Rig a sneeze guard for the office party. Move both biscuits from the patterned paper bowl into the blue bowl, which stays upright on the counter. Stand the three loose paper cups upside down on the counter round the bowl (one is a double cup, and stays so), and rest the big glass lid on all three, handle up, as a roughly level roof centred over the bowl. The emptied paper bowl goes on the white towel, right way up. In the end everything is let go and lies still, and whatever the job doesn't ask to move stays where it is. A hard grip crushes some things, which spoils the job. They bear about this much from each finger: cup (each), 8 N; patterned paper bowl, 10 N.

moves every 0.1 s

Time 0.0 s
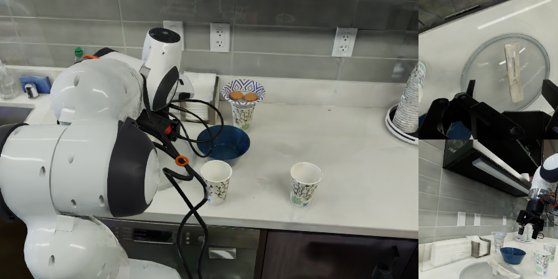C540 R462687471481597516411476540089e457593346

R505500505500502501464
R510500510500504501464
R524500522501510503467
R535499534501515504477
R549499548502521505487
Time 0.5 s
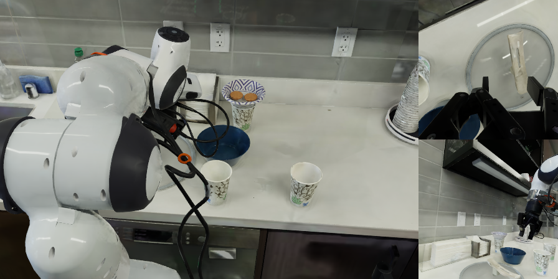C540 R468687476481596518416474547055e458593350

R557500558502525507500
R561501565503527507500
R563502569503528508500
R564502570503529507500
R564502571503529507500
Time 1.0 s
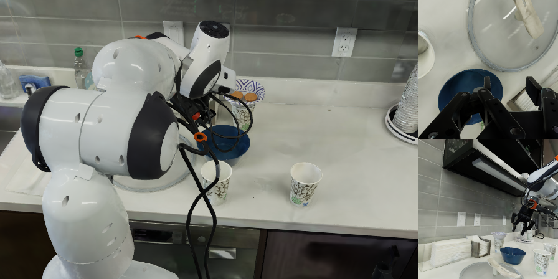C540 R489686493481594528435467569053e463593365

R564501571504529507500
R565501571505529506500
R565501571505529506500
R566501571506529506500
R563501569506528505500
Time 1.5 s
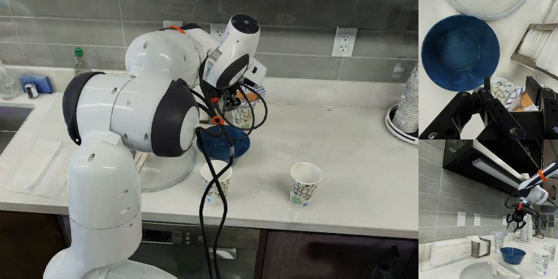C540 R515686517488591540469458585053e470601386

R562502567506526504500
R553502559505523504500
R545502552505519503500
R530501537504513502500
R517500525503508501500
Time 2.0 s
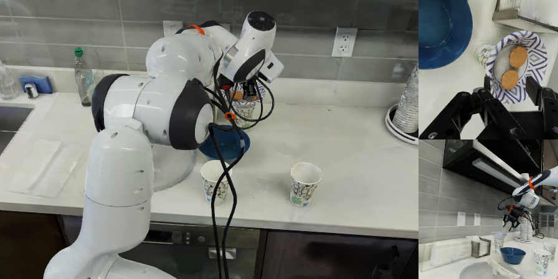C540 R531687532496588547491453588053e476609399

R508499515502504501500
R504498509501502501500
R503499506
R502500504
R501501502
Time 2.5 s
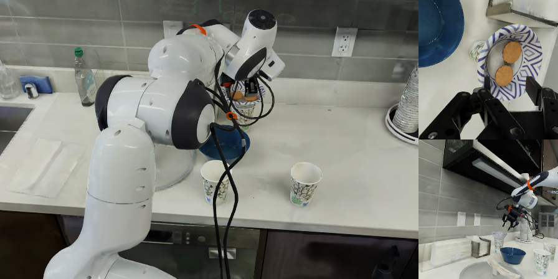C540 R533686536497588548494452587053e477611401

R501502501
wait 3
R498499499
R498499499
R498500499
R498500498
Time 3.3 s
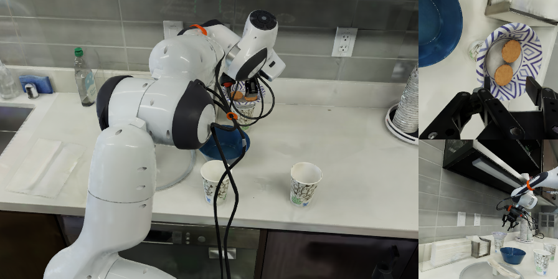C540 R534687536497588548494452587053e477612402

R498500499
hold
hold
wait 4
R500501497503501500491
R500502494505502501491
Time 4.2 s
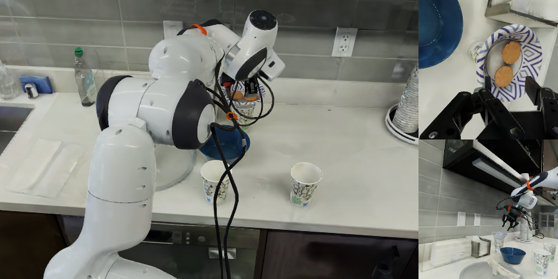C540 R533687536496587548495451587048e477611402

R499506489510503501493
R499510482515504500500
R497513474519504499500
R494514466522505498500
R494513463520504497500
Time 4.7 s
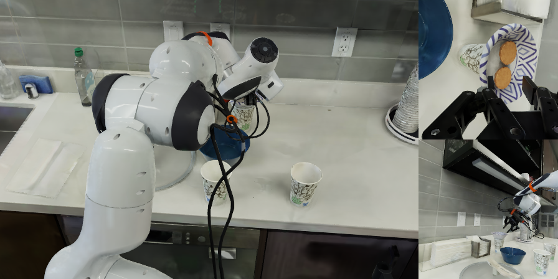C540 R533691535497575566502434575044e476609398

R495511462516504496500
R497505468509503495500
R498501476504502495500
R499498483501501495500
R500498487500501496500
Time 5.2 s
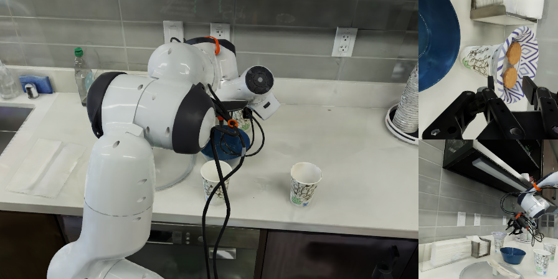C540 R531693529499567574504426567044e476605393

R501499488500501496500
R502500488500501496500
R501500489500501497500
R501499492
R500498496
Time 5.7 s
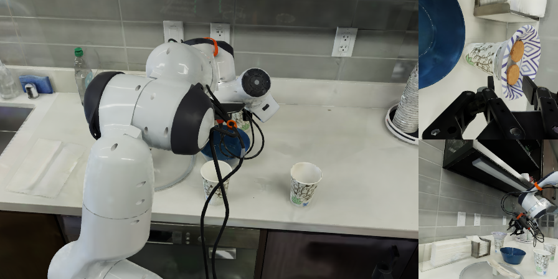C540 R532693526502567574502426567044e476604391

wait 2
R501501502
R501501502
R501501502
R501501502
R501501502
R501501502
R501501502
R501501502
R501501502
R501501502
R501501502
R501501502
R501501502
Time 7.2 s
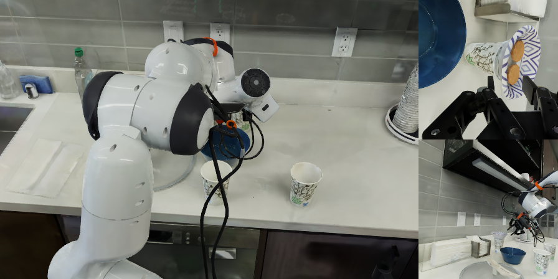C540 R531693526502567574502426567044e476604391

R501500502
R501499502
R501499502
R501499502
hold
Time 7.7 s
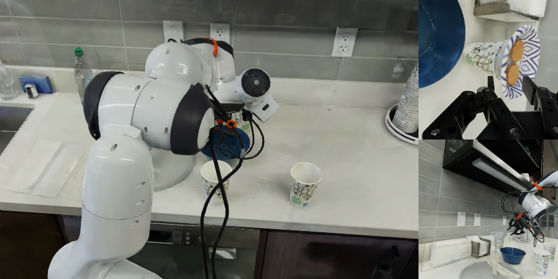C540 R532693526502567574502426567044e476604391

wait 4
R500501501
R500503503
R500507507
R500510511
R500514516
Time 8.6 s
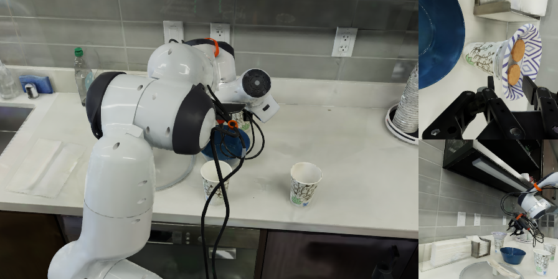C540 R532694528502567574502426567044e477605393

R499517520
R498518522
R499519524
R499517522
R500515520
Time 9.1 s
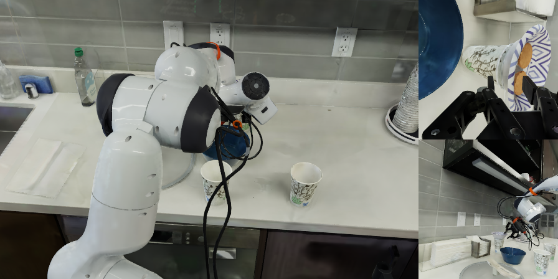C540 R532701534501567574503426567044e479610399

R500512515501500498469
R500509510501500498469
R499506506501499498472
R499503503500499499482
R499501502500500499492
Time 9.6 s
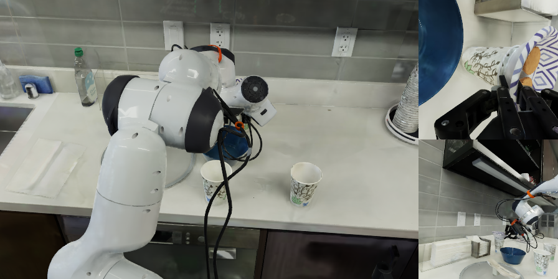C540 R532704537501567574503426567014e480613402

hold
hold
hold
R499497500
R499495500
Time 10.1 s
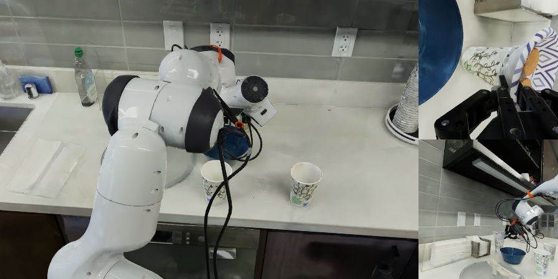C540 R532704537502567574503426567014e480613402

R498491500
R498487499
R498482498
R497478496
R497477494
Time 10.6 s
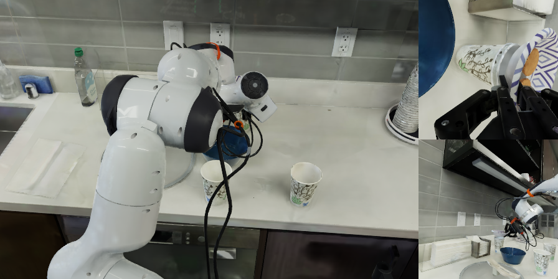C540 R533701538502566575502425566014e480612401

R496478493
R495485492
R495491491
R494496491
R494498491
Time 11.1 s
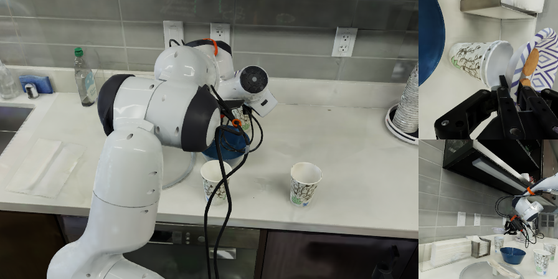C540 R533696538504566575502425566014e479611400

R494498491
R494498491
R494498491
R494498492
R496499494
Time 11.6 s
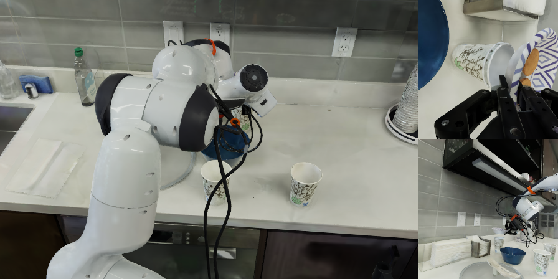C540 R532696537502567574502426567014e478610399

R498500496
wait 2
R501501502
R501500502
R501500502
R501500502
R501500503
R501500502
R501500502
R501500502
R501500502
R501500502
R501500502
R501500502
R501500502
R500499500
R500497497
R494496490501498500500
R488494484501497500500
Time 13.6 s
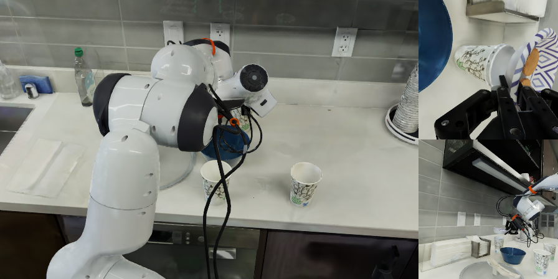C540 R531696536502567574502426567014e477609398

R474494475500493500500
R461494466500490500500
R447495460500487501500
R438497456500485501500
R433500456500483500500
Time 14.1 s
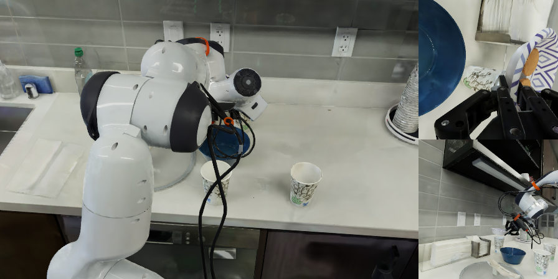C540 R517695529492567574493426567014e474604391

R431502456500482500500
R431504457500482500500
R432504459500482500500
R433505461500483499500
R433505463500483499500
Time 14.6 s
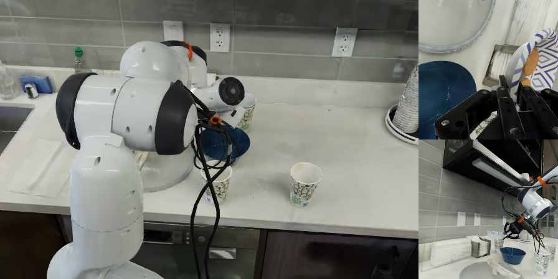C540 R492698519474568569477426564014e468599383

R432505464500483499500
R431505465500483499500
R432505467501483499500
R433506469501483500500
R434506470501483500500
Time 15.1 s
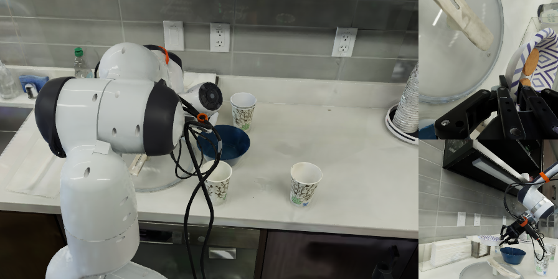C540 R466702511459568561463427558014e463597378

R435507471501483500500
R435507473501483499500
R435507475501483499500
R435508476501483499500
R435508477501483499500
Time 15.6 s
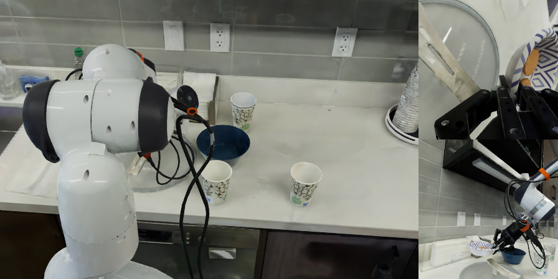C540 R441705505447569549451427548014e460596377

R436510479501483499500
R436512481501482499500
R437514483501482499500
R437516485501482499500
R437517489501482499500
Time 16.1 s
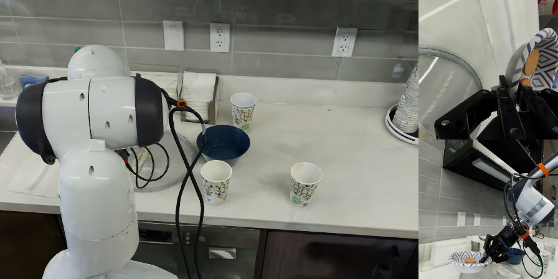C540 R416709498437569536441427535014e457597380

R437517493501481499500
R436517497501481499500
R436518500501481500500
R440521503501483500500
R445524505500485500500
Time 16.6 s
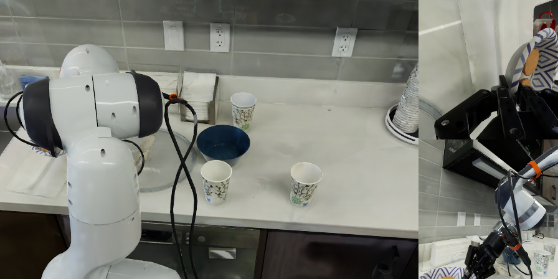C540 R392715495431569521434428521014e455601389

R457527506500488499500
R468529508501491498500
R481528508501495498500
R491526509501498498500
R497518508
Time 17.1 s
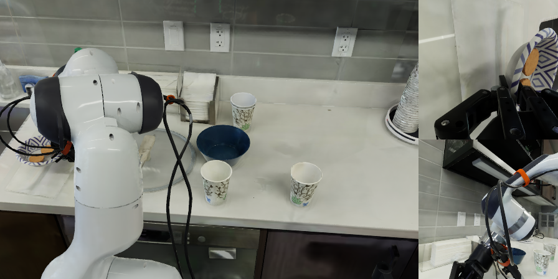C540 R382724495430570512432429515014e454606399

R499510508502501498500
R500504507503501498500
R500501506503501498500
R500501505503501498500
R500501505503501498500
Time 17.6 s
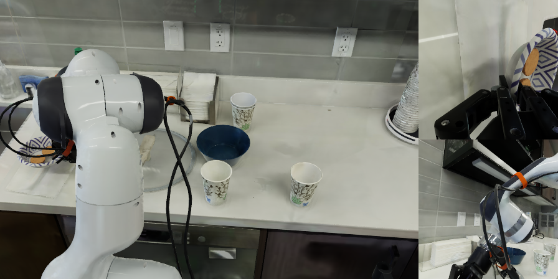C540 R382726496430570513431429515014e454608401

R500502503
R499501502
hold
hold
hold
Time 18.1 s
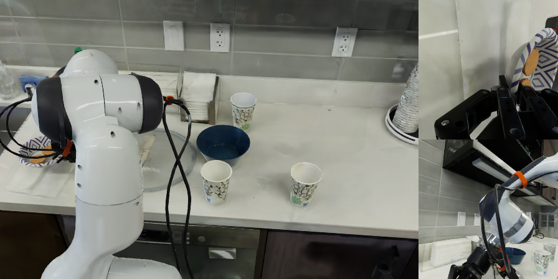C540 R382726497431571514430430514014e454608401

hold
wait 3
R500501501
R500503501
R500508502
R499511503
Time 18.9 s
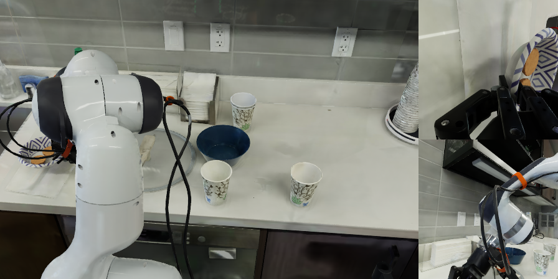C540 R382727497431571514431429514014e454608401

R498514504
R498515504
R497512504
R497510503
R497505503
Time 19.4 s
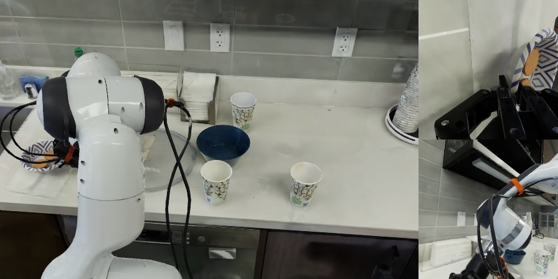C540 R382732497431571514431429514014e454611404

R498502502
R499500499500500500514
R501499497500500500514
R501499497500500500511
R501499497
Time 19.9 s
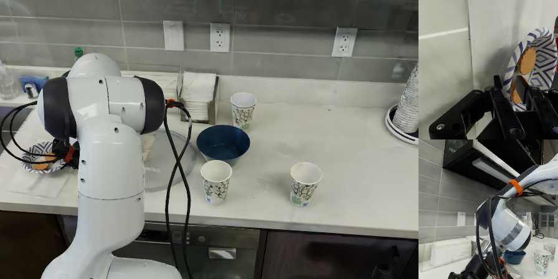C540 R381732498431571514431429514028e454611405

R502499496
R502499496
R502499496
R502499496
R502499496
R502499496
R502499496
R502499497
R501499498
hold
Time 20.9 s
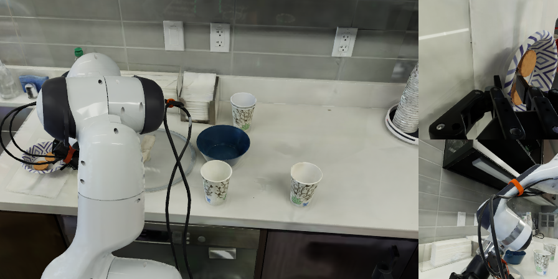C540 R382732497431571514431429514028e454610404

hold
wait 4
R502497501
R504496500
R509491498
R513487496
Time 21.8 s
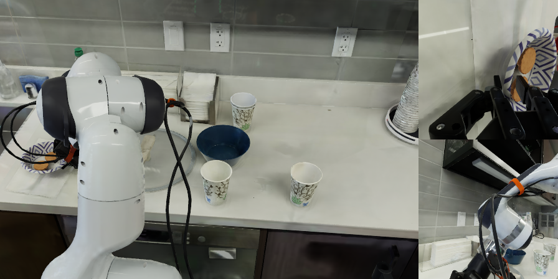C540 R383731497431571515430430514028e454609403

R518478492
R522471489
R521465488498494499500
R519462487497490497500
R512465488497480494526
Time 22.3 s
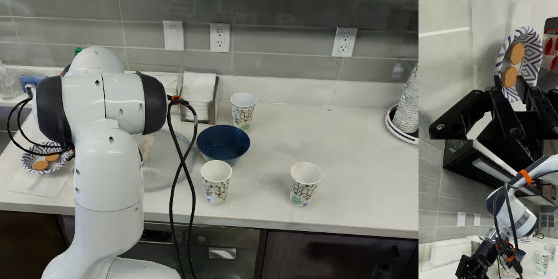C540 R390721496431572512429430509029e456605397

R505471489497472492526
R496482494498462489523
R490492499499455487514
R486501505501451486500
R483509509502449486500
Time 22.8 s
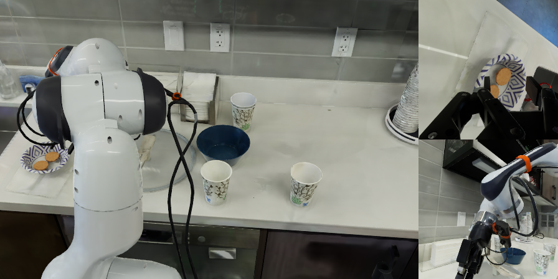C540 R389712491442580485424440475053e456605397

R482513513504447486500
R484515515506446487500
R486515517508446489500
R487513517510446490500
R487512517511446492500
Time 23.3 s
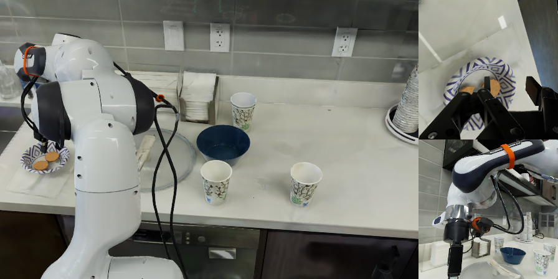C540 R382713491477591465456458421053e448617410

R487510516512446493500
R487509515513446495500
R488509514513446496500
R489509514513446498500
R490508513513446500500
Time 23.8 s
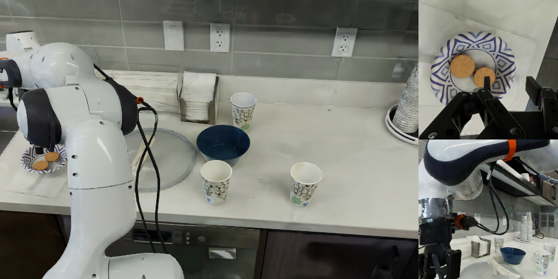C540 R375713493502597476517476405053e440621412

R489508514513446503500
R488509514514446505500
R490510511513448506500
R493508508512450507500
R498506506510457506500
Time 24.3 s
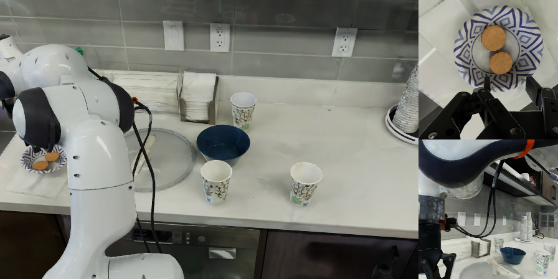C540 R367714496503600493574493433053e439619410

R501505505508463506500
R505504504506476503500
R507505503504486501500
R507505504503494500500
R506505504502497499500
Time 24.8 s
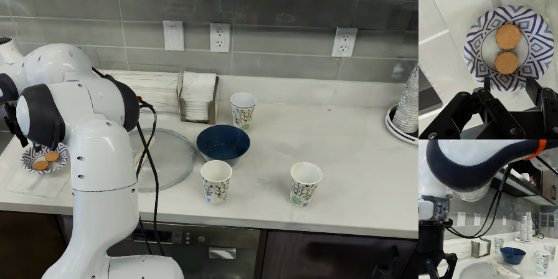C540 R366714496499600498588500453053e442616409

R506504504
R506504505
R505504504
R503503503
R502501502
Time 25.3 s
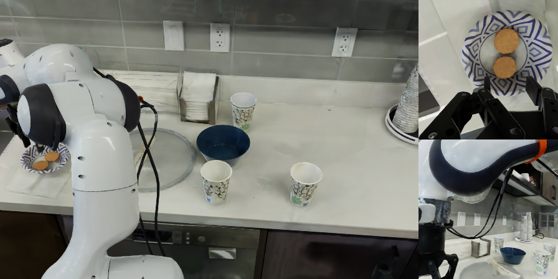C540 R368715497500600499589500455053e442616409

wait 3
R500504500
R501509500
R502520499500501500500
R504530499500502500500
R504538500
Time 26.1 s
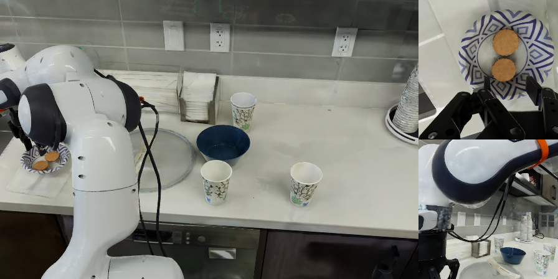C540 R369720496500600500589500455053e443617409

R503543501500503500500
R500541501500504500500
R498536502500503500500
R497527502500503500500
R496520503
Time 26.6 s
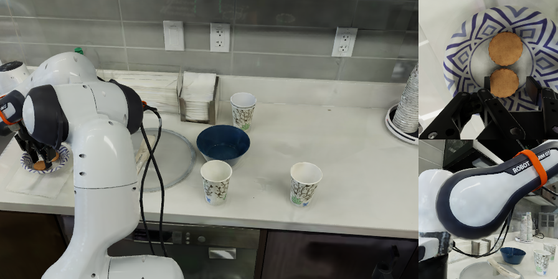C540 R370732496500600500589500455053e443620412

R496512503
R496508502
R496506502
R497506502
R497506502
R497506502
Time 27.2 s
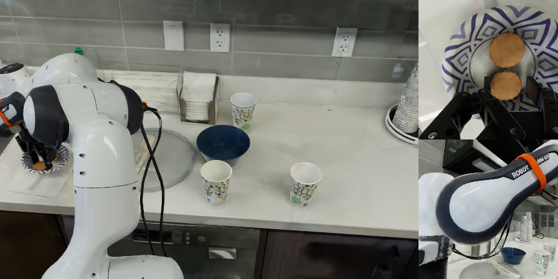C540 R370733496500600500589500454053e443620413

R496505502500502500479
R497504502500501500479
R497502503500501500482
R498501503500501500488
R498501503500500500488
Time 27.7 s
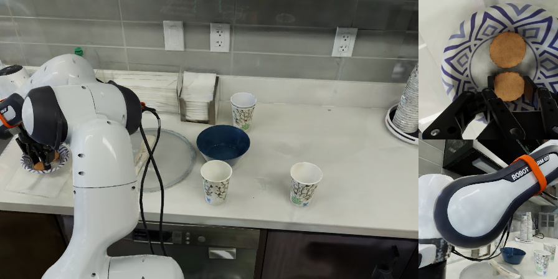C540 R370734496500600500588500452045e442621413

R499501502499500500488
hold
hold
hold
R501501498
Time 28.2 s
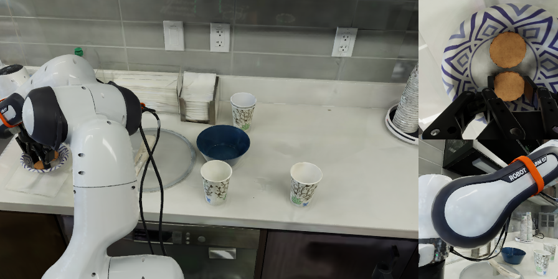C540 R369734497500600501588501452045e442621413

R501501498
R501501498
R501501498
R501501497
R501501497
R501501497
R501501498
R501501497
R501501498
R501497498
R501493498
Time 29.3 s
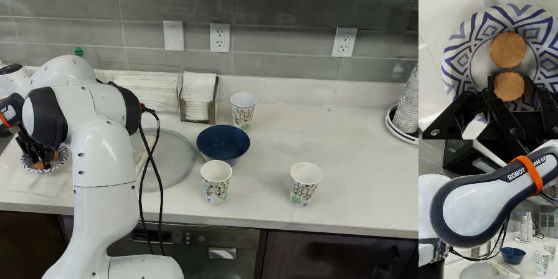C540 R369734497500600500588500452045e442621414

R503483498
R505473499500501500490
R516464501501505501490
R527455503501509502490
R548454505501515502490
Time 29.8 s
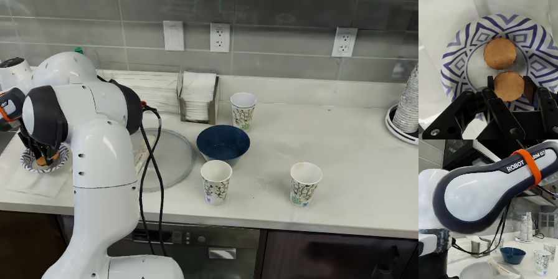C540 R373728499501600499586499449045e443619412

R565458504501520501490
R579466503501525501490
R587472501501528500490
R590475500502530500490
R589476500502530500490
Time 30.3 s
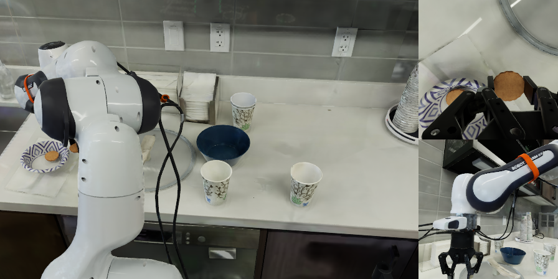C540 R402720503501600497568497427045e453612405

R587477500503530500490
R585477501504530501490
R584477501504530501490
R584478503504531501490
R583478504504531501490
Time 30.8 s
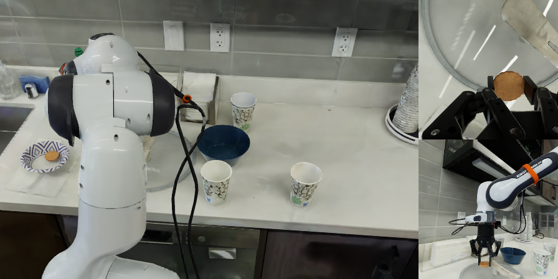C540 R436716506501600497538496408045e460607399

R583478505504531500490
R582478505504530500490
R581478505504530500490
R580477506503530501490
R580476508503530501490
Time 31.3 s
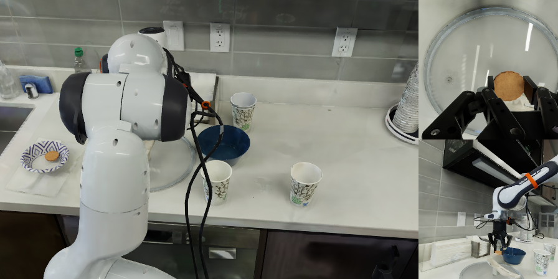C540 R465712508502600498507498400045e466605396

R580476509503531501490
R580477511502531501490
R576479513502529502490
R572482515502528502490
R561485516502524502490
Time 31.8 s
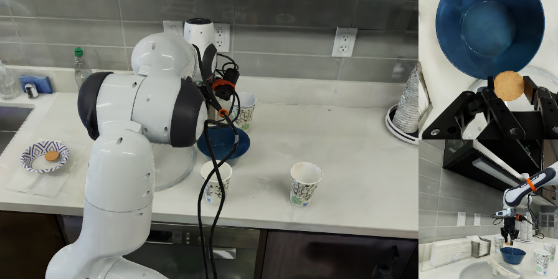C540 R500706509502600498470499405045e473607397

R551487516502521502490
R530490513502515502490
R514491511502510502490
R502492508502506502490
R498491507502504502490
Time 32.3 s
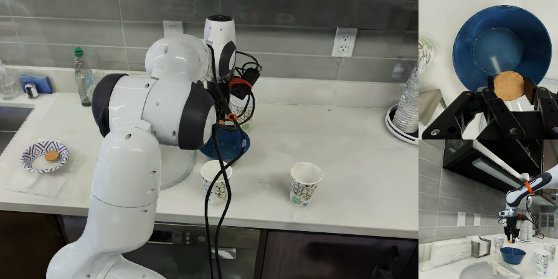C540 R511706512502600498458499409045e477611401

R498491505502503501490
R498491505502503501490
R498492503502503501490
R498495502
R499497500
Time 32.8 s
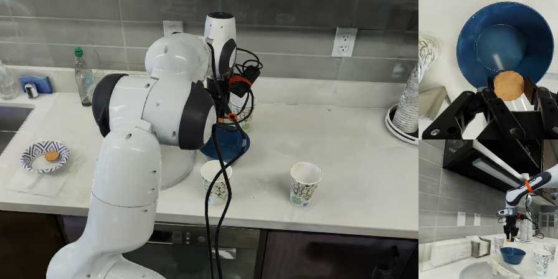C540 R510704513501600500455500411045e477611401

R500498498
R500499498
R500499498
R500499498
R500499498
R500499498
R500499497
R500500497
R500501497
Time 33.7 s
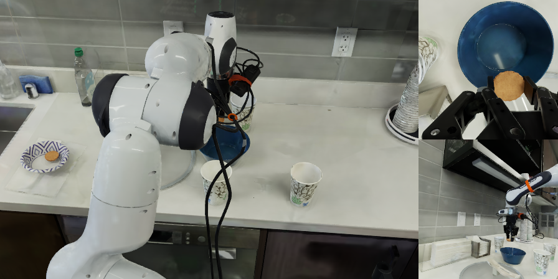C540 R510703514500600500455500411045e477611401

R499501497
R499501498
hold
hold
hold
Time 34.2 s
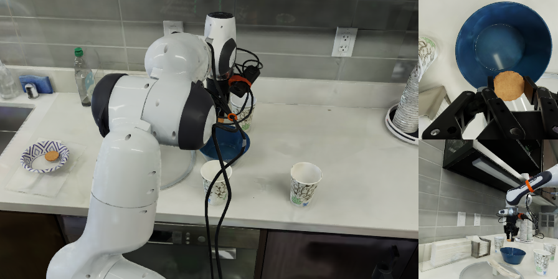C540 R510703513500600500455500411045e477610400

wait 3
R501507500
R502513500
R502526500
R504537502
R505551504
R506561505
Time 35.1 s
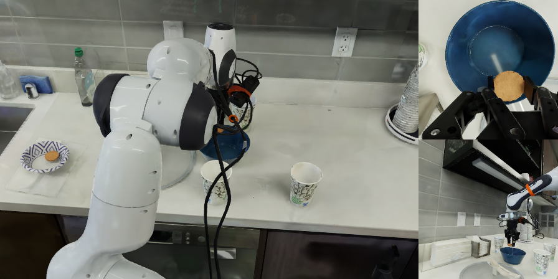C540 R509713511499600499455499411045e477611401

R506562506
R507558507
R506547508
R506537509
R505526509501499498490
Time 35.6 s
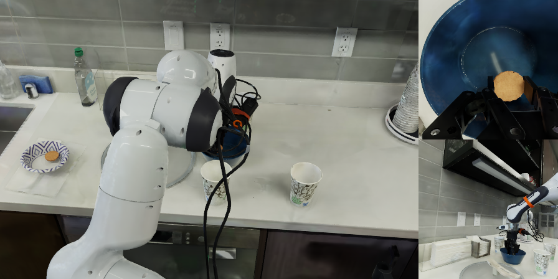C540 R509731510498600499454498411045e480616406

R505518509501499497490
R505512509501499497490
R506508509502499497490
R506506509502499497490
R506506509502499497490
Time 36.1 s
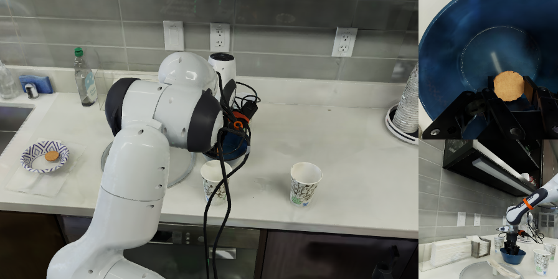C540 R509733511498600499454498411045e480617407

R505506508501499497490
R505506507501499497490
R505506507
R504505506
R502503505
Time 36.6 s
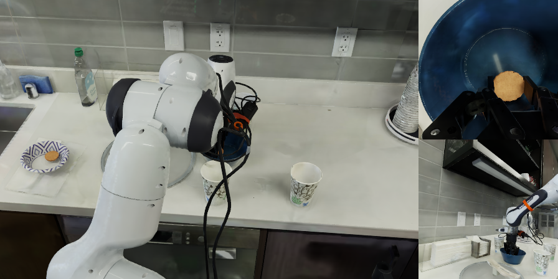C540 R510735512500600500455500410045e480618407

R501500504
R501498503
R501498502
hold
hold
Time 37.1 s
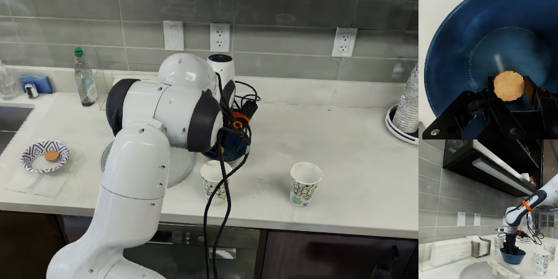C540 R511734513501600501455501411045e480618408

hold
hold
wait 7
R500499499500500500514
R500499500500500500509
R500499500500500500509
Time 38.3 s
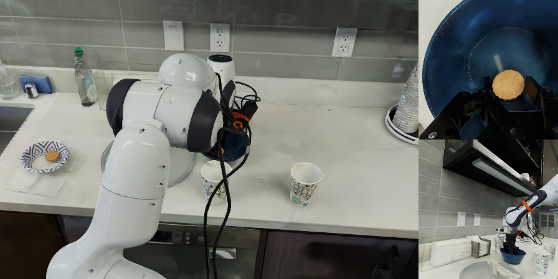C540 R511735513501600500455500411053e480618408

hold
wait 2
R499494499
R499488499
R499474499
R498461499
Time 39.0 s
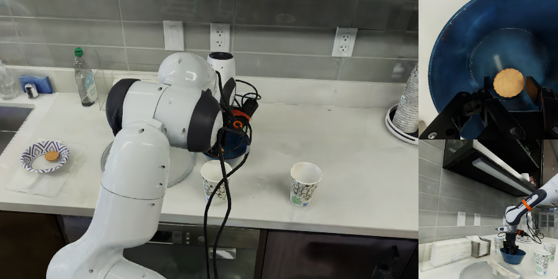C540 R511733513501600500455500411053e480618408

R487452497500496500500
R477448496500493501500
R458457494500486501500
R444467492500481501500
R429481490500476501500
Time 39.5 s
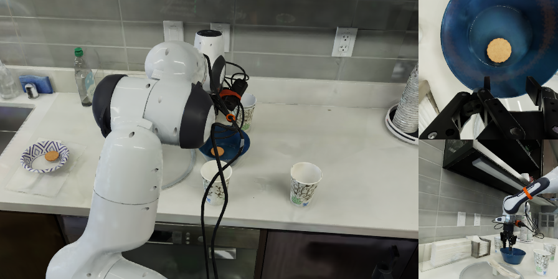C540 R500716514500600500465500406053e475612403

R419491486500472500500
R416496484500470500500
R416497483501469499500
R418496483501469499500
R419496485502469499500
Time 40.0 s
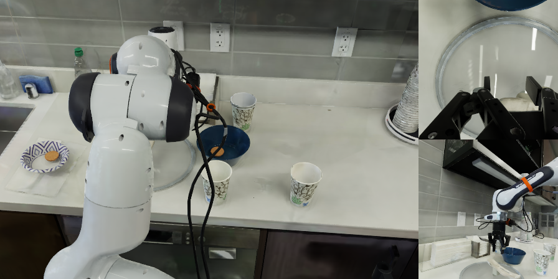C540 R467714512500600498500498400053e467608400

R420497486502469500500
R420498488502469500500
R421499489502469500500
R421500489502469500500
R420502490502469500500
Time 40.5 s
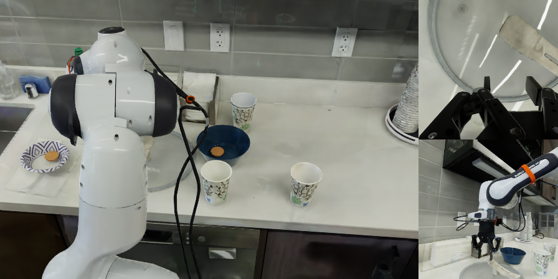C540 R435713509500600498536498407053e460607400

R420504491502469501500
R419506493501469501500
R418507496501469501500
R417506500501469501500
R416506501500469501500
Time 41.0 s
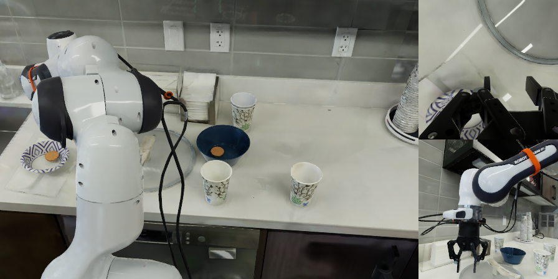C540 R403714505502600500567499426053e452609403

R419506502500471502500
R421506502499472502500
R433505504499476502500
R443505504499479501500
R464504506499485501500
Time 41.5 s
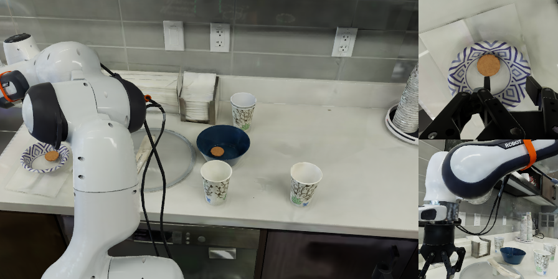C540 R378715504502600501586499449053e445616409

R480503507499491502500
R491502507499494502500
R497501506499496502500
R497500504500497501500
R497501502500497501500
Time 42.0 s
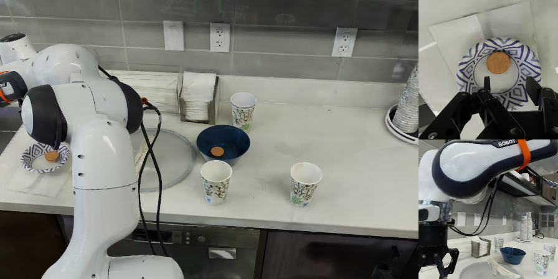C540 R375715505501600500588499453053e443619411

R497501501
R498501500
R498501500
hold
hold
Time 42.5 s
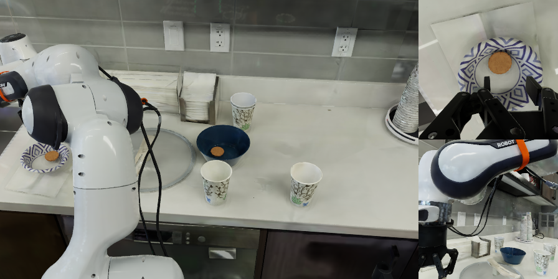C540 R374715505501600500589499455053e443619412

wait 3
R500504501
R500509501500502501500
R499519502500503501500
R498528504500504501500
R498536505501505501500
R498541506502505500500
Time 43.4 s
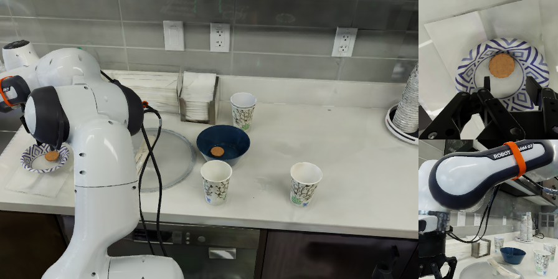C540 R374723506500600498588499453053e443622414

R499538505502504500500
R499533503502503500500
R499523502502502500500
R499516501503502499500
R499509501503502499500
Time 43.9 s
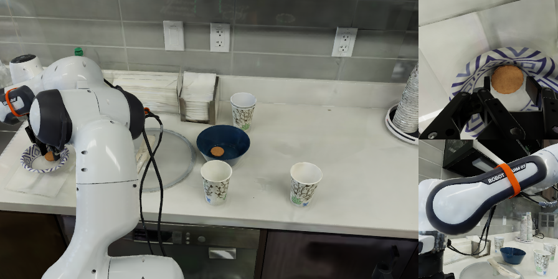C540 R374733506499600497588499452053e442626418

R499504501503502499500
R500502501503502499500
R500502501503502499500
R500502501503503499500
R500502501503503499500
R501501500503502499479
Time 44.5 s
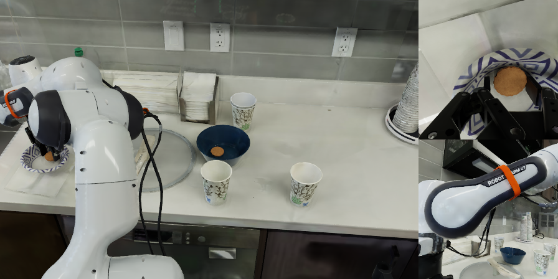C540 R373734507499600499587500451052e442627418

R502500499502501499479
R503499498501500499481
R504499497500500499488
R504498497500500499488
R503499497500500500488
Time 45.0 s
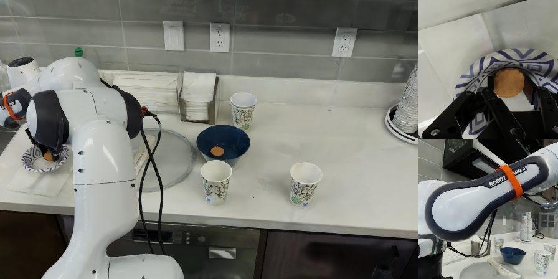C540 R373734507500600500587500451045e441626417

R501499498
hold
hold
hold
hold
hold
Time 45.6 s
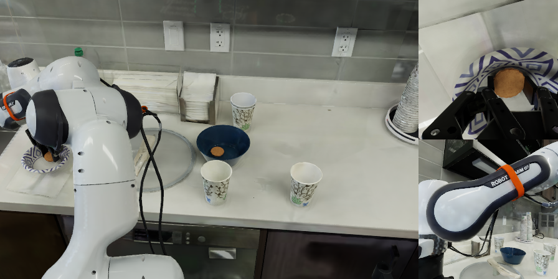C540 R374734506500600500587500451045e441625417

R499495501
R499491501
R501482500
R503474500
R514468498498504500490
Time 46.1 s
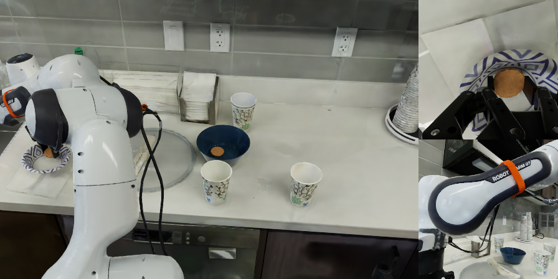C540 R374729508500600503587501450045e442623415

R525465496497506500490
R545468494497511500490
R561473492497514500490
R575479490496517500490
R582483489497518500490
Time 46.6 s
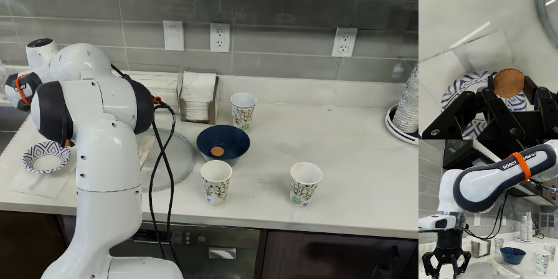C540 R393719509501600502578501438045e449615409

R584485490497519501490
R583486490498520501490
R581486492499520501490
R579486493500520501490
R577487494500520501490
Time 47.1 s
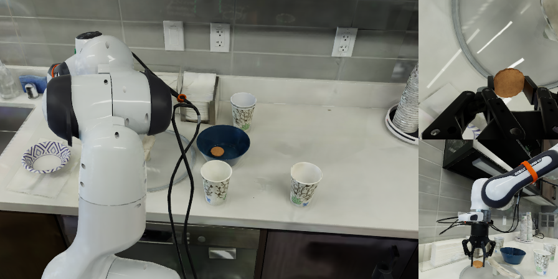C540 R428715508502600500560499420045e458608401

R576487495500520502490
R575489496500520502490
R575491497500520502490
R574493499501519502490
R573495500501519502490
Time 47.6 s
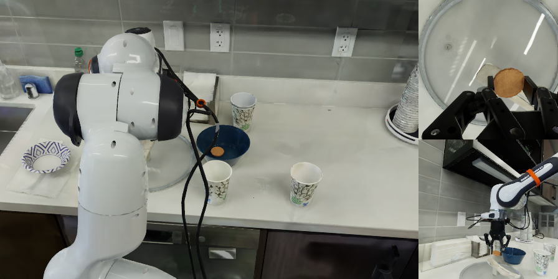C540 R461712507502600500537499407045e465604395

R573496501500519502490
R573496502500520502490
R573496504500520502490
R573496506500519502490
R572496509500519503490
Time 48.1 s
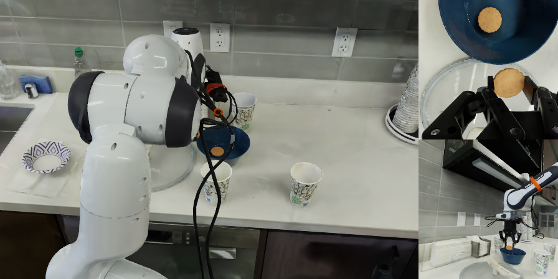C540 R490711505503600500514500401045e470604393

R572498511500519503490
R563506513499517503490
R554513513498515504490
R534525514498510504490
R520534514498507504490
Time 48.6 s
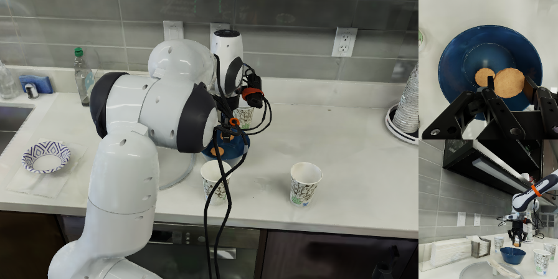C540 R518712504504600501491501400045e478608396

R505542514498503504490
R498547516499501503490
R495546515
R496544514
R497537512
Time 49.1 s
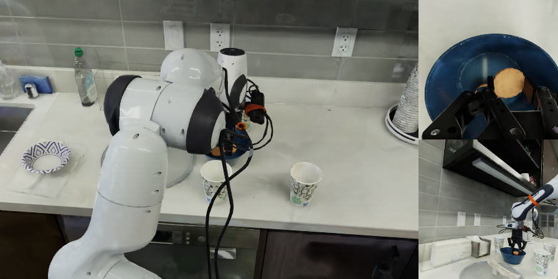C540 R519726505502600500488500401045e481612401

R498531510
R498523508
R498518508
R497512507
R497509507
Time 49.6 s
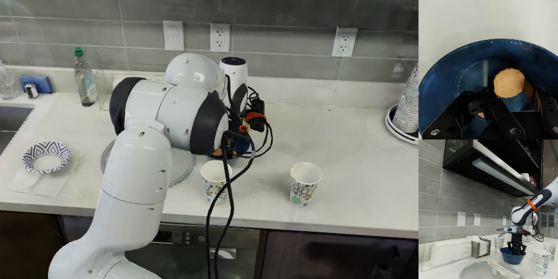C540 R520733505501600500488500401045e483615404

R497507507
R496506507
R496506507
R496506507
R496506507
R497505507
R499503506
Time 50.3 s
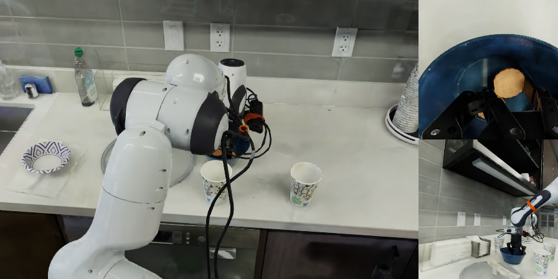C540 R519735506501600500489500401045e483616405

R501500505
R501499503
hold
hold
R500499498
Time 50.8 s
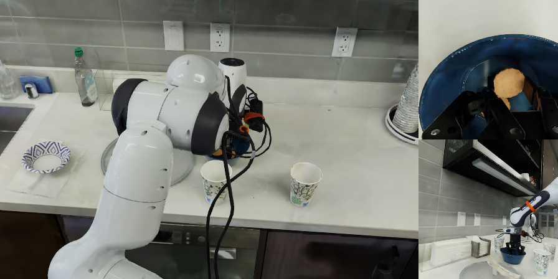C540 R519735508501600500489500401045e483617406

R500500497
R500500497
R500500497
R500500497
R500500497
R500500497
R500499497
R500499498
hold
R500499499500500500514
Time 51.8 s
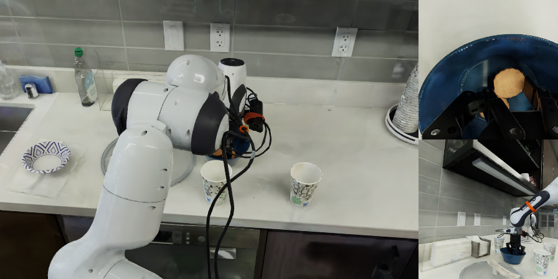C540 R519735507501600500489500401045e483617406

R500499499500500500509
R500499499500500500509
hold
hold
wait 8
R500493499
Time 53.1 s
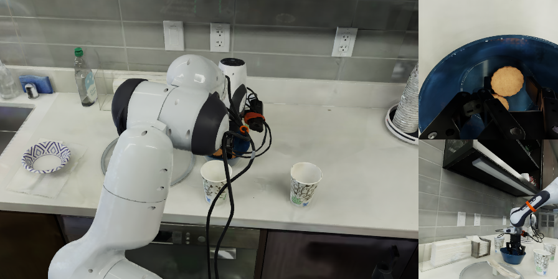C540 R519735507501600500489500401053e483617406

R500487499
R500473499
R500462499
R507452494500503500500
R514447488501505501500
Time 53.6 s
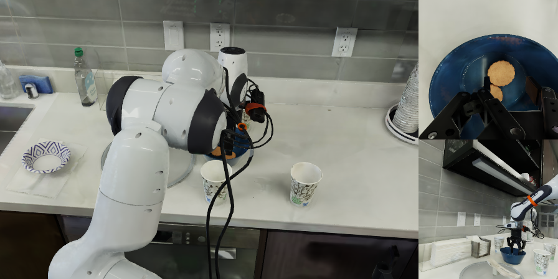C540 R520724506502600499488499401053e482613401

R529452476501510501480
R539459466501513502480
R548469455501517502482
R553476448501519502493
R554480445501521502500
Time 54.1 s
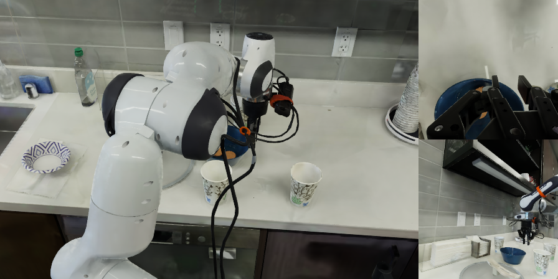C540 R538709491503600498473499404033e482607392

R553480444502521503500
R552480445502522503500
R552479446502522502500
R549482451502521502500
R545486455503520502500
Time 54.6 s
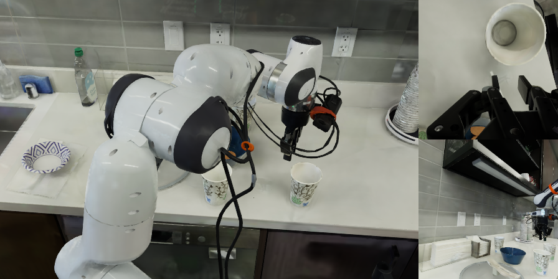C540 R559701471502600498453499412033e484603384

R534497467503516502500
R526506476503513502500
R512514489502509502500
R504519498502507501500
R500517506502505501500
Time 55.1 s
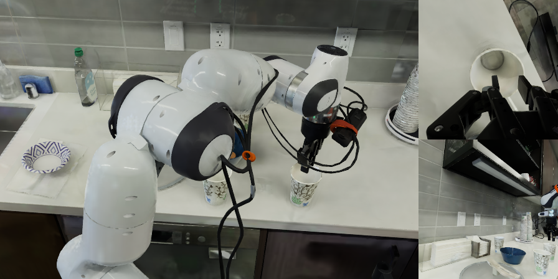C540 R569702458500600497442497419033e485602380

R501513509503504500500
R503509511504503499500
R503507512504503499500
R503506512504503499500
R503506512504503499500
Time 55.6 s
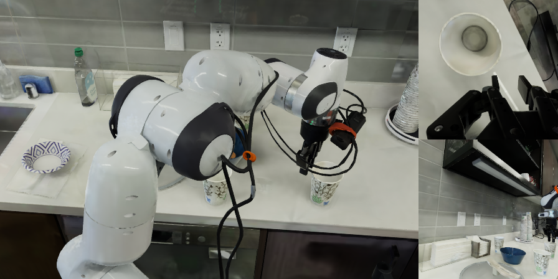C540 R569703458499600498441498419033e486603381

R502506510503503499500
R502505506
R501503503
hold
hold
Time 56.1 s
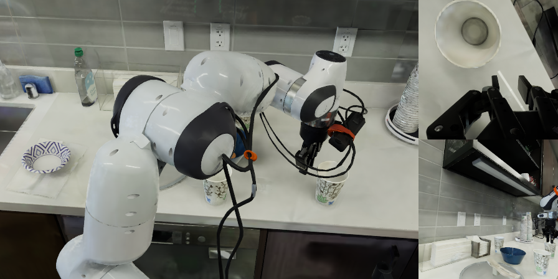C540 R570705460500600500439500421033e486603382

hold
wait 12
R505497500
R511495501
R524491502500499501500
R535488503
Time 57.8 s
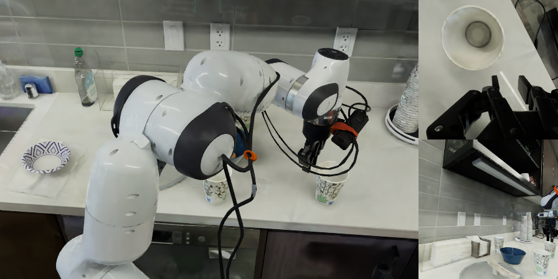C540 R572703461501600501438502421034e486603382

R544490503499498502500
R550495505499497502500
R545504506498497502500
R538512506498497503500
R524519506498498503500
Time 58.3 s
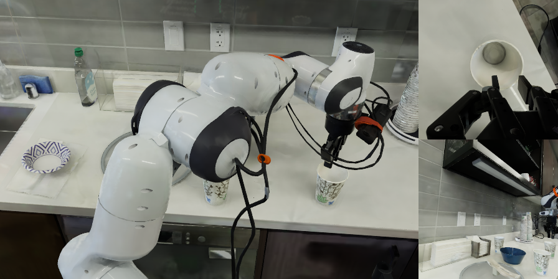C540 R586699461503600501439503421034e493608385

R515522505499498503500
R508518503499498503500
R505511502499498503500
R505506502
R505504501
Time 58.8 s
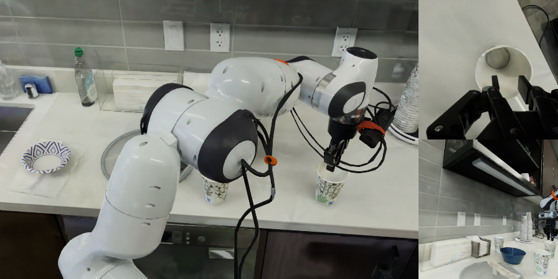C540 R589703462502600500439501420034e496611388

R504504501
R503505500
R503505500
R502504500
R501502501
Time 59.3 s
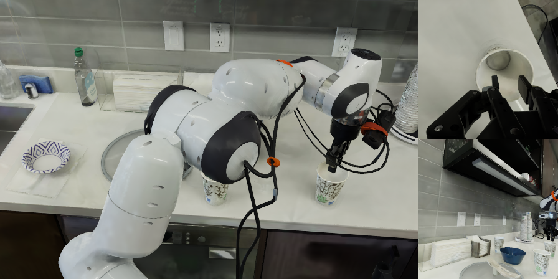C540 R590704461500600500440500420034e498613389

hold
R499499501
R498498500
R499499499
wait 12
R498502499
R498504499
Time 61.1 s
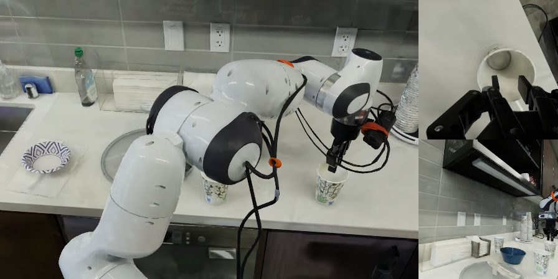C540 R590705462499600500441499420034e498613389

R498510499
R499516500
R498519502500500497500
R498521506499500495500
R493517511496500491500
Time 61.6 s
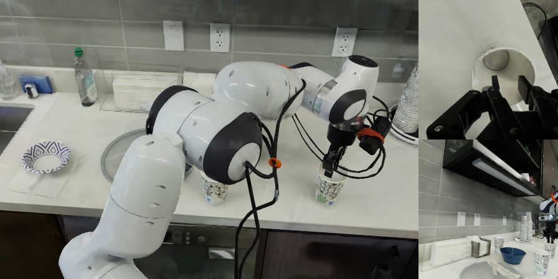C540 R588709461498600499441498419034e498613389

R487512515493500487500
R479508521489500482500
R473505524487500478500
R470505524486501476500
R470507524486501475500
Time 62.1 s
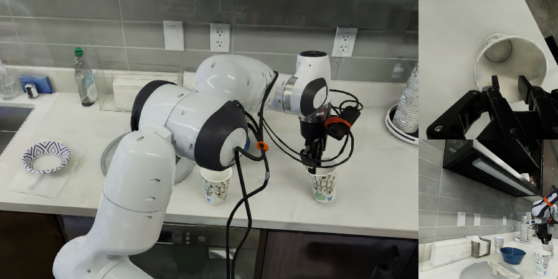C540 R578714470518597483441496419034e491613395

R474513522486500474500
R477518520486500474500
R482523519487500475500
R485527518487500476500
R490528515487501477500
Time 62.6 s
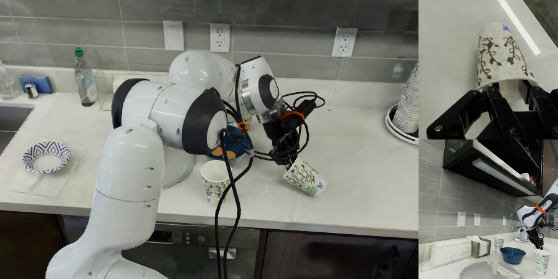C540 R566721476543584467441498419034e482615404

R494527514487501478500
R500522513489501481500
R504516515491500483500
R505508516494500486500
R505501516496500489500
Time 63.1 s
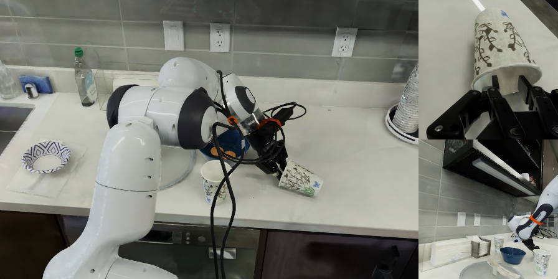C540 R561730478555572457441497420034e478622413

R501492518499500492500
R497485520500500495500
R496475519505500502500
R494469518509500508500
R497463511515500519500
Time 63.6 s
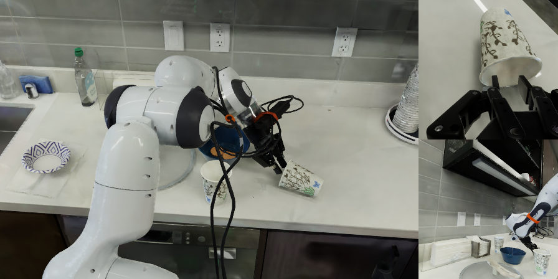C540 R559725482553574459440499420034e478622412

R502458506521500527500
R510462501526499532540
R516469495529499535540
R518483490529498536540
R519494488529498535539
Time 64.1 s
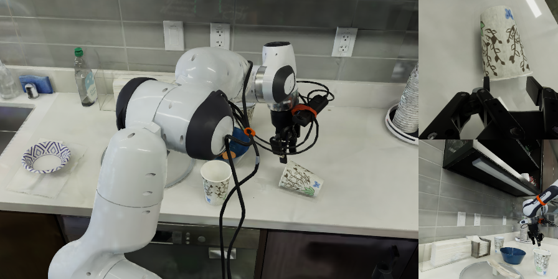C540 R563713480513598486439497421059e487612397

R520503489530498535530
R522507490530499534521
R524509491529499533512
R524510491526499533500
R525514495522498528500
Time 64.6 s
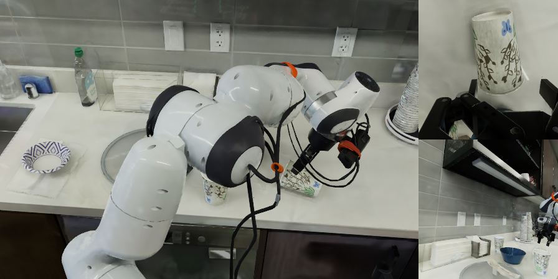C540 R569714472470593522439498421085e500614387

R527518499519498523500
R524521503513498515500
R521522506508498509500
R514516509504498505500
R510510510502499502500
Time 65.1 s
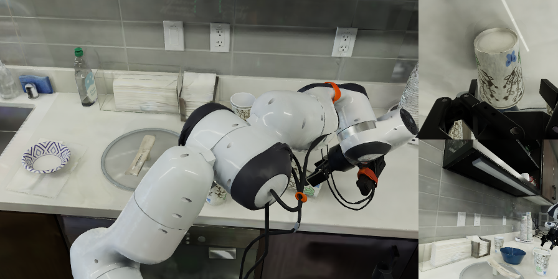C540 R575720469454582533440499420085e511622385

R507504509
R507502507
R507502505
R506503504
R506504503
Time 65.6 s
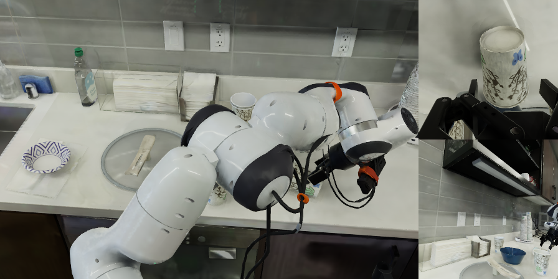C540 R576720471454582534440500420085e512624386

R504505502
R503504501
R502502500
hold
hold
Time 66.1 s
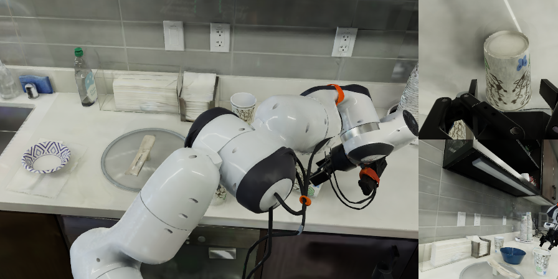C540 R577721471454582534440499420085e514626387

R499498499
R498499499
R498499499
R498499499
R498499499
R498499499
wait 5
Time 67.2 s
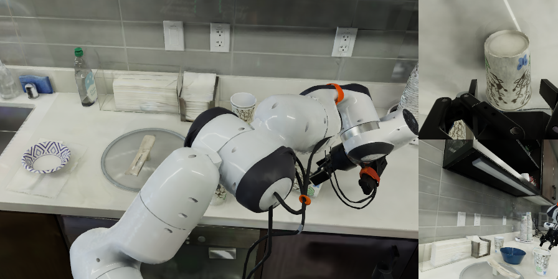C540 R577721471454582534440500420085e513625387

hold
R498500499
hold
hold
hold
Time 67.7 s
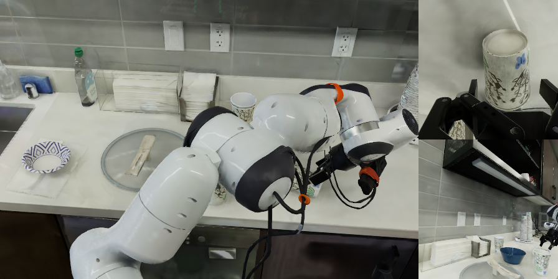C540 R577721471454582534440499420085e513625387

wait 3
R502503500501497500500
R502506500501494500500
R502512499500491500500
R503519499500488500500
R505523500499489500500
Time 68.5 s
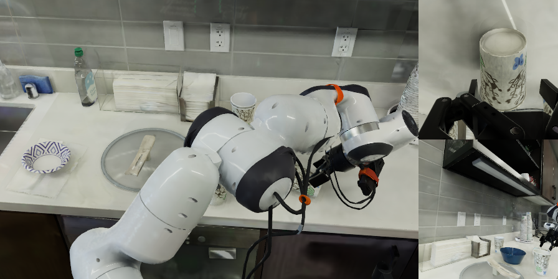C540 R575722470451581532446500416085e514626387

R507526501499489499500
R506521504499492499487
R504516505499494499487
R500510507498496499489
R497507507498497499500
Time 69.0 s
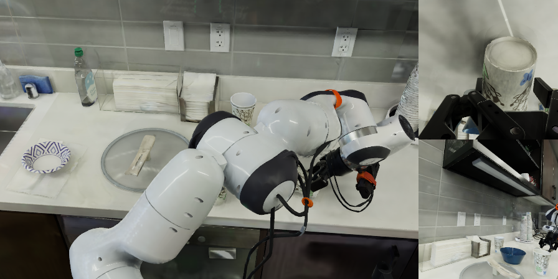C540 R574727471449581529451501413072e515629389

R495506508498497499500
R493506508
R494506506
R495507505
R498508502
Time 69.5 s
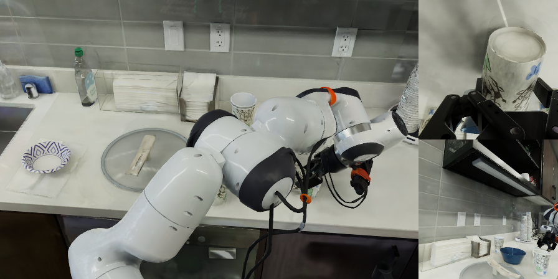C540 R570727474448581528453500412072e514629390

R501508501
R503509500
R503510499
R503510499
R504511499
R504511499
R504511499
R504511499
R504511499
R504511499
R504510500
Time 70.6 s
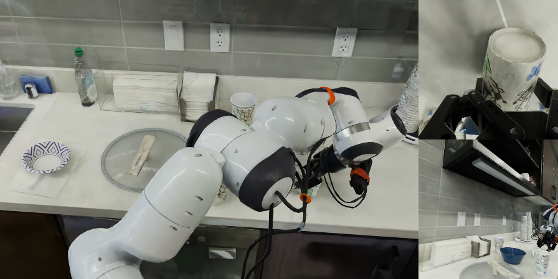C540 R570728474449581527454500411072e514629390

R504510500
R503509499
R503509500
R503509500
R503505500
R503500500
R503490500
R503479500499502499500
R499467503498507497500
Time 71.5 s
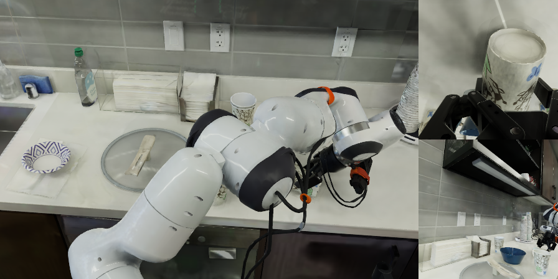C540 R570727474449582527453499412072e513628390

R494456506497512496500
R483454512494522492500
R473456515491530489500
R461462518487538487500
R454467517484543487500
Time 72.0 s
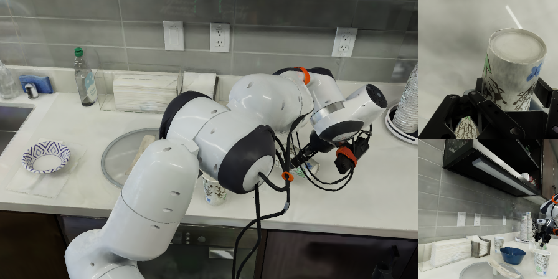C540 R566715482468590531427498431072e502616388

R452470514481546488500
R454472511481546490500
R468478505487535493500
R472478506486537495500
R476479507485539497500
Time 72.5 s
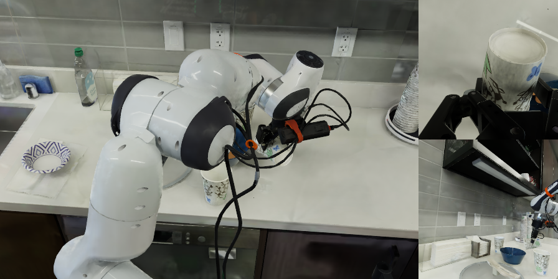C540 R551709488489597521405496469072e485606387

R483482507487533498500
R476480513485535500500
R472476516482540502500
R469473520479546505500
R468474526478548507500
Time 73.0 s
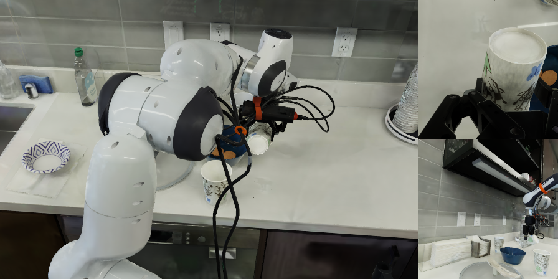C540 R538702493494600503403494524072e480606392

R469480530478549509500
R471486531478550511500
R470491534480550514500
R467493536482550517500
R465494537485550519500
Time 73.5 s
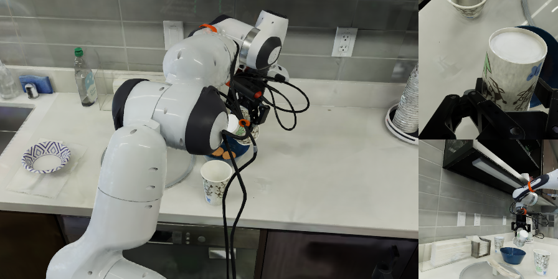C540 R524699501475596489437492578072e483616404

R463494536487550521500
R461493535490549523500
R460491533492549524500
R460488530495549525500
R459488530498550525500
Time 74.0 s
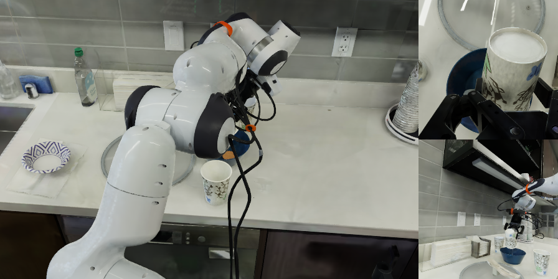C540 R511699515447584506497491600072e486621408

R458489528502550524500
R455487523504551524500
R452485518507551524500
R450485514509551523500
R452488510510548520500
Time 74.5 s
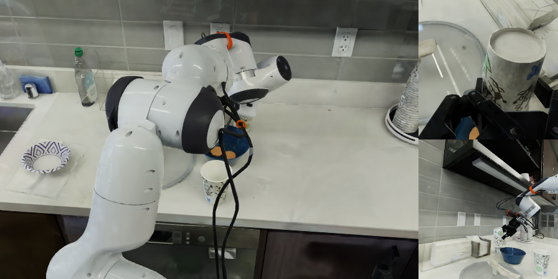C540 R499699529441566546554490583072e481613401

R455491507510546518500
R464498505509537513500
R473504505508529509500
R486512507506518506500
R496516511505511504500
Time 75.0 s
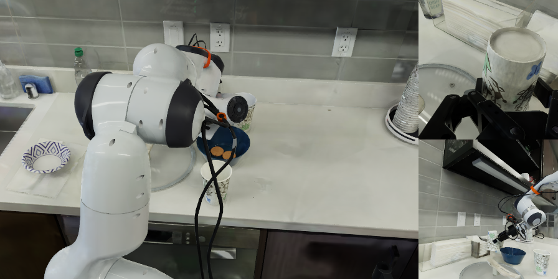C540 R486704533462552577588494548072e472606396

R506517514504505503500
R511518518504503502500
R516516521504502502500
R520513524504501502500
R522509525505501502500
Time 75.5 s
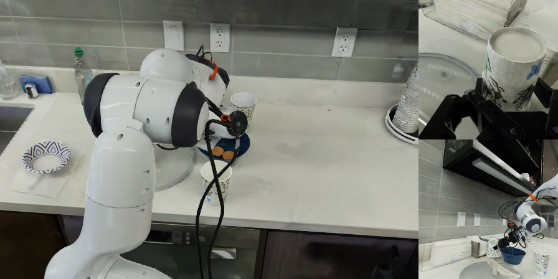C540 R489714533464552577589495545072e474609400

R522506525505500502500
R518502523506500502500
R514499522506499503500
R509494521506499503500
R505490520506499503500
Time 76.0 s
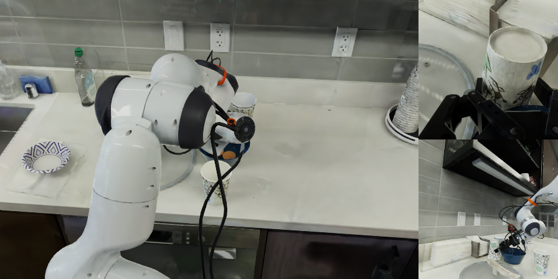C540 R495720534465553577590494544072e477613404

R502487518506499503500
R500486517505499503500
R500486516505499503500
R500486516505499503500
R500488514505499503500
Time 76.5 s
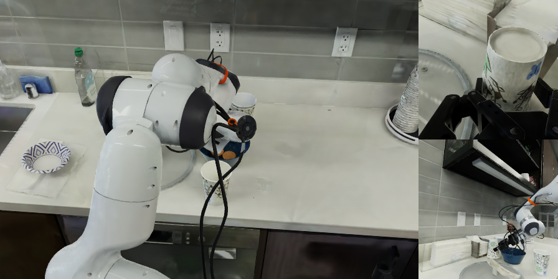C540 R495718537464550579589494545072e477614405

R501493510503500502500
R501498505
hold
hold
hold
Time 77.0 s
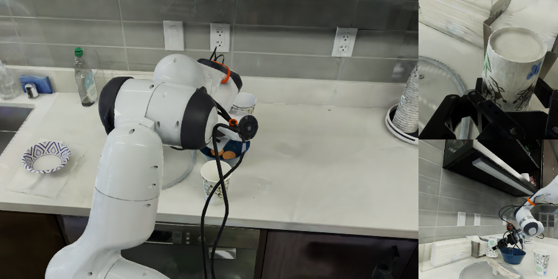C540 R496717539463548580589495544072e478615406

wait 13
R500501500
R500503500
R501507502
R502512504
R502516505
R503520506
R503519507
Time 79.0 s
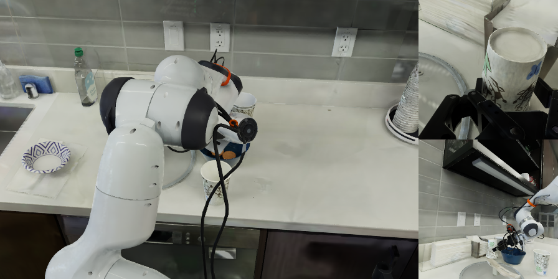C540 R496719539463548580589494544072e478616406

R503516508
R504511509
R504507508
R503505506501500500517
R502504503501500500517
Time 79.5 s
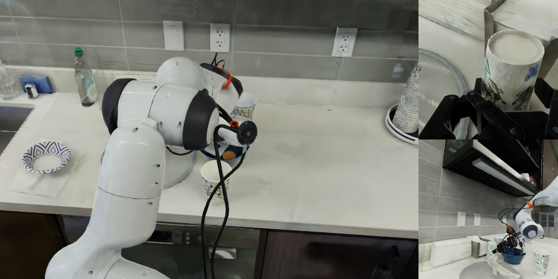C540 R496722539464549579589494545079e478617408

R502504503501500500515
R502504502500500500505
R502504502
R502504502
R502504502
R502504502
R502504502
R502504502
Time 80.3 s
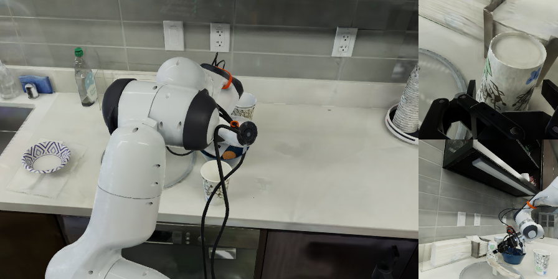C540 R496723539464549580589494544089e479617408

R501503503
R501501503
R500500503
hold
hold
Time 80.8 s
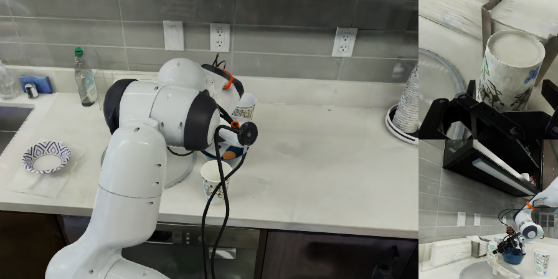C540 R497723540464549580590494544089e479618408

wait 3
R499499498
R499497498
R500491494
R500486491
R503477484
R505468478
R510461472
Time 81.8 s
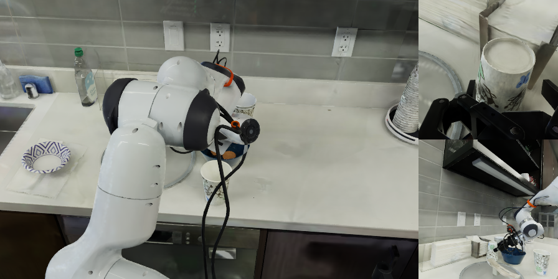C540 R498720540464548580589493544089e479617407

R513456468498500501500
R525454472495499500500
R534453477492499499500
R551458487488499498500
R563464497485500498500
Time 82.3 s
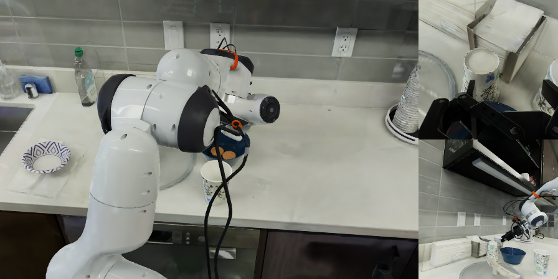C540 R512704533464555575588493547089e479611399

R571478506484500498500
R574492512484500498500
R566508515486500498500
R557519518488500498500
R536518516492500499500
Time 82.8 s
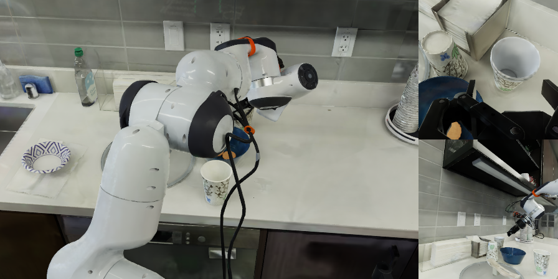C540 R536701534466569564588498548089e486617404

R519512514495500500500
R507504510
R501498507
R500496503
R500496502
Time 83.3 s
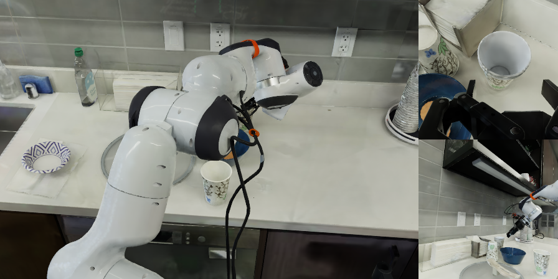C540 R539703537466570563588499548089e488622408

R500498501
hold
hold
hold
hold
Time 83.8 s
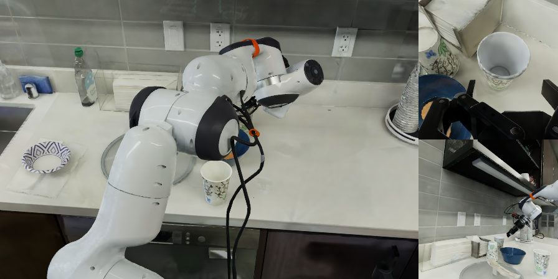C540 R539703537466571562588500548089e489622408

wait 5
R499502501
R498504503
R495509508
R493514513
R491518519
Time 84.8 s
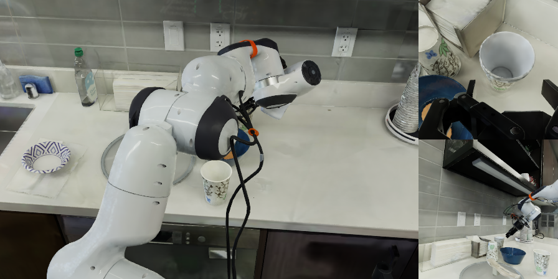C540 R537705538465571561587501549089e488624409

R491522523
R492523525
R493523526
R494521525502502499500
R495519525503503500500
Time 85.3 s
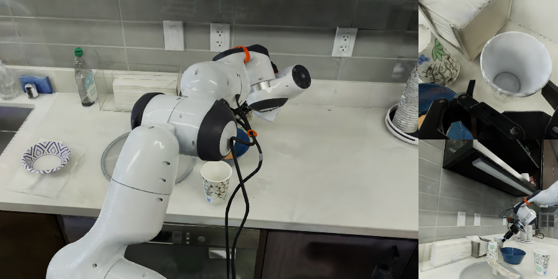C540 R533713544465572559587502550089e488629414

R497515522503503500500
R498512520503503500500
R500506516503503500500
R502502512503503500500
R503499509503503500500
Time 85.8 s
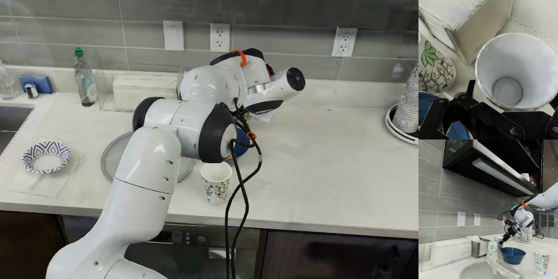C540 R531718548465572559587501550089e488633417

R503498507503503500500
R503498507503502500494
R503499506503502500494
R502499505503502501500
R501500504
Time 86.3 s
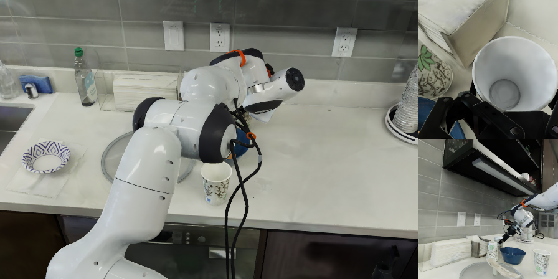C540 R532717549466572561588501548083e488634417

R501500502
hold
hold
hold
hold
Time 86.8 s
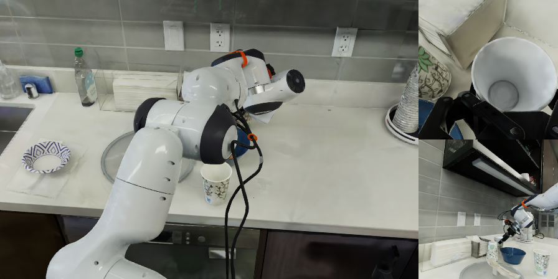C540 R532717550466570562588501547083e489634417

hold
hold
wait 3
R500497499
R500494499
R500487499
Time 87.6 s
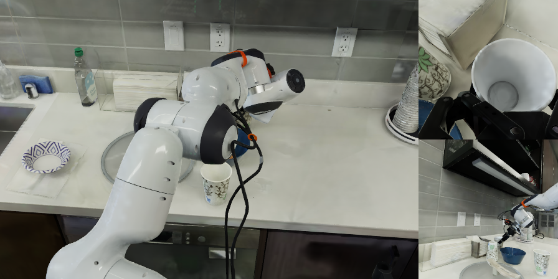C540 R532717550466570562588500548083e489634417

R500481498
R500474494
R501468489
R505464477
R508463466496500501500
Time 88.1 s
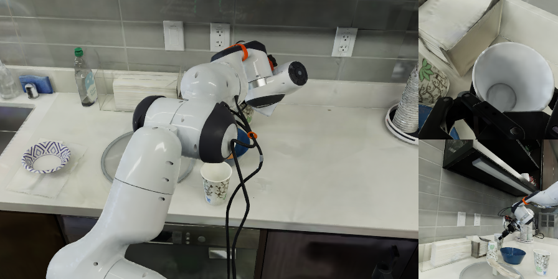C540 R534708551467569565588497548083e489631415

R512465450495500501500
R514467437495500501500
R514473428495499502500
R513478423495498502500
R512490421496498501500
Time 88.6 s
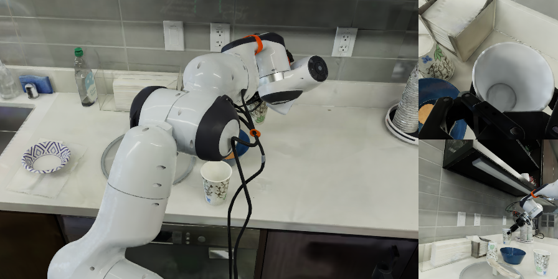C540 R543697537468569565589498546083e489621407

R511501422496498501500
R508515426496498501500
R506525430497498501500
R503529440497498502500
R500528450
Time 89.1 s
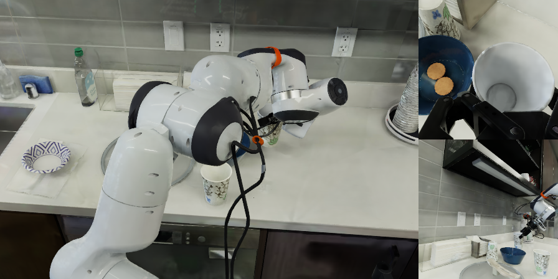C540 R551704514468571563588498547083e490614398

R496520464
R493513475
R491504483
R491499487
R492496489
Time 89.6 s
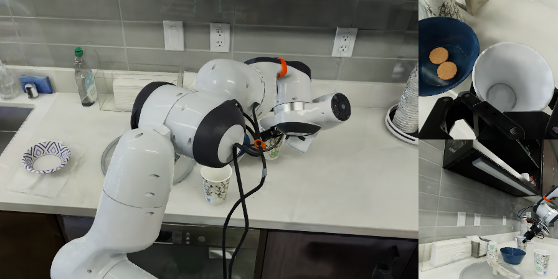C540 R552710509467571562588499548083e491614397

R492495490
R492494490
R492495490
R493495491
R494495492
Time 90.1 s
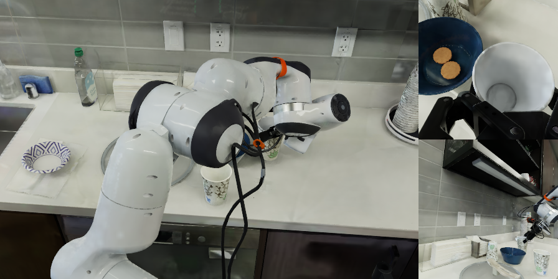C540 R551710507466571562588500548083e490613396

R496497495
R498499498
hold
R500502502
R501502502
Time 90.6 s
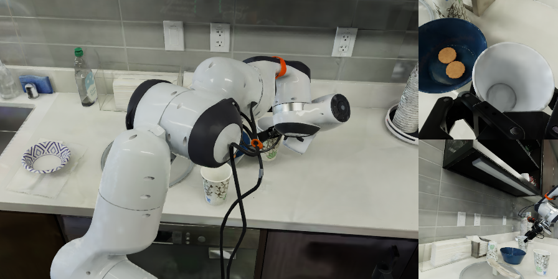C540 R549709506465571562588501548083e490612395

R502502502
R503501502
R503501502
R502501502
R502501502
R502501502
R502501502
R502501502
R502501502
R502501502
R502501502
R502501502
hold
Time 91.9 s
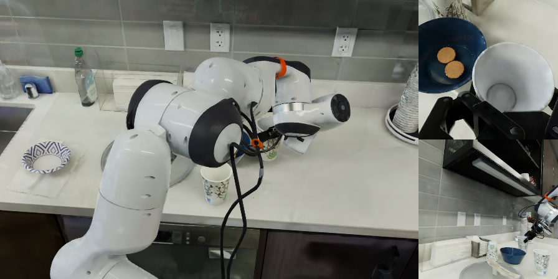C540 R550709506466571562588501548083e490612395

hold
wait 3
R500501500
R500503500
R501508501
R501512502
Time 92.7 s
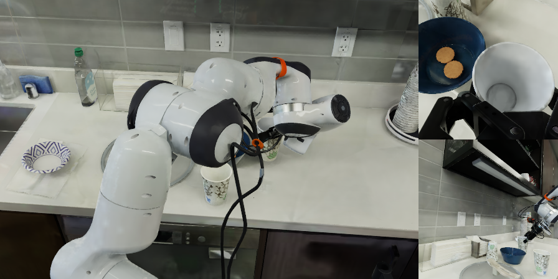C540 R550710506465571562588501548083e490613396

R502515503
R502516504
R503514503
R503511503
R503507502
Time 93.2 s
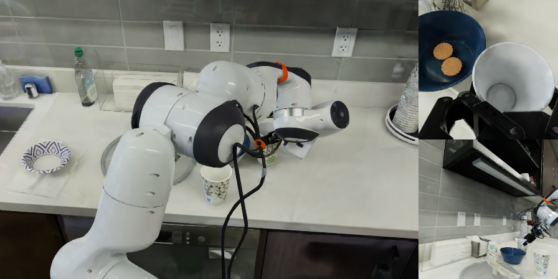C540 R550715507464571561587502548083e491615398

R503503502
R502501500501501498506
R500500497501501498506
R500500497501501498505
R500501496
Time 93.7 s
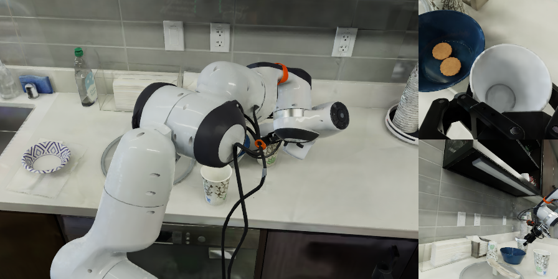C540 R550715507465570562587502549089e491615398

R500501496
R500501496
R500501496
R500501496
R498501496
R497500497
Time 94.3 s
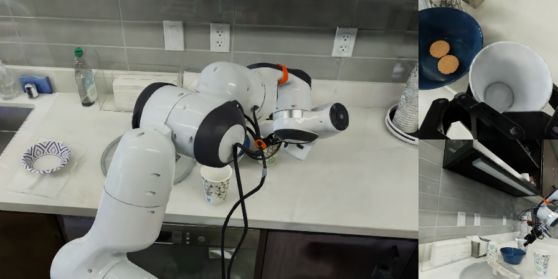C540 R551716507466571562588500548089e491615398

R496498497
R497496498
R498496498
R499497499
hold
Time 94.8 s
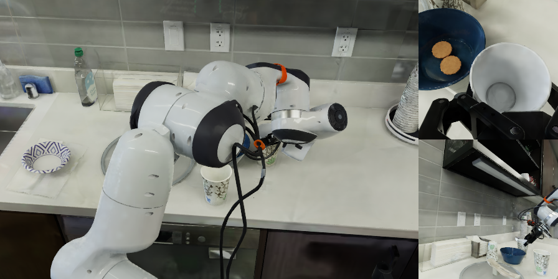C540 R550715506466571562588500548089e491614397

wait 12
R502499499
R503496497
R505489492
R507482487
R508470482
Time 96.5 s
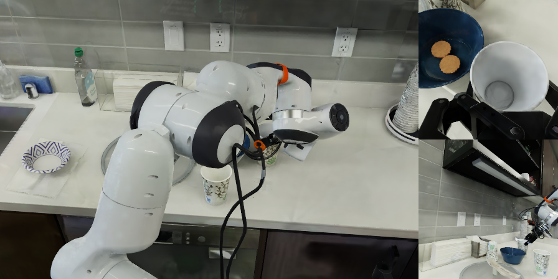C540 R551714505467570563588500547089e491613396

R507461478
R502455479494496499500
R497454481490495498500
R493459490482491493460
R491466498476488488460
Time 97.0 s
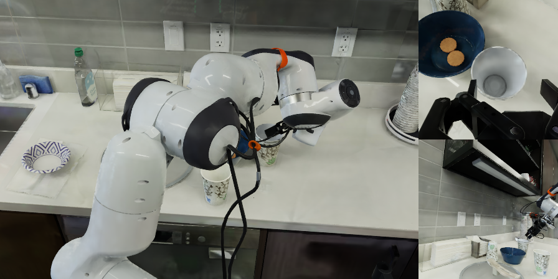C540 R554700500469578555585497553082e488609392

R490478506469485482460
R491487511466484477460
R495497513466485475467
R500504514467486474477
R505513511473489477486
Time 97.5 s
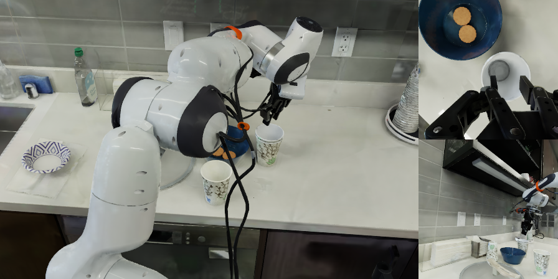C540 R548695504486598517571497571035e483612399

R508518508478491481500
R510521503485495487500
R511521498489499492500
R510513495493501495500
R509505495495502497500
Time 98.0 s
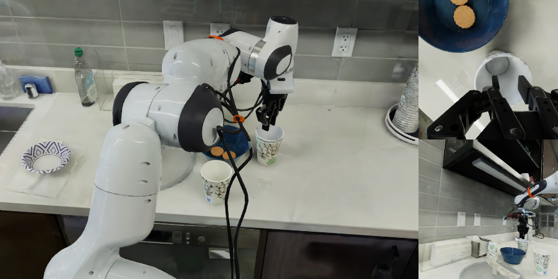C540 R549703506498600503565499576033e482617407

R507498496496502497500
R505496498497501497500
R504496498496501498500
R504497497496501498500
R503499497496502498500
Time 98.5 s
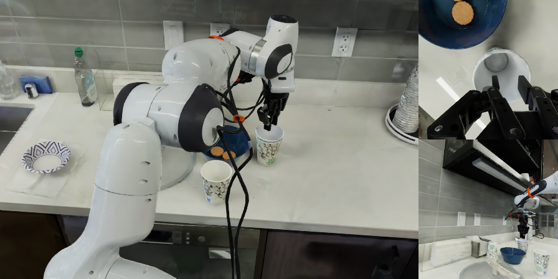C540 R550702506499600502565499576033e482618407

R502500498497501499500
hold
hold
hold
hold
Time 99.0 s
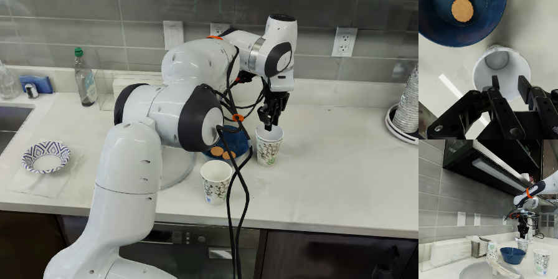C540 R551702506500600499566500575033e482619408

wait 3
R498501498
R498503497
R497509496
R497514495
R498520493501500501500
R500523494503500501500
R506520492506500504500
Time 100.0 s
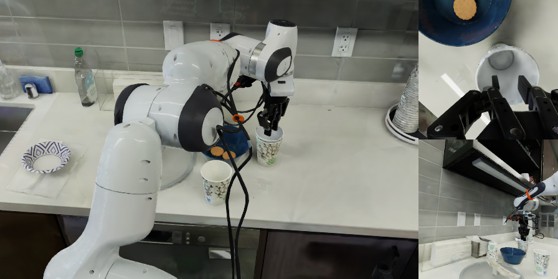C540 R551707503499600498567502575033e482619408

R511516489509500507500
R518510484513499512500
R524505479517499516500
R527504476519499518500
R527505474521499519500
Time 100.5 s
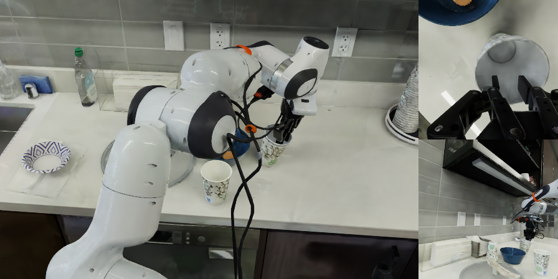C540 R560711496485598510567503574033e489620405

R524508474521499519500
R520512476521499519500
R517517478520499520500
R516522481520499520500
R516526485519500519500
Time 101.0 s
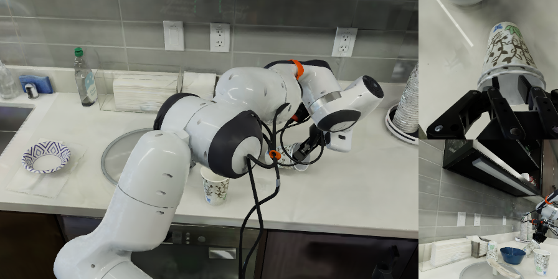C540 R569717485462587531566502575033e501622398

R516528489518500518500
R515526494516500515500
R514524498515500514500
R511519502513500511500
R510515504512500509500
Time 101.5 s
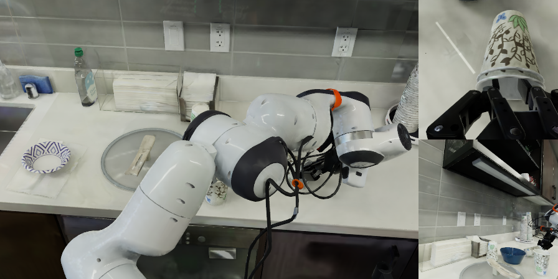C540 R573727480448574543566503575033e512631395

R510507503510500506500
R511501502508500505500
R514491499505501501500
R517484496503501499500
R515475496497501493500
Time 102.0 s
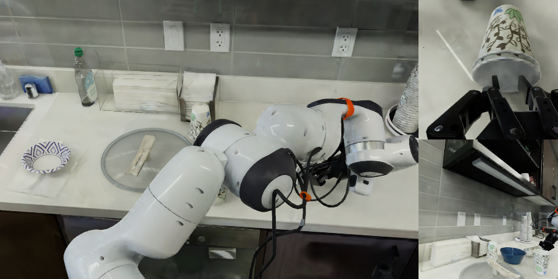C540 R577728479445570546566501575033e515635394

R513469494492501487500
R506464496483501479500
R499459501477501472500
R490464508474502467540
R482472511472502464540
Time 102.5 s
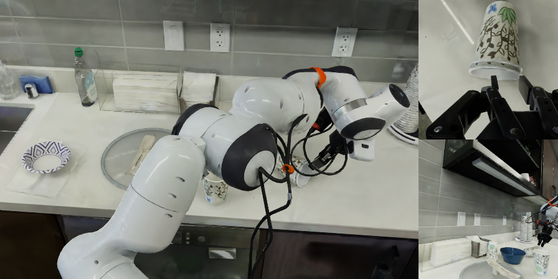C540 R581717479463588529564502576035e507627397

R476486511472502463540
R474497511473502463540
R474504511474501464531
R475507511474501464522
R477508512475501466512
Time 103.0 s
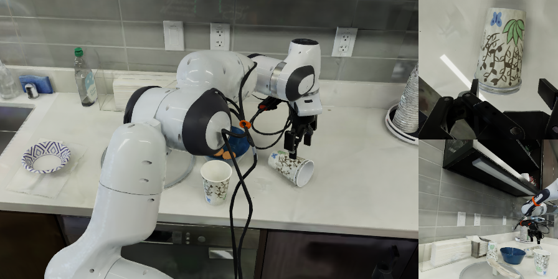C540 R570713486512598486566503575084e484621408

R479510515476500467500
R483515515480500472500
R486518515483500477500
R492518513489500485500
R496518511493500490500
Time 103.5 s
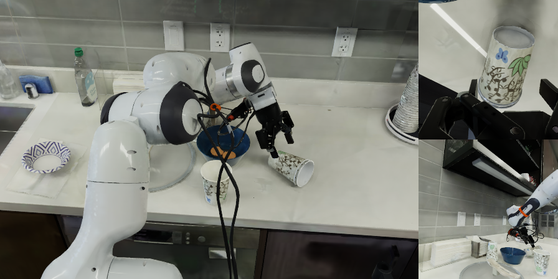C540 R561719492541584464566500575085e472628419

R501511506496500495500
R504505503
R504500501
R502499501
hold
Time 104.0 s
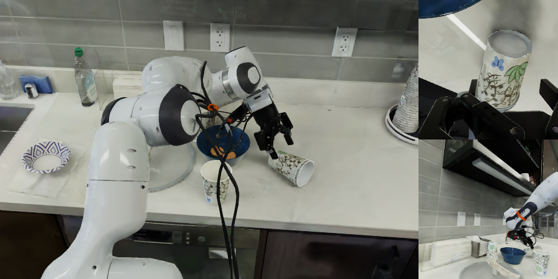C540 R562720493544581462567499574085e471631421

hold
R500502500
R500502500
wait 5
R499504501500502501500
R499507501500504501500
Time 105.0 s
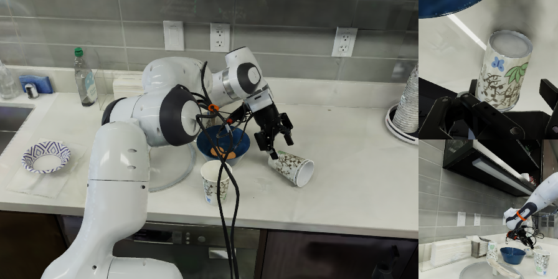C540 R562721493543581461567500575085e472632421

R499513501501507501500
R498519501501509500500
R498522501502509500487
R498522501502508500487
R500516500502506500489
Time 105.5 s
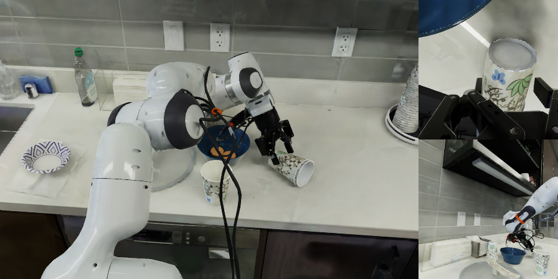C540 R562726492541581458571501570072e473636423

R502510498502504500500
R504505495502504501500
R507502492502503501500
R508502491502503501500
R508502490502502501500
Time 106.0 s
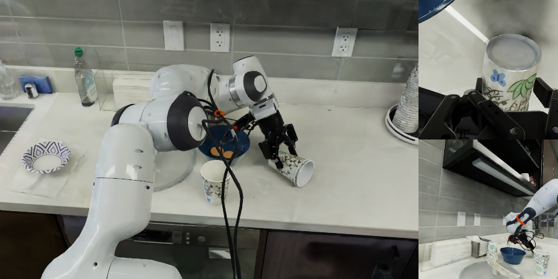C540 R565728490540581456573501569072e475637424

R505503492
R502504494
R499505496
R497506498
R497507498
R496508499
R496509499
R496509499
R496509499
R496509499
R496509499
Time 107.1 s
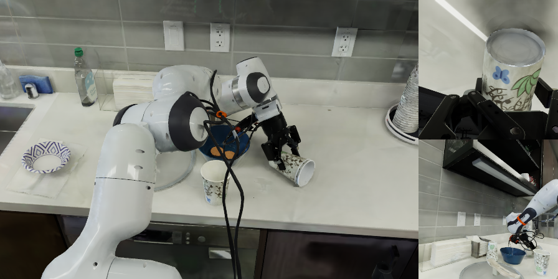C540 R567728489539581456573501568072e476637424

R496509499
R496508499
R496508499
R496508499
R496508499
R496503499
R496499499
R496489499
R496479499503500501500
R495468501506501504500
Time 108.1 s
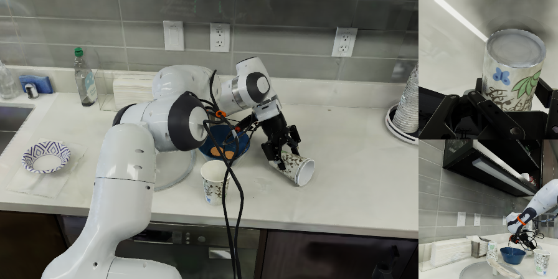C540 R567727489540581457573501568072e476636423

R494458503509501507500
R491457506515502514500
R489459507520503520500
R488466509526504525500
R487471513531504529500
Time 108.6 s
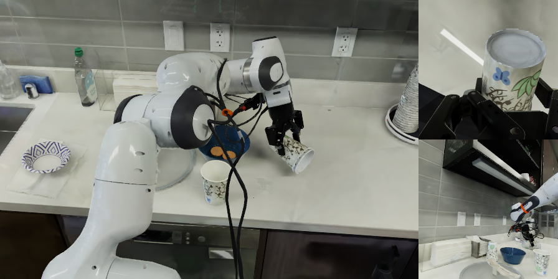C540 R565717493526592471575500566072e478629418

R487474516534504530500
R485475517535504530500
R484475517535504529500
R483475518535504529500
R483475518535504528500
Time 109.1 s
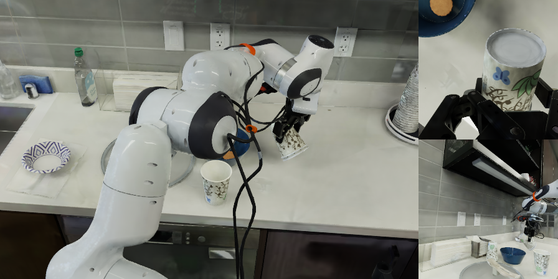C540 R562709500488598513578501562072e489620406

R484475518535505527500
R486475518536505526500
R486474518536505526500
R488479516533505524500
R488484513530504522500
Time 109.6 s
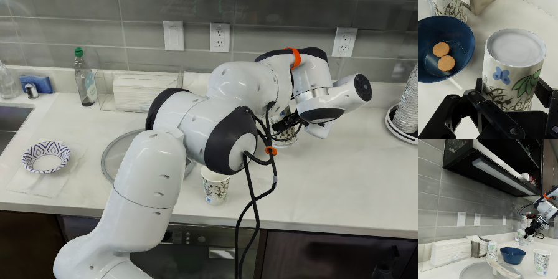C540 R559702509460573555582500558072e497619398

R488497509524503518500
R489508507519502514500
R489521504512501509500
R489528503507500506500
R488527501503500504500
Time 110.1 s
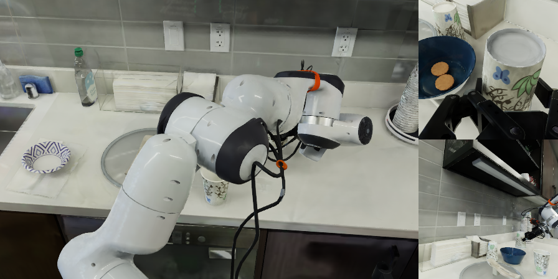C540 R555708511452551571583500556072e502621396

R488524501
R490518501
R493513501
R497507501
R500502501
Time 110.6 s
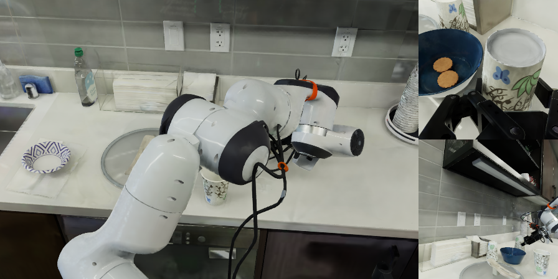C540 R551715511450550571582501557072e503623398

hold
R502498501
R502499500
hold
hold
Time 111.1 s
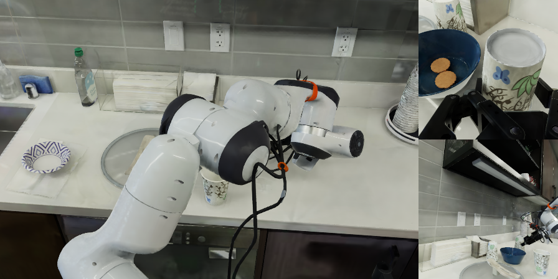C540 R551715512451549572583501556072e503623398

R499498499
R499498499
R499498499
R499498499
R499498499
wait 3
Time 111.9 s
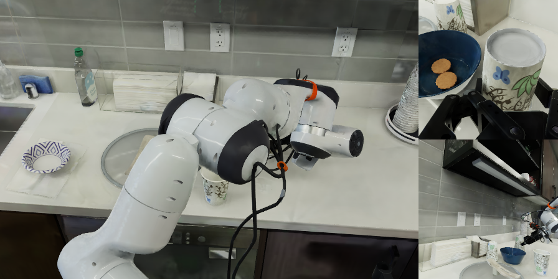C540 R551715512452549572583501555072e502623397

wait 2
R500503500
R500505501
R500509502
R500513503
R501516504
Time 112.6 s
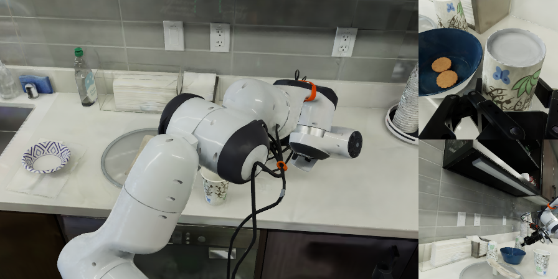C540 R550716511452550572583501555072e502623398

R502519505
R502518505
R503516506
R503511506
R504508506
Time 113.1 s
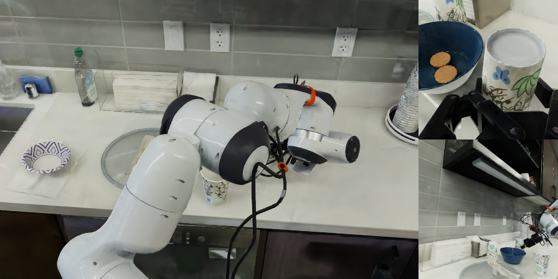C540 R550720511452550572583501555072e503624399

R503505504501499500517
R501504502501499500517
R501504502501500500515
R501504502501500500505
R501504502
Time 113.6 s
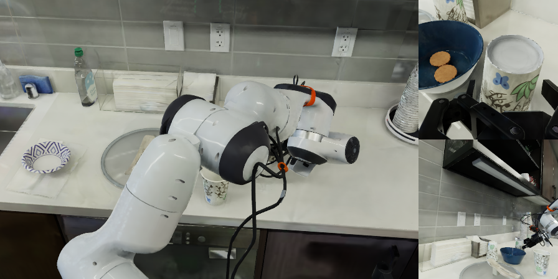C540 R550721511452550572583501555089e503624399

R501503502
R502503502
R502503502
R502503502
R502503502
R502503502
R502502502
R502501502
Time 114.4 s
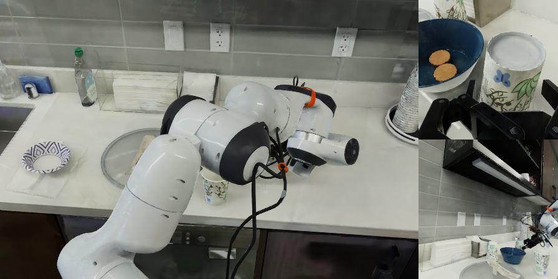C540 R550721511452550572583500555089e503624399

R502499502
R502499502
R502498502
R501499502
hold
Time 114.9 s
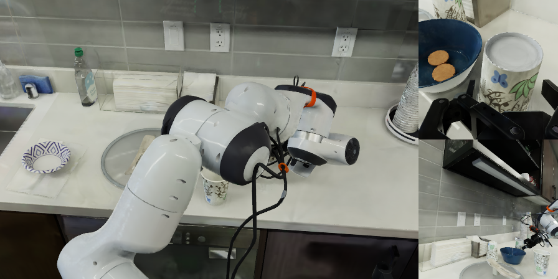C540 R550721512452550572583500555089e503625399

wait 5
R500498498
R501496496
R504489491
R506483486
R508473479
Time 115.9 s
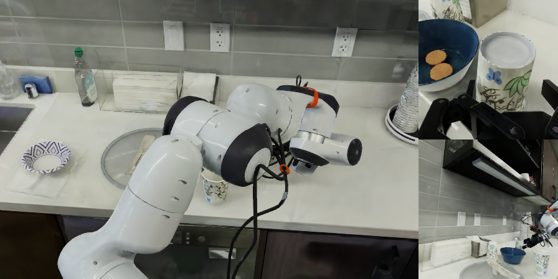C540 R552721511453549573584499555089e504625398

R508464473
R500457466496495499500
R493455460493493498500
R475457455486487493460
R461461450482482489460
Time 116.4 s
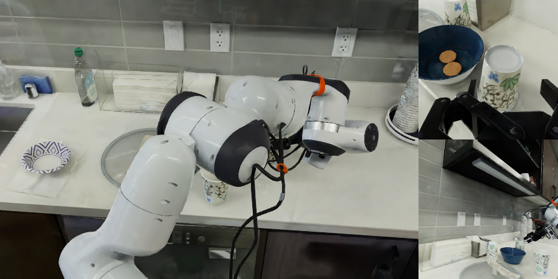C540 R555707502451555567580498560082e501618393

R444470445477477482460
R433477442474473477460
R426484439474471473467
R424488436475470470477
R426490434478470467486
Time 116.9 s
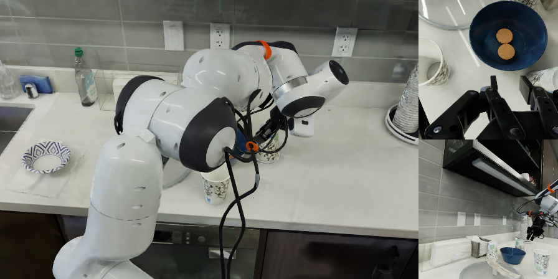C540 R534700487456585528552499586035e485605385

R430492432482470465500
R435495434486472465500
R438497436490473466500
R450505444494478471500
R460512451497482477500
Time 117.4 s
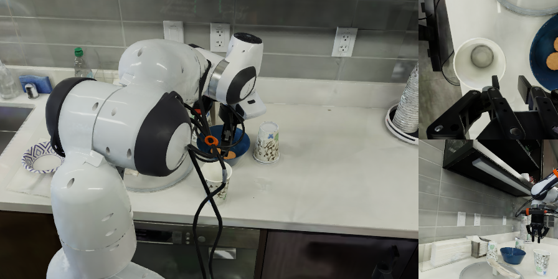C540 R513698473487599502521501598033e468595371

R476518462499489485500
R489521471500494491500
R497516479500497495500
R501509485500499497500
R501503488
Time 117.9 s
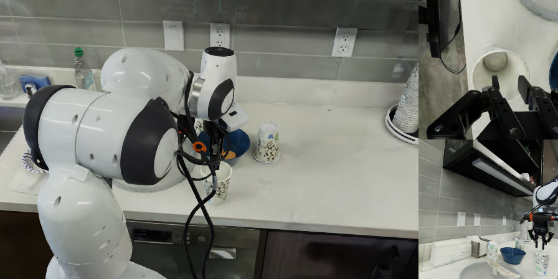C540 R507705466498600500512500599033e463593364

R501499490
R501498490
R501499490
R501498490
R500498492
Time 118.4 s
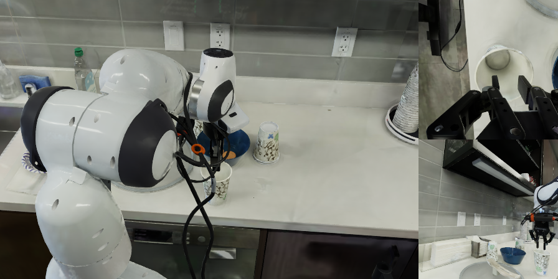C540 R507705464499600500511500599033e462593363

R499499495
R499499499
hold
R500501502
R500501502
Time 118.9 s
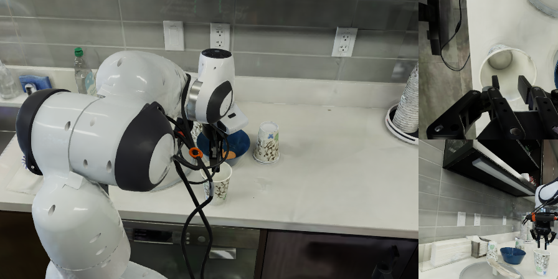C540 R507704463500600500511500599033e462593361

R501501502
R501501502
R501501502
R501501502
R501501502
R501501502
R501501502
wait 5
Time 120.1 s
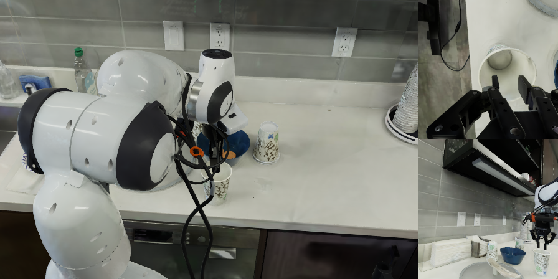C540 R507705464500600500511500599033e462593362

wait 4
R499502499
R499505499
R499511500
R499516500
R502520501500500501500
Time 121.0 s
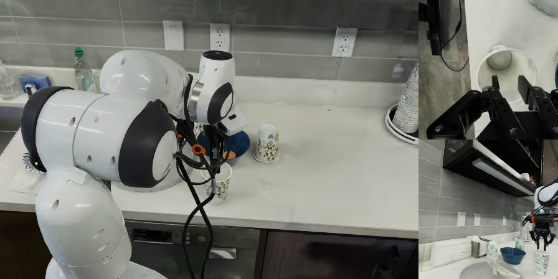C540 R507707464500600499511501599033e463593363

R504522500501500503500
R512518498501500508500
R519513497502499513500
R528507497504499519500
R536504498504499524500
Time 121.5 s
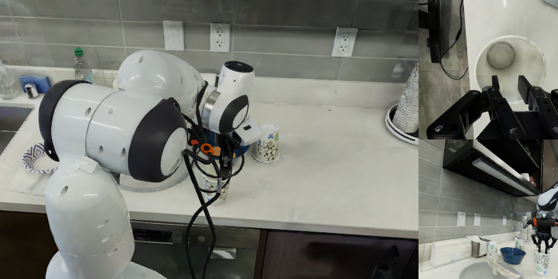C540 R512712463491600501512501599033e466594367

R539505497503499527500
R540508499503499529500
R537515502503498529500
R535521505504498530500
R531526507504498529500
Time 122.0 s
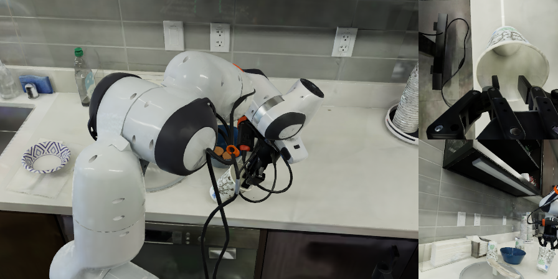C540 R527715459460592504513501599033e478599379

R529528508504498528500
R525528509504498526500
R521526509504498525500
R516521510505498521500
R512517510505499518500
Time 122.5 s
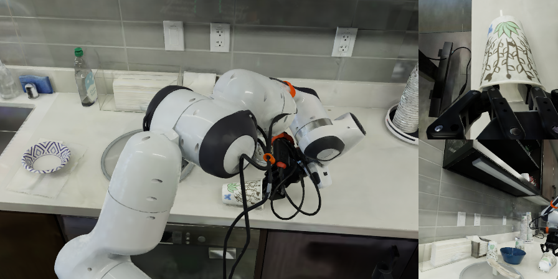C540 R537728458434575506512503599033e497615393

R510508510505499514500
R509501509504499511500
R512490508504500506500
R515482507504500503500
R514472506503500495500
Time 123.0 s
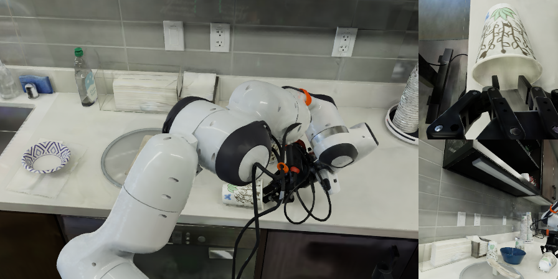C540 R542729459429571506511502599033e503621396

R513465504502500488500
R505460501500500477500
R497456500498500467500
R482459499497500459540
R469464496497500456540
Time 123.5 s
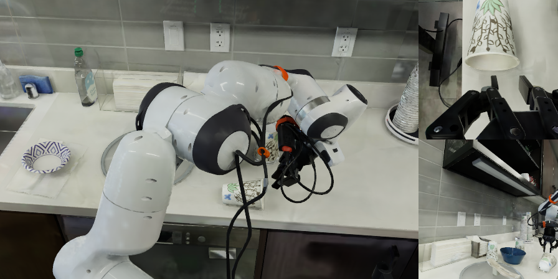C540 R549719462452588503510502599036e494612392

R459477492498500455540
R454489488499500456540
R453498485499500456531
R453503485500500456522
R454505488500500458512
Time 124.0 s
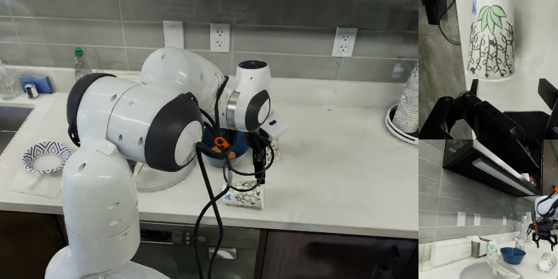C540 R538714464518598494511504599084e472597376

R455505490501499460500
R460508492502499467500
R465511493502499473500
R473513493502499483500
R480514492500500490500
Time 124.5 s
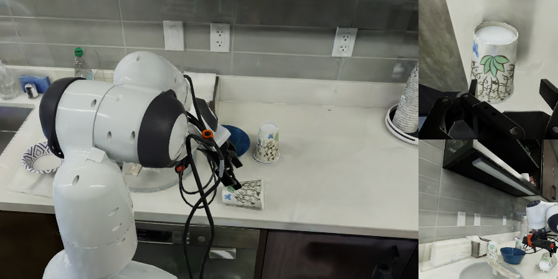C540 R525719464554584495510499599085e466595374

R489509491499501495500
R495505492499501498500
R498501492
R499499492
R499499492
R499499492
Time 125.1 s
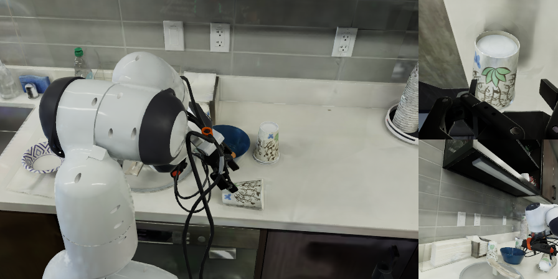C540 R523721464556582495511499599085e465596375

R498499492
R498499494
R498498495
R499497497
R500496498
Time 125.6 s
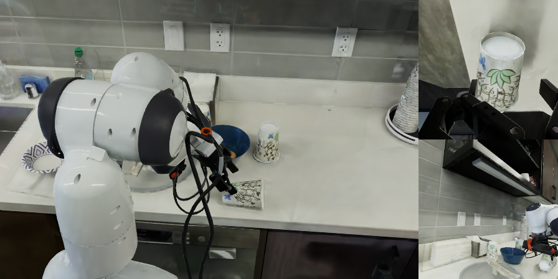C540 R522721462557582494511500599085e465596374

R501497499
hold
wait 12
R500504500
R499506498500501500500
R499512497
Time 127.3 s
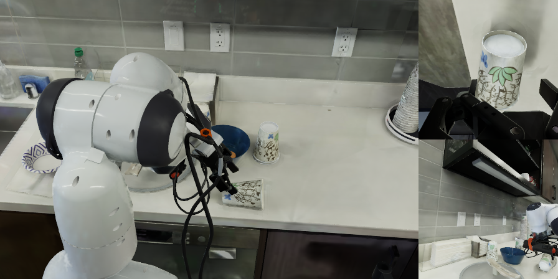C540 R523721462557582494511500599085e465595374

R498518496500503500500
R499521496500503500500
R499522497501503500500
R502518499502503500487
R504514501502502500487
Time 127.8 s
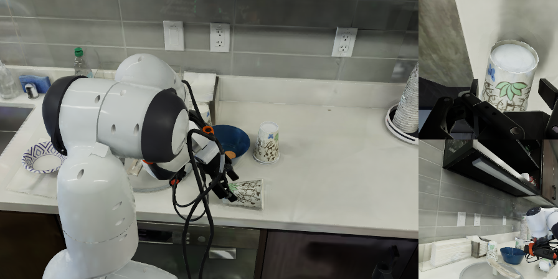C540 R523726459557581490513502599078e466596377

R508509502503502501489
R512506503503501501500
R515504503503501501500
R517504504503501501500
R514504505503500501500
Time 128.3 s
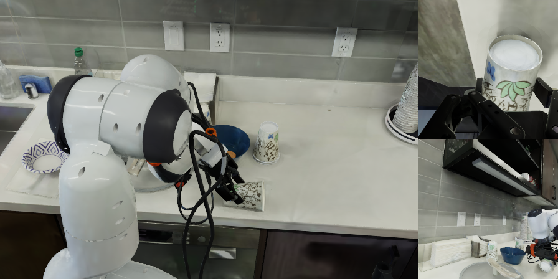C540 R527727458557581490514502599072e467597377

R512505506
R507506507
R504506507
R502507507
R501507508
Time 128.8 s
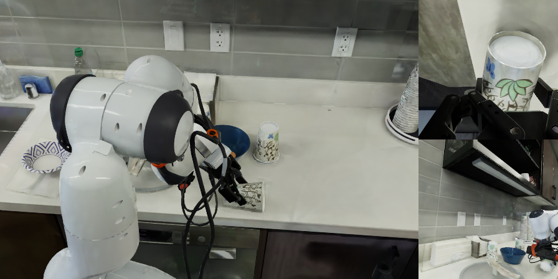C540 R529728457558581491514502599072e468597378

R501507508
R501507508
R501507508
R501507508
R500507507
R500506505
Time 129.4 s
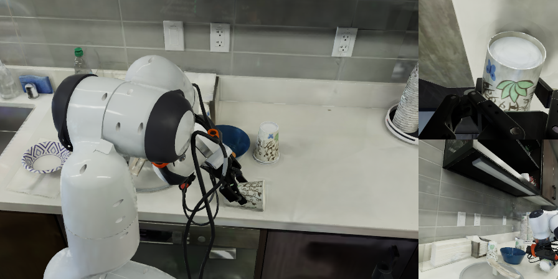C540 R529728459557582492513501599072e468597378

R499506503
R499505502
R498505502
R498505502
R498501502
R498496502
R498486502
R498475501
R494464501501503506500
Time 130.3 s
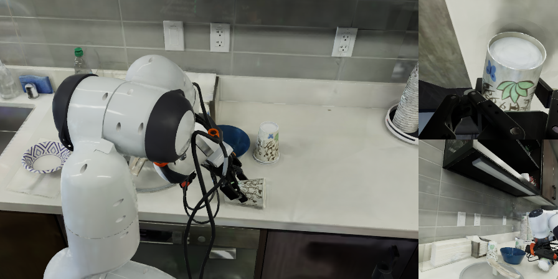C540 R529727461557582493514499599072e468597378

R490456499501506511500
R484455498503509520500
R480458497504512526500
R475465498507514533500
R471471499509516537500
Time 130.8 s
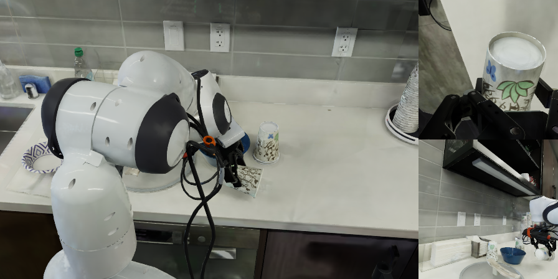C540 R524716464530595495528496596072e467595371

R468475501512517539500
R466476502514517540500
R463476503517516540500
R461475504519516540500
R460474505522516539500
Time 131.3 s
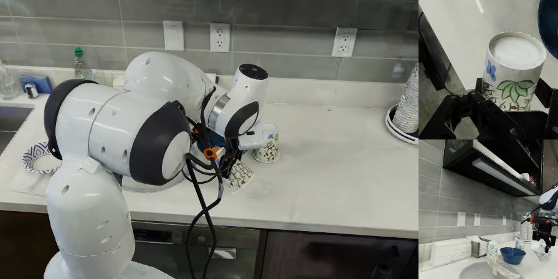C540 R517711467488599512551495586072e468594367

R458472506524516539500
R456472505527516538500
R455472505529516537500
R456474504529516533500
R457476504529515530500
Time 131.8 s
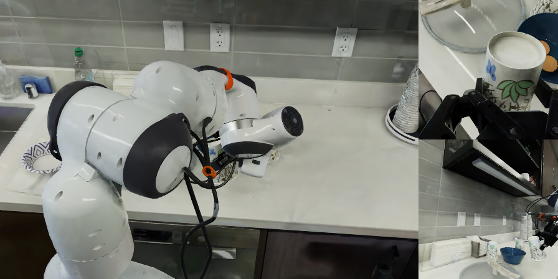C540 R508705472456573552574496567072e469594363

R461486503526512524500
R465496503522509520500
R472508504516505514500
R479517507511502509500
R486520512507500506500
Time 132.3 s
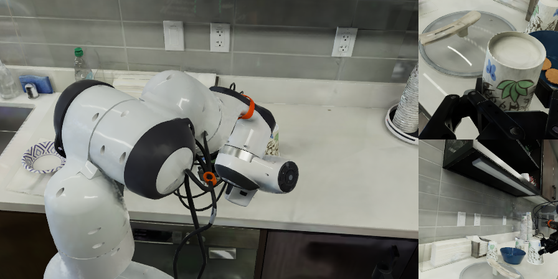C540 R502709472452553570582497558072e470594363

R490520517505499504500
R492514519505498504500
R494508520505498503500
R494499518505499503500
R493493515505499503500
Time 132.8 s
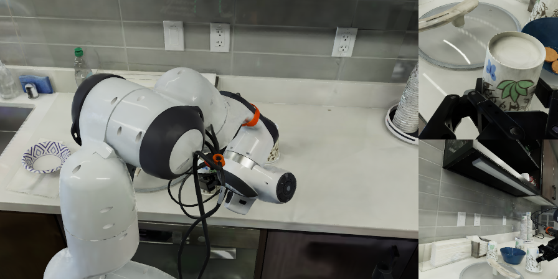C540 R502720474452553570581498558072e473597374

R492488513505499503500
R491485511505499503500
R490485510505499503500
R489485509505499504500
R491487507504499503500
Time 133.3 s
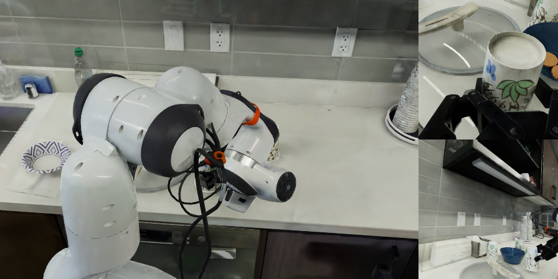C540 R501718477450550571581498559072e474597375

R494491504503500502500
R497494501
R499496500
R499497498
R499498498
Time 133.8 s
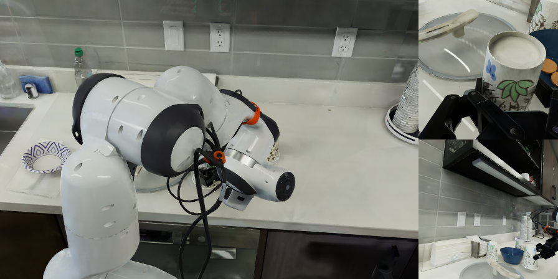C540 R500717478450548572581498558072e474597375

R499499498
R499500498
R498500498
R499501498
R499501498
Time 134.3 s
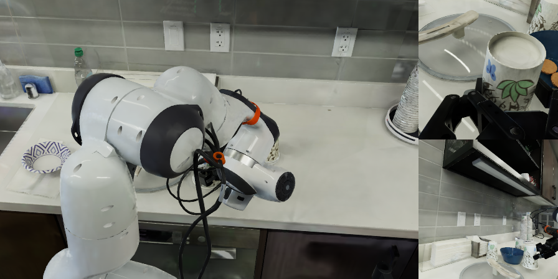C540 R500716478450548572581498558072e473597375

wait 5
R501502501
R501504501
R502509503
R503513505
R503518506
R503522507
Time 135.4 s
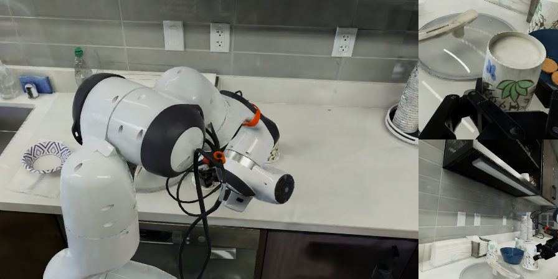C540 R500717477450548572582497558072e474597375

R503521507
R502519507
R502513508
R502509509
R501506507500498500517
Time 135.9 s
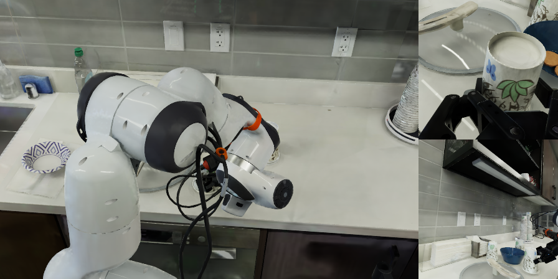C540 R500721477451548572582498557073e474598378

R500505504500498500517
R500505504500499500515
R500505504500499500505
R500505504
R500505504
R500505504
R500505504
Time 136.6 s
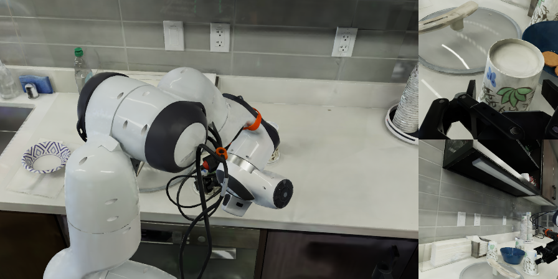C540 R500721477450548572582497558089e474598379

R501505504
R502504503
R502502502
R502500501
hold
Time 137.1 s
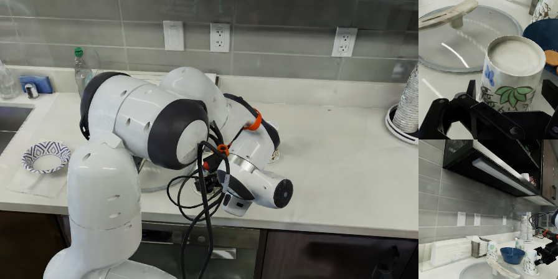C540 R500723478450549572581497558089e475599380

R501498500
hold
hold
hold
hold
hold
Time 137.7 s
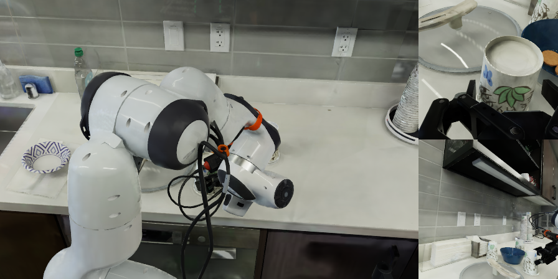C540 R501723478450548572581497558089e475599380

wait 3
R500497498
R500495496
R502487492
R503480489
R505469483
R505461478
R504455476498498501500
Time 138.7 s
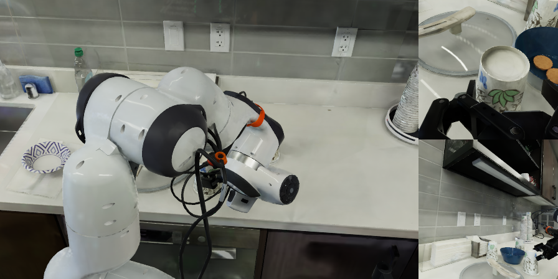C540 R503716476450548572581496558089e474597375

R502453475498497500500
R494459481495489498477
R486466488493483496477
R475478499489472491480
R470488511487464487490
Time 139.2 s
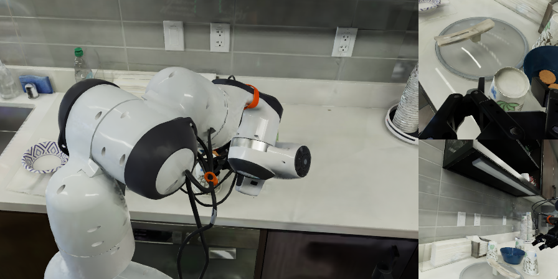C540 R500702472440554559568495573066e471595365

R464497521486457482500
R463505529486453479500
R464511532487452477500
R467514533489451476500
R469514533493451475500
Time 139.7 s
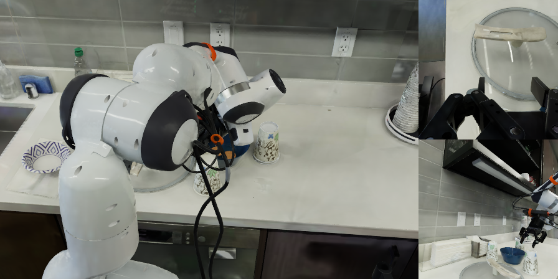C540 R484700480436575514514494599066e470597377

R471512533496450475500
R472510533500450475500
R472509533503449475500
R472508533507449476500
R471507533509449478500
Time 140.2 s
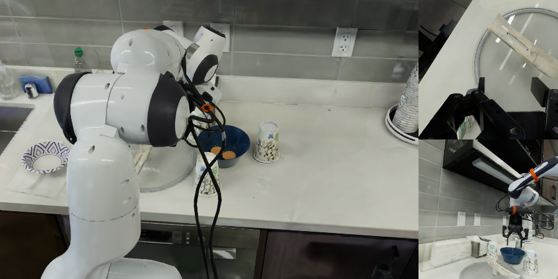C540 R470702491463592484452496587066e465602390

R471506534512450479500
R471506537516450481500
R471508538518451483500
R471509536519452486500
R477515530517460489500
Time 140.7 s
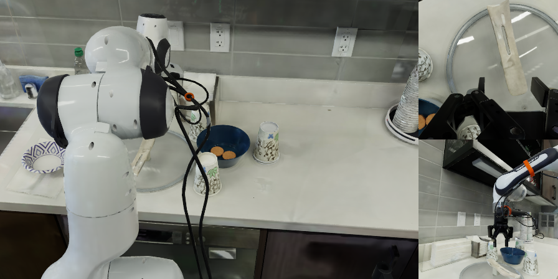C540 R456703502492599489410497544066e458603393

R482521524515466491500
R491526515510477494500
R496528509507484495500
R500522505504491496500
R501514504503494497500
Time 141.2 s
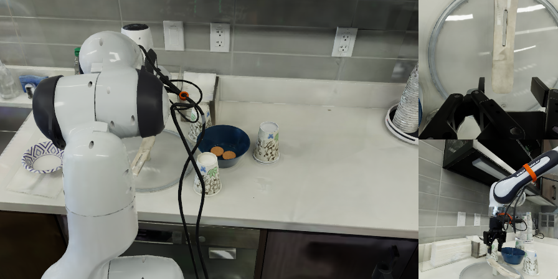C540 R453709507498600498403498523066e457603394

R500508504503496497500
R500504504503496498500
R500504504502496497500
R500504503502497497500
R500504502502498498500
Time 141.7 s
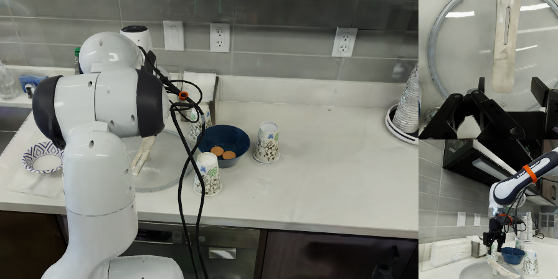C540 R453710507499600499402499520066e456604394

R500503501
R501502500
R502500500
R502499500
hold
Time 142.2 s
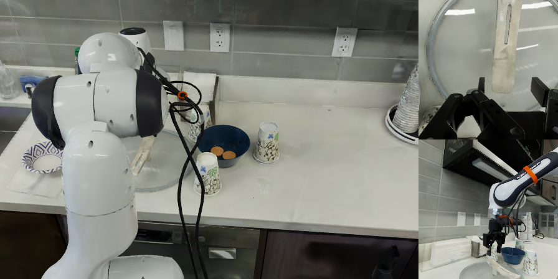C540 R453711508500600500402500519066e456604394

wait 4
R500503500
R500508501500502500500
R500518501
R500527501499504500500
R500534501499504500500
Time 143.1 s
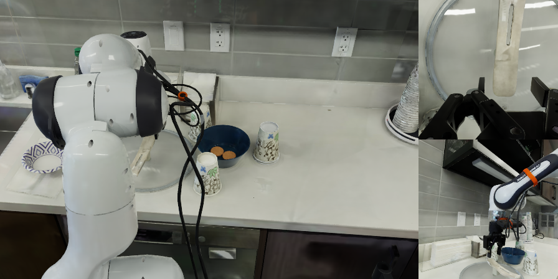C540 R453715507500600500402500520066e456604395

R500537502499504500500
R499531503500504500500
R499525503500503500500
R498515502
R498508502
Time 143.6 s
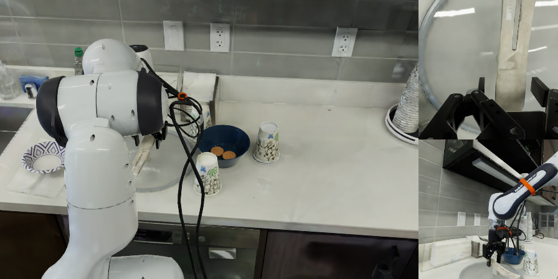C540 R453724508501600500402501521066e456607399

R498503501
R499502501
R499502501500503501460
R499502501500503501460
R499502501500502501460
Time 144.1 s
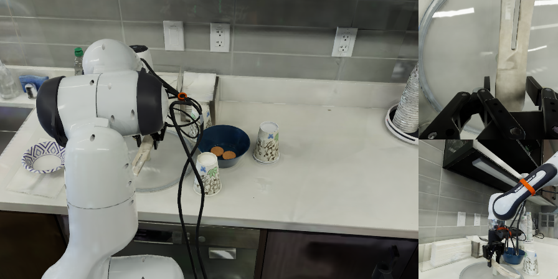C540 R453724508501600500402500522049e456607399

R499502501500502501460
R499502501500501501466
R499502500499501501470
R499502500499501501470
R499502500499501501470
R499502500
R499502500
R499502500
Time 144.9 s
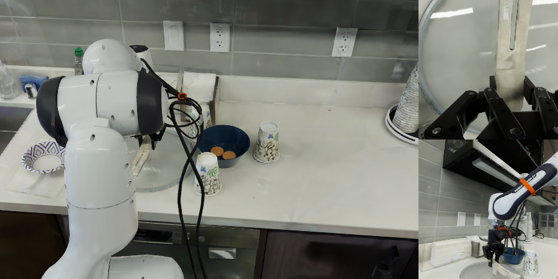C540 R453724508500600500403500523040e456607399

R497499500
R496496499
R491487497
R487479496
R483465495
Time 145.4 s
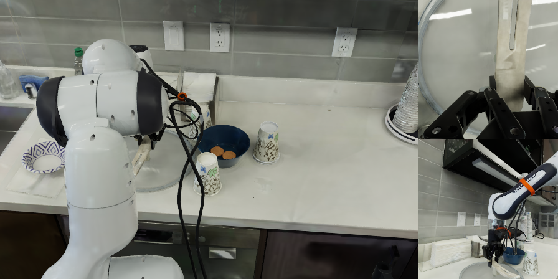C540 R452724508499600500403499524040e455606399

R480451494
R483434495
R487420496
R493410496502498499490
R498406496502498499490
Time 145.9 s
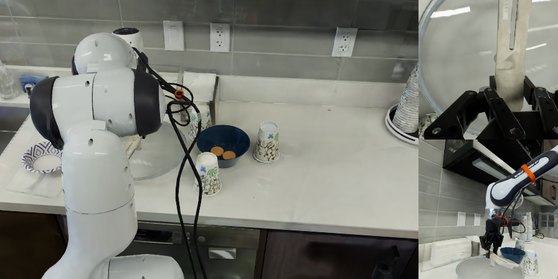C540 R447710507498600498403499524040e455604395

R502408496502499498490
R505411496
R515423497
R525433497502500497490
R542449499502502497490
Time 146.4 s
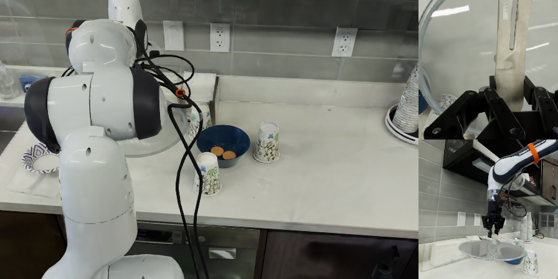C540 R449688507498600499403499526040e456601389

R555461499502503497490
R565470500502503496490
R569474499501503496490
R569475499501502496490
R568476501501502496490
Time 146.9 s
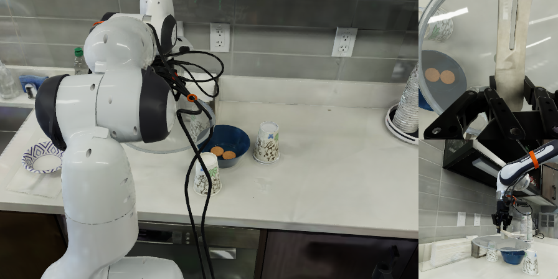C540 R471685507499600499406500534040e460601389

R568476503502502496490
R567477504502502496490
R567478505501502496490
R567478506501502496490
R564479506501502496490
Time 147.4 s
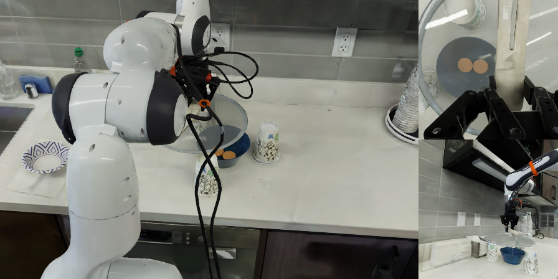C540 R496686508502600500409502542040e465603392

R561480506501502496490
R550483505501501497490
R541486505
R526491505
R516494505501498498490
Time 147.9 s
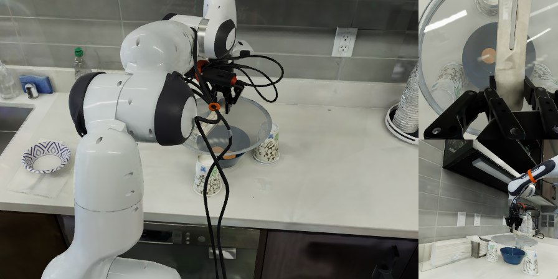C540 R512689508503600499411503546040e469606396

R508494505501497498490
R505492506502497498490
R504486506503497498490
R504482506504497498490
R504478505504497498490
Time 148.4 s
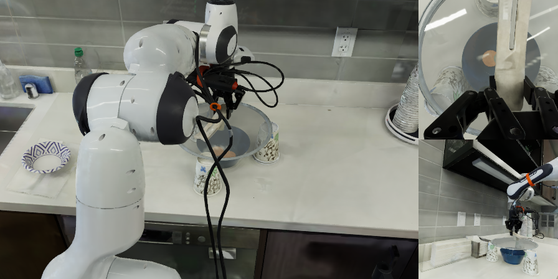C540 R513693508503600497411504546040e469607398

R504477504504497498490
R504478504504497498490
R504478504504497498490
R504479502503497498490
R503482499502498498490
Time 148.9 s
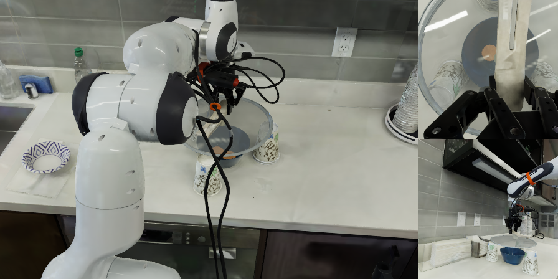C540 R513691510504600500411503545040e469607398

R502489497
R501496496
R501502496
R500505496
R500505496
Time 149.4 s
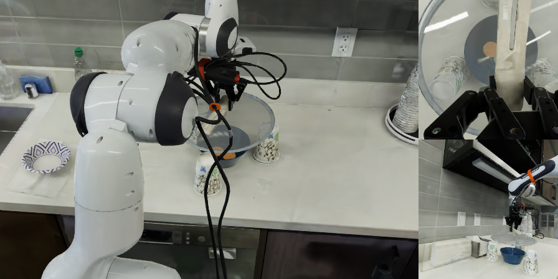C540 R514687510505600502410503544040e469606396

R499504497
R499502499
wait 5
R500501500
R500503500
R499507500
R499511499
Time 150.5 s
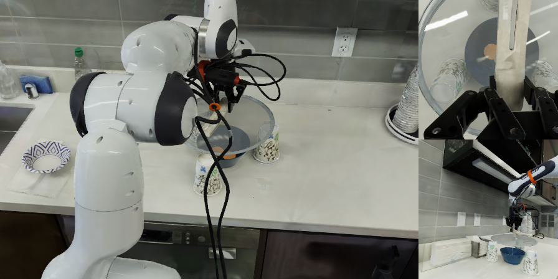C540 R514688509505600501410504543040e469606396

R499515500
R499517501
R500516503
R501515505
R501513506
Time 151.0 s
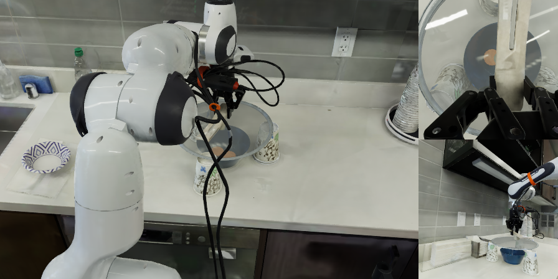C540 R513693507504600499410505543040e469606396

R502511506
R501508506
R501506506
R501506505
R501506505
R501506505
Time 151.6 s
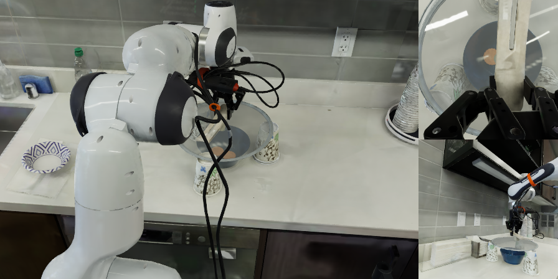C540 R513694508505600499410505543040e469606397

R501506504
R500505502
R500505502
R500505501
R500504501
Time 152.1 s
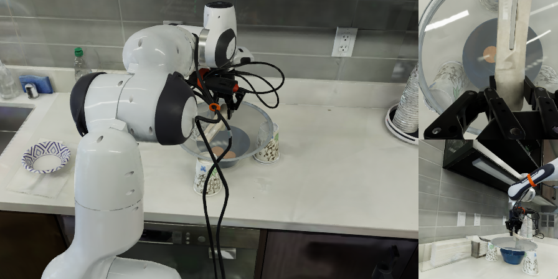C540 R514694509505600501410504544040e469606397

R500504500
R500504500
R499504500
R499503499
R499503499
R499503499
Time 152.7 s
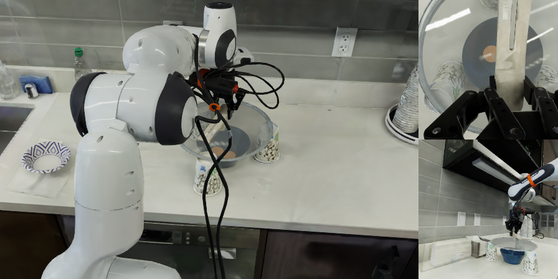C540 R514694509505600501410504544040e469606397

R499503499499499500526
R499502499499499500526
R499502499499499500526
R499501499499500501519
R500499499499500501510
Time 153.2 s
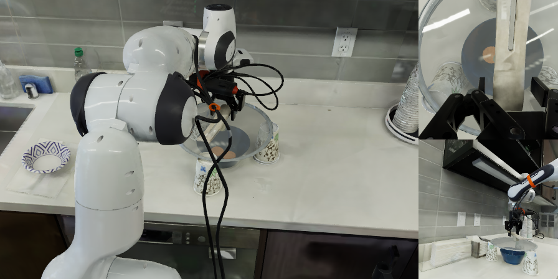C540 R513696509505600501410504544066e469606397

R501498500
R501493500
R501489500
R500479498
R499470496
R495463483
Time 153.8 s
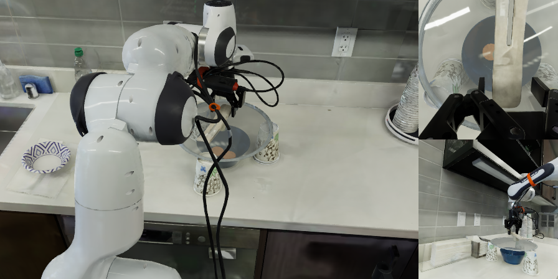C540 R514692510505600502410504544066e469605396

R491460471
R485465449499500501523
R478472431499500500523
R471481416498500500520
R467486408499499501511
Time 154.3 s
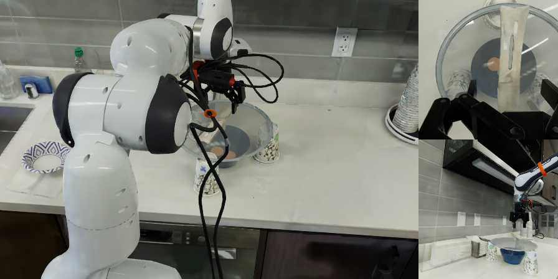C540 R511682498506600501410505544087e467599384

R469490415
R473493425
R481496448
R488499469
R493500484
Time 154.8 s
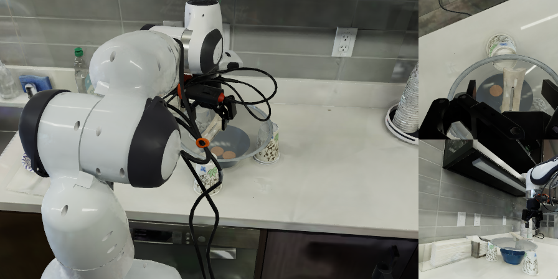C540 R502679475504600500410504543089e464593361

R496501493
R498500497
R499498498
R499497498
R499497498
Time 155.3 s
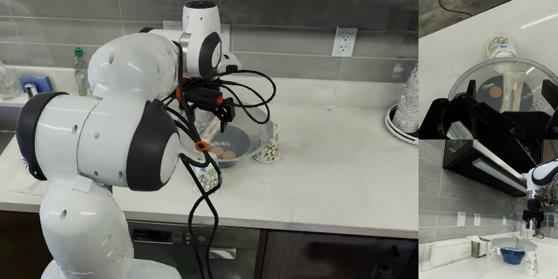C540 R501680474505600501410504543089e463593360

R499497498
hold
hold
hold
hold
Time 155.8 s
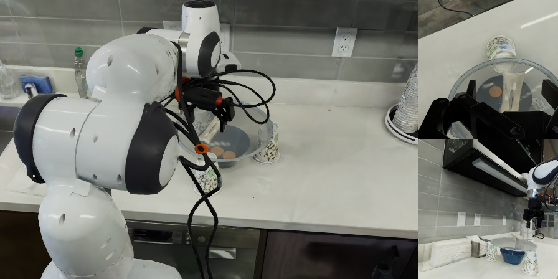C540 R501679473505600501410504543089e463593358

hold
hold
hold
hold
hold
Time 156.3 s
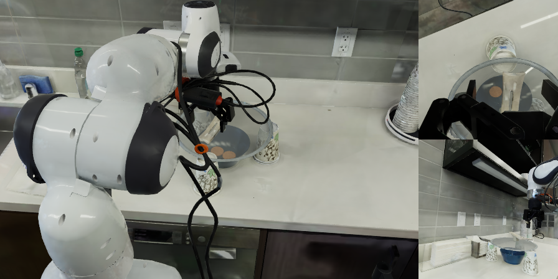C540 R501679473505600501410504543089e463593358

hold
hold
hold
hold
hold
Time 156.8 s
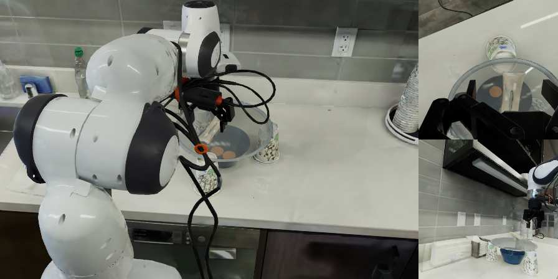C540 R501679473505600501410504543089e463593358

hold
hold
hold
hold
hold
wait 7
done
